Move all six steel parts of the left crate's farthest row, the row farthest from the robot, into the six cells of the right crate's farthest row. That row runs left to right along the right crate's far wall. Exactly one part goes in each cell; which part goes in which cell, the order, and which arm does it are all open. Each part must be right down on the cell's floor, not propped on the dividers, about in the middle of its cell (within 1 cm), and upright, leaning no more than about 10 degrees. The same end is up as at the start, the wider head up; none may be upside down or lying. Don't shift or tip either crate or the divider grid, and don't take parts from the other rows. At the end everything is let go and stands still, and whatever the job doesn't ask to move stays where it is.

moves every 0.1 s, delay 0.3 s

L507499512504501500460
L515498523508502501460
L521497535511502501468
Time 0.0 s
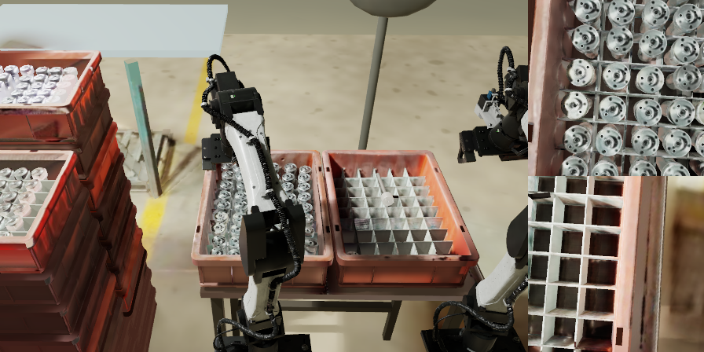C540 R621667457496588547600500508094 L485668449497588547600499508094

L522494541514501501487
L520491545516500501494
L519492548517499501500
L518492547517499500500
L516491544516499500500
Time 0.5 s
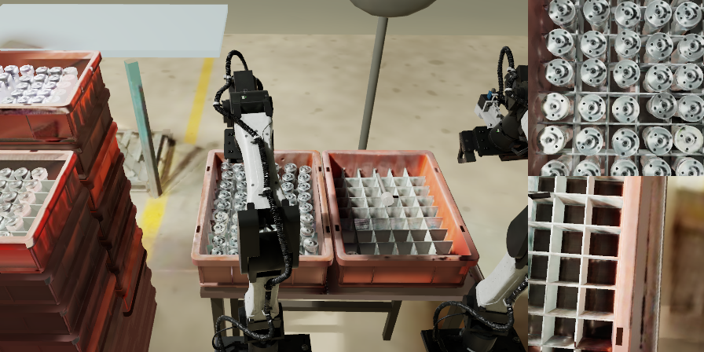C540 R621667457496588547600500508094 L492668456500585553600499502043

L512489538514498500500
L510489533513498500500
L508491528511499500500
L507493523510499500500
L506493521508499500500
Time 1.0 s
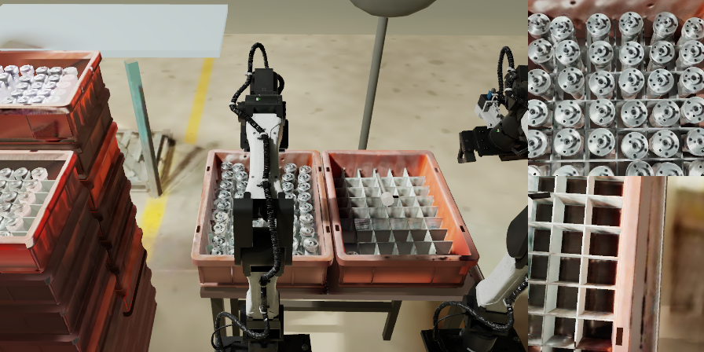C540 R621667457496588547600500508094 L501667471502575566600499499043

L506494518507499500500
L505494517507499500500
L505494516507499500500
L505494515506499500500
L504495514506499500500
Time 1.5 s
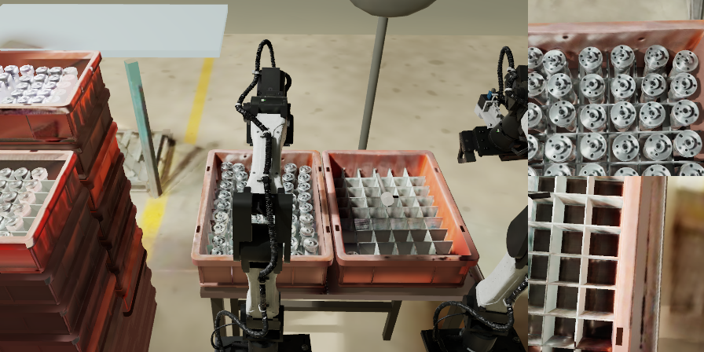C540 R621667457496588547600500508094 L504667477502570571600499498043

L503496512505499500500
L501496509504499500500
L501496508503499500500
L501496507503499500500
L501496507503499500500
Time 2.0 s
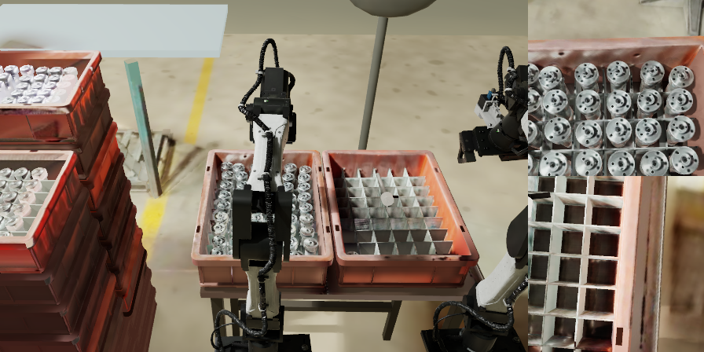C540 R621667457496588547600500508094 L505666480502568574600500498043

L500495506503499500500
L500496505
L500497504
L500498502
L500498501
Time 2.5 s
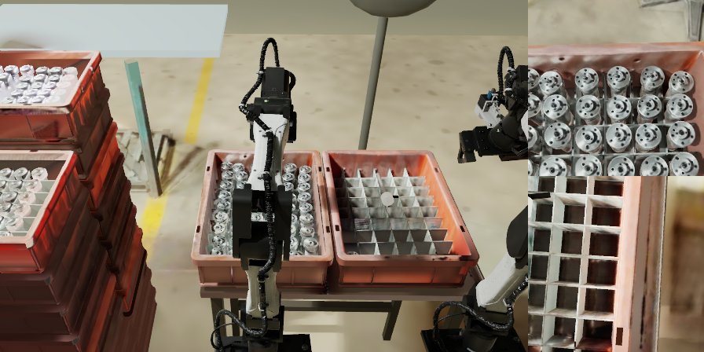C540 R621667457496588547600500508094 L505666481502567575600500498043

hold
hold
hold
L497508506498500500500
L493518513496501500500
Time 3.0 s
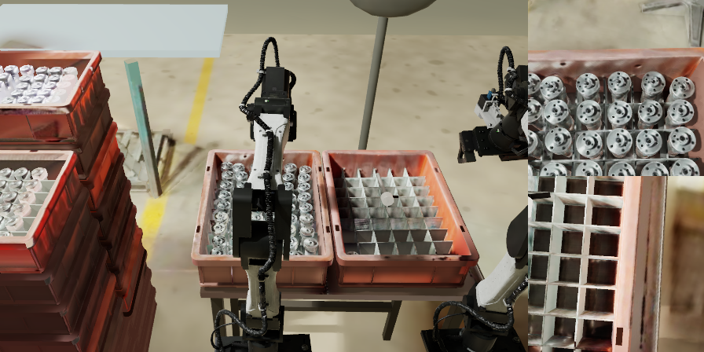C540 R621667457496588547600500508094 L505666482501566575600500499043

L489528520494501500500
L487534523493502500500
L488533521494503500500
L490533521494505500500
L490535522493505500500
L490535521493505500500
L490535522493505500500
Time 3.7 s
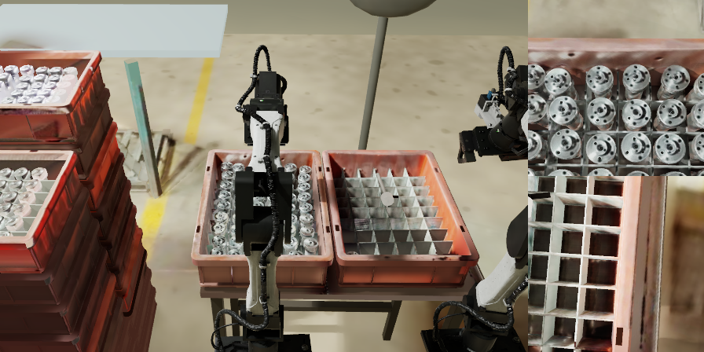C540 R621667457496588547600500508094 L501676489499572570600500501043

L490530523494506500500
L490524523496506499500
L491523525496505499500
L491525524496505499500
L493523523497505499500
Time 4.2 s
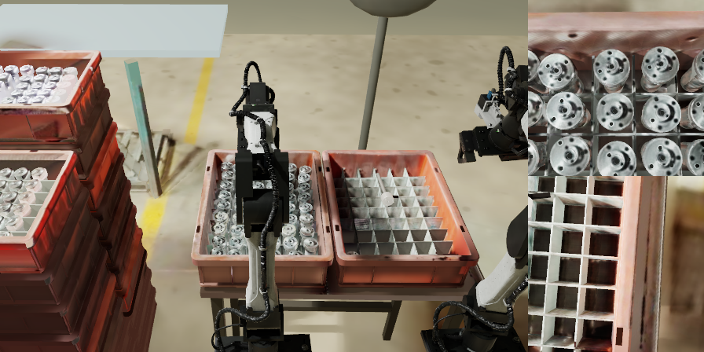C540 R621667457496588547600500508094 L496693498500580560600501500043

L496526520497506499500
L498524518497506499500
L500520517498505499500
L500515514499505499500
L501511511500504499500
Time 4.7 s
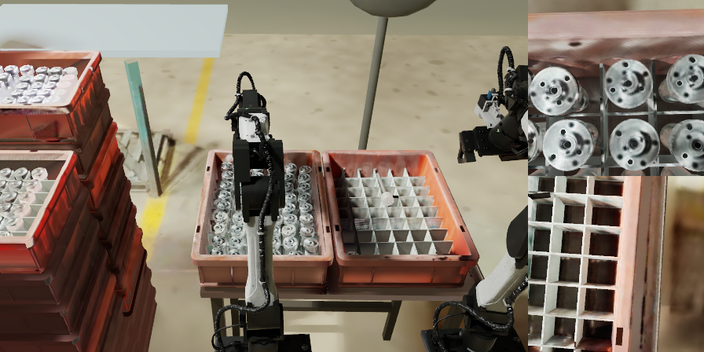C540 R621667457496588547600500508094 L492706506501584554600501498043

L502509509501504499500
L503508509501504499500
L504508507500504498500
L505510505499504498500
L505510504499504498500
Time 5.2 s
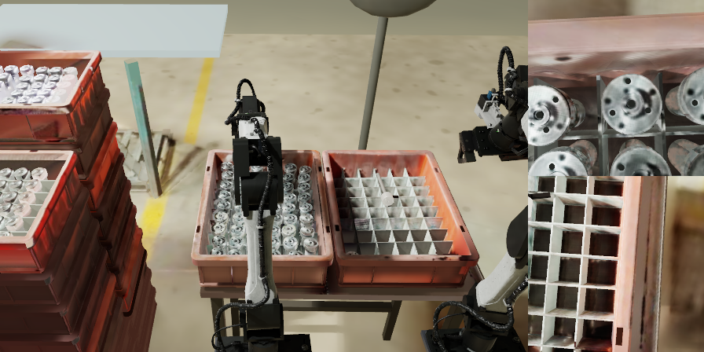C540 R621667457496588547600500508094 L492713510501585553600501496043

L505509505500504498500
L505509504499504498500
L505509502499504498500
L505508500498504498500
L505505500499504498500
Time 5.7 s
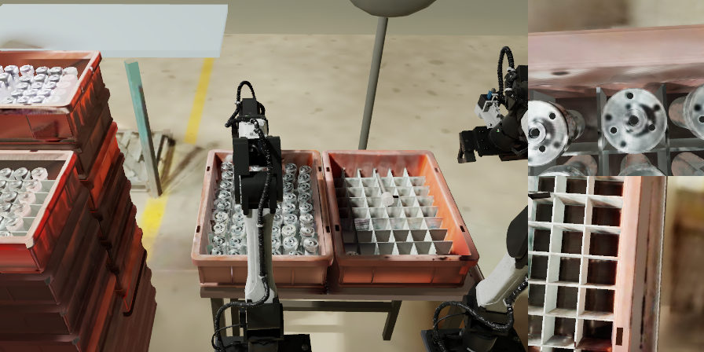C540 R621667457496588547600500508094 L492715512501584554600501496043

L505505499498504498500
L505505499498504498500
L505506498498504498500
L504505498498504499500
L502503498499503499500
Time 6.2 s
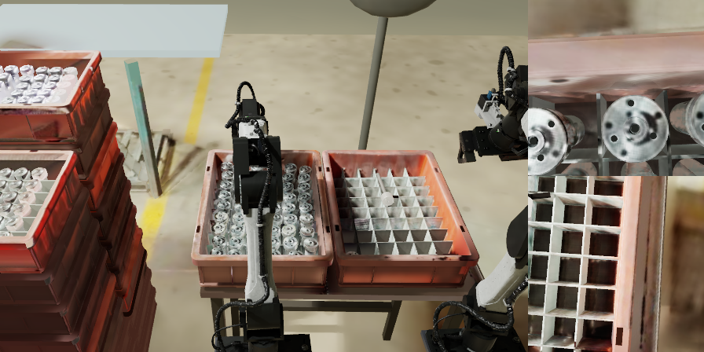C540 R621667457496588547600500508094 L492716513501584554600501496043

L501501499
hold
hold
hold
hold
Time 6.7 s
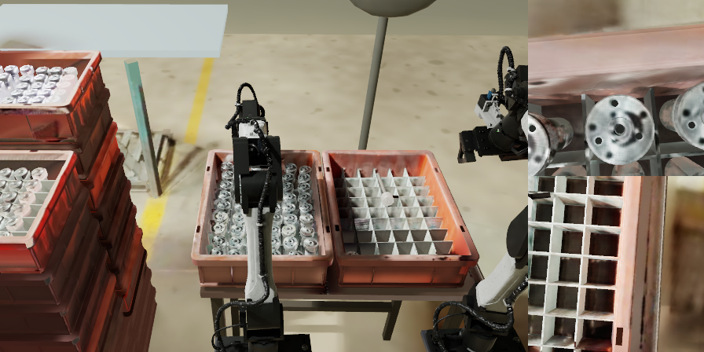C540 R621667457496588547600500508094 L493717513505584554600500492043

hold
L500505503
L501511507
L501513511
L501513514
L501508516
L501504516
L501501515503499501500
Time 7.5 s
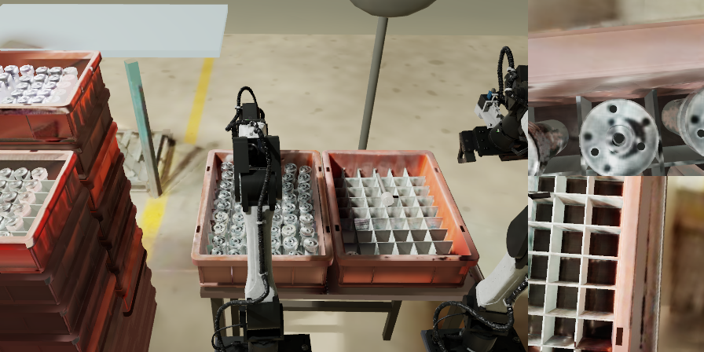C540 R621667457496588547600500508094 L494721514505586551600499491043

L501499513503499501500
L502499512503499501500
L501500511
L501502511
L500503512
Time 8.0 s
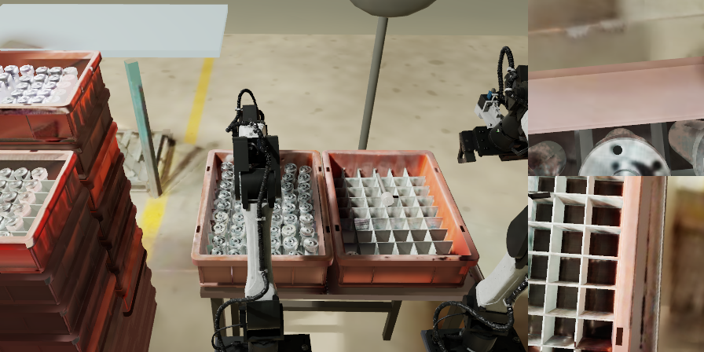C540 R621667457496588547600500508094 L494725518505586551600499491043

L500502510
L500499508503499501500
L500497507503499501500
L500496506503498501500
L500496506503499501500
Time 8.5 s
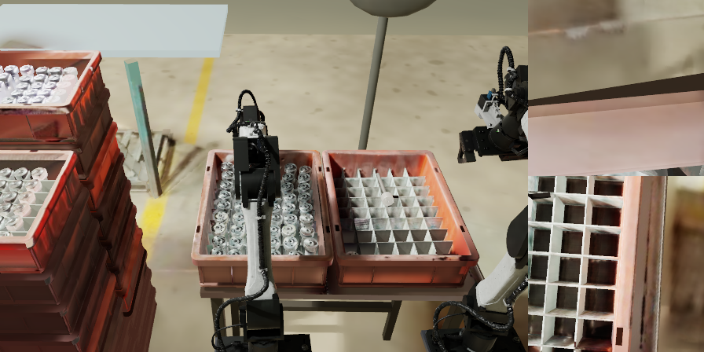C540 R621667457496588547600500508094 L494727520506586550600499491043

L500496506503499501500
L500497506503499501500
L499497505
L499498503
L499499501
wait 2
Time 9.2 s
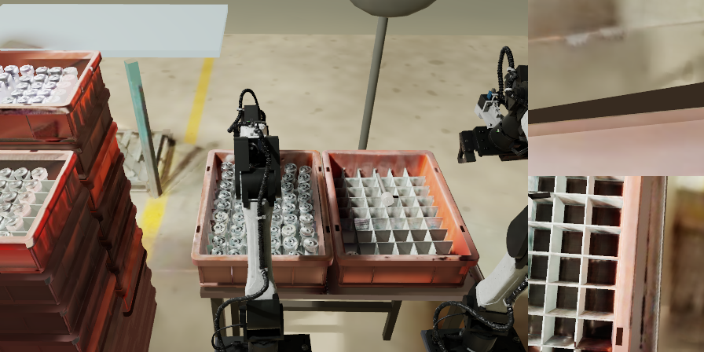C540 R621667457496588547600500508094 L494726521506585552600499490043

hold
L500500499499499500460
L500501499499499500460
L499500499499500500469
L499500499499500499468
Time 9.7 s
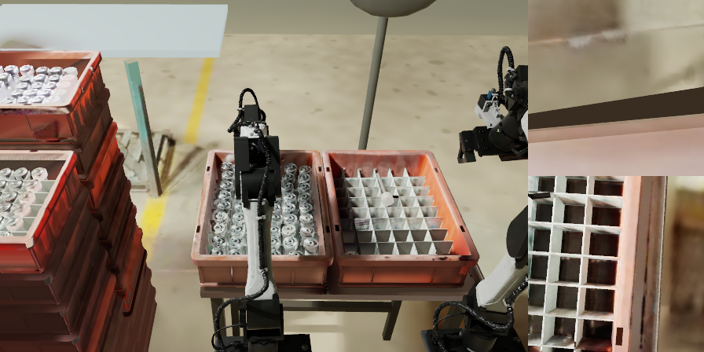C540 R621667457496588547600500508094 L494726522505585553600500491038

L500500499499500499468
L500487499
L500473499
L499459498
L499446500
L499440500503500500490
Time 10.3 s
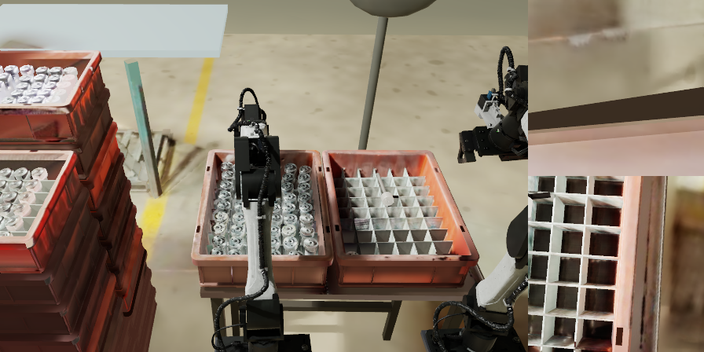C540 R621667457496588547600500508094 L494726522505586551600500492033

L500439497
L500441495
L500445493
L500442486501500500490
L500439478502500500490
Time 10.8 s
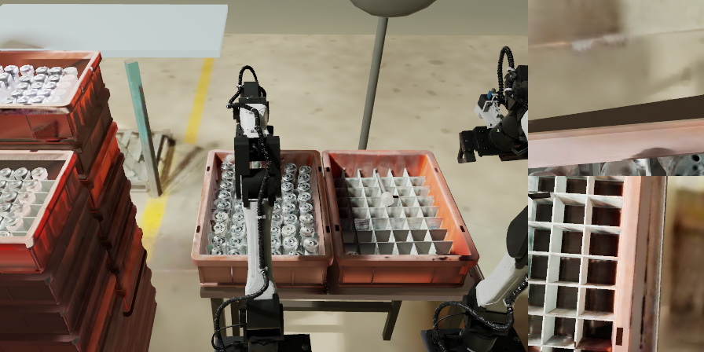C540 R621667457496588547600500508094 L494707523505585553600500492033

L509448471
L518456471502501499490
L532469476
L542468480504502499490
L546463486507502500490
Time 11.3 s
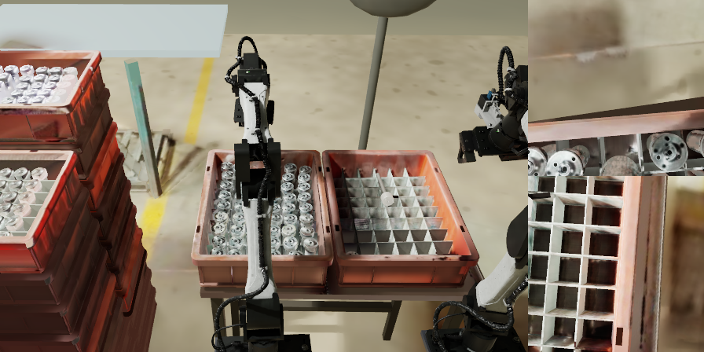C540 R621667457496588547600500508094 L494688521504583556600500492033

L532463489508501499490
L528465491508500499490
L528466492509499500490
L533466492510498500490
L527466493510499500490
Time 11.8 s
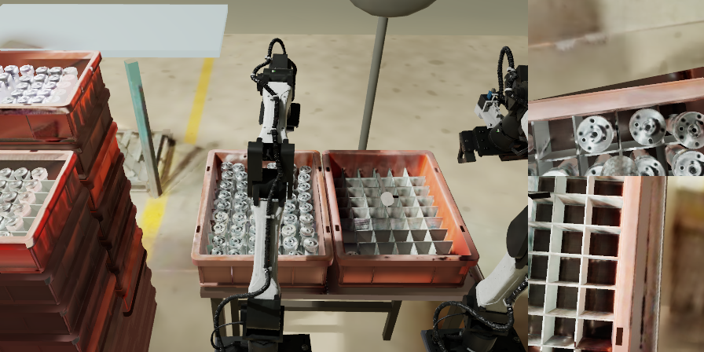C540 R621667457496588547600500508094 L513689517508586551599499486033

L532466494510500499490
L532464497512499498490
L535464498512499498490
L525464500512498498490
L529464502513499498490
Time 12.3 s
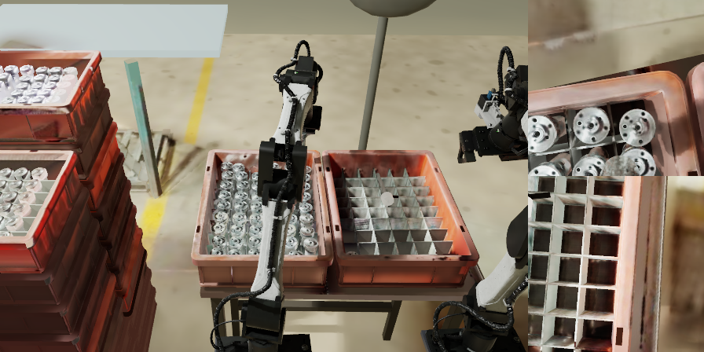C540 R621667457496588547600500508094 L526689515508586550599500485033

L531470502513499498490
L536475502512499498490
L528477504511499498490
L531482507512499497490
L532486510513498497490
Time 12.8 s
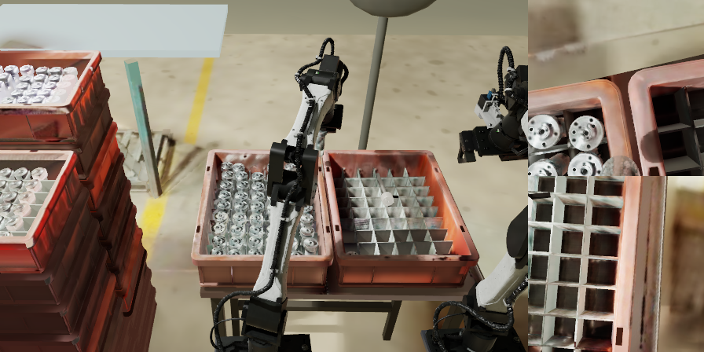C540 R621667457496588547600500508094 L540686512508584554599501484033

L532490512513498498490
L530504515510498498490
L527514518507498498490
L515512518506497499490
L510514519505497499490
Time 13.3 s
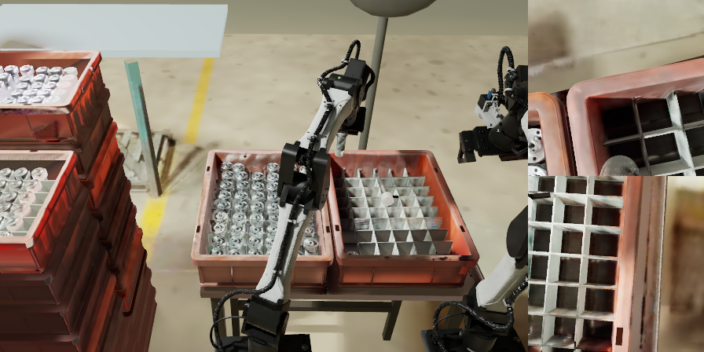C540 R621667457496588547600500508094 L554685511510581558598501481033

L508508518506498499490
L508503518507498498490
L506498516508498498490
L507498514507499498490
L507497513507499498490
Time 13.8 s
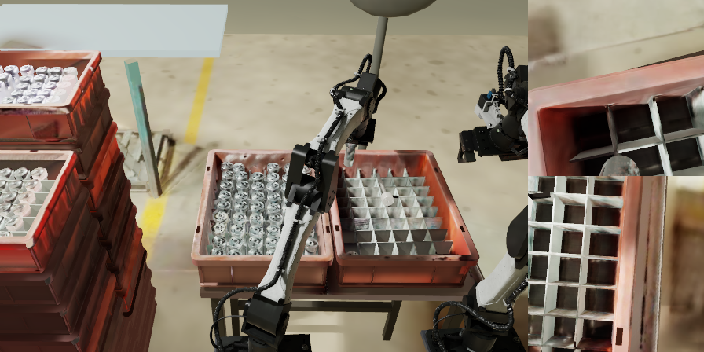C540 R621667457496588547600500508094 L560696513510582556598501481033

L508498513507499498490
L508499512506499499490
L507499512506499499490
L506497512506499499490
L506493512507499498490
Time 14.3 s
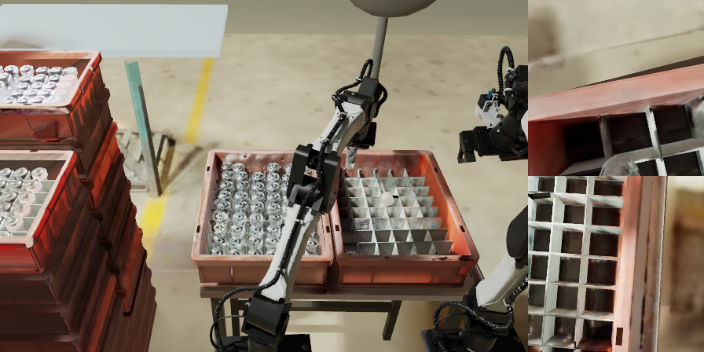C540 R621667457496588547600500508094 L562700516510582556598501482033

L505488513508499498490
L505484512508499497490
L504483512508499498490
L504481511508499498490
L504480510509499497490
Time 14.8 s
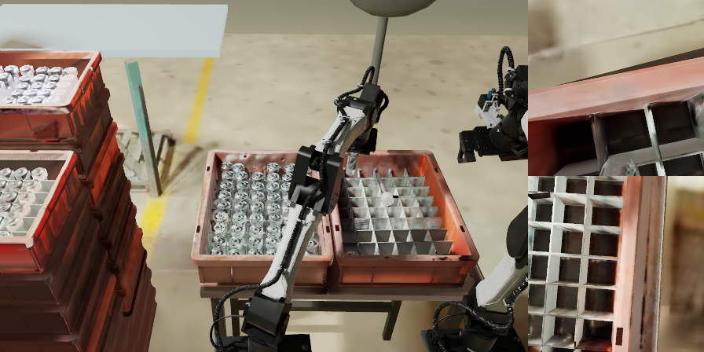C540 R621667457496588547600500508094 L563706516509584554598502481033

L503480508508499498490
L502480508508499498490
L501481507507499498490
L501482505506499498490
L500484503505499498490
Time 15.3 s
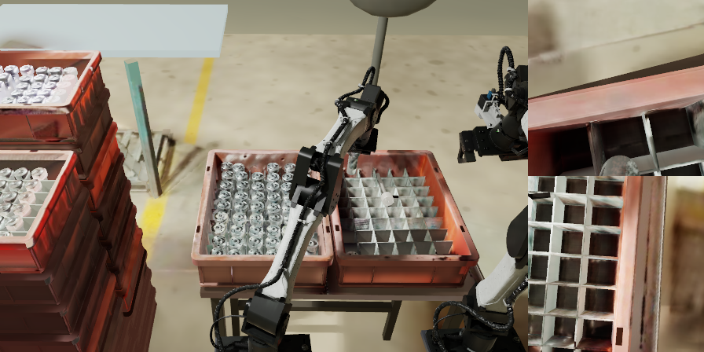C540 R621667457496588547600500508094 L564706518509583555598501482033

L499487501503500499490
L499488499
L499488498
L499489498
L499491498
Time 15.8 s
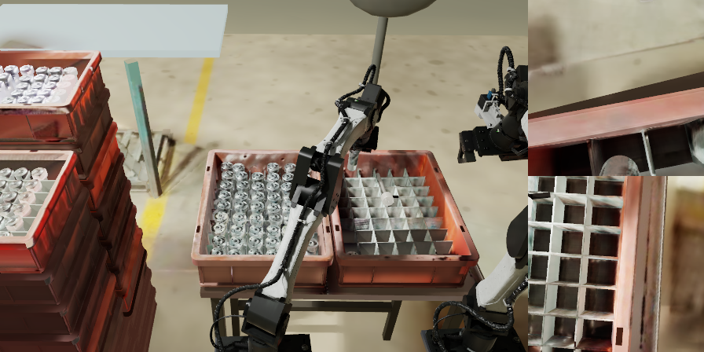C540 R621667457496588547600500508094 L565705520509580559598501483033

L499494498
hold
L500503499
L500505499
L500505499
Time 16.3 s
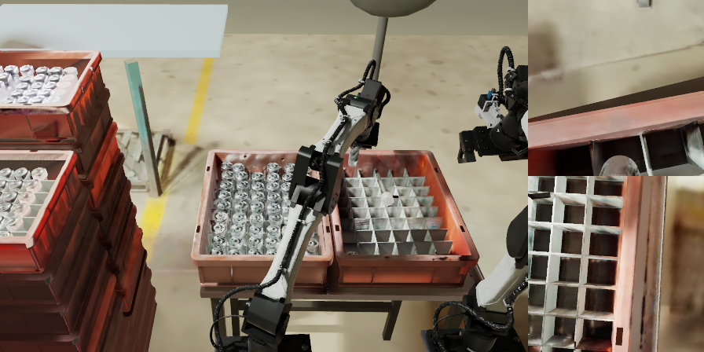C540 R621667457496588547600500508094 L565701519510579561598501483033

L500505499
L500505499
L500505499
L500504500
L500504500
L500503500
L501504501
L501504501
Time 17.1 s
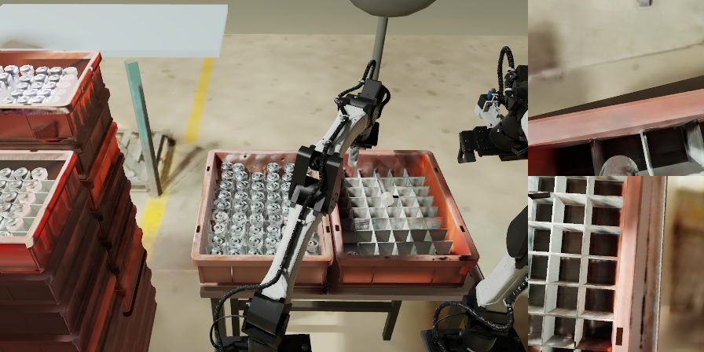C540 R621667457496588547600500508094 L564701519510579560598501483033

L501507504
L501510506
L501519507498500500490
L501531507496500501490
L501545507494500502490
L503554508493500501490
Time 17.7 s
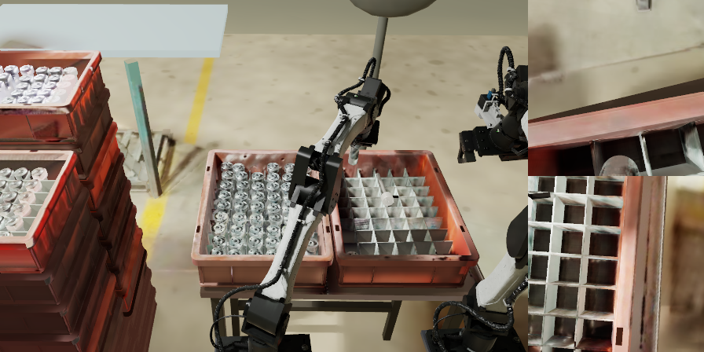C540 R621667457496588547600500508094 L564699519510578561598500483033

L503547507494500501490
L503547507494500500490
L502545506495500500490
L502544506495500499490
L502539505495500499490
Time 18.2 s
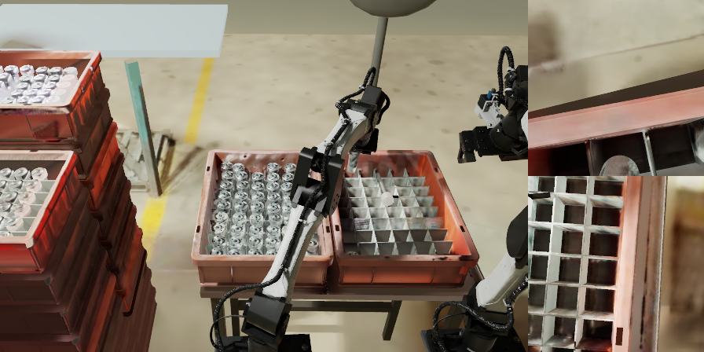C540 R621667457496588547600500508094 L565708520508581558598502483033

L501537506495500499490
L501535505496500499490
L500533506496500499490
L500530506497499499490
L499530505497499499490
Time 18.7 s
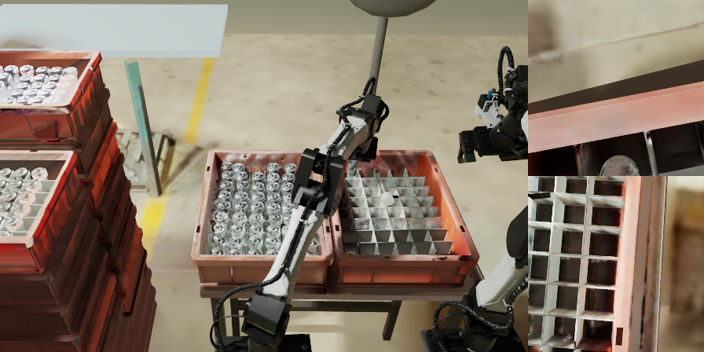C540 R621667457496588547600500508094 L566716520508583555598502482033

L498530505496499499490
L498530504496499499490
L498531504496499499490
L498528504496499499490
L498525504497499499490
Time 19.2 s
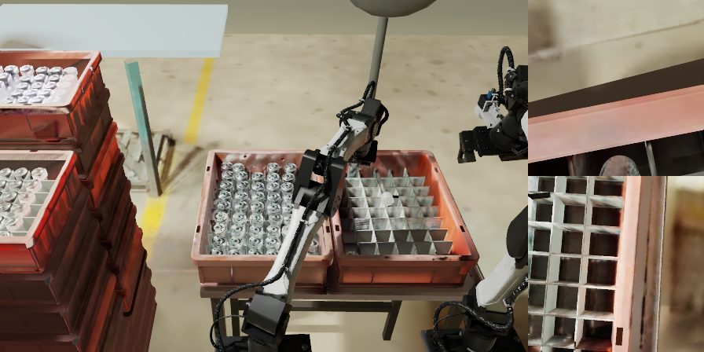C540 R621667457496588547600500508094 L566719521508584554598502482033

L498524504497499499490
L498522504497499498490
L498522504497499498490
L498522504497499499490
L497520503
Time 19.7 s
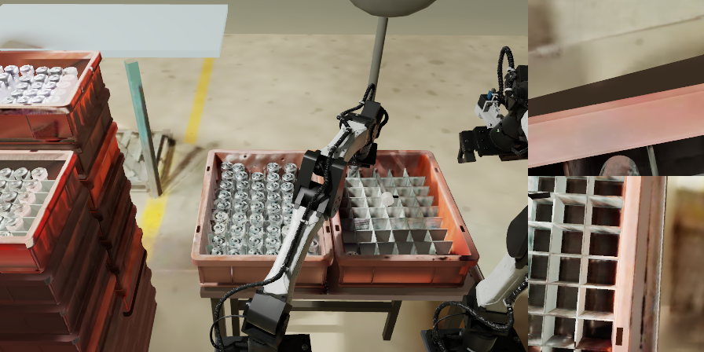C540 R621667457496588547600500508094 L566721521508584553598503482033

L498514500
L500505499
L500504498
L500503498
L500503498
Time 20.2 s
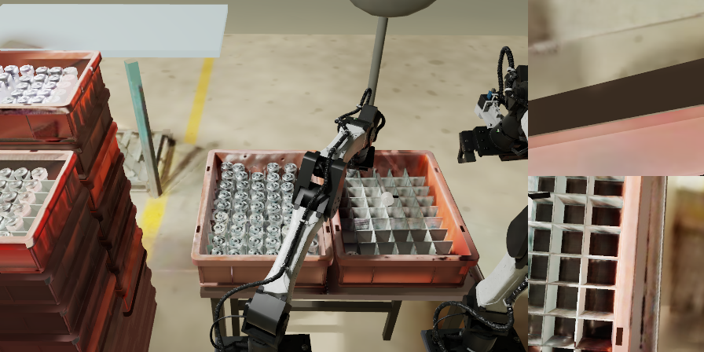C540 R621667457496588547600500508094 L566725522508585552598501483033

L500503498
L500503498
L500503498
L500503498
L500503498
L500503498
L500503498
L500502498
R500500500500500500460 L499503498499500500514
R500500500500500500460 L500502498499501500510
R500500500500500500475 L500502498499500500509
R500500500500500500494 L500496499
L500495499
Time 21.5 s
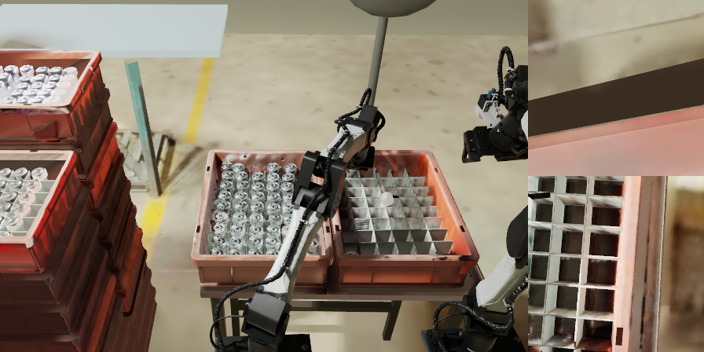C540 R621667457496588547600500508065 L566726522508585552598501483038

L500495499
L500495499
L500495499
R496503504 L499480497502501499500
R491506509 L499466495504501499500
R488509513500500500500 L498453493505500498500
R491509512 L498454492505500498500
R491511517501502499500 L496449489505500499500
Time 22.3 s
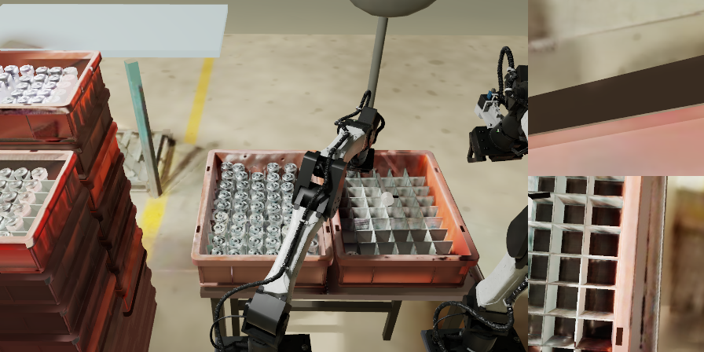C540 R621667457496588547600500509050 L566727522508585551599501483043

R488513521502502499500 L495450486504500499500
R484515524 L493452484
R484516527502502499500 L492450482503500500500
R484516529503503498500 L491445481505500500500
R482516530504503498500 L489441480507500500500
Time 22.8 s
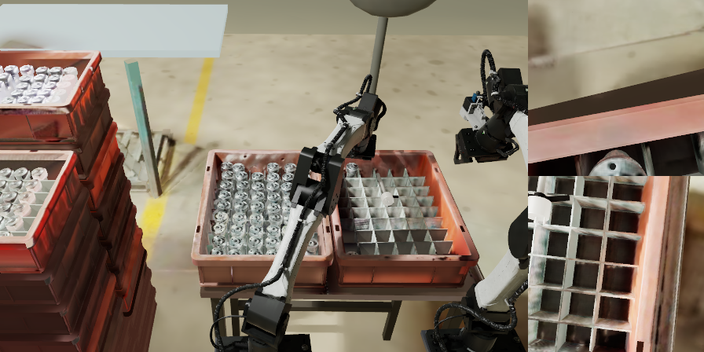C540 R615671460494589546599500513050 L565713521511582556598499483043

R488511523503503499500 L491454483505500500500
R488511525504503499500 L478474486501499502500
R485513527504503499500 L466494487495499504500
R481515528503502499500 L459504487493499505500
R478519531503502499500 L457502490495499504500
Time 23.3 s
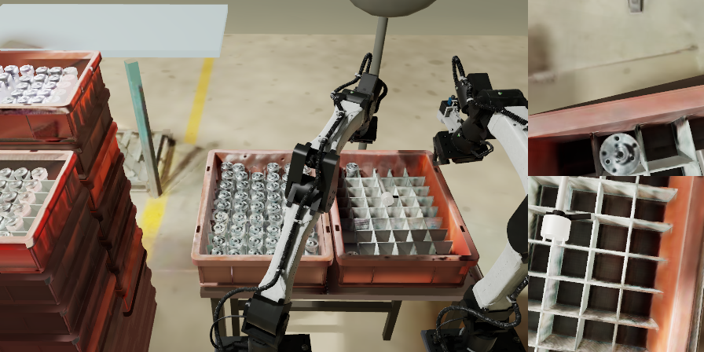C540 R607677467494589546599499515050 L563694517514577562598496483043

R477520533503503498500 L460498491497500503500
R481516529504503498500 L474493492
R480517530504503499500 L478490494502503501500
R479517532504503499500 L477490495503503501500
R482515528504503499500 L479489497503502500500
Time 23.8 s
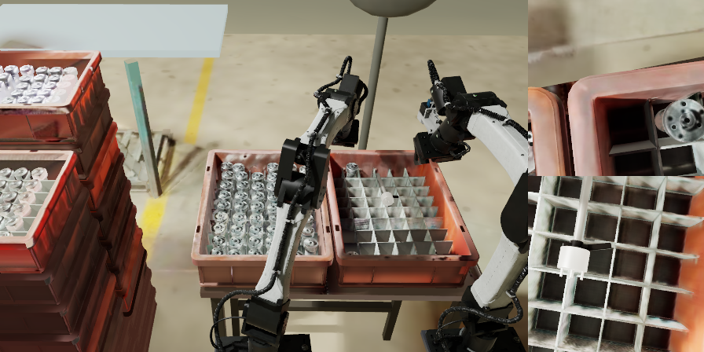C540 R598684476494588547599498517050 L549698514508583555599499487043

R479517530504502499500 L477488500504501500500
R477514532505502499500 L475489501505502500500
R480510530505502499500 L479492499504502500500
R477511532506502499500 L477490499505502500500
R475507535507502500500 L476487499506502500500
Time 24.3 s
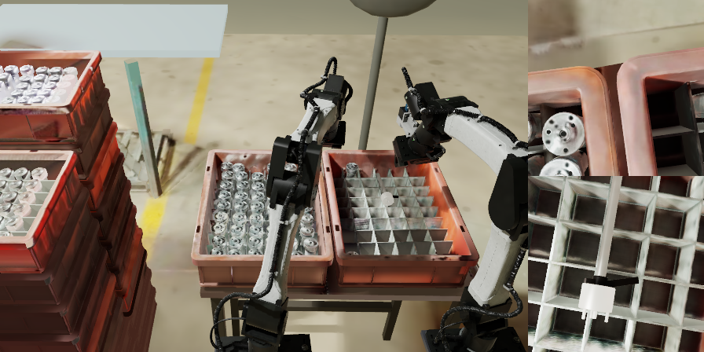C540 R589692484494588546598497518050 L540698512507584553599500488043

R478503533508502500500 L480486498506503500500
R478504533507502500500 L473487499506502500500
R480506531507502500500 L466490499506502500500
R478506533507502500500 L459494498505502500500
R479510532506502500500 L457501499505502500500
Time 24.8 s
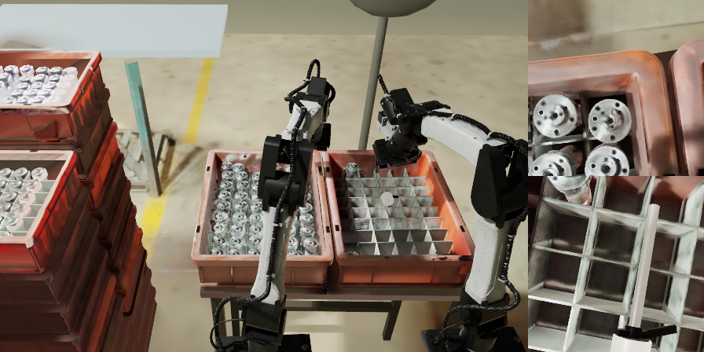C540 R580700492495588546598495520050 L530699511506584554599500489043

R480511531506502500500 L461505501505502501500
R482512531506503500500 L465510501504503501500
R488506524506503500500 L479504503504504501500
R489507525506503500500 L488508505505504500500
R490508524505503500500 L495512507506504500500
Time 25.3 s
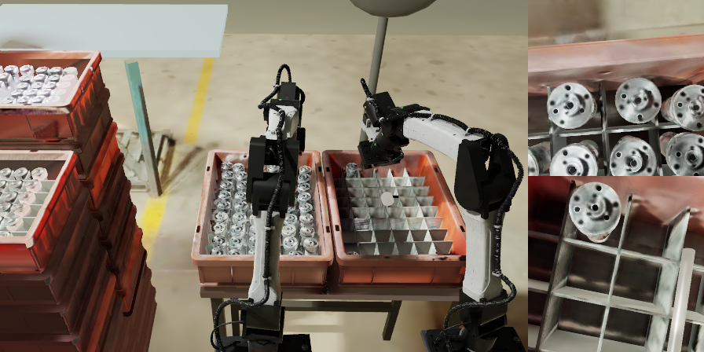C540 R574706500495588548598494521050 L515702509505584554600499492043

R490511526505503500500 L497520506505503500500
R491510521505503500500 L496514506504502501500
R494508517505503500500 L495511508505502501500
R495505516505503501500 L496512508504502501500
R496506516505503500500 L497517506502502501500
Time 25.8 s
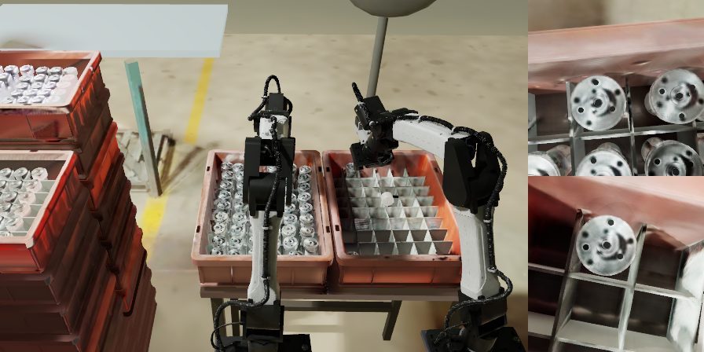C540 R570712507496587548598493521050 L508710510505584554600499492043

R497509515503503500500 L497518504
R498509514503503500500 L498519504
R499507513503503500500 L497523503
R499504514504503500500 L497524503
R499505513504503500500 L497525502
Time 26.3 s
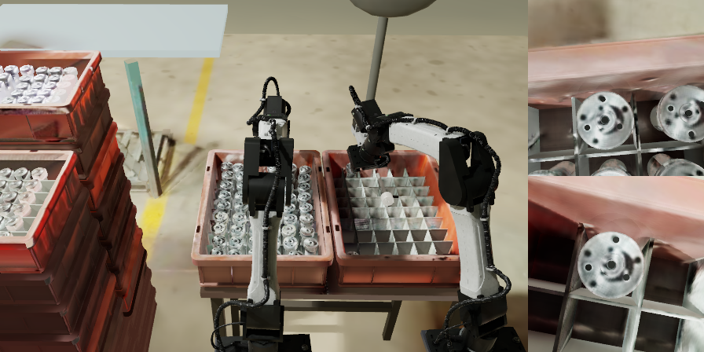C540 R569716509495587550598493520050 L508711512505582557600500492043

R499505512503503500500 L497521501
R499504511503503500500 L498518501
R500503510503502500500 L498515501
R500502510503502500500 L498515500
R499501509503502500500 L498516500
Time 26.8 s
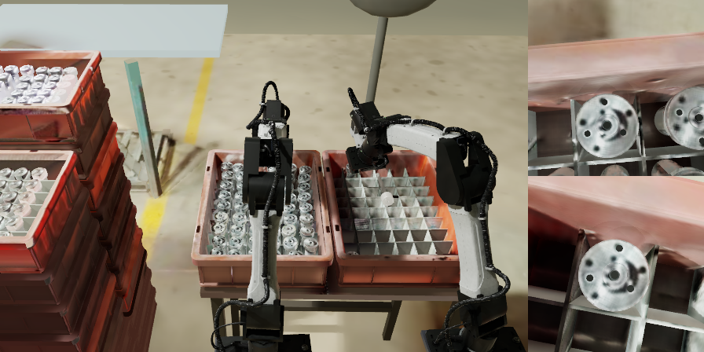C540 R568717510495586550598494520050 L507715513505582557600500492043

R499502508502502500500 L498515500
R500502507502502499500 L498514499
R500499506 L499509499
R500496504 L500502500
R500495503
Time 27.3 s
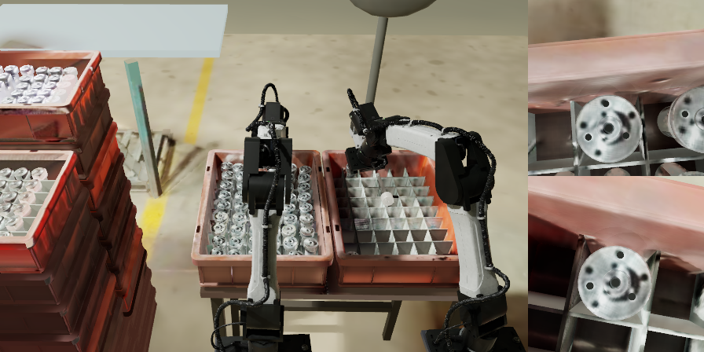C540 R568718511495586551598493520050 L507717513505582557600500491043

R500497501
hold
hold
hold
R498502505 L498503504500499500506
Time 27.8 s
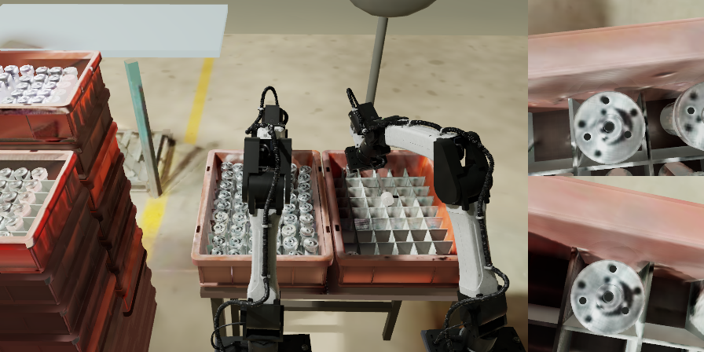C540 R568718513497585552598492518050 L507719513505582557599500490043

R496504511 L496507509500498500506
R496509514 L496511514
R497516512 L498510518
R499519509 L500503520503499499500
R500517508 L500498519503499500500
R501513507 L500498516
R502508504 L500496513
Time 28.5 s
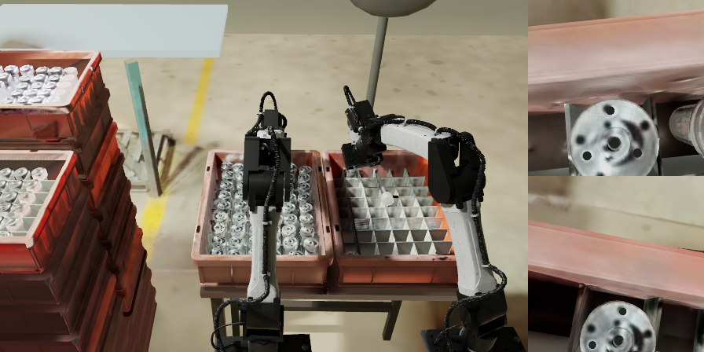C540 R566719518496584554598493518050 L506724515505584555600500490048

R502507504 L499497511
R502508505 L499497511
R501511506 L500499512
R501513505 L499500513
R502512503 L499499511
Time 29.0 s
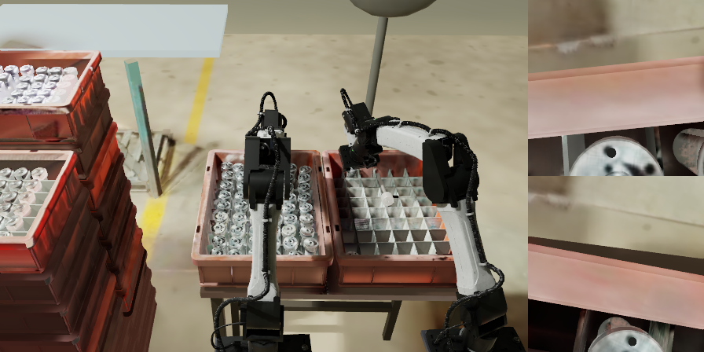C540 R565722520496584553598493518050 L506726519505583555600500490048

R503508502 L499498508
R503505501 L499496505
R503504500 L499496505
R504505500 L499496505
R504506499 L499496505
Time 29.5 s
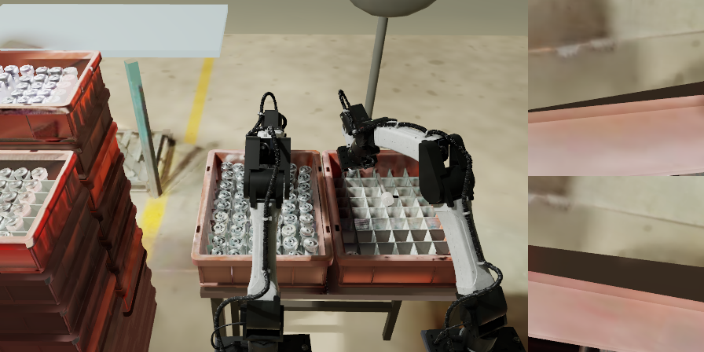C540 R564724522496585553598493518050 L506728521505583556600500490048

R504506499 L499496504
R502505499 L499496502
R500504498 L499497501
R499502498
R499501498
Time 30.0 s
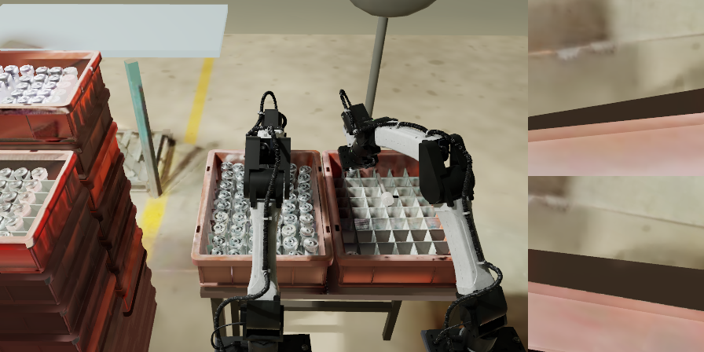C540 R565725523497585553598493517050 L506727522506582557600500490048

R499501498 L500501498
R499501498 L500502497
R499501498 L500502497
R499501498 L500502498
R499501498
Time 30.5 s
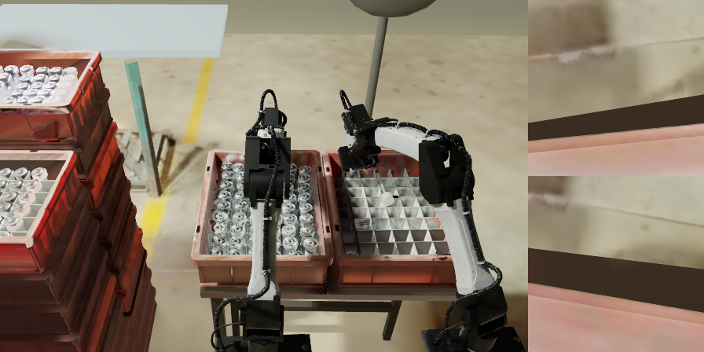C540 R565725523497585553598492517050 L506726523506582557600500490048

R499501498
R500501498
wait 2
R500501498499500500460 L500501499500500500460
R500501498500500500460 L500501499500500500460
R500500499500500500469 L499501499500500500469
R500501499500500500468 L499501499500500500468
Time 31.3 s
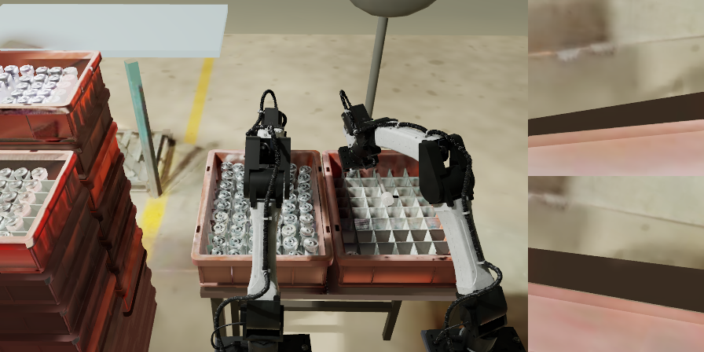C540 R565725523497585553598492518041 L506726522506582557600500491040

R500501499500500500468 L500501499500500500468
R500488498 L500485499
R500476498 L500469498501500500490
R500461498 L500456498
R499447500 L500444500502500500490
R499436502503501501490 L500430503504500500490
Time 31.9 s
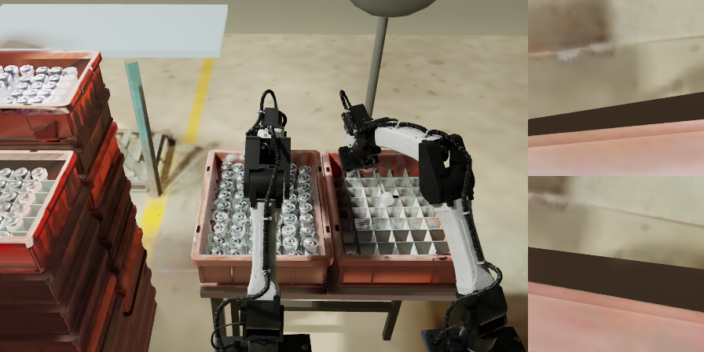C540 R566725522497585552598492518032 L506726522506582556600500491033

R499433501504501502490 L501423503505500500490
R500431498506501502490 L501420502506500500490
R502431493508501502490 L501422501506500500490
R506445492507502501490 L501427496506500500490
R510457494507503501490 L502434492506500500490
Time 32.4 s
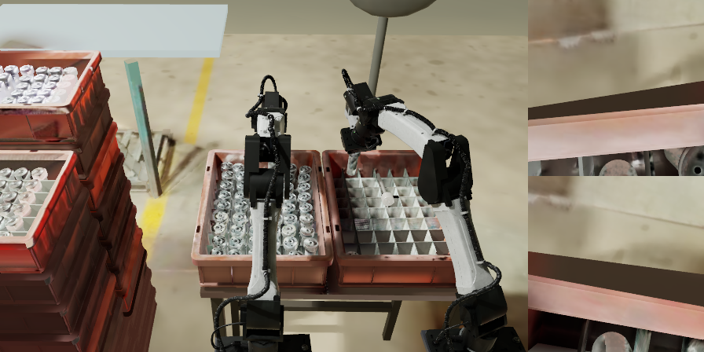C540 R565707523496585552598493518033 L506714521505585552600500491033

R513459496507504501490 L502443489504500500490
R525460498507508501490 L508449486504501500490
R538459500507511500490 L515449486505501499490
R540457503508512501490 L517460488505501499490
R543448501510514501490 L530463490506502499490
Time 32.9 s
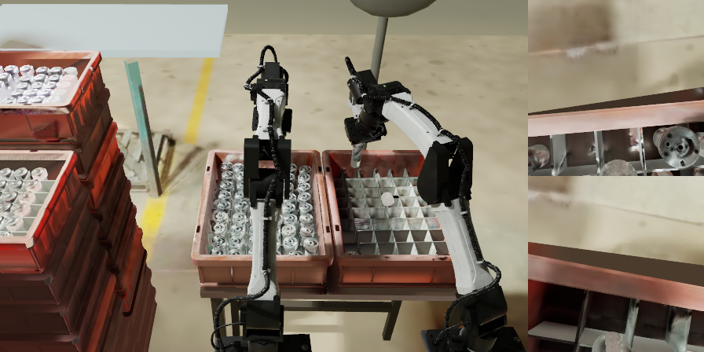C540 R567700519497587550598492519033 L506692519504584555600501492033

R542438498513514502490 L539464494508502499490
R541430496515514502490 L545461496510502499490
R530431496515511502490 L533462500510501498490
R524437497515509502490 L519467503510500498490
R525450498513510501490 L520478504509499498490
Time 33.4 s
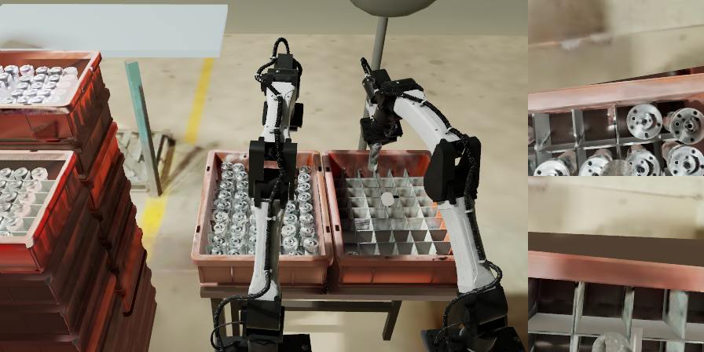C540 R580700519504589545599491509033 L515687515505585552599501489033

R531459497512511500490 L527487505508499499490
R540465497511513500490 L539491505509500499490
R537465500512513499490 L540487506510501498490
R537462506515513499490 L542483508512501497490
R536461508516513499490 L539477510514500497490
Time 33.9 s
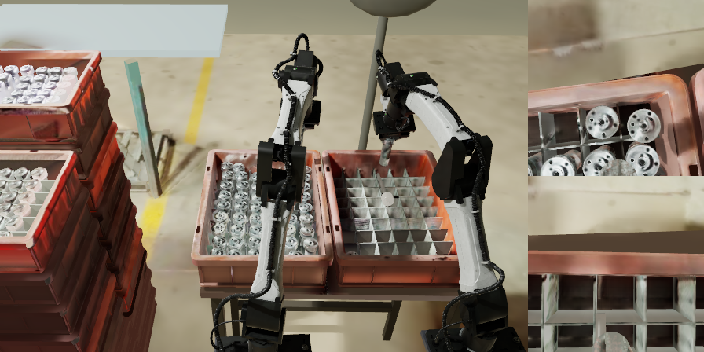C540 R588696516507589544600491501033 L525684513505584554599502488033

R538462506516513499490 L541477512515499497490
R532459507516512499490 L531479512514499497490
R532465510516512499490 L536484513513499496490
R532472513516512498490 L539487514513499496490
R531478513516512498490 L540490515512499496490
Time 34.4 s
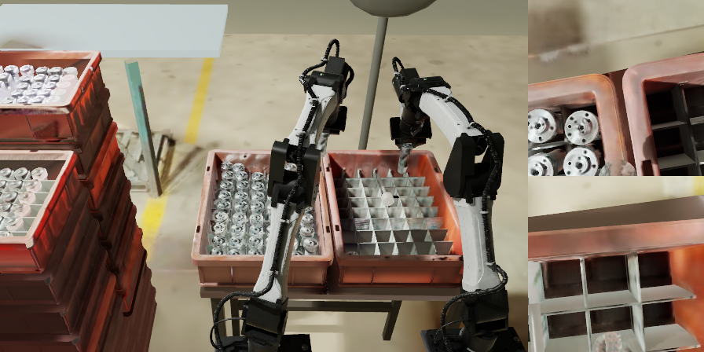C540 R600700514514591539599489491033 L542686511507583555599502484033

R528483518517510497490 L539498518511500496490
R521483523519509497490 L535501522510500496490
R514473523521507497490 L522491523512499495490
R509464521520505498490 L518489524512498495490
R507459517518505498490 L516487522512498495490
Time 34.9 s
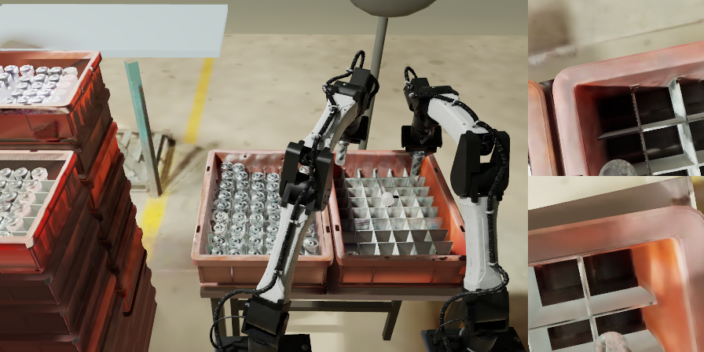C540 R610708515519591536598487482033 L555693510507584554598503481033

R507455515518505498490 L516490522511498495490
R508455515518505498490 L514487520511499495490
R507455515518505498490 L515484519511500495490
R507457515517504499490 L516479518512500495490
R505462514516503499490 L517480518512500495490
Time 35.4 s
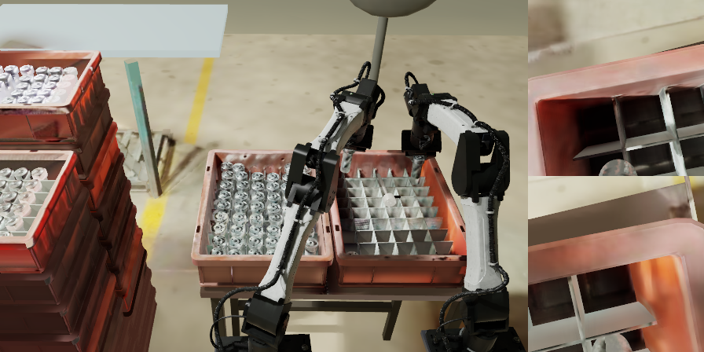C540 R611712516520590538597487481033 L559702514506585553598504482033

R503473513512502500490 L516481518511500495490
R502490506505501500490 L515480517511500495490
R500506501 L514478517511500495490
R500511499496500500490 L513478516511499495490
R500511499496500500490 L514477516512500495490
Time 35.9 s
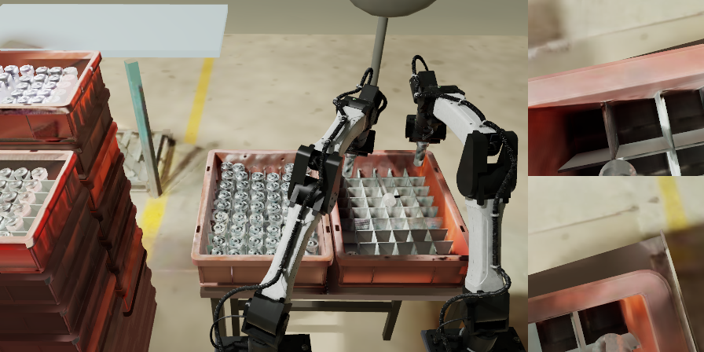C540 R612698521523582552596489475033 L561707515506585552598504482033

R500511499496499500490 L513475515511500495490
R500511499496499500490 L512474515511500495490
R499511499496499500490 L511475514511500495490
R499510499496499500490 L509475513511499496490
R498510499497499500490 L509474512511499496490
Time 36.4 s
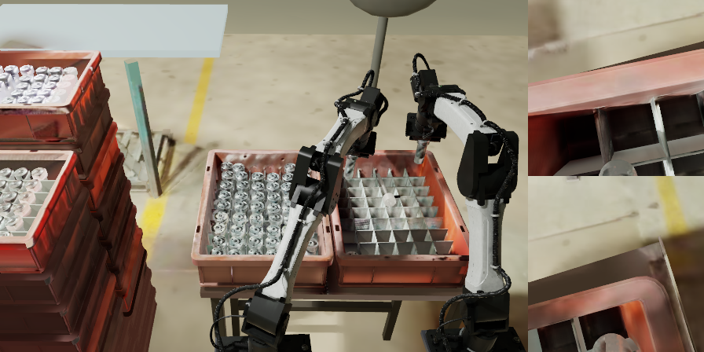C540 R613698521523581553596490474033 L563708516507585553598503482033

R498507499 L508476511510500496490
R498502499 L506478509508500496490
R498500499 L503481506506500497490
R498500499 L501484503504500498490
L500486502503500499490
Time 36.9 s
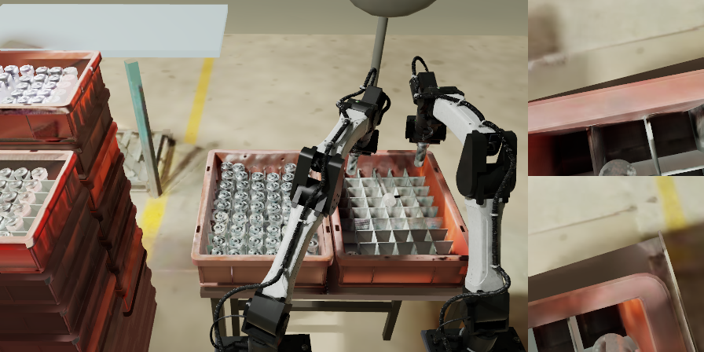C540 R613700521523583551596489474032 L565707518508582557598503482033

L499487501
L499490500
L499496498
L498499497
L498499497
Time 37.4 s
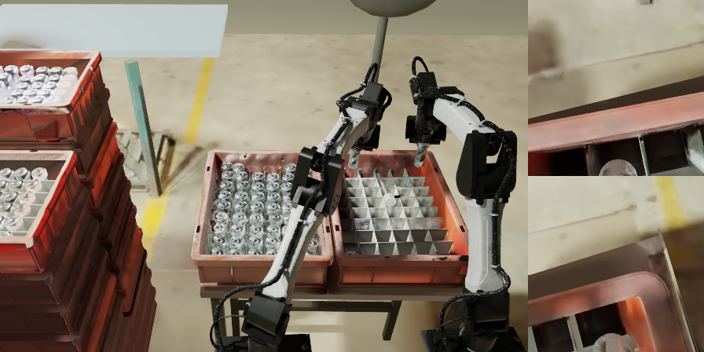C540 R613700521524583551596489474032 L566703520510579560598502482033

L498499497
L498499498
L499499497
L498499498
L498499498
L499500498
L499501498
L499502498
hold
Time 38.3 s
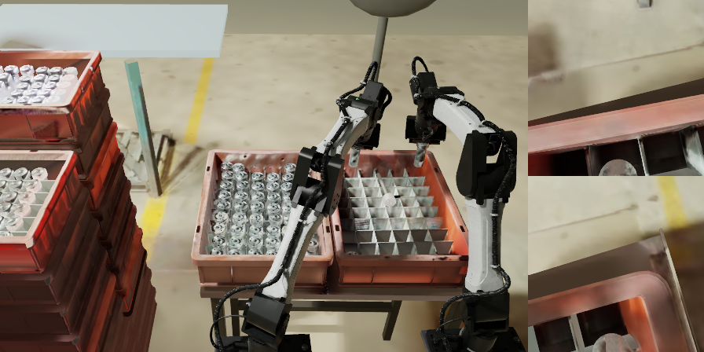C540 R613700521523583551596489475032 L566702520510579561598501482033

hold
L500502500
L500504500
L500504500
L500504500
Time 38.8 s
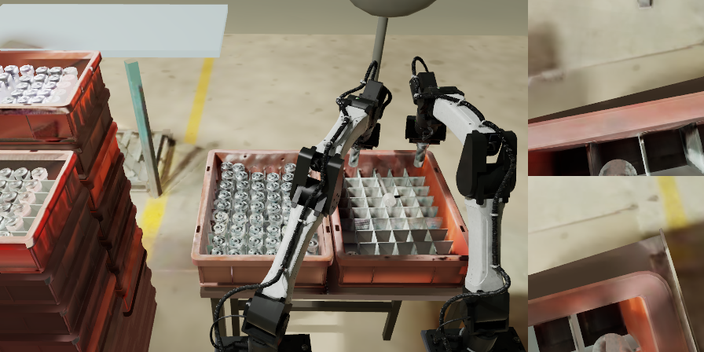C540 R613700521523583551596489475032 L565702520510579561598501482033

R499501504 L500503503500500500490
R497503509 L499502506
R497512509 L500513506499500499490
R497522508 L502525506498500499490
R498535506500500499490 L502542507496500500490
R498543507500500498490 L502547508496500499490
R498531508 L503532511499500497490
R497524512504500498490 L505529513500500496490
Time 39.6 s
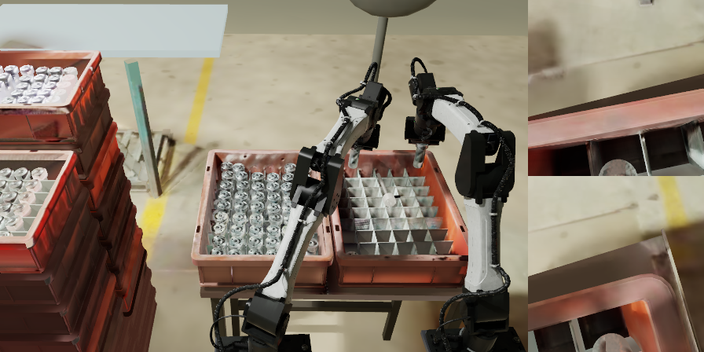C540 R613703521523583550596488475032 L565705519509580559598502482033

R497533507 L504534510499500496490
R496538504 L504539507497501497490
R495534501 L504533507497501497490
R495527502 L504527507498501497490
R496524502499500499490 L505528507498501497490
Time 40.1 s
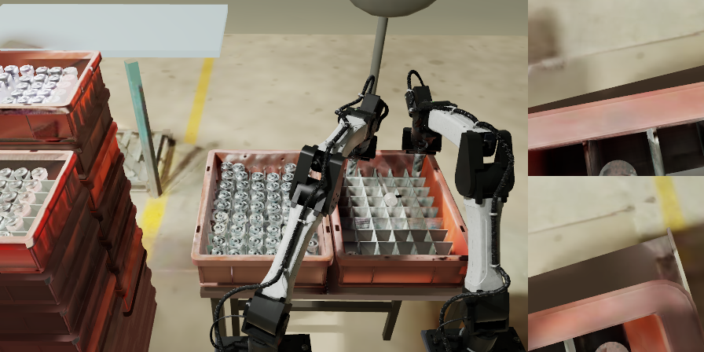C540 R613712522525582551596487475032 L565714520508582557598503483033

R496524502 L504531507497500497490
R497524502 L503532506497500497490
R497523502 L503531507497500498490
R498522502 L503534506497500498490
R498522502 L503534506497500498490
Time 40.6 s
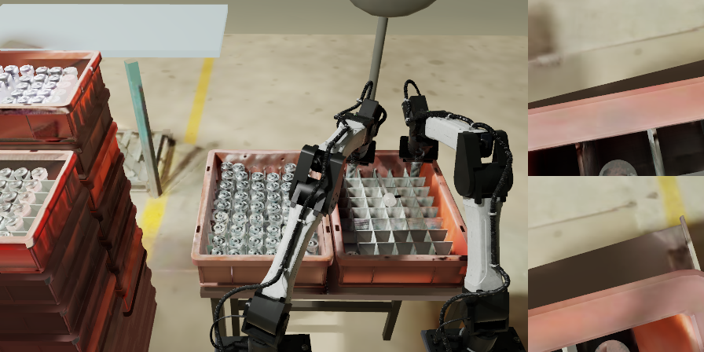C540 R612718522525582551596486475032 L565717520509582557598501482033

R498521501 L502536506496500498490
R498519501 L502534506496500498490
R498516501 L502532506497500498490
R499515501 L503532506497500498490
R499514501 L503532505496500499490
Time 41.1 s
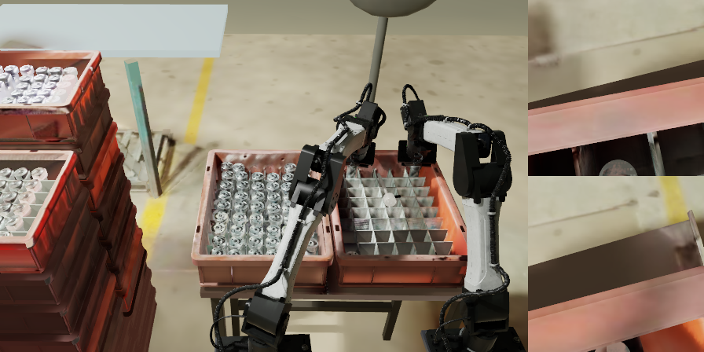C540 R612721522525582551596486475032 L565719520509582557598501482033

R499514501 L503530505496500499490
R499512501 L503530505496500499490
R500507501 L502526505497500499490
R501502500 L502515504
L502504502
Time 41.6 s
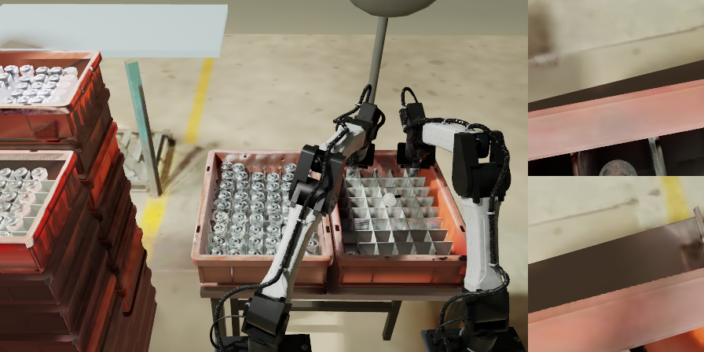C540 R612724522525583550596486476032 L565722521510583556598501482033

L501504501
L501503500
R502501500 L501503500
L500504499
L500503499
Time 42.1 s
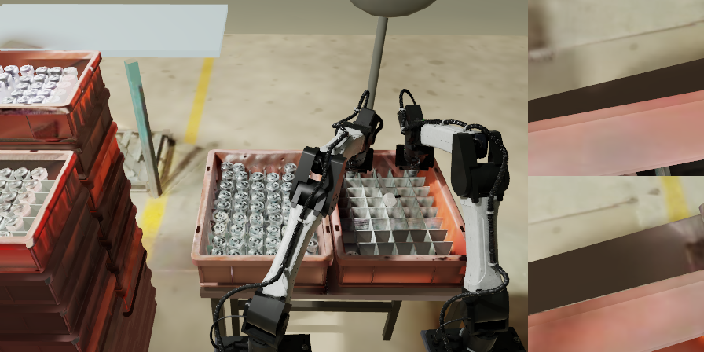C540 R611725523525583550596486476032 L565726522510583555598499482033

L500503499
L500503499
L500503499
L500503499
L500503499
R500501500500500499514 L500503499499500500514
R500501500500500499510 L500503498499500500510
R500501500500500499509 L500503498499500500509
R499503497 L498503497
R498504496 L498502496
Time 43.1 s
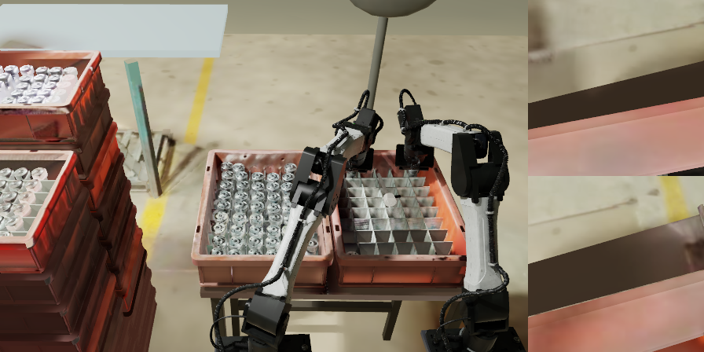C540 R612725523526582551596485475038 L566726522511583555598499482038

R498505496497499501500 L498502496
R498489493499499501500 L497484493499500501500
R497473491 L496465490500500500500
R496463487 L496445484
R495452485 L495425481502500499500
R495450490503499501500 L496431483503500499500
R493439490505499502500 L492425480504499499500
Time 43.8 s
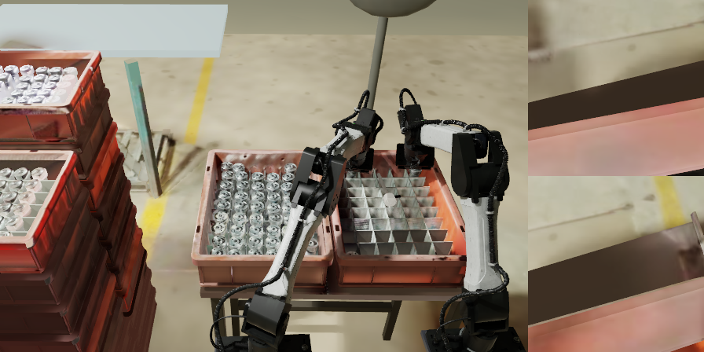C540 R612724523527581552595485474042 L566726522511583555598499482043

R492434488505499502500 L489423476504499499500
R491433486504499502500 L475434477503494500500
R489435485504498502500 L462444478502489501500
R490442484503498502500 L457456481501487502500
R482454483502495503500 L448473485500484504500
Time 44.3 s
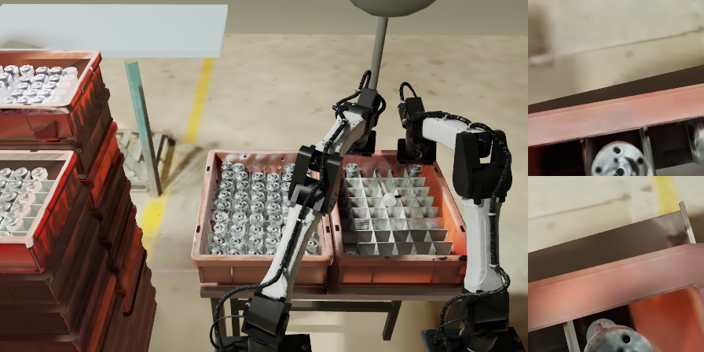C540 R611717520527583549596484475042 L564708519512582556599497483043

R473462484501493503500 L443487487499482505500
R468467485501491504500 L445492488499483505500
R463469487502489505500 L447489490501482504500
R462469488502489507500 L448484493503482503500
R464469488502489507500 L451481494504483503500
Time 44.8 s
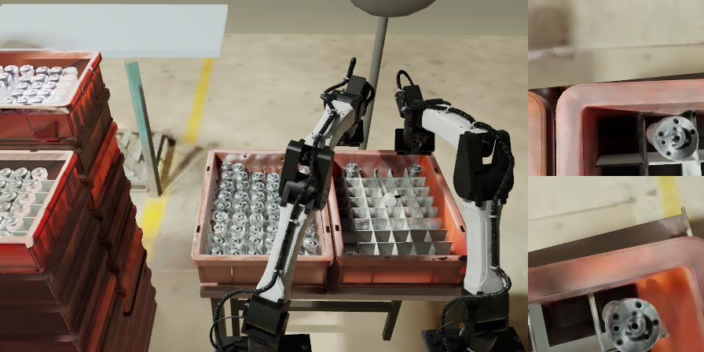C540 R605708517525583550597484479042 L551700515503582557600498498043

R463469488502488507500 L450481496505483503500
R460468488503487508500 L449482495505482504500
R461467489503486508500 L451483494504483504500
R460467489503486508500 L450483494504483504500
R460467490503485508500 L449482493504482504500
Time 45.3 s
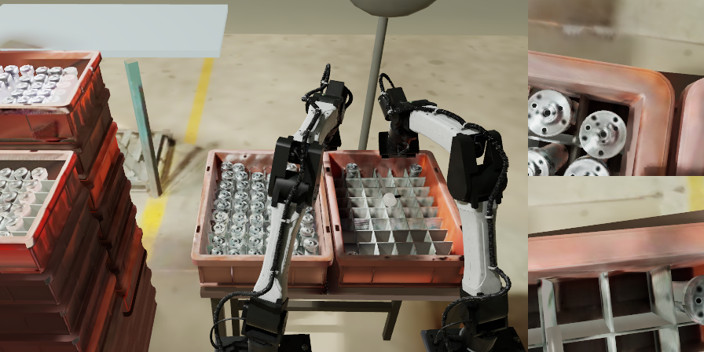C540 R592709515516585550599487490042 L533704514489585552598501518043

R461467490504486507500 L450482492504483504500
R461470492503486507500 L449480491504482505500
R462475493503486507500 L448479489503482505500
R465477495503487507500 L451479488503483505500
R471487497502489506500 L449483487502483505500
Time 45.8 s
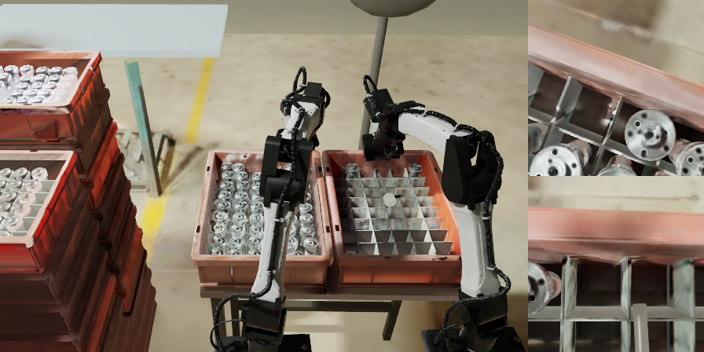C540 R579709512505587550600492503042 L515706514477584548592504538043

R476494501502490506500 L448486486501483505500
R480498504503491506500 L452489485500484506500
R485507506502493505500 L462501487499488505500
R488515506501494504500 L474512488498492505500
R490518505501495503500 L483518491498495505500
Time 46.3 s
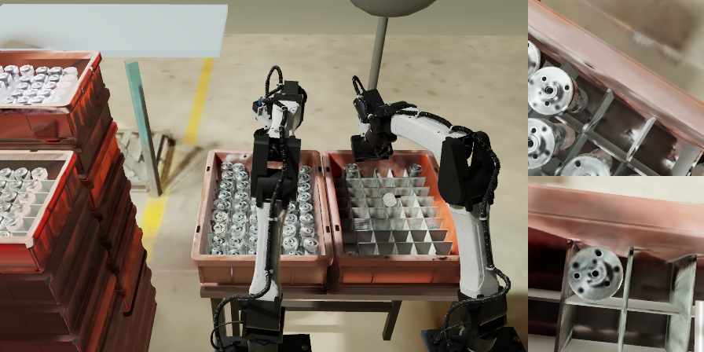C540 R570708510497586550599496512042 L498705514466583545583504556043

R491514505501495503500 L488511495500497504500
R492511505501495503500 L489506499502497504500
R493506506502496503500 L489506499502497504500
R493506505501496503500 L490508498501498504500
R493506504500496502500 L490508497500498504500
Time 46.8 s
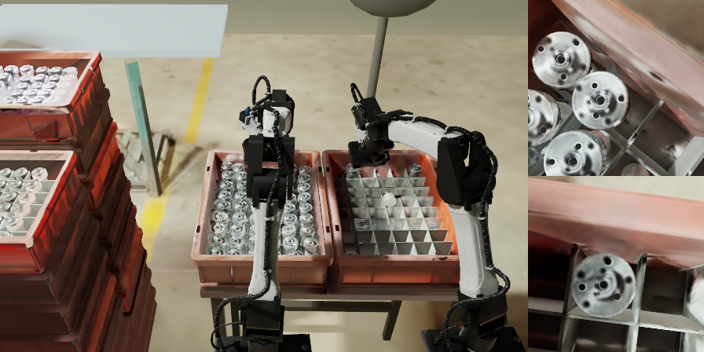C540 R569715512496586551599497514042 L491712512462584540578506562043

R494507503500496502500 L491507497500498504500
R494506503500496502500 L491507497500498504500
R495505502501496502500 L491509496499498504500
R495505503501496502500 L491510496499498504500
R495504502500496502500 L491508496499498504500
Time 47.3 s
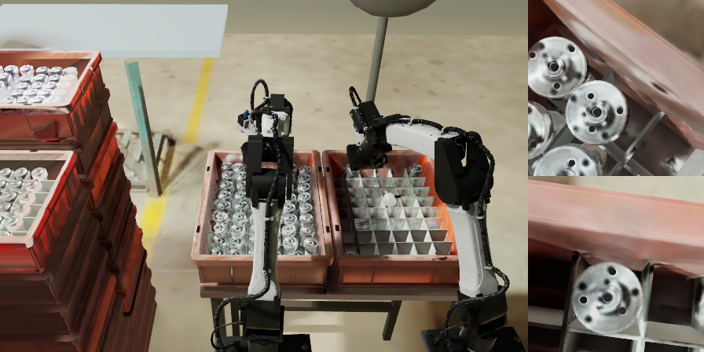C540 R568718513495586551599497514042 L490715514462583541578505563043

R494500502500496503500 L492507495498499504500
R494499502500496503500 L492505494498499504500
R495498502500496503500 L492505494497499504500
R495498502500496502500 L493505493497499504500
R495498501500496502500 L493504493497498504500
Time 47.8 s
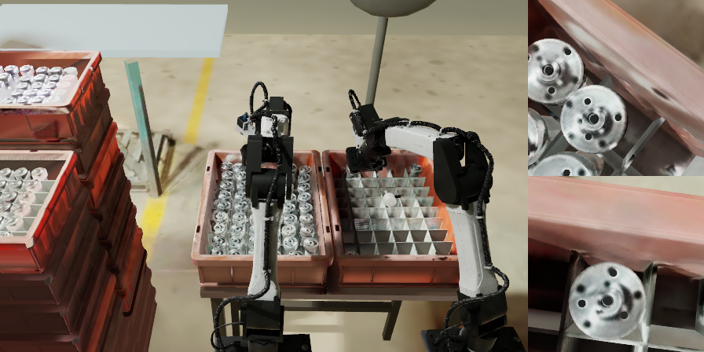C540 R568720513495586552599497514042 L490717514462582543578504563043

R496498502500497502500 L494504494497499504500
R497497502501498502500 L495502495498499503500
R499497502 L496502496498500502500
R500497502 L498501497
R500498501
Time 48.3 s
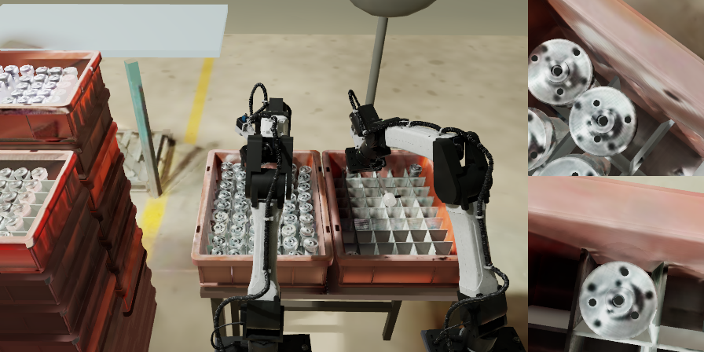C540 R567720513493586551599499517042 L488717514460582541577506564043

R500498500
hold
hold
hold
hold
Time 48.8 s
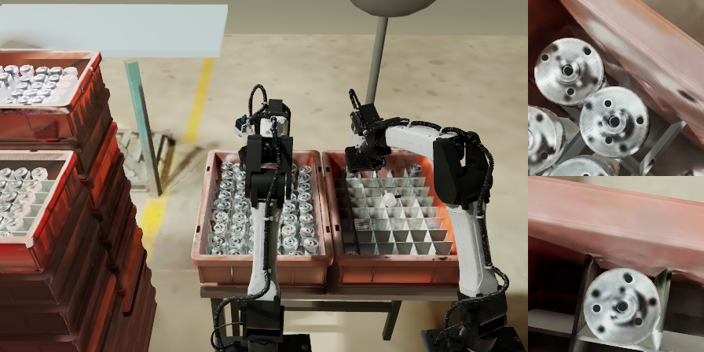C540 R567720514491585551598500517042 L488718513458581540576507564043

hold
R501499503500500500507 L493503502500499500500
R501500507500500500507 L486508505
R501504512 L484511509
R499507516 L485514513
R498510516 L490513517
R497510514 L495507520504501499500
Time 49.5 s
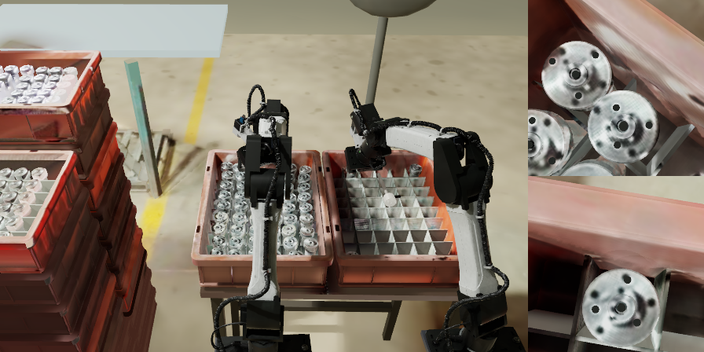C540 R567720514491585552599500517048 L485719513458582539576509564043

R497507511 L497500521506501499500
R498503509 L498501518505501498500
R498502508 L498502517505501498500
R498502509 L498504516505501498500
R497504510 L498506517504501498500
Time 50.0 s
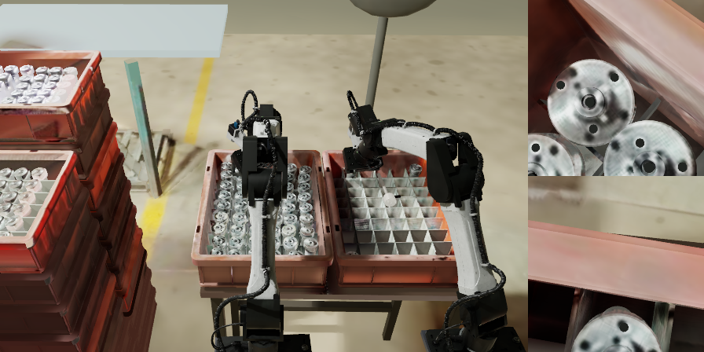C540 R566724519492586551599499517049 L481724514456582536576512564043

R496505511 L498506517504500498500
R497504509 L498505516504500498500
R498501507 L499504512504500497500
R499499505 L500504510504500497500
R499498505 L500504510504500497500
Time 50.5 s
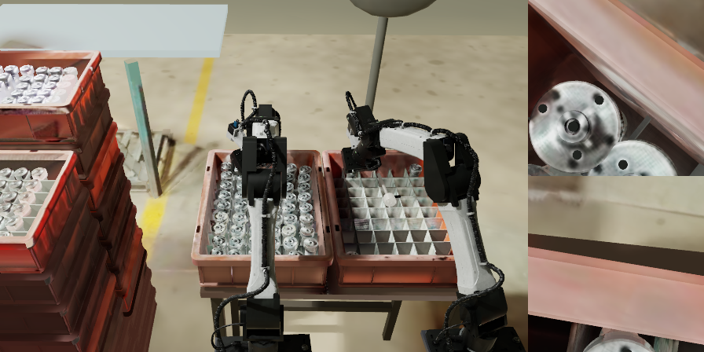C540 R566726521492586551599499517049 L481725517456582537576512564043

R499499505 L500504510504500497500
R499499505 L500504510504500497500
R499500503 L500503508503500498500
L502502506
L503501503
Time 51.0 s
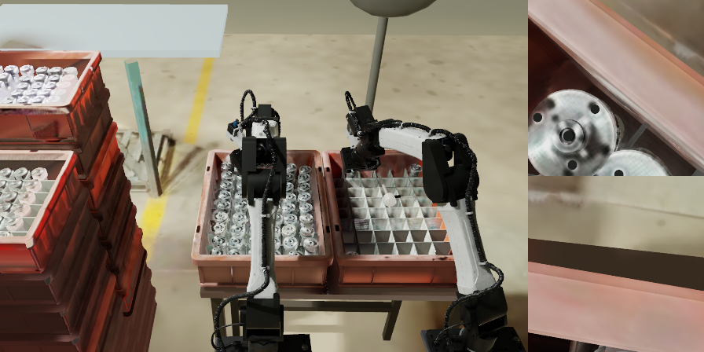C540 R566726522491585551599500517049 L480725518457582538576510564043

L503500502
L503500501
L503500500
L503500500
L503500499
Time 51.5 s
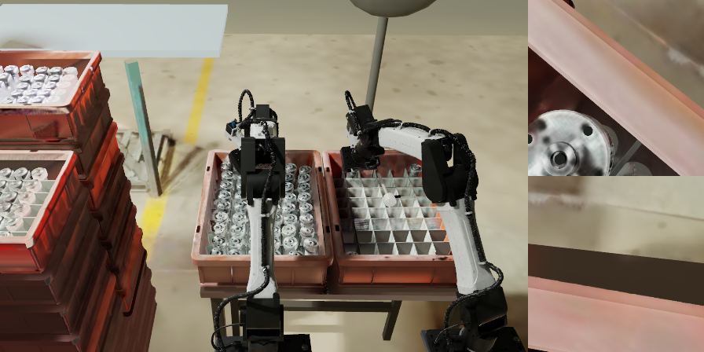C540 R565726522491585552598500517049 L480726520457581540576508564043

L502500499
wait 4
R500500499500500499460 L500500499499500499460
R500500500500500499460 L500500499499500499460
R500500499500500500470 L500502498499500500467
R500500499500500500469 L501501498499500500467
R500500499500500500469 L501501498499500500467
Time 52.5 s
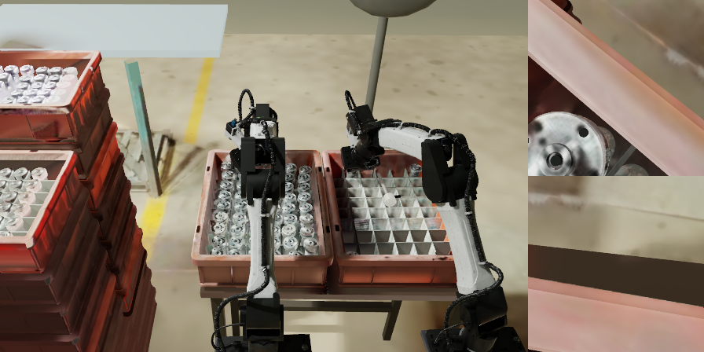C540 R565726522491585552599500517031 L480726520458581541576508564034

R500500500500500500469 L500502498
R500491499 L500489498
R500481499 L501477498
R500471499 L501462499
R499462500 L499447500
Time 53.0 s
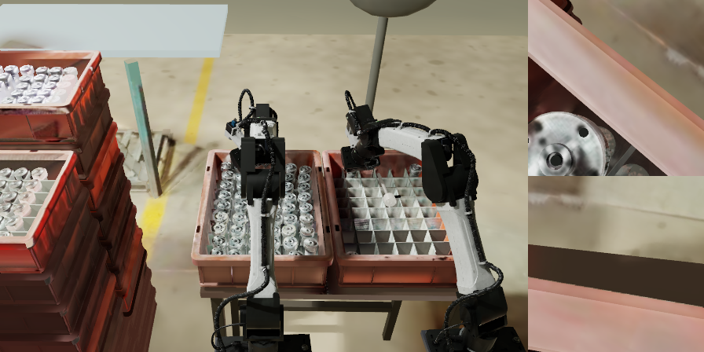C540 R565726522491585552599500517032 L480726520458581540576508564034

R499454502 L497434500504499503490
R499452501 L496427499505498503490
R499453500 L497425497508498505490
R500456498 L498424494509498507490
R501455496502500500490 L499429487509498509490
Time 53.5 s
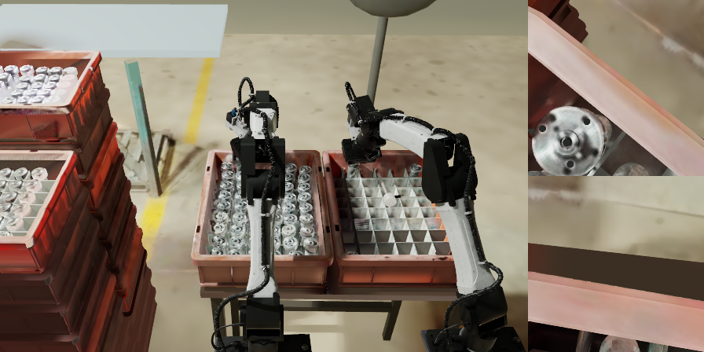C540 R566720522492586550598499517032 L482717520461584538578507563034

R501453493503500500490 L500425485511498510490
R504451491504500501490 L503427482510499510490
R503463493504500501490 L499428485512498509490
R503476495 L495430490514497508490
R504470494504500501490 L497427486514498508490
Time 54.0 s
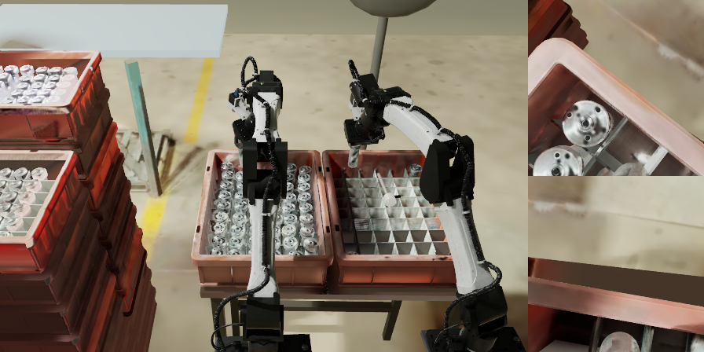C540 R565704523491585552599500517032 L484701519461583540578507562034

R508464495505500502490 L509428486514501508490
R513459496507501502490 L524427487515504508490
R512463499507501502490 L520431491516503507490
R515462497507501502490 L522434492516503506490
R520458495507501503490 L521444494515503506490
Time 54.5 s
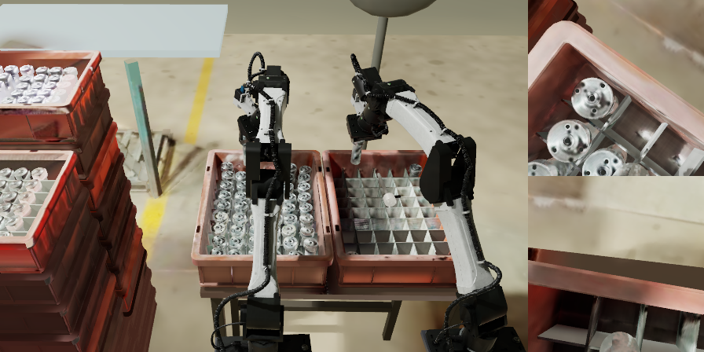C540 R566698520491586551598499518032 L489696515460583539580511559034

R524454494508502503490 L525450495514504507490
R528451492508502503490 L529454496514504507490
R523451491508502503490 L522455497514503506490
R523453490508501503490 L523455497515503505490
R524458489508501502490 L523454498516503505490
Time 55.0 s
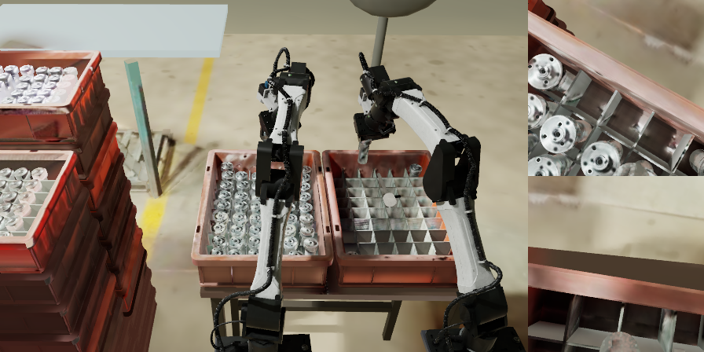C540 R573698521493587549599499516032 L504692514464582544586511550034

R526462488507501502490 L527452499517504505490
R521462491508501502490 L518448502519502504490
R521463495509501503490 L522448503519503503490
R521466495509500503490 L524449503519504503490
R524469495509500503490 L529449503519505503490
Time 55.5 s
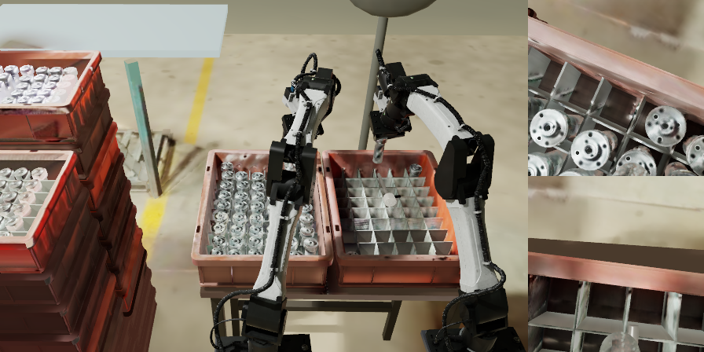C540 R583696519495588548599498513032 L519694512467582546591514540034

R518466498511500503490 L519449504519502503490
R516467502513501503490 L523450505520503503490
R515468504514500503490 L526450506521504502490
R516472505513500503490 L531451507522505502490
R514468506513500503490 L522453507520503502490
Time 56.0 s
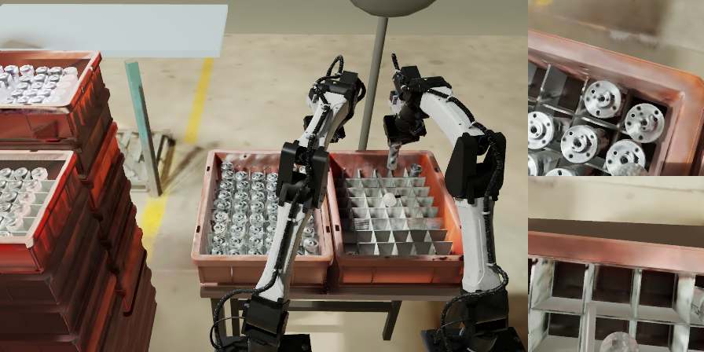C540 R592699516497590543599499510032 L533693510472581551594514530034

R513471509514501502490 L524456506519504502490
R511474509514500502490 L526459507519504503490
R511479509513500502490 L530461508520505503490
R510481512514500502490 L525475515517504502490
R508481516516500503490 L520490521513503501490
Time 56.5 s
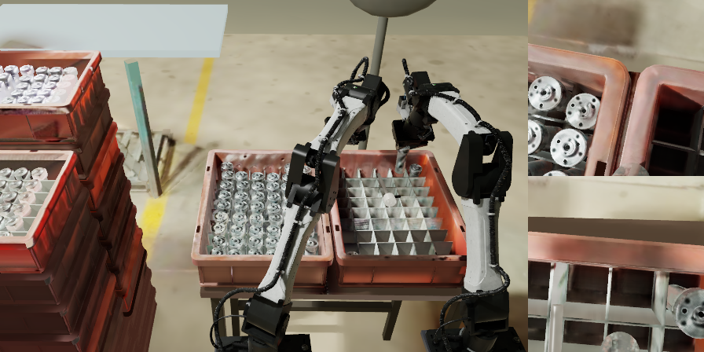C540 R598703516497590543600499509032 L547692508477578558597512522034

R504475515516500503490 L508493522511500501490
R500466513516499503490 L500499524508498501490
R499465510514499502490 L497493524509498499490
R499465508513499502490 L495486524510498498490
R499465506512500502490 L494478521511498498490
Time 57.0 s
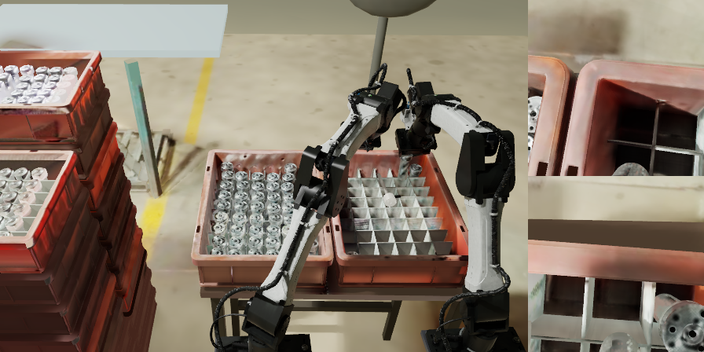C540 R602710518497590544600499508032 L557697509480577561598514514034

R499465506512500502490 L495477521512498498490
R500466505511500502490 L497478520512498498490
R500468505510500502490 L499478520512499498490
R500477504507500501490 L498480519512499498490
R500489502504500500490 L497482519511499498490
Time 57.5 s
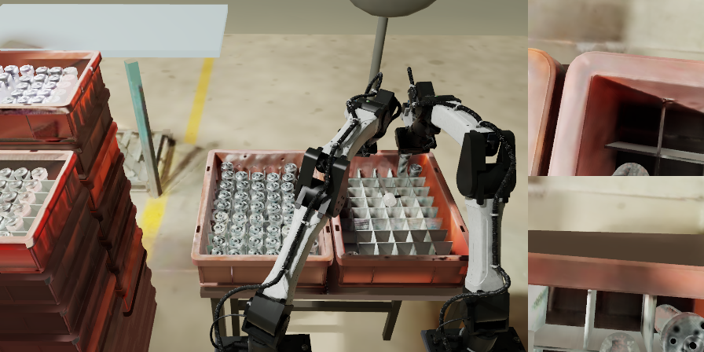C540 R601709519496588547600499509032 L556703511479579557598515515034

L496483519511498499490
R500506500 L496483518511498499490
R500505500 L496484518511498500490
R500504500 L496483517510499500490
R500504500 L496481516510499500490
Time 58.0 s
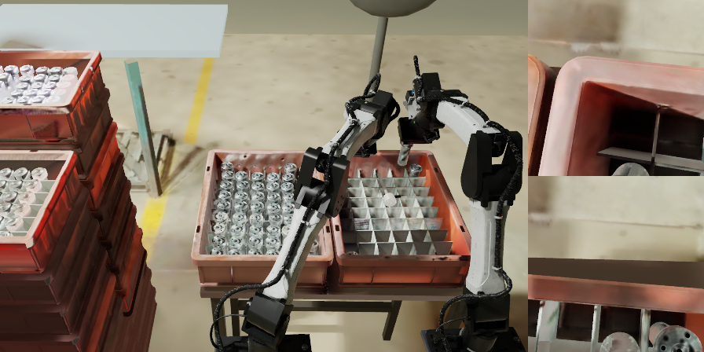C540 R601700520495583556600500509032 L556705513481579558598513515034

R500504500 L496480515510499500490
R500504500 L496478515511498500490
R500503500 L497477515511498500490
R500503500 L496477515511498500490
R500503500 L496478514510498500490
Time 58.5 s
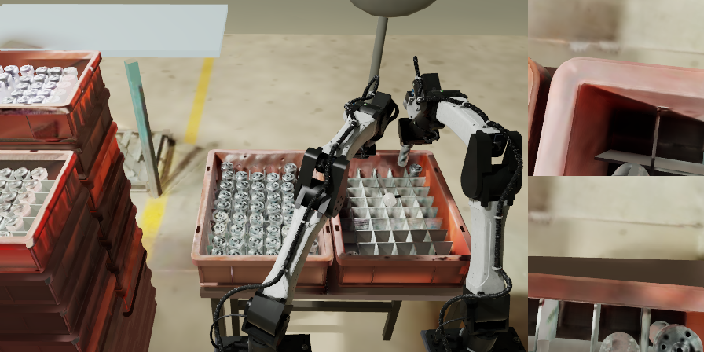C540 R601700520495583555600500509032 L556707514481580557598512515034

R500503500 L496480512509498500490
L497482508508499500490
L499485505506499500490
L500488501504500500490
L500488498
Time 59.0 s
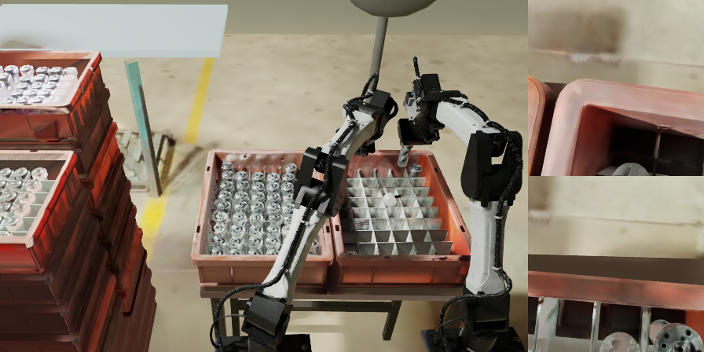C540 R601701520495583555600500509032 L556705516480577561598512516034

L500489498
L500490497
L500491497
L500492497
L501496498
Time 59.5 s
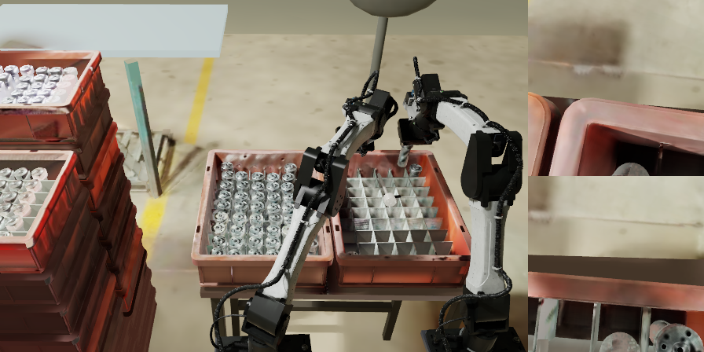C540 R601701520495583555600500509032 L555704518479574564598512517034

L501501499
L501504499
L501505499
L501504500
L501503500
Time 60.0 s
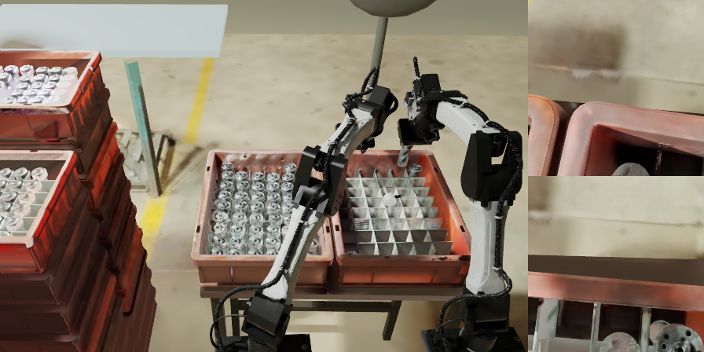C540 R601701520495583555600500509032 L555701518480573565598511518034

L500503500
L501502500
L501502500
L501502500
L500502500
R500503505 L498505504
R501505509 L497508508
R500514508 L499516508498500500490
R500521508 L500524508497500501490
R500529507 L501537509496500502490
R500537505499500500490 L502550509495500502490
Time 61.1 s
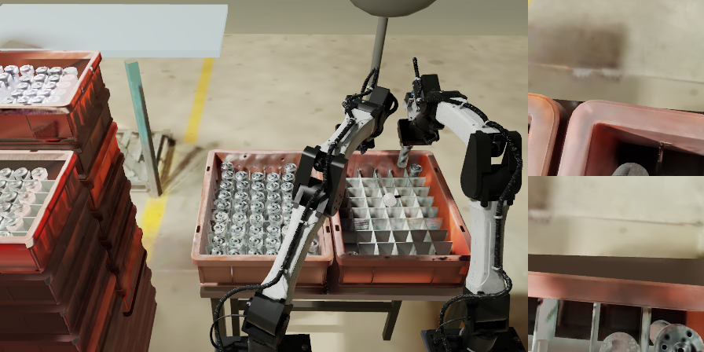C540 R601702520495584554600500509032 L555701518480573565598512517034

R501529504 L502548508496500502490
R500524506 L502552507495500503490
R500523506 L502549507495500503490
R500525505 L502546508496500502490
R501521504 L501541505496500502490
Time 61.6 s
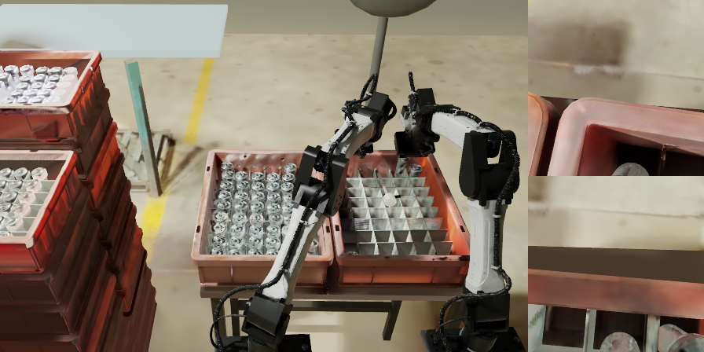C540 R601713521495585553600500509032 L555707518479574563598513517034

R501518504 L500540504495499502490
R501516504 L500537504496499502490
R501515504 L500537504496499502490
R501516503 L500534504496499502490
R501515502 L500532503496499502490
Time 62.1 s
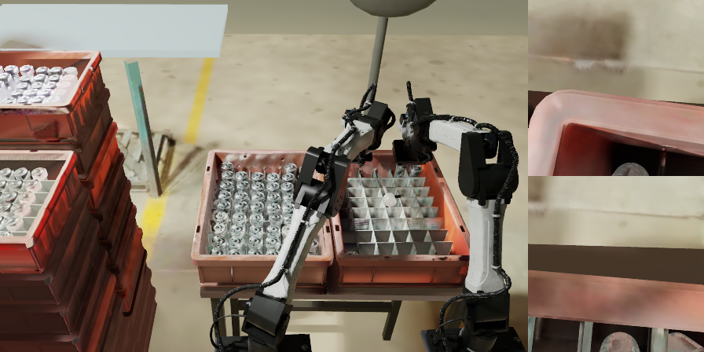C540 R601719521495584554600500509032 L555715519478575562597515517034

R501515502 L499533502496499502490
R501515502 L499532503497499502490
R501515502 L500530503497499502490
R501513501 L499530502497499502490
R501511500 L498530501496499502490
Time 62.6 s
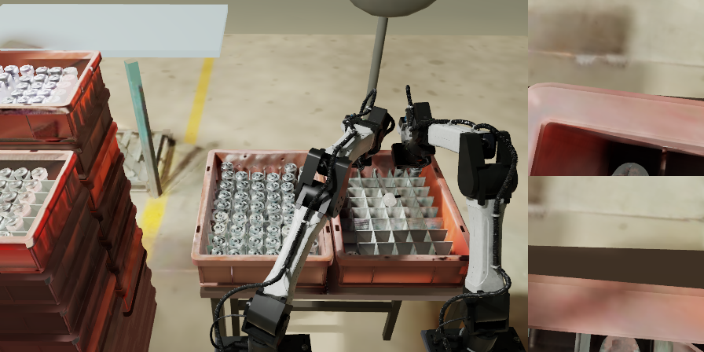C540 R601722522495584555600500509032 L556719520477576561597516517034

R501509500 L498528501496499502490
R501508500 L498527500496499502490
R501508500 L498528500496499502490
R501508500 L498527500496499502490
R501507500 L498524500497499502490
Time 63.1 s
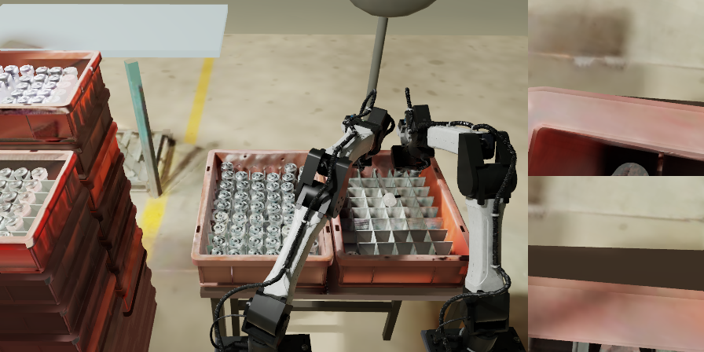C540 R601724522495583555600500509032 L556719520478576561597515517034

R501506500 L498516500
R501503500 L498505500
L498504499
L498504499
L498504499
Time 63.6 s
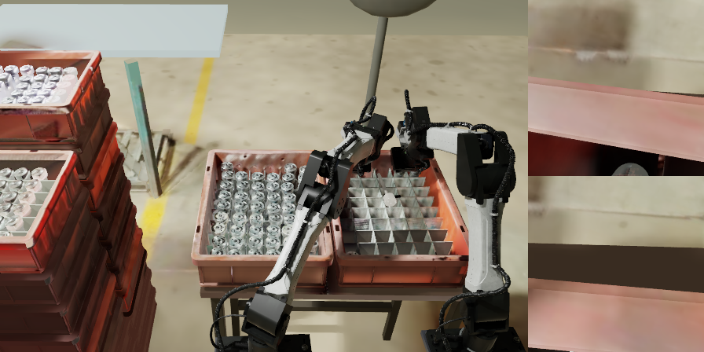C540 R601726522495584554600500509032 L556725521476577560597517516034

L498504498
L498504498
L498504498
L498504497
L498504497
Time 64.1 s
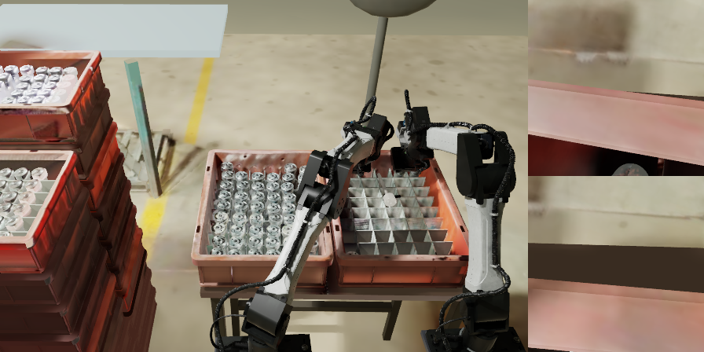C540 R601726522495584554600500509032 L556725521476576560597517517034

L498504497
R501500500499500500514 L498504497498500501514
R501500500499500500511 L498504497498500501509
R501500500499500500510 L498504497498500501508
hold
R499501498 L503498499
R499502498 L503498499
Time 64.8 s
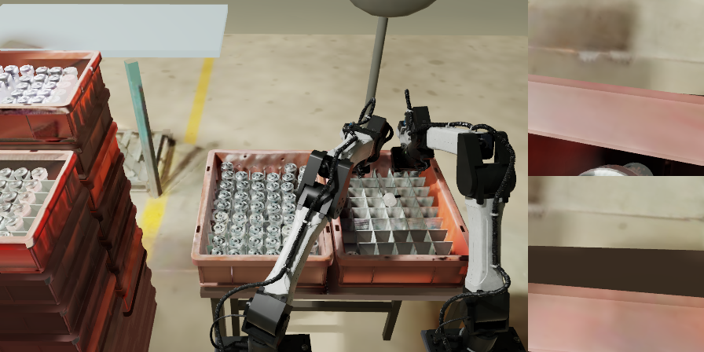C540 R601726522495584555600500509043 L555726521475576560597518517043

R499502497 L503498499
R500487494500500500500 L503478495500501499500
R500471490501500500500 L504459492502501498500
R500460487 L505440488503501498500
R500449484 L504425485505501497500
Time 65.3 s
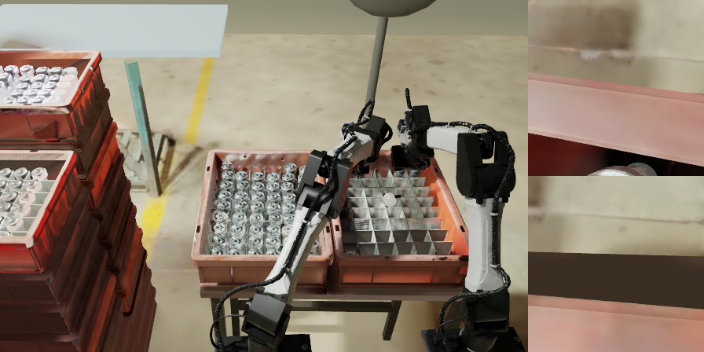C540 R601725523495583555600500509043 L555727521475577559597519517043

R501436481503500500500 L502413481508501497500
R501444483504500500500 L501428483507501498500
R501445481504500500500 L497428482508501498500
R502448477 L487447487505500499500
R503445474502499500500 L477461488502499499500
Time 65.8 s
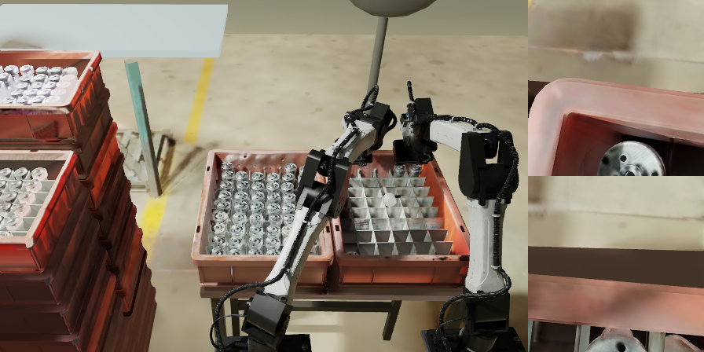C540 R602717521495583555600500509043 L555713518475576560597518517043

R503452477503499500500 L480471491
R505457476504497500500 L475471491501499498500
R506465475504496500500 L471467492501499497500
R507472473504494501500 L467471491501499496500
R507478469504493501500 L466475493502500496500
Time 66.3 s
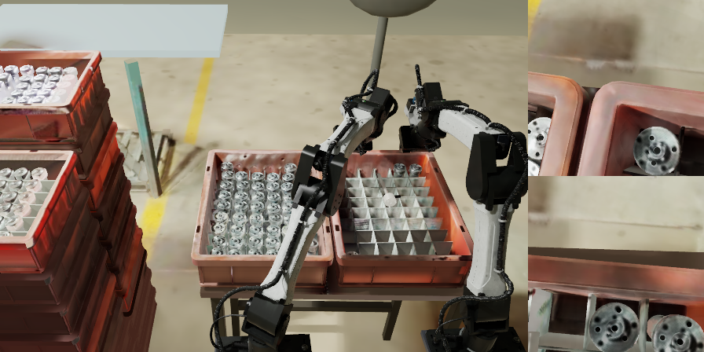C540 R602703517495582558600499510043 L552701514475575562597516519043

R505480469504493501500 L467483495503501497500
R504479473506492502500 L472486500504502496500
R503478476508491502500 L475486503506502495500
R503478477509491502500 L475483504507503495500
R503478479509491502500 L474478504508503495500
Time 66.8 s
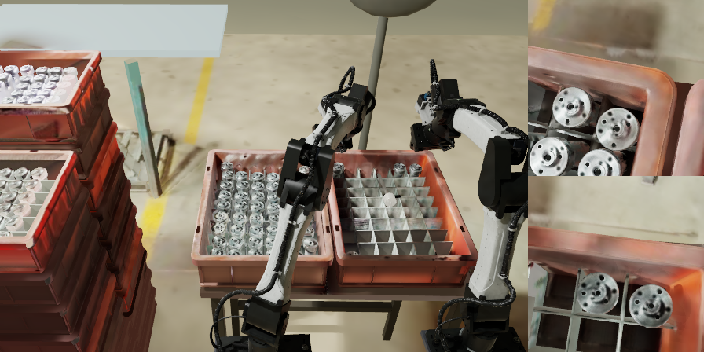C540 R607697510493580560599499514043 L536700511471577557595518524043

R502477480510491502500 L474473504509503495500
R501478481510491502500 L470472504510502494500
R500480482509492502500 L467475503509502495500
R499481484509492502500 L464477503509502495500
R498482485509492503500 L463481504508503496500
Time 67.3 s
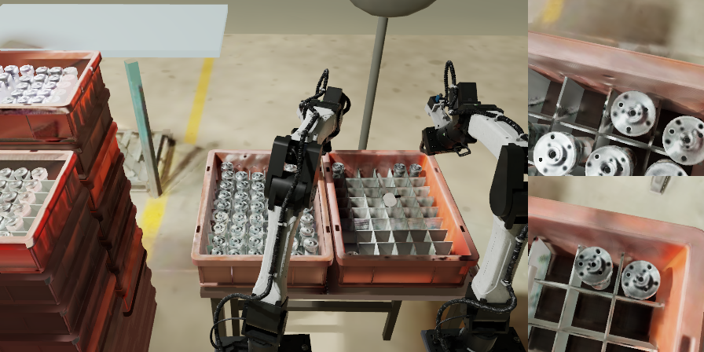C540 R611693503487577562598499521043 L522702510470578555595517527043

R498483484508492503500 L464483504508503496500
R499482483508492503500 L465484505508503496500
R496483487507494502500 L480482506508504496500
R496482485508494502500 L480482506508505497500
R495481484509493502500 L477484505508505497500
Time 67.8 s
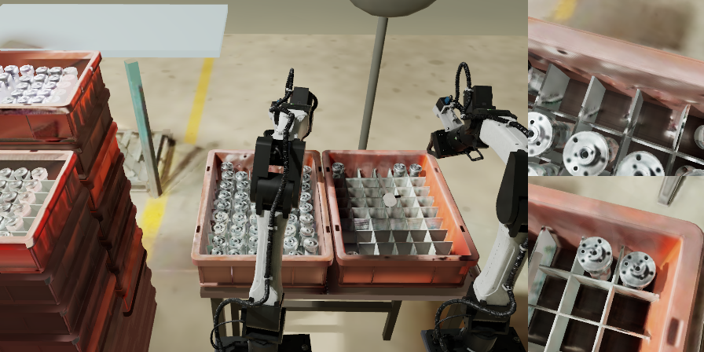C540 R614691499482574565596500527043 L504702509469578554594515532043

R498479481509493502500 L470486504507504497500
R497480485508494502500 L476483504507503497500
R498481483509493502500 L476482506508503497500
R499485478508491503500 L476485506509504498500
R501486475508490503500 L473487505509504498500
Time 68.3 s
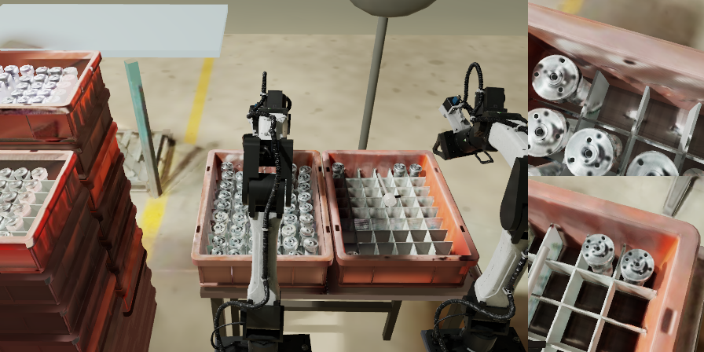C540 R616687495478570568595500531043 L490705508469579553593513535043

R502483474509489503500 L476496507509504498500
R498484474508488504500 L485500511509504498500
R496488474507488504500 L496503514509506499500
R493492477505489504500 L501500514509506499500
R490495477503490504500 L504503514508506499500
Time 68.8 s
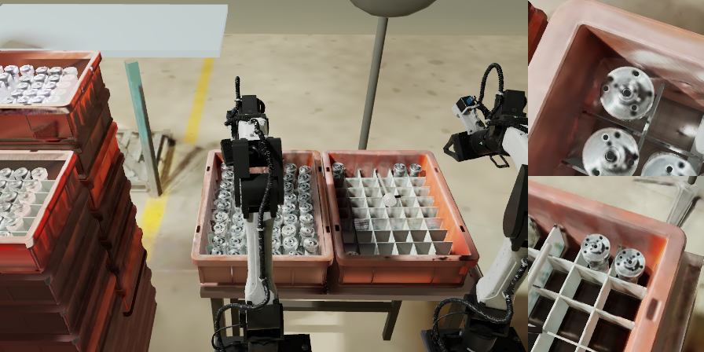C540 R620684491473566570593499536043 L478709508469580552592511538043

R490496478502491504500 L503505513507505499500
R490497478501492504500 L503507512506505499500
R490498478501493504500 L502508511505504499500
R489498479500494504500 L502509511504504499500
R489499479500494504500 L502509510504504499500
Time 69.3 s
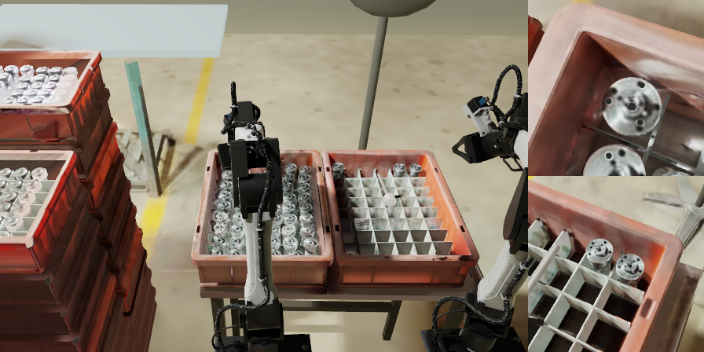C540 R624681487466560573590498543043 L476712509470577556592509537043

R490498480500494505500 L501509509504504499500
R490498480500494505500 L501509509504504499500
R489498481500495504500 L502506509504504500500
R487498483500495504500 L503503508504504500500
R486498484500496504500 L503501507503504499500
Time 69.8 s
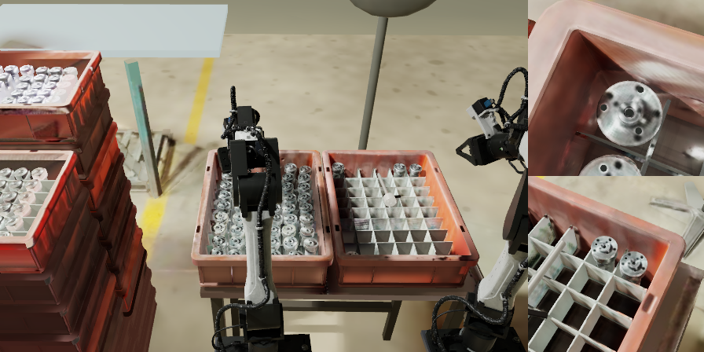C540 R625680485463559572589499546043 L475716510470577556593509537043

R487498485500497503500 L503500507503504499500
R488499485500497503500 L503500507503504499500
R488499485499497503500 L503500507503504499500
R490498488500497503500 L503499506503503500500
R493499493 L502500504502502500500
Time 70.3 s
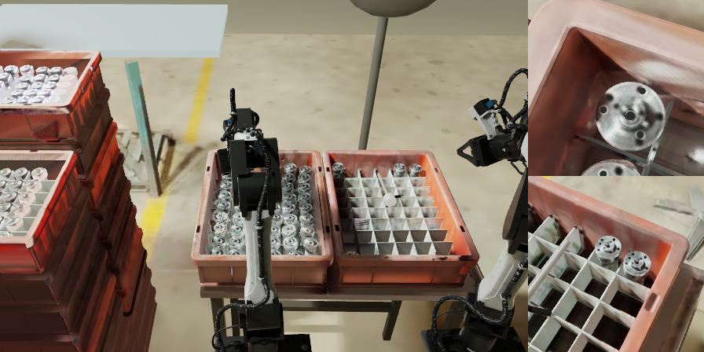C540 R625680484461558572588499548043 L475717511470577557593508537043

R496502496 L501501501
R499503499
hold
hold
hold
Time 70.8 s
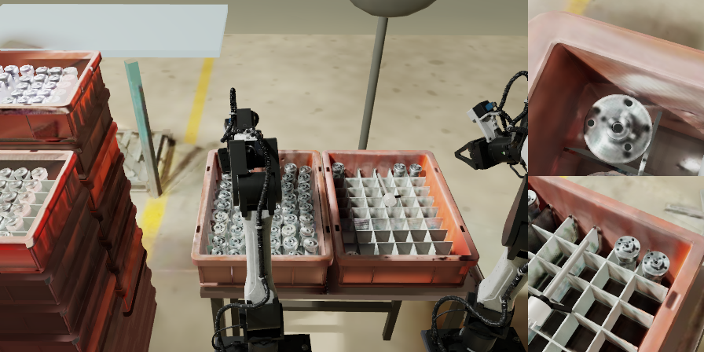C540 R622679481458557571586502550043 L476717512472575560594507534043

hold
L496502504500500500506
L492505507500500500506
L491507512
L492506517
L495500521
L497498519
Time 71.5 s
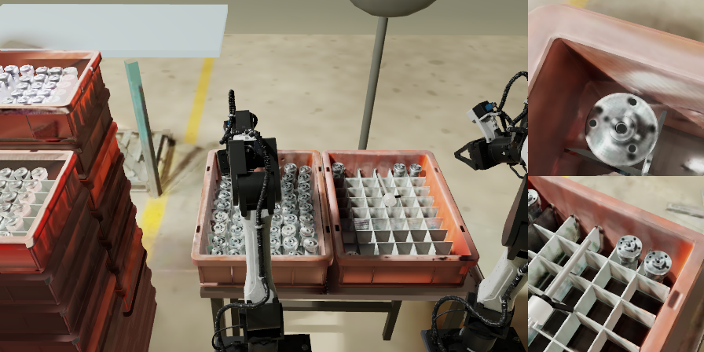C540 R622679480457557571586502551043 L475720512472576558594508534048

L497497516
L498495512
L498496512
L499497512
L499498513
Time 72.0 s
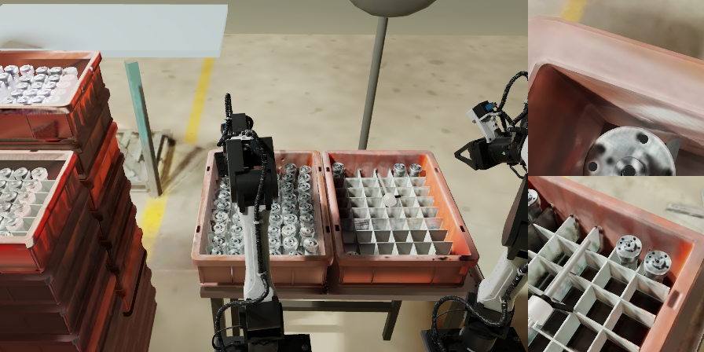C540 R622679480457557571586502550043 L472724517472576558594508534048

L498499512
L499497510
L499496508
L499495506
L500495505
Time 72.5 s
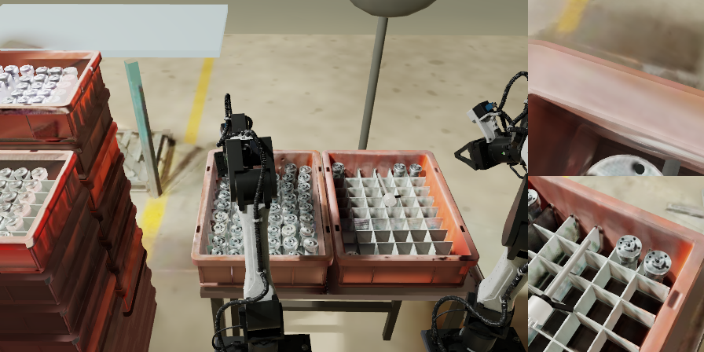C540 R622679480457557571586502550043 L472726520472576559594507534048

L500495505
L499495505
L500495504
L500495502
L500498500
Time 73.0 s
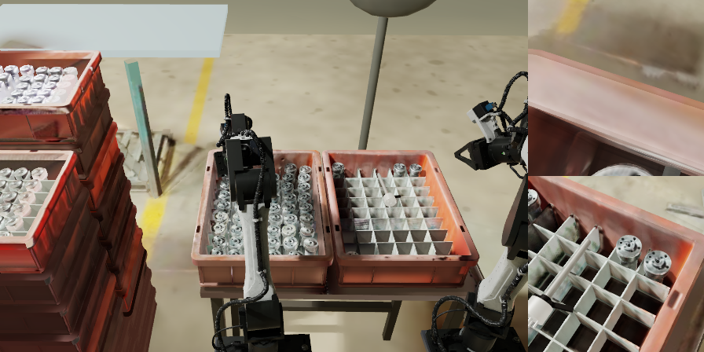C540 R622679480457557571586502550043 L472726520472576559594507534048

hold
L500501498
L500501498
hold
hold
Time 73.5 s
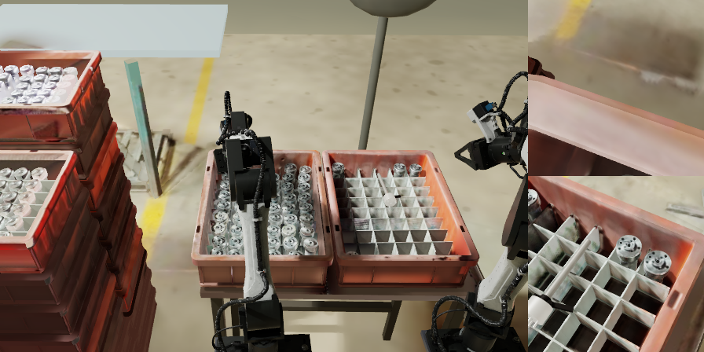C540 R622679480457557571586502550043 L472725522472575560594507534048

hold
L500499500500500500460
L500499500500500500460
L500499500500500500468
L500499500500500500468
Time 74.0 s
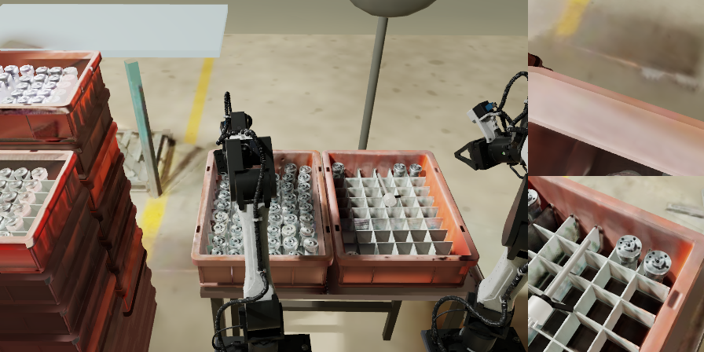C540 R622679480457557571586502550043 L472725521473575560594507534041

L500499500500500500468
L500483500
L500467500502500500490
L499455501
L499444504504500501490
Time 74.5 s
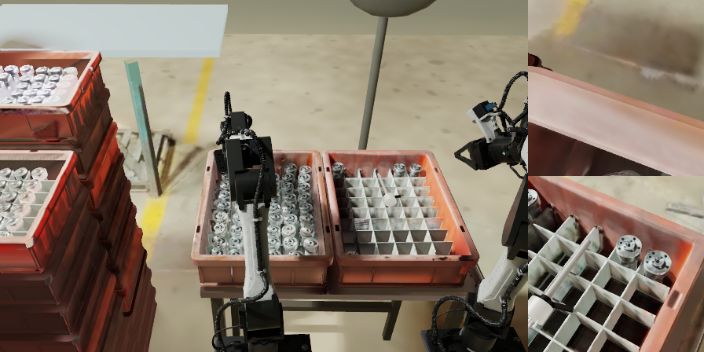C540 R622679480457557571586502550043 L472725521473576559594507534033

L498434504505499501490
L498428503506499502490
L498427501506499502490
L498428499506499502490
L498421494507499502490
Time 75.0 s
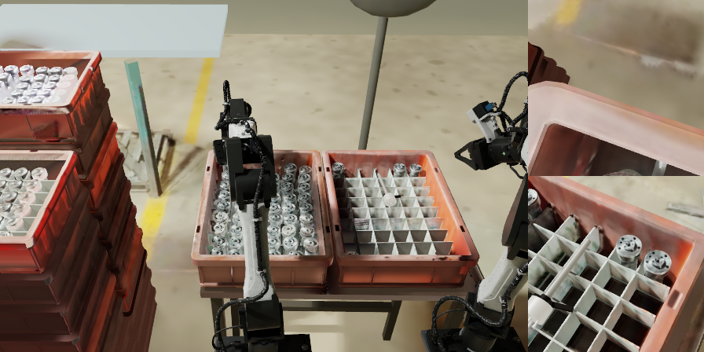C540 R622680480457557571586502550043 L472716521474579556594508533033

L499417489508499502490
L506421482507501502490
L513423476506502502490
L527441479505505501490
L539452484506507501490
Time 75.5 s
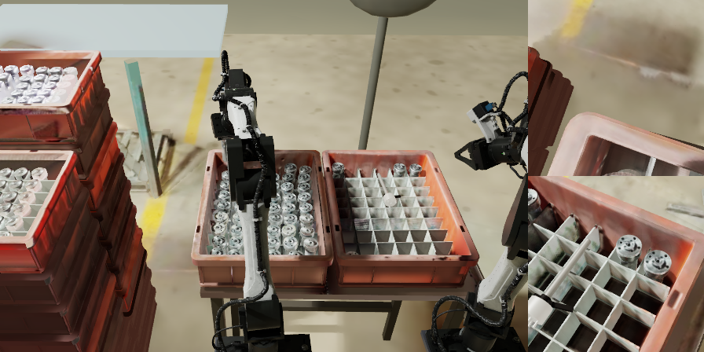C540 R622680480457557571586502550043 L472695521474578557594507533033

L549461491507509501490
L554466495508510501490
L551469497509509501490
L547471496509508501490
L531469497509504500490
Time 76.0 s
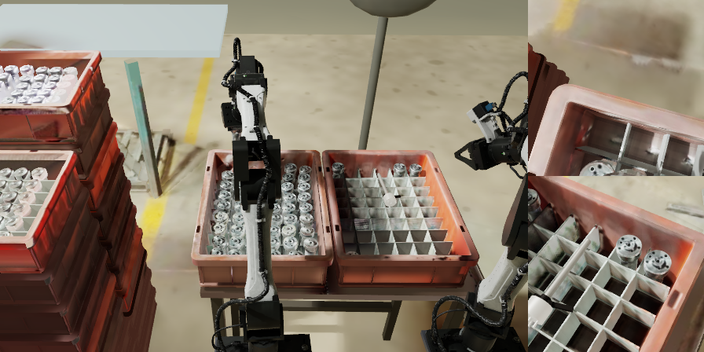C540 R622680480457557571586502550043 L483687517478580556596508526033

L531467498510504500490
L534465498511505500490
L541465498511506500490
L533465498511504500490
L535465498511504499490
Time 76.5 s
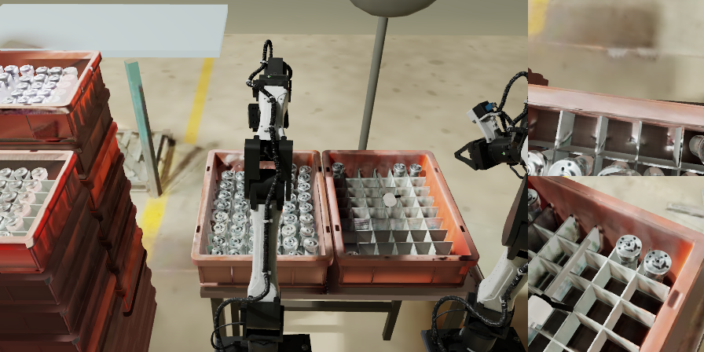C540 R622680480457557571586502550043 L500688516485581556599508513033

L535465499511504499490
L539465500511505499490
L529464501511503499490
L534467502511503499490
L536473503510503499490
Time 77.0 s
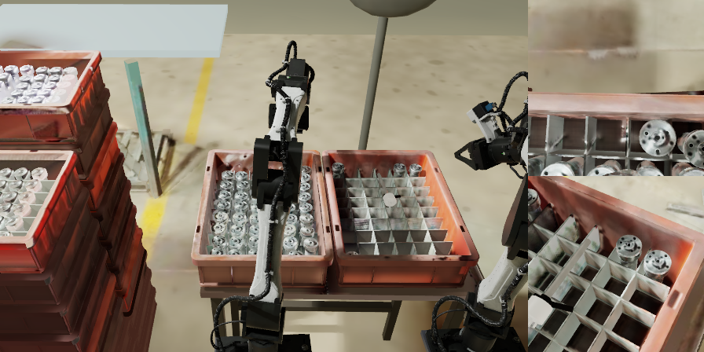C540 R622680480457557571586502550043 L513688516491582557600508504033

L541478504508504499490
L532482505507503499490
L533486505507503499490
L534488502507503499490
L541485503508504498490
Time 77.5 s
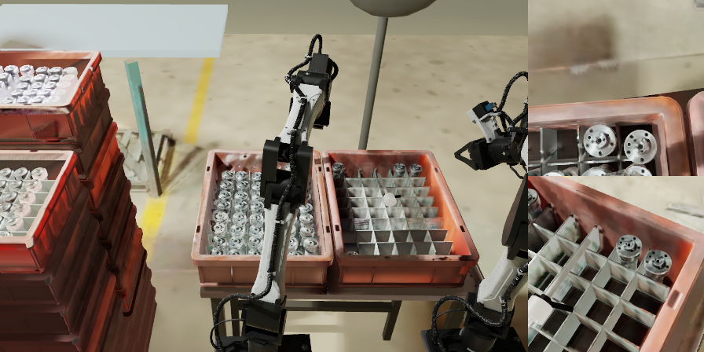C540 R622680480457557571586502550043 L530682515498579561599508493033

L533482505509503498490
L537482504510503497490
L537483503511504497490
L542484505512504497490
L547488507512505496490
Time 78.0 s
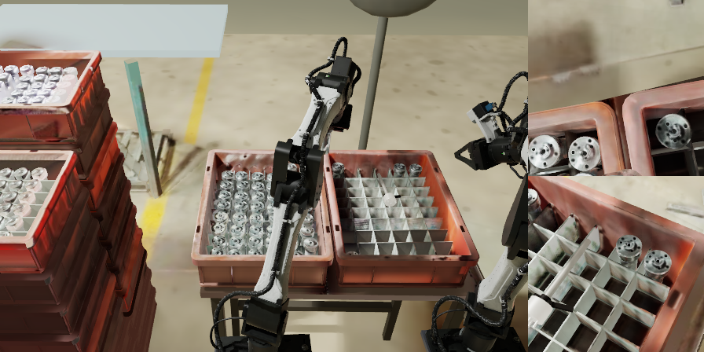C540 R622680480457557571586502550043 L542684514503579561598508484033

L551492509512506496490
L545493511512505496490
L544492513513505495490
L545488513514505494490
L541485514514504494490
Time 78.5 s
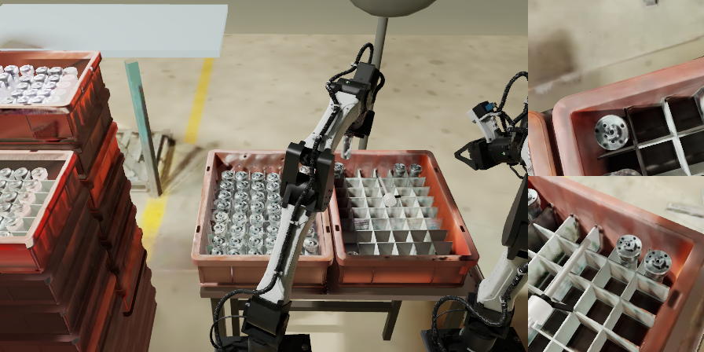C540 R622680480457557571586502550043 L559687511510578561596508473033

L545488512514505494490
L548489512514506494490
L544485512514506493490
L540487516514505493490
L534487518514504493490
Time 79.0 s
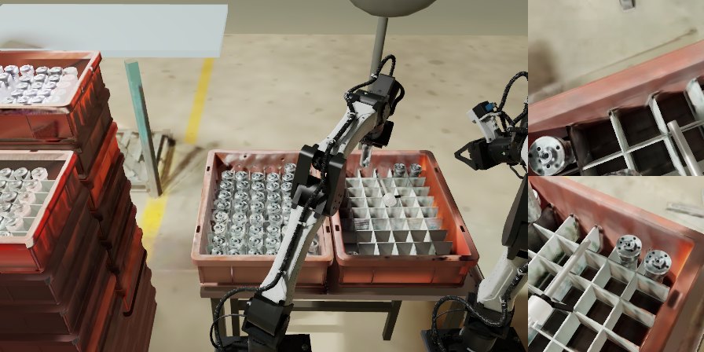C540 R622680480457557571586502550043 L571693511516578561594508466033

L530487520514503492490
L525484518513502492490
L523482517513502492490
L521482516512502493490
L520484515511502493490
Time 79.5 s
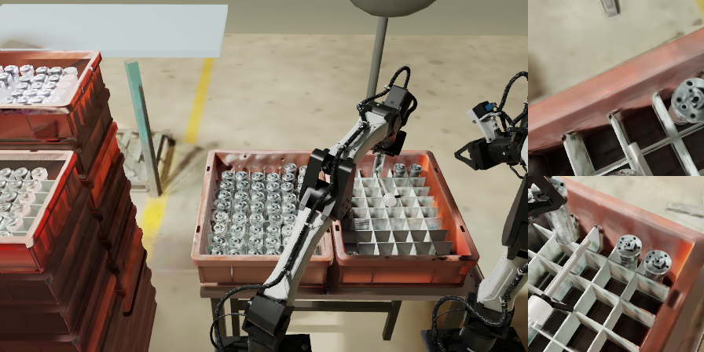C540 R622680480457557571586502550043 L582700513520576562591509460033

L518486514511502493490
L518484514511502493490
L517482514511501493490
L516485514510501493490
L516487513509501494490
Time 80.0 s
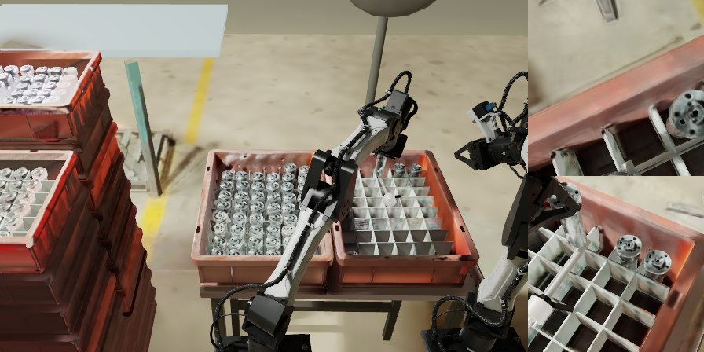C540 R622680480457557571586502550043 L584704515521575563591509459033

L515485512509501494490
L514481511510501493490
L514475510510501493490
L513476510510501493490
L512477509510501494490
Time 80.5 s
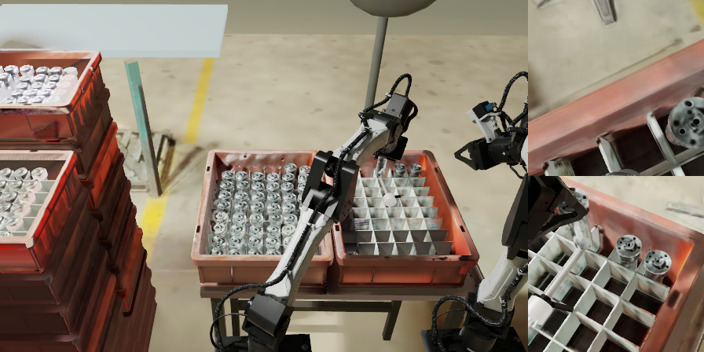C540 R622680480457557571586502550043 L585706516522575563591509459033

L512478509509501494490
L510481506508500495490
L508483504506500496490
L504486503504500497490
L501487502503499498490
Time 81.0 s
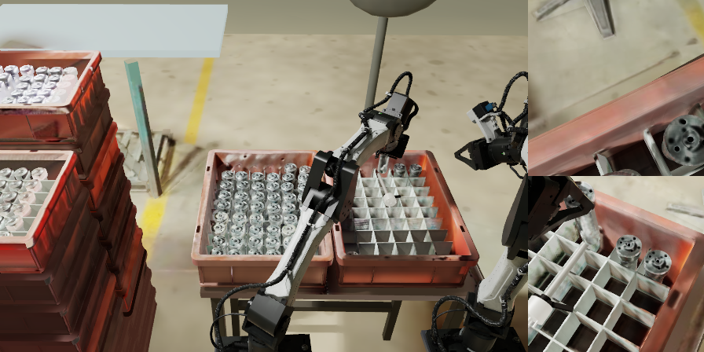C540 R622680480457557571586502550043 L587704518524571566591508458033

L498489502502499498490
L498490502
L498491501
L498491501
L498491500
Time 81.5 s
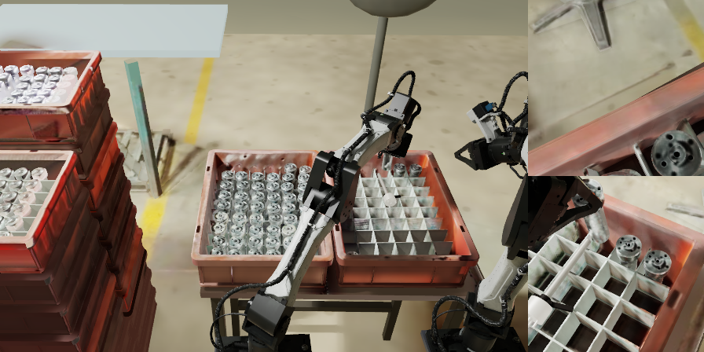C540 R622680480458557571586502550043 L589703519526569568590507458033

L498492500
L499492500
L499492500
L499492500
L499492499
L500493499
L500495500
hold
L499503500
L499507499
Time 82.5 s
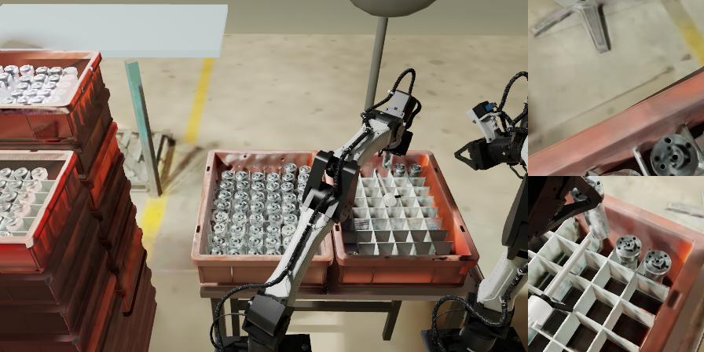C540 R622680480458557571586502550043 L589701519527568569590507458033

L499507499
L499508498
L499508502
L499509505
L499519505
L500533507498500502490
L500553506496500503490
L500558506496500503490
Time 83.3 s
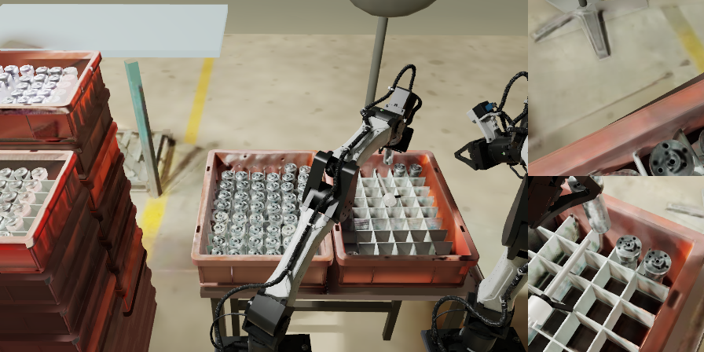C540 R622680480458557571586502550043 L590697519528566570591507458033

L501543507
L502536509500500500490
L502536509
L500543507498500501490
L499539505497500501490
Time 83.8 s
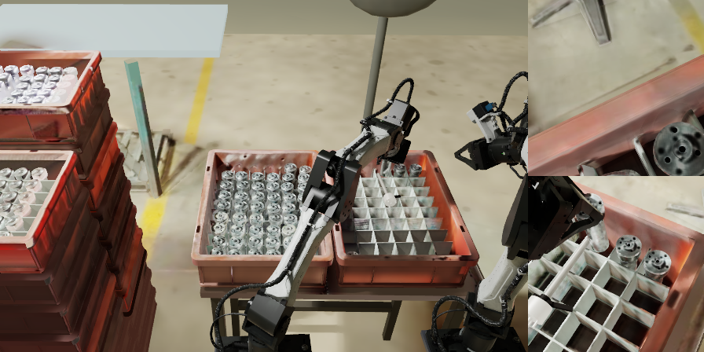C540 R622680480458557571586502550043 L589709519526569567590507458033

L500535506
L500537507
L500541506497500502490
L499542505496500502490
L499542505496500502490
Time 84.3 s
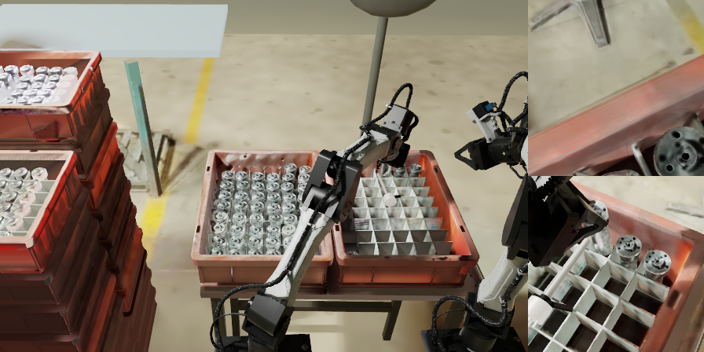C540 R622680480458557571586502550043 L590712520526568568590507458033

L499545505496500502490
L499548504496500502490
L499551504495500503490
L498550503495500503490
L498545503495500503490
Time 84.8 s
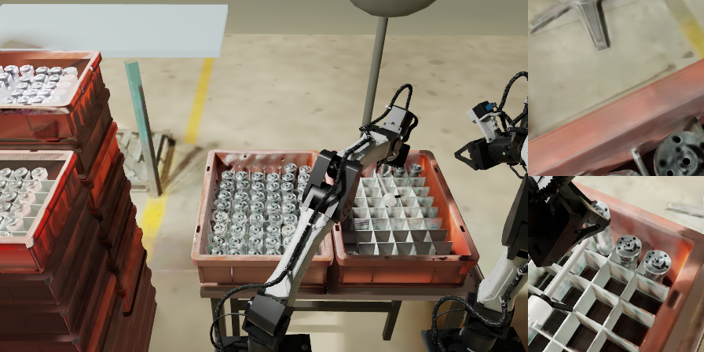C540 R622680480458557571586502550043 L590713520527568569590507458033

L498543503496500502490
L498542503496500502490
L498542503496500503490
L498540503496500503490
L498536502496500502490
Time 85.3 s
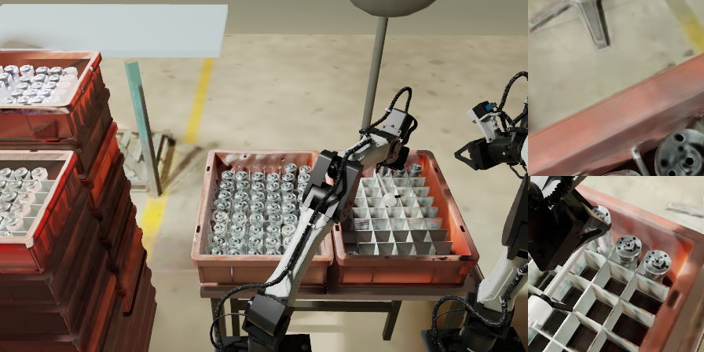C540 R622680480458557571586502550043 L590715520527568568590507458033

L498528500496501502490
L499515499497501501490
L501503499
L501503499
L501503499
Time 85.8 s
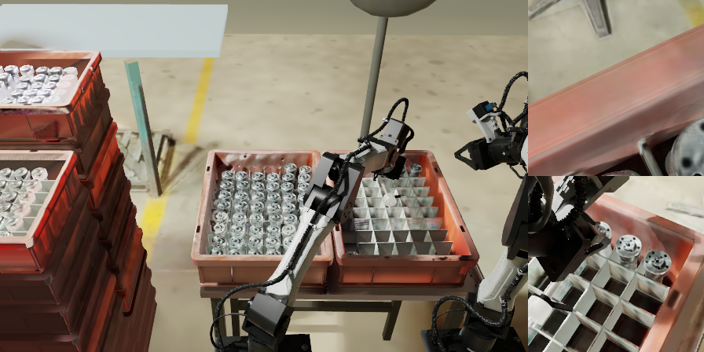C540 R622680480458557571586502550043 L589725521525570567591507458033

L501503499
L500503499
L500503499
L500502499
L500503498
L499503498
L499503498
L499502498
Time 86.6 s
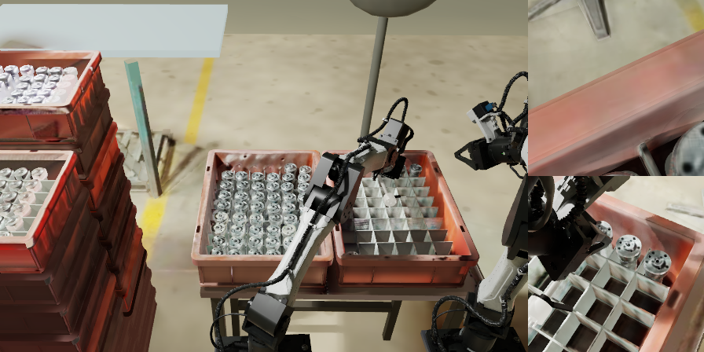C540 R622680480458557571586502550043 L590725521525570567591507458033

L499502498499500501514
L499502498499500501510
L499502498499500501509
L499502498
L499502498
L499502498
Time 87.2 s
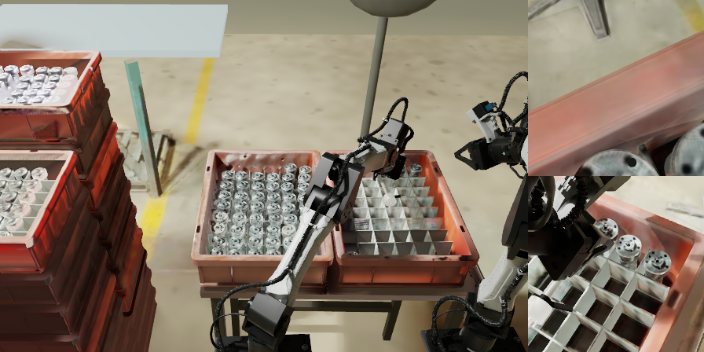C540 R622680480458557571586502550043 L590725522526570567591507458043

L497481494500500500500
L496459491502500499500
L494438486
L493416483504500497500
L496417487506500496500
L489411486507500495500
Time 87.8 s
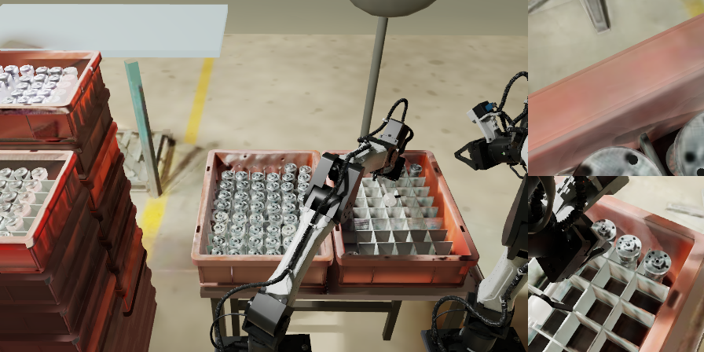C540 R622680480458557571586502550043 L589725520524572565590507458043

L479416482504499496500
L470441482501498498500
L464459486500497499500
L459477491498497500500
L458493492496497501500
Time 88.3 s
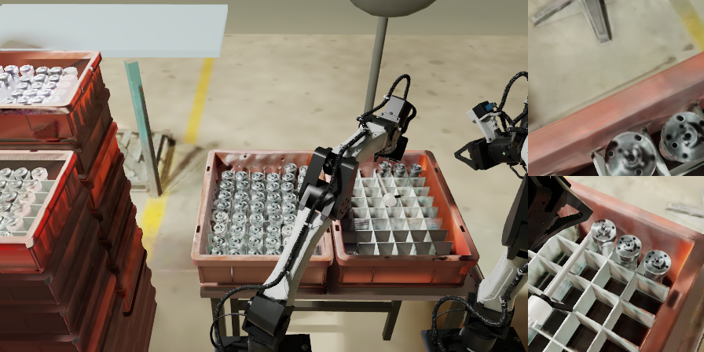C540 R622680480458557571586502550043 L586705517526570567591507458043

L457496491496497501500
L455490488497498500500
L455479489500498499500
L467472491503499498500
L467472493503500498500
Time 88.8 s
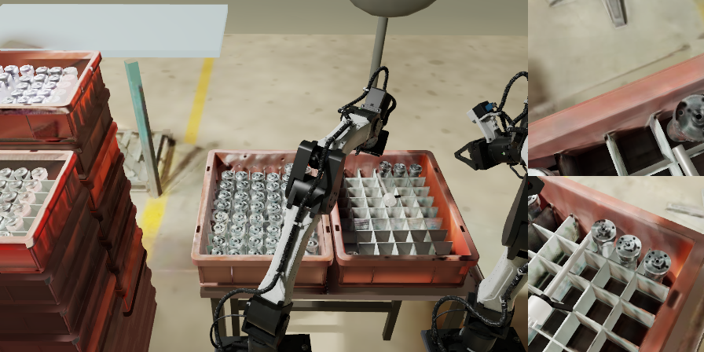C540 R622680480458557571586502550043 L570702515520574564593506464043

L466478492502500498500
L459484491501500498500
L466484492
L467483493502499499500
L469484494502500499500
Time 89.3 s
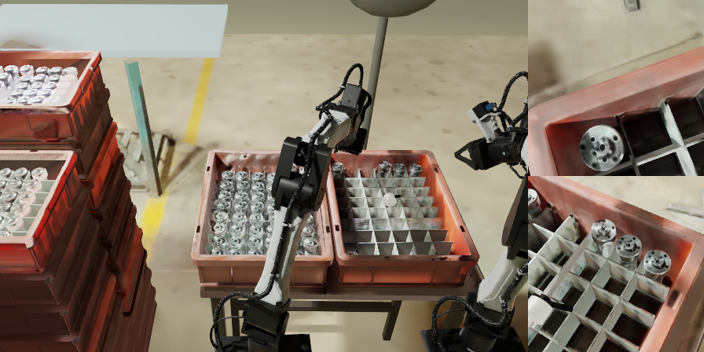C540 R622680480458557571586502550043 L555700513518576562594504467043

L463488492500500499500
L470488492
L466489492500499499500
L466492489499500500500
L462494487498500500500
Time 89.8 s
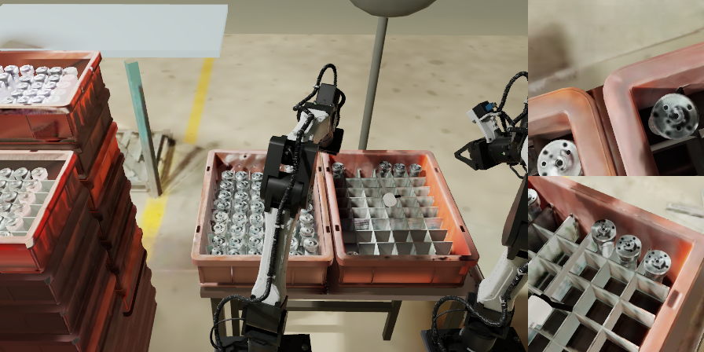C540 R622680480458557571586502550043 L539701513516579560596503472043

L469493487
L468494487498500500500
L468496487498501499500
L464497487498501499500
L474509489
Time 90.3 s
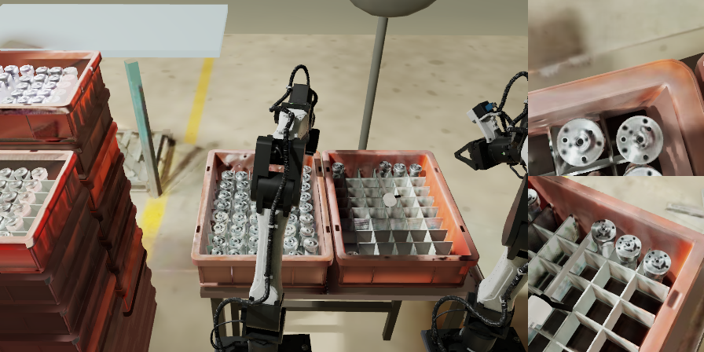C540 R622680480458557571586502550043 L524703514513581558597502477043

L489515491
L504517494501504499500
L510506499504505499500
L510504503505504499500
L510507503505504499500
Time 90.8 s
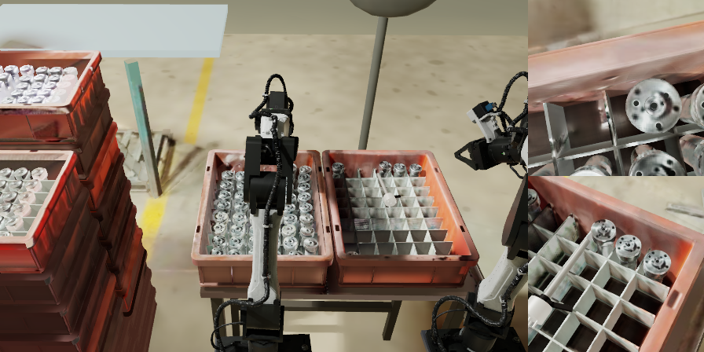C540 R622680480458557571586502550043 L512711511511584552598500480043

L511511502503504500500
L510511501502504500500
L510511501502503500500
L509514500501503500500
L509517499
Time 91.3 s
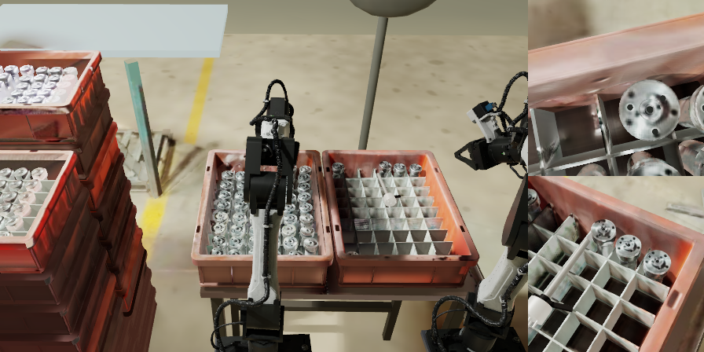C540 R622680480458557571586502550043 L513714512513583554598500478043

L508517499
L508515499
L507511498
L507508498
L506507497
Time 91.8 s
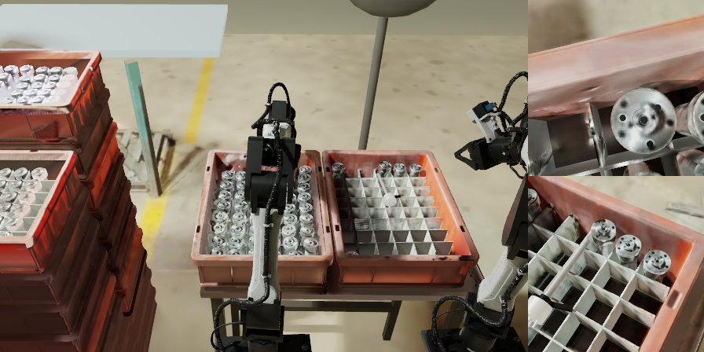C540 R622680480458557571586502550043 L514717513513583555597500477043

L506507497
L506508496
L505506497
L504501499
L502497501
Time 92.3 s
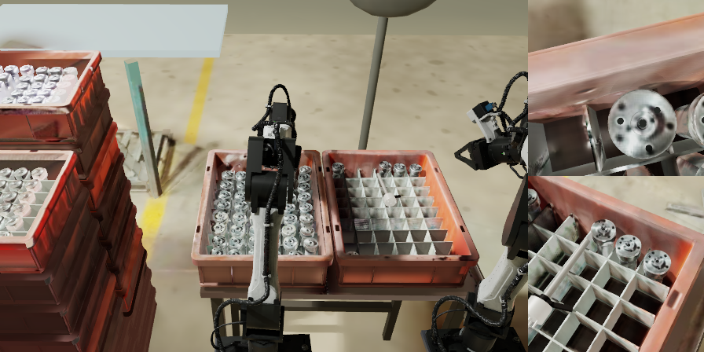C540 R622680480458557571586502550043 L515718513513582555597500477043

L500497501
L500498500
hold
hold
hold
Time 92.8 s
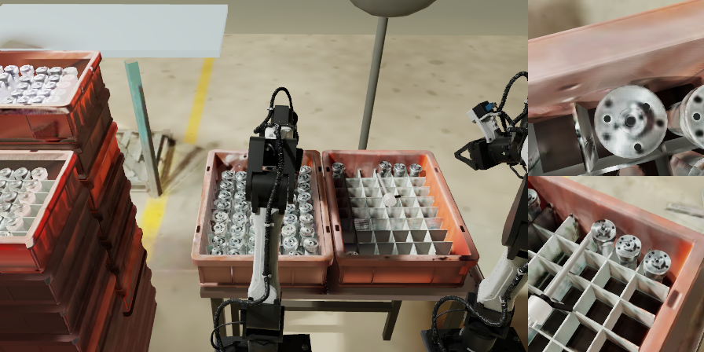C540 R622680480458557571586502550043 L516719513514582555597500475043

hold
L503502502
L506504506
L507508510
L507511515
L505511519
L503506520
L503500519503499499500
L502497515503499499500
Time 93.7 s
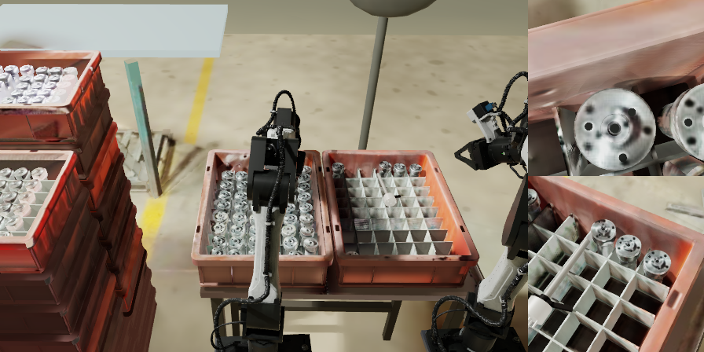C540 R622680480458557571586502550043 L518723514515584553597500474043

L502497515503499499500
L502499514503499499500
L503501515
L502502515
L502501514
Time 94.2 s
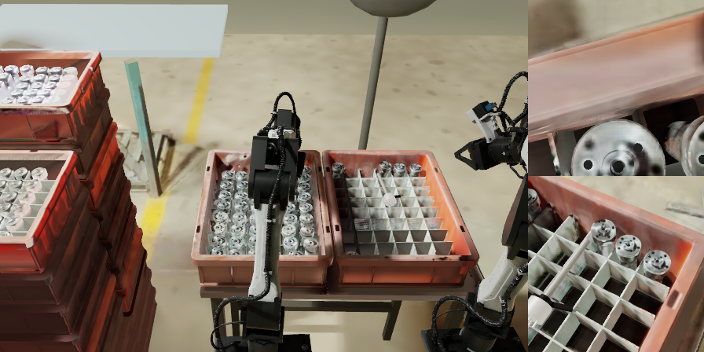C540 R622680480458557571586502550043 L518726517515583553596500474043

L502498512
L502496510
L502495510
L502495510
L502496507
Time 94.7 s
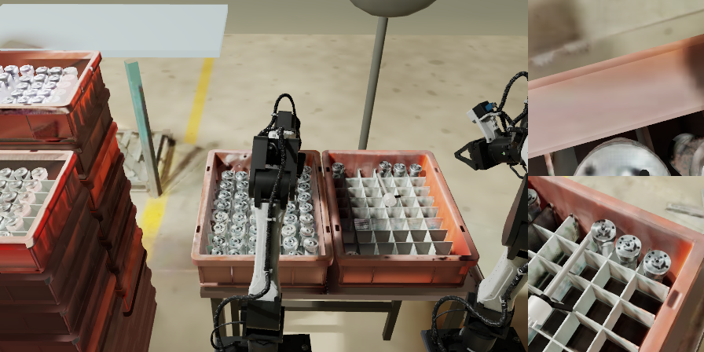C540 R622680480458557571586502550043 L518728519515583554596500474043

L501499503
hold
hold
L500500501499499500460
L500499501500499500460
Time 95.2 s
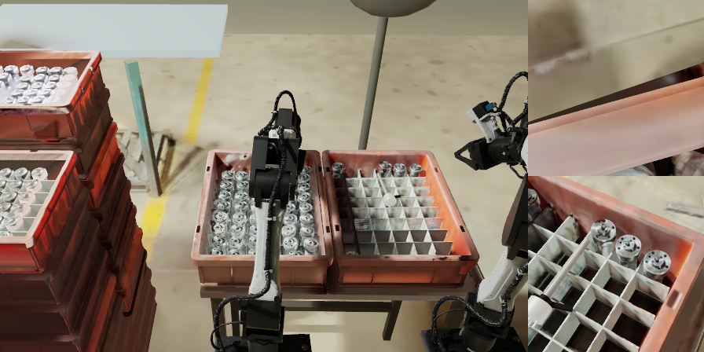C540 R622680480458557571586502550043 L519726521515582556596500474043

L499499500500499501469
L499499499500499501469
L499499499500499501469
L499484499
L499469499501499501490
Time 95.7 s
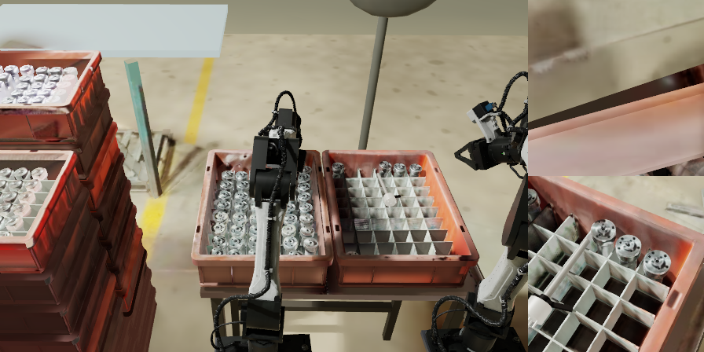C540 R622680480458557571586502550043 L519727522515582555597499474032

L499457498
L499446500502500501490
L498437500503500501490
L498432499504500501490
L498433496503500501490
L498435493
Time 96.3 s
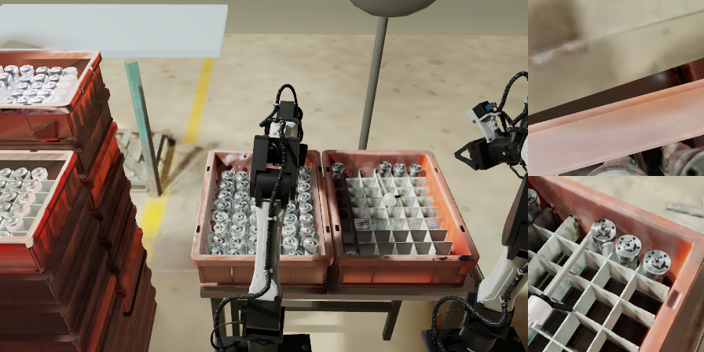C540 R622680480458557571586502550043 L520720521515584552597499474032

L498433489502500501490
L498434486
L499446480500500501490
L500455475
L513473475498501501490
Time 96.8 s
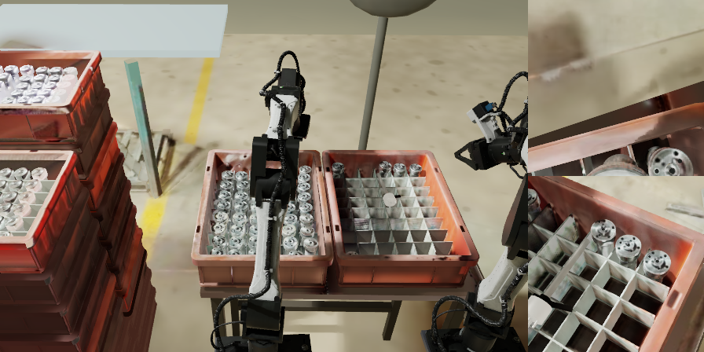C540 R622680480458557571586502550043 L520698522515581556597500474032

L527480479499502501490
L534486484501503500490
L538484488503503500490
L538482493506503499490
L536482496507502499490
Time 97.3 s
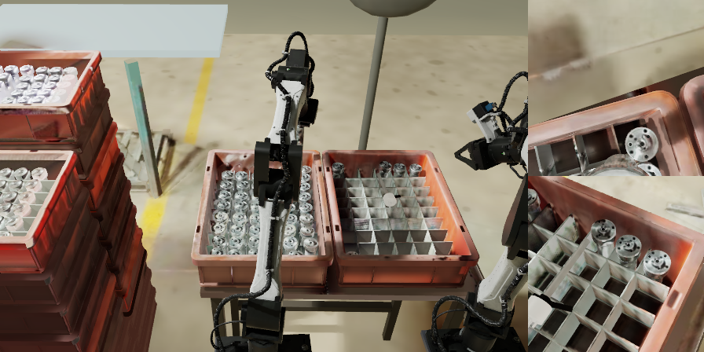C540 R622680480458557571586502550043 L526683516515582555596500472032

L522482500507500499490
L523484503508500499490
L527487505509500498490
L535489506510501498490
L527489508510501498490
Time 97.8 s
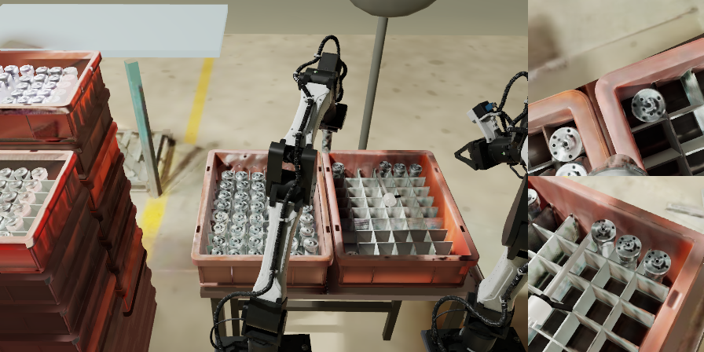C540 R622680480458557571586502550043 L543684511520583553594499465032

L529496509508501498490
L529503511507500499490
L529506512506500499490
L532507513507500499490
L536503512508501497490
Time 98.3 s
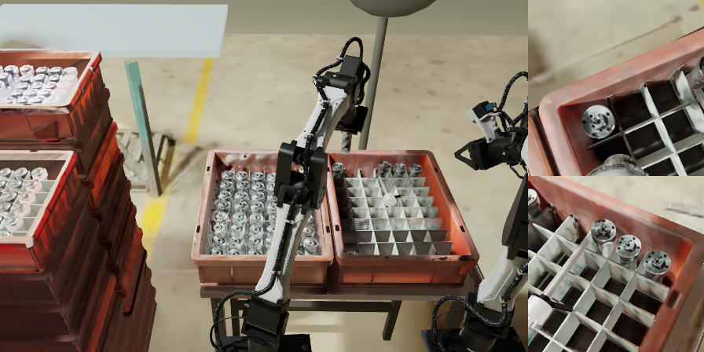C540 R622680480458557571586502550043 L556684510523581555592500461032

L532494513510501496490
L526493517511500496490
L519494521511499496490
L514495523511499497490
L510493521510499497490
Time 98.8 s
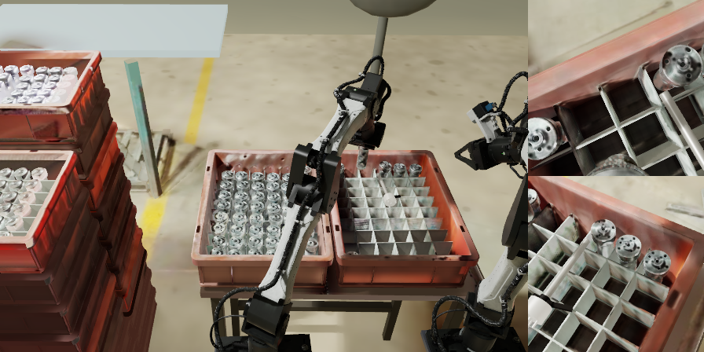C540 R622680480458557571586502550043 L570696509524583550591500458032

L508490520510499497490
L507486519510499496490
L506484519510499496490
L505485518510499496490
L505485517510499496490
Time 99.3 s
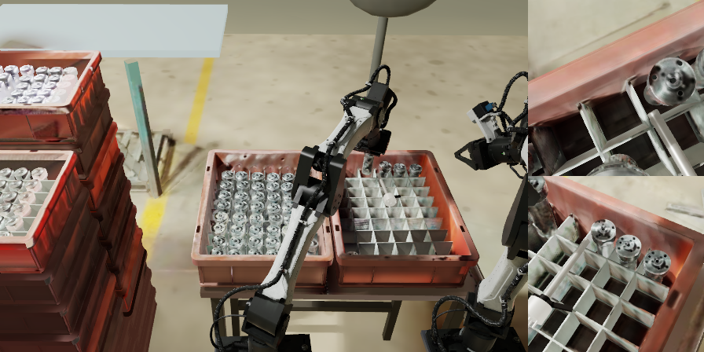C540 R622680480458557571586502550043 L574703512524583551590500457032

L504487517509499497490
L503491516508499497490
L502493514507499498490
L502490513507499498490
L501488512507499498490
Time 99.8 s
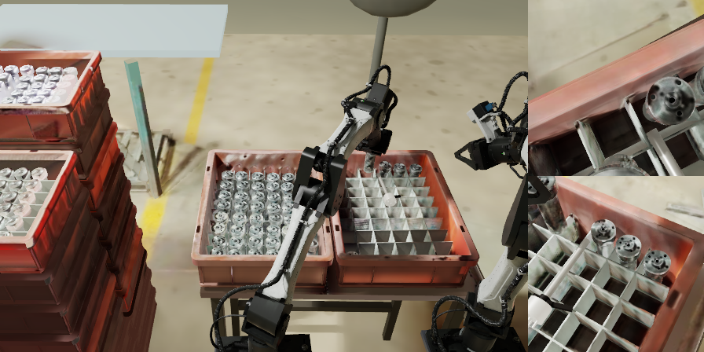C540 R622680480458557571586502550043 L575704515525581553590500457032

L501487511507499498490
L501486511507499498490
L501486511507499498490
L500487510507499498490
L500489508505499499490
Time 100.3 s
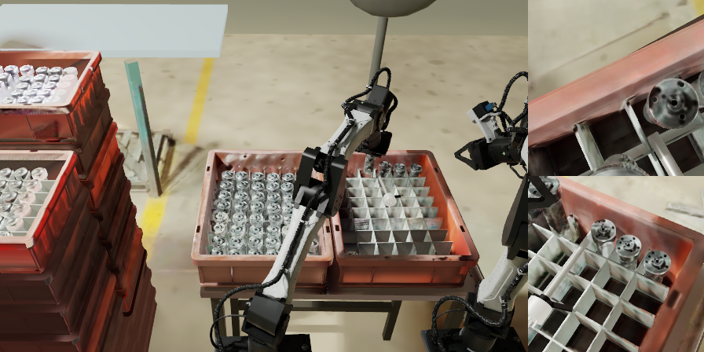C540 R622680480458557571586502550043 L576705515525581553590500457032

L499491505504500499490
L498493501
L499494500
L499494498
L499491498
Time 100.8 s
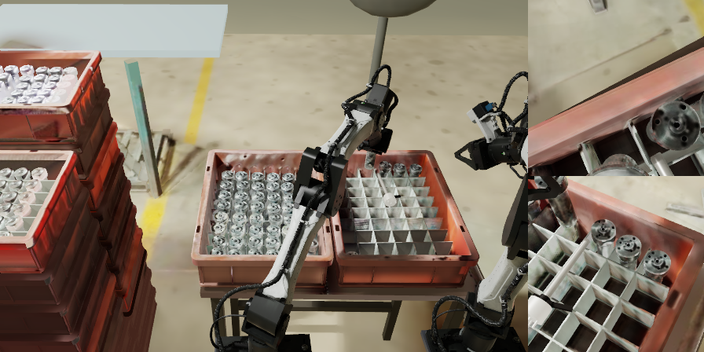C540 R622680480458557571586502550043 L577704518526578557591501458032

L499490499
L499490498
L499490498
L499490498
L500491499
L500493499
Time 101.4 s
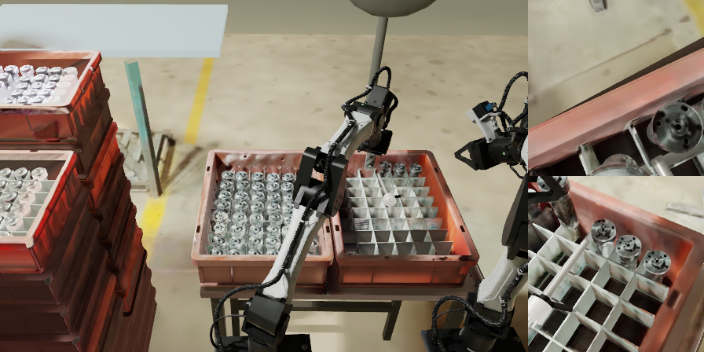C540 R622680480458557571586502550043 L577705518526578557591501458032

L500498500
hold
hold
L501502500
L501502500
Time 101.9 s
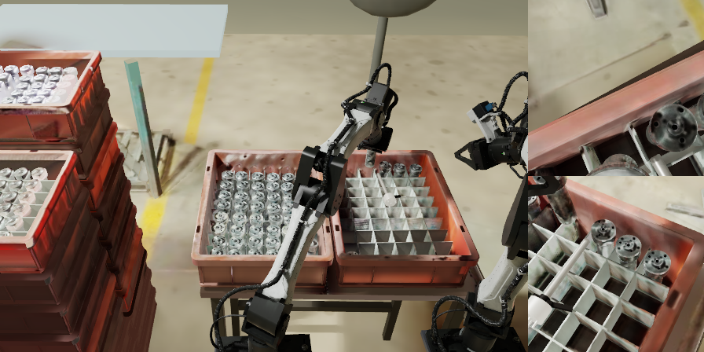C540 R622680480458557571586502550043 L576702518526577558590501457032

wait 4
L499503504
L499504508
L499514508498500500490
L499530508496500502490
L498556506492500504490
L499569505491500504490
L499565505491500504490
L499562505492500503490
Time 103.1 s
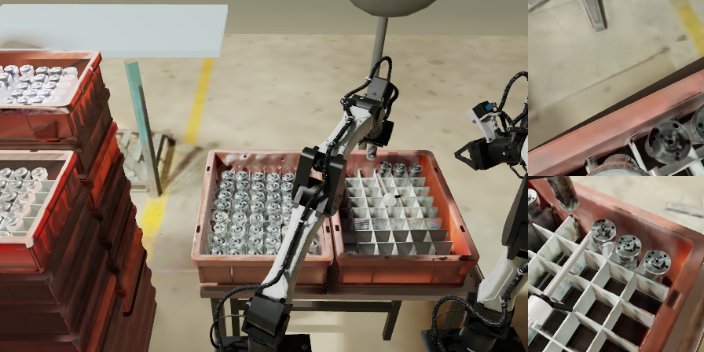C540 R622680480458557571586502550043 L577697519528574561590501457032

L500553507495500501490
L500550506495500501490
L500544505495500501490
L500540505496500501490
L500541504496500501490
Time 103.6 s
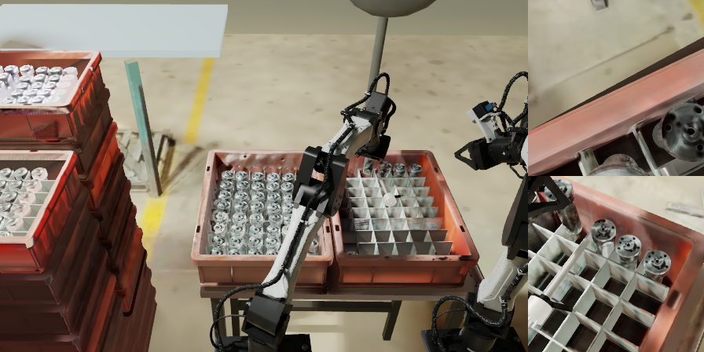C540 R622680480458557571586502550043 L576711519525578557591502458032

L499544503494500502490
L499545502494500502490
L499542502494500502490
L499540502494500501490
L498541501494500501490
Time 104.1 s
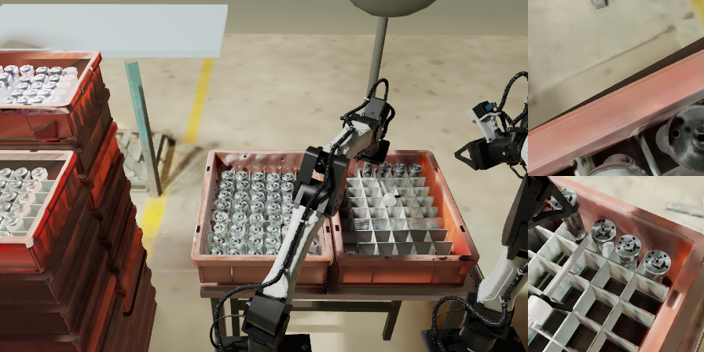C540 R622680480458557571586502550043 L577715520525578557591502458032

L498543501494500502490
L497542500494500502490
L497540500494500502490
L497539500494500502490
L497536500494500502490
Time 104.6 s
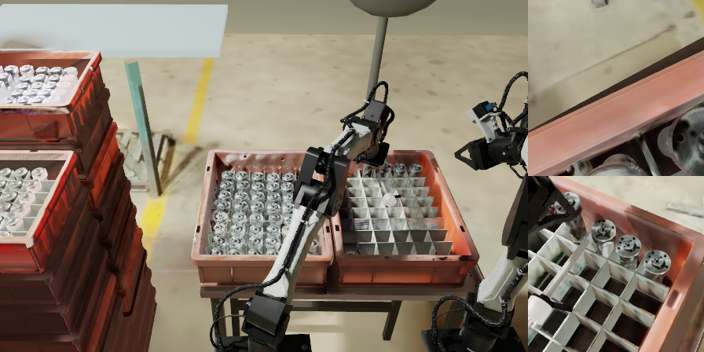C540 R622680480458557571586502550043 L577717521525578557591502458032

L497536500494500502490
L497537500494500502490
L497533499494500502490
L498522498495500501490
L500508498
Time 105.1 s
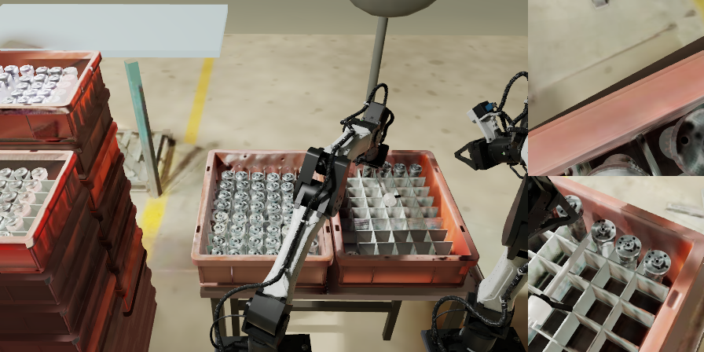C540 R622680481458557571586502550043 L577719521525578557591502458032

L501502497
L500501497
L500502497
L500501497
L500501497
L500501497
L500501497
L500501497
L500501497
L500501498
L500501498499500500514
L500501498499500500511
L500501498499500500509
L499501499
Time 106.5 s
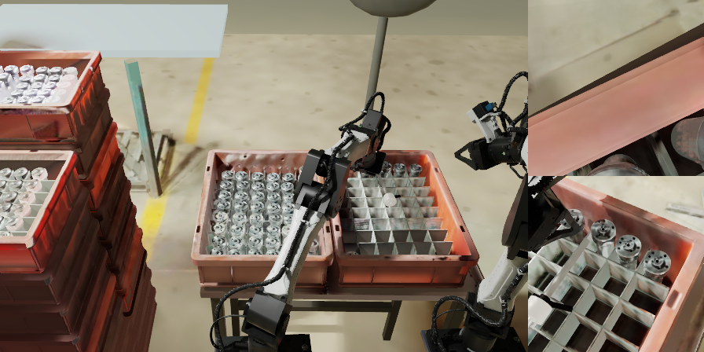C540 R622680481458557571586502550043 L576727521524581554591501458032

L498501499
L498501499
L497482496501499501500
L495462493502499500500
L493441488
L492418486505499498500
L494423491507499497500
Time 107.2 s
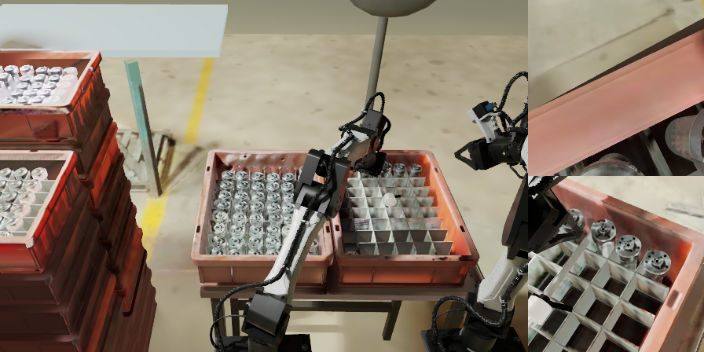C540 R622680481458557571586502550043 L576727521525582552590500457043

L491421489507500497500
L487428486506500498500
L475445485502502500500
L463457485500504500500
L458466489499505501500
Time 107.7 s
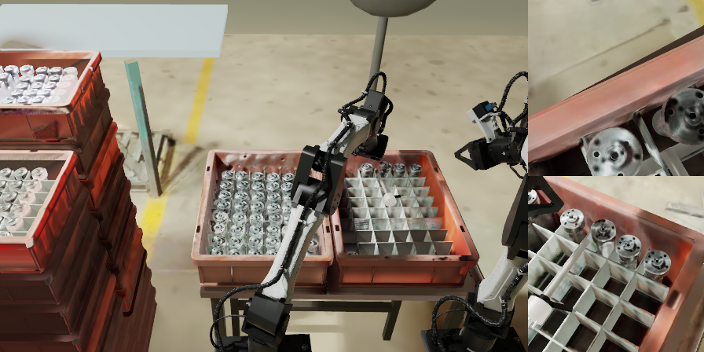C540 R622680481458557571586502550043 L575708517526579555590499457043

L452482492498506501500
L455494492497508502500
L458502490496510502500
L460500492498511501500
L461499492498512500500
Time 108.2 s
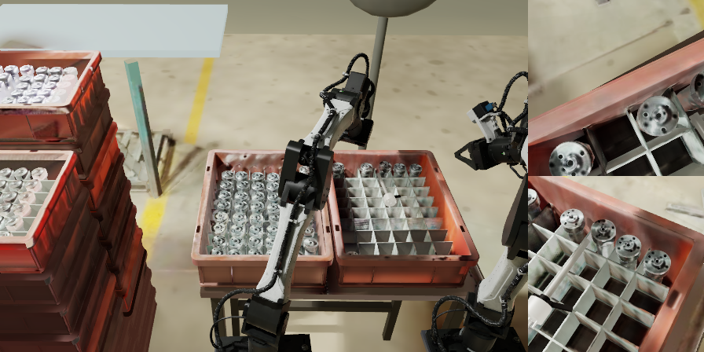C540 R622680481458557571586502550043 L561697515527580553590498457043

L461497493499512499500
L475492494501510499500
L474491491500510499500
L471489490500511499500
L465489488499512499500
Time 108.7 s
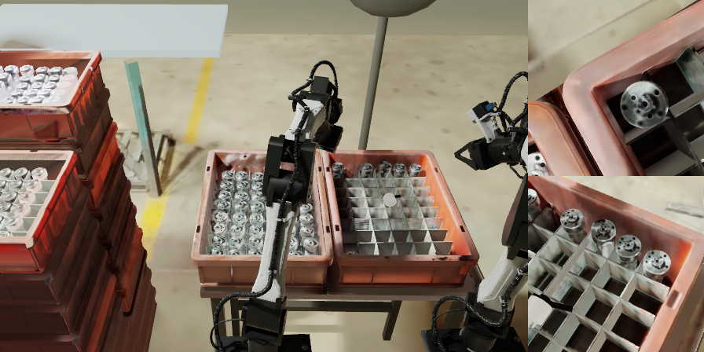C540 R622680481458557571586502550043 L542703514530584545587496451043

L458495489499511499500
L458500489499512499500
L468502488499512499500
L487511489499511499500
L502520491499509499500
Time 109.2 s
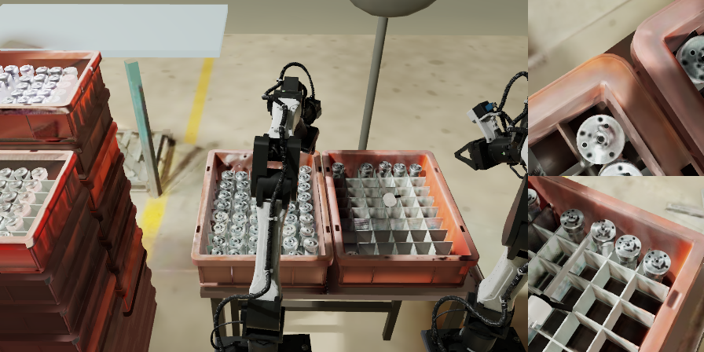C540 R622680481458557571586502550043 L527704514533585541583494445043

L508524494499508499500
L509514500503506498500
L510508505505505498500
L510509505504505498500
L511507504504505499500
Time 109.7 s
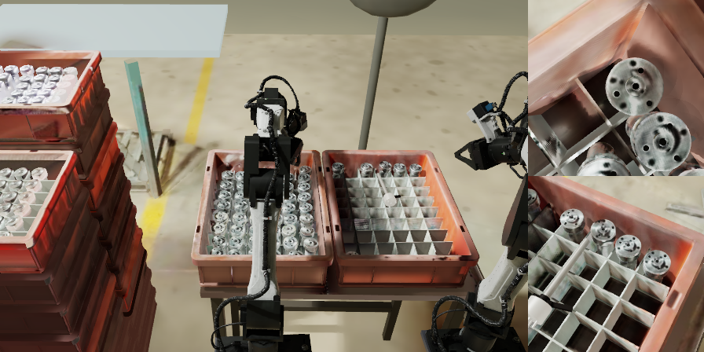C540 R622680481458557571586502550043 L520712511536587534580490441043

L510507504504505499500
L510510502502504499500
L509510502502504499500
L508510502502504499500
L508512502501504499500
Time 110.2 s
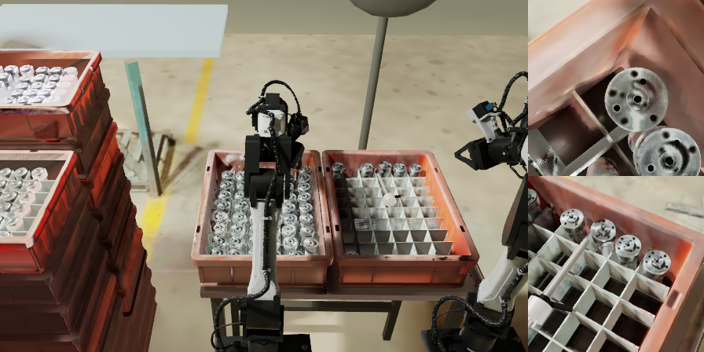C540 R622680481458557571586502550043 L521716512537586536579492440043

L507510501501504499500
L507508501501503499500
L507509499500503499500
L507508499500503499500
L507507499500503499500
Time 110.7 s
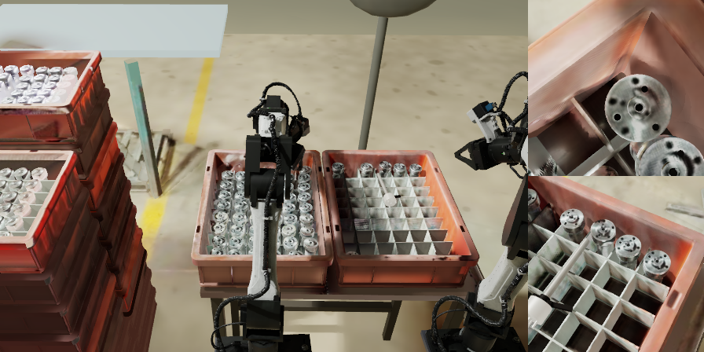C540 R622680481458557571586502550043 L522717513537585538579493439043

L506506499500503499500
L506505499500503499500
L504504500
L502504500
L500504500
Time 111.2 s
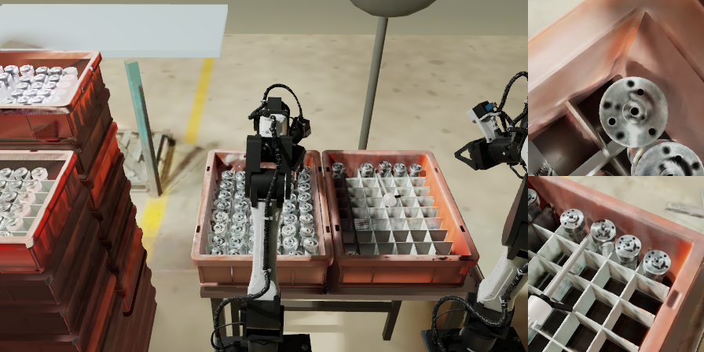C540 R622680481458557571586502550043 L523718513538585537578493438043

L500504499
L500504499
L499502499
hold
hold
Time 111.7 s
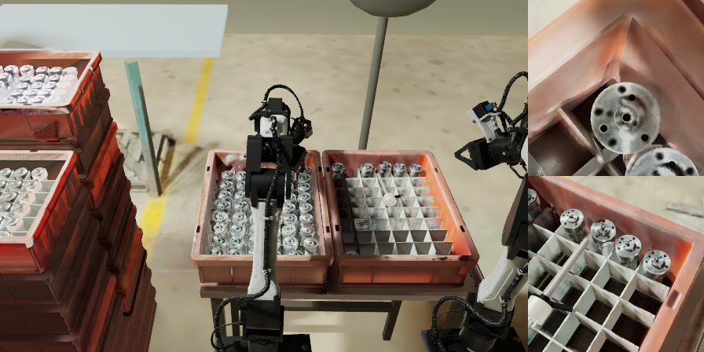C540 R622680481458557571586502550043 L523719513539584537577492437043

hold
L506502503
L512505506500501500500
L515508509
L514506513
L508496514503498500500
L504496515503497500500
L502498514502497501500
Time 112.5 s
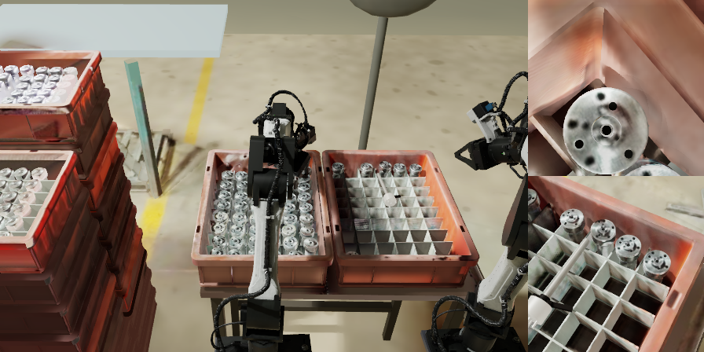C540 R622680481458557571586502550043 L527724513540585533575490435043

L503500514502497501500
L502500511501497501500
L500502510500497501500
L499504510500496501500
L498506510500496502500
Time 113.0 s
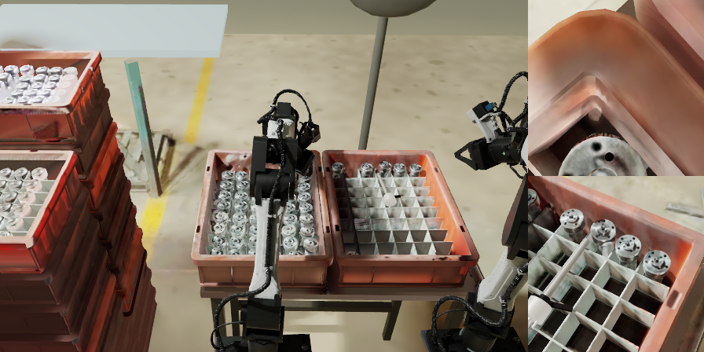C540 R622680481458557571586502550043 L530724516541584535574491434043

L498508509499496502500
L497508508499496502500
L497507506499496502500
L498500504500497502500
L497498504500497502500
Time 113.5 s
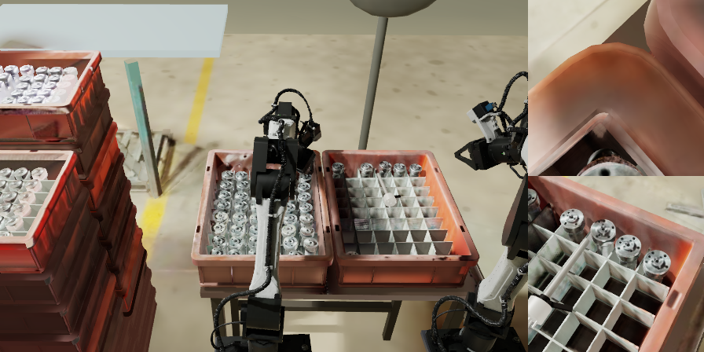C540 R622680481458557571586502550043 L531726519542584536575491434043

L497498504500497502500
L497498504500497502500
L497498503500497502500
L498498502
L498498501
L498498500
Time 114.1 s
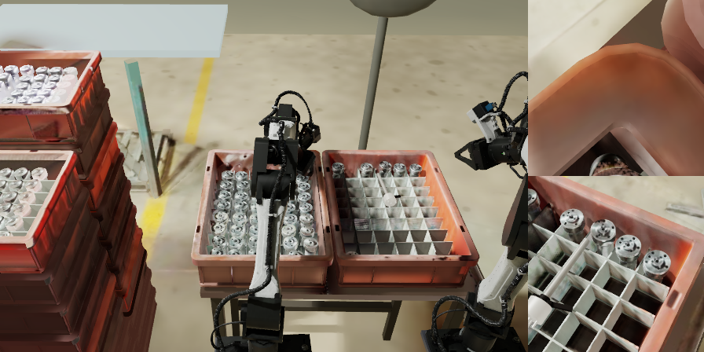C540 R622680481458557571586502550043 L531727520541584536575491435043

L499499499
L499500498
L499500498
hold
hold
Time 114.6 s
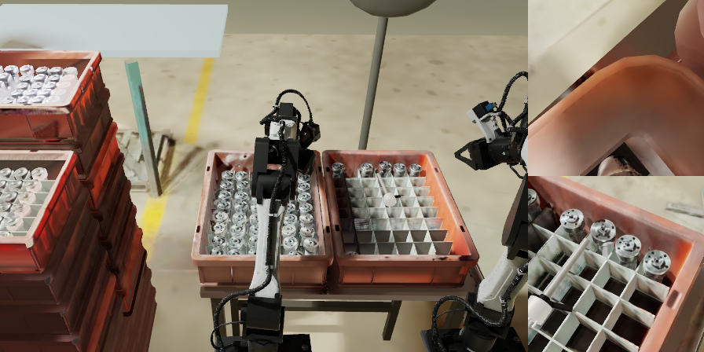C540 R622680481458557571586502550043 L530727520539584537577492437043

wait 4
L501500499500500500460
L501500499500500500460
L500500499500500500468
L499500499500500500468
L499500499500500500468
L500488499
L500475500
L500456501501500501490
L501440502503501500490
L501435499505501498490
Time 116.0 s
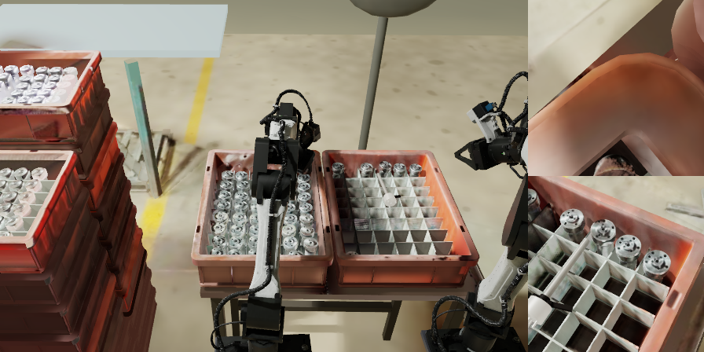C540 R622680481458557571586502550043 L530727520539585536577492437033

L500437499507501496490
L499439497508501494490
L500430497511501493490
L499417497515502491490
L500425499515502492490
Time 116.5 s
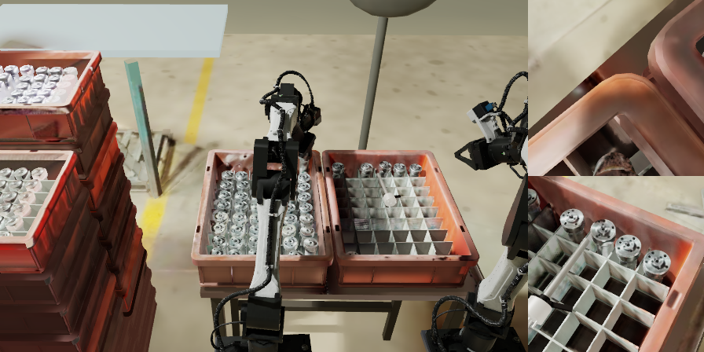C540 R622680481458557571586502550043 L529712519537586535578493437033

L501416495517502491490
L503425497517502492490
L504417492518502491490
L504425495517502492490
L503419491517502492490
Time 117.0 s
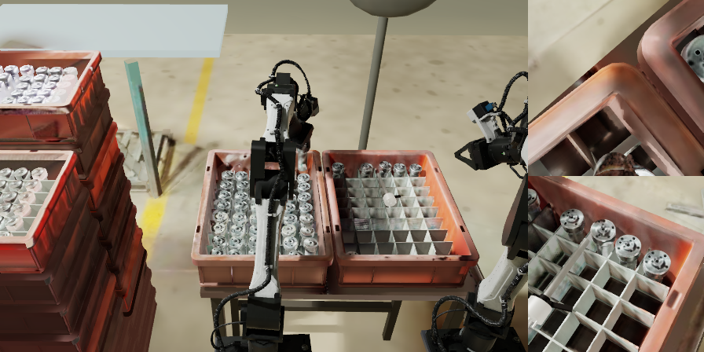C540 R622680481458557571586502550043 L527703517539585536578491438033

L503429494516502492490
L510435494514498493490
L517440494512493494490
L527441496511487496490
L535442497511482498490
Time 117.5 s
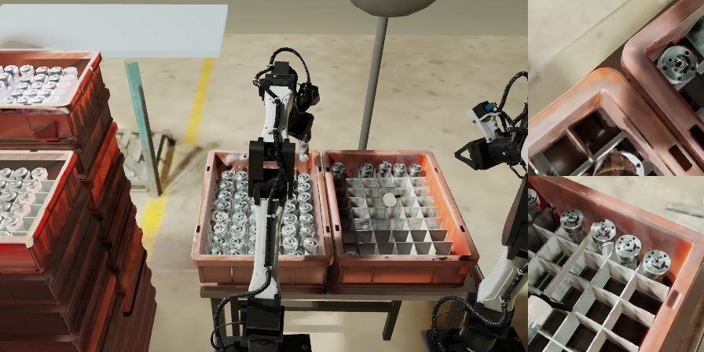C540 R622680481458557571586502550043 L527692514541582540578491438033

L539452500511479498490
L536461504511476498490
L529465508513473497490
L525464512515471497490
L524461514518470496490
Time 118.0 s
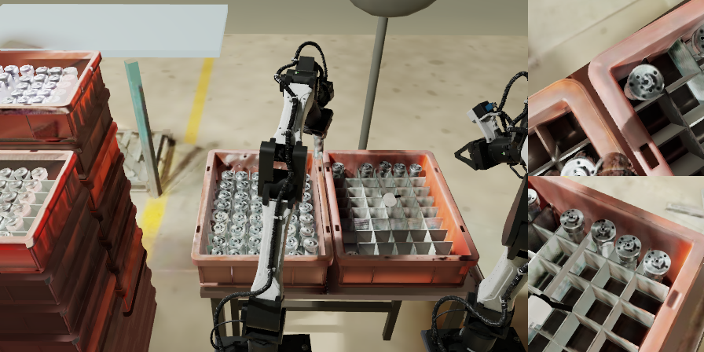C540 R622680481458557571586502550043 L539689511532585542587492451033

L526456515520470496490
L527463518521471495490
L525471521520472495490
L521489526518474495490
L517501530516476496490
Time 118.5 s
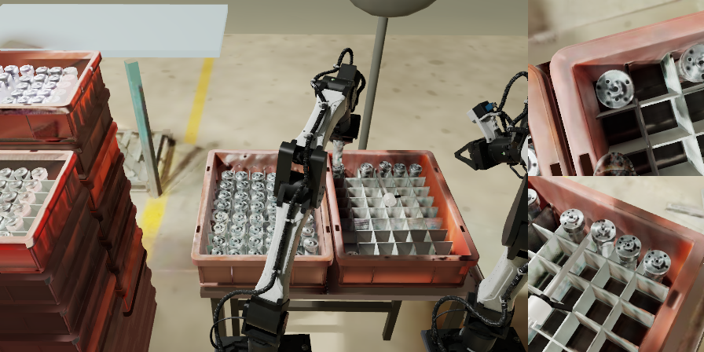C540 R622680481458557571586502550043 L551691508516587547597496474033

L510497528515482496490
L509495528516485496490
L509490527517487495490
L511490527517488495490
L511490524515491496490
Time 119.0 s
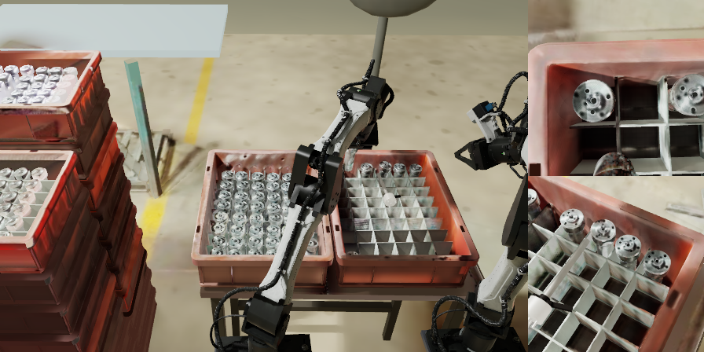C540 R622680481458557571586502550043 L560698509500584554600500499033

L511492522514492497490
L510490521514493497490
L509487521515493497490
L509486521515493497490
L508488520514493497490
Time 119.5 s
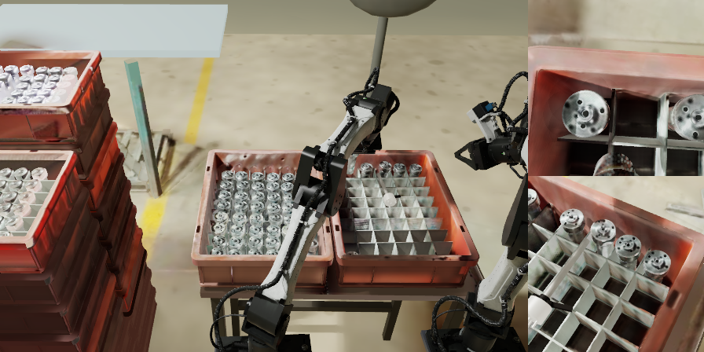C540 R622680481458557571586502550043 L562703511495583556600500508033

L508490519513494497490
L508490519513494497490
L507488519513494497490
L506486518513495497490
L505484517513496497490
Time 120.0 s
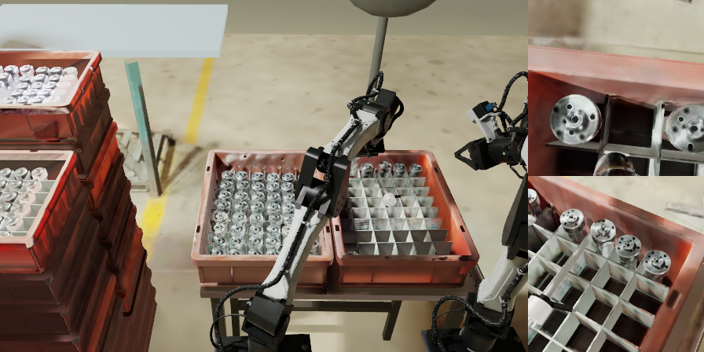C540 R622680481458557571586502550043 L564705512493581558599500512033

L504482517513496497490
L504478517513496497490
L505474517513497497490
L505475516512497497490
L505477514511498496490
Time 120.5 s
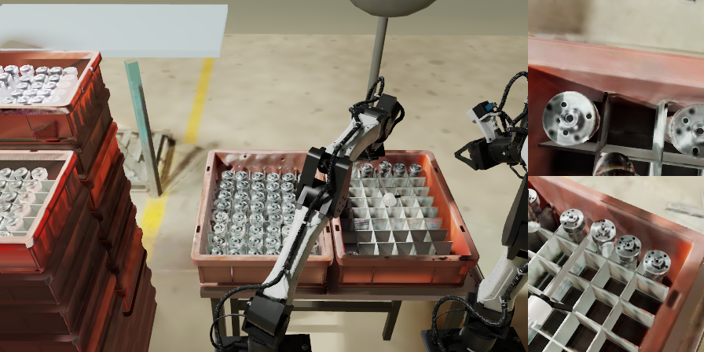C540 R622680481458557571586502550043 L564708512492581558599500514033

L505480512509499496490
L504486508506500497490
L503490504503500498490
L501492502
L501494501
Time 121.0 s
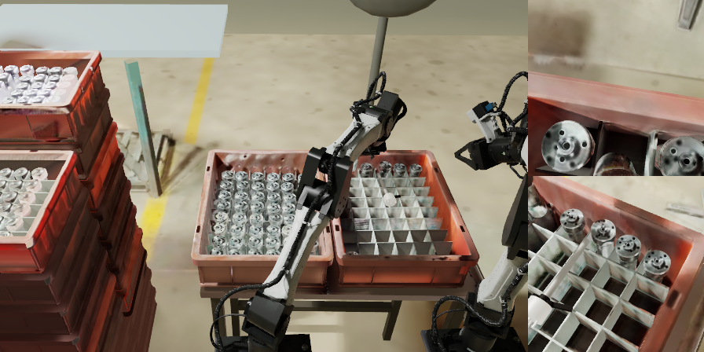C540 R622680481458557571586502550043 L565705516491576565599498517033

hold
L499504498
L499503498
L500504498
L499503498
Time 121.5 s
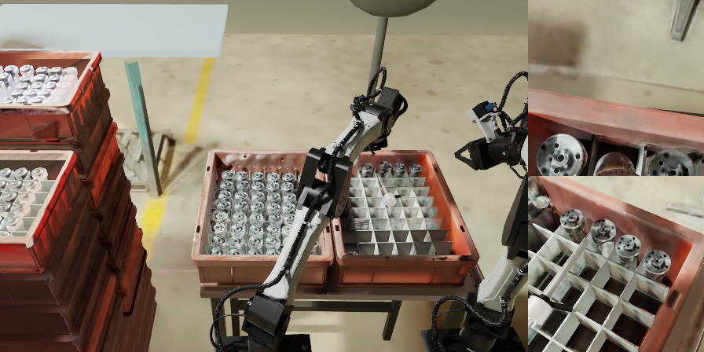C540 R622680481458557571586502550043 L565701517492574567599496517033

L499503498
L500503498
L500503498
L499503498
L499503498
L501506500
L502509502
L502517503497500500490
L502525504496500500490
L502537505495500500490
L502545505494500500490
L502538505495500499490
L503539506495500499490
L503538507496500498490
L502536507496500498490
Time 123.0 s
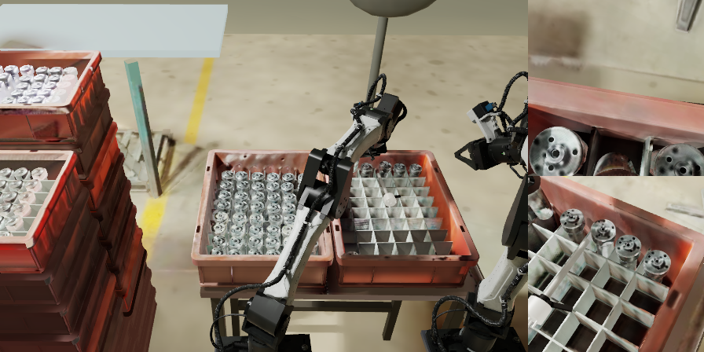C540 R622680481458557571586502550043 L566708517491576564599498517033

L501531506497500498490
L499530506497500498490
L498529505497500499490
L498528505496500499490
L499527505496500499490
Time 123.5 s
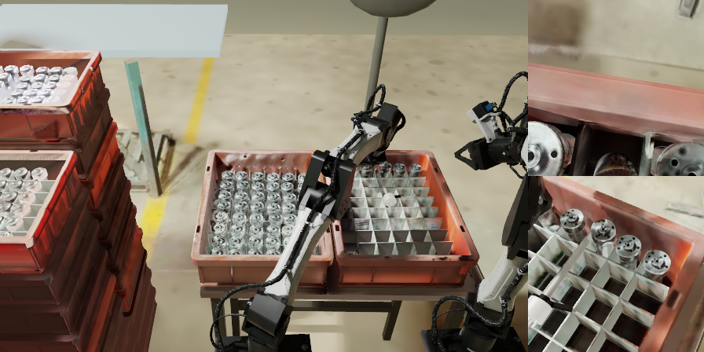C540 R622680481458557571586502550043 L567716518491578561599498517033

L499525504497500499490
L499523503497500499490
L499521503497500499490
L499522503497500499490
L499522503497500499490
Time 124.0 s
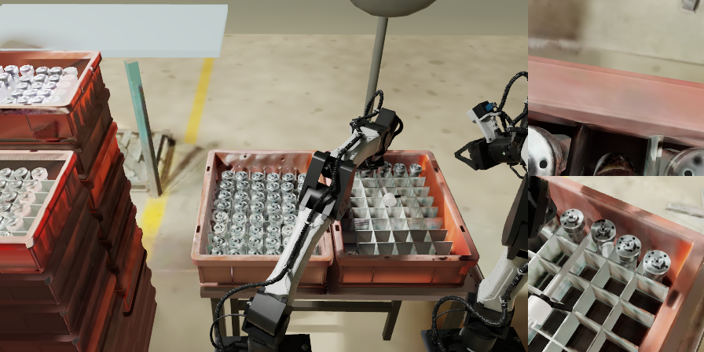C540 R622680481458557571586502550043 L567721519491580560599498517033

L499520503497500499490
L498518502
L498516502
L498516502
L498516502
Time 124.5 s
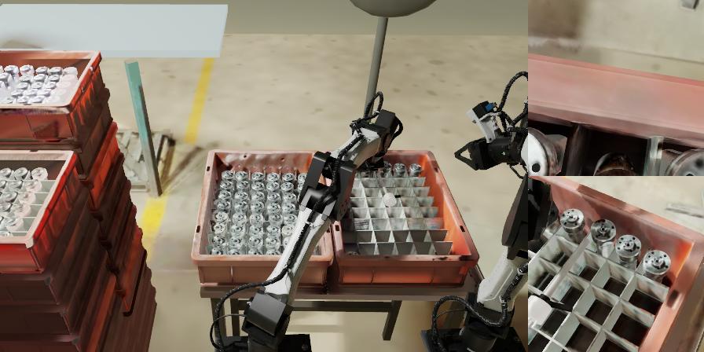C540 R622680481458557571586502550043 L567723519491580559599498517033

L498515502
L498511501
L499506501
hold
hold
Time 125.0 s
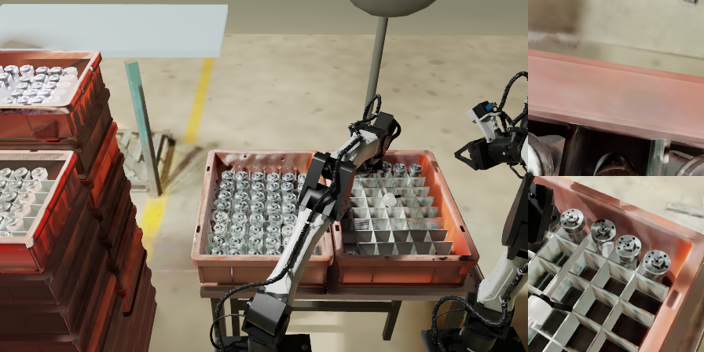C540 R622680481458557571586502550043 L566726519492581558599498517033

L501501500500500500514
L501501500500500500510
L501501500500500500509
L499503497
L498504496
L498504496
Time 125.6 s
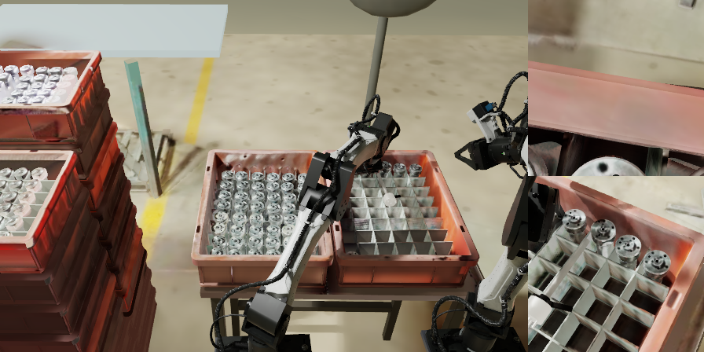C540 R622680481458557571586502550043 L567726520493580559598497517043

L499481490500500500500
L500459484501500499500
L502443475
L502425469
L504432474503501499500
L504432467
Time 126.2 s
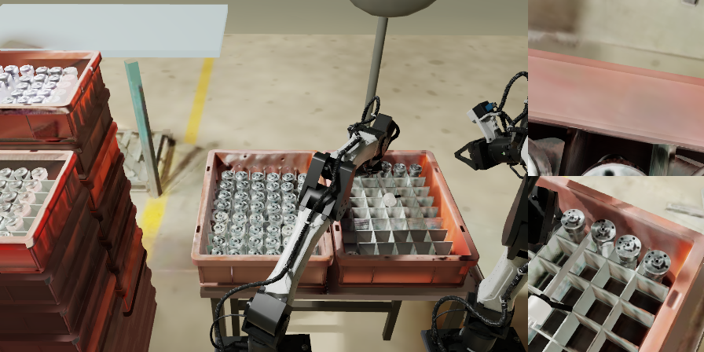C540 R622680481458557571586502550043 L566727520492581558598497518043

L502434461501500502500
L498446462500499504500
L498453469502499504500
L495463476502499504500
L492470481502499504500
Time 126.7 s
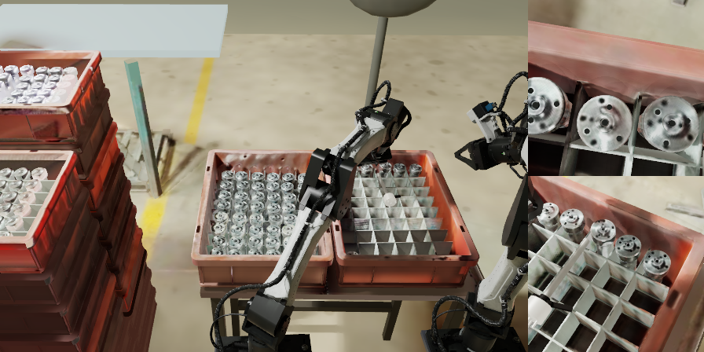C540 R622680481458557571586502550043 L569711511494581558598496517043

L492474483502499504500
L494473482502499504500
L495473481502499504500
L494475483502499503500
L493475487
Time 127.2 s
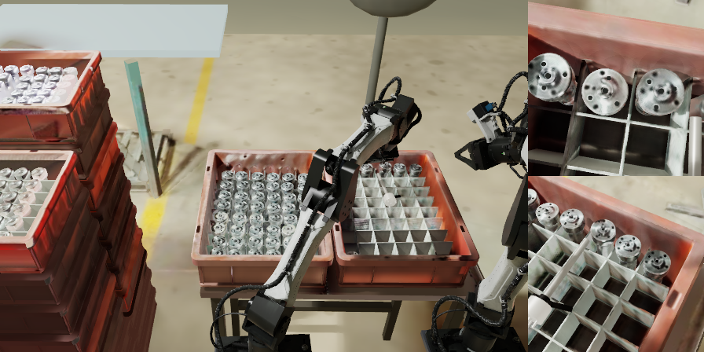C540 R622680481458557571586502550043 L571704505491580559599499517043

L492475489
L492477490
L492478490
L492478490
L494480491
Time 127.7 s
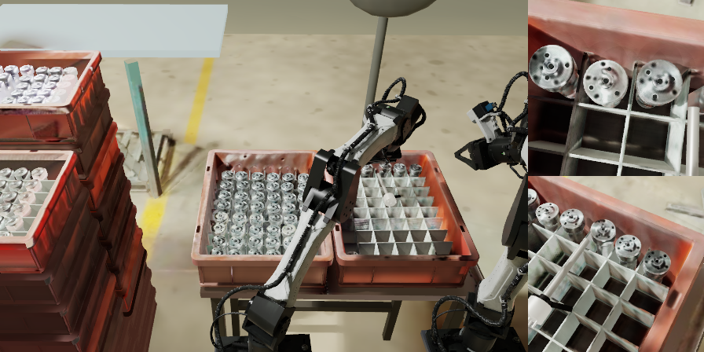C540 R622680481458557571586502550043 L571703503490580559599500517043

L496488494
L499498497
L500505499
L500506500
L501505501
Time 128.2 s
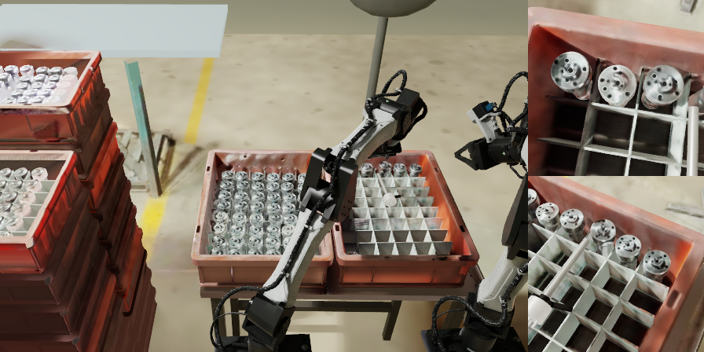C540 R622680481458557571586502550043 L569696501489578561598500518043

L501505501
L501505501
L501505501
L501505501
L501505501
L501504501
L501504502
L501503502
L501503502
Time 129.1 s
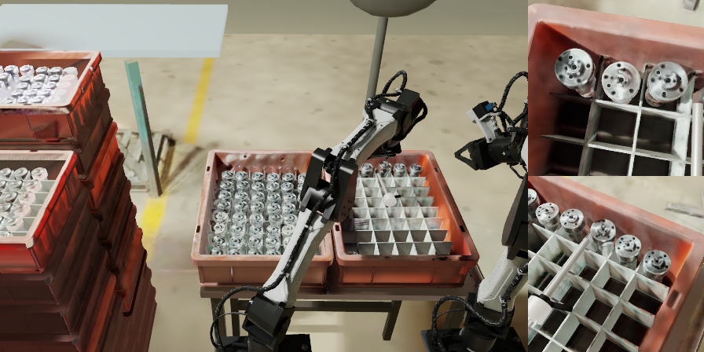C540 R622680481458557571586502550043 L569696500488579560598501518043

L501503502
L501503501
L501503501
L501503501
L502502501
L501502501
L501502501
hold
L501498501
L501498501
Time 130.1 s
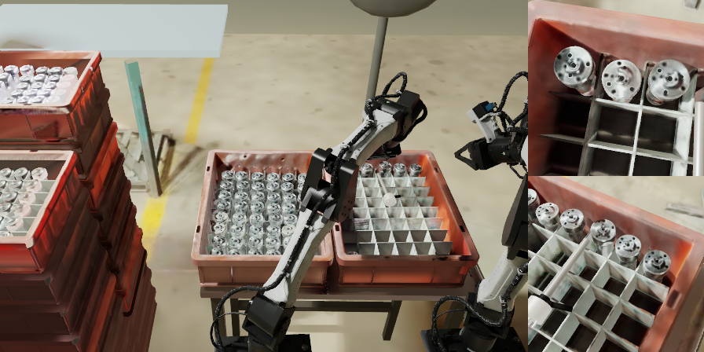C540 R622680481458557571586502550043 L569697500488579560598502518043

done
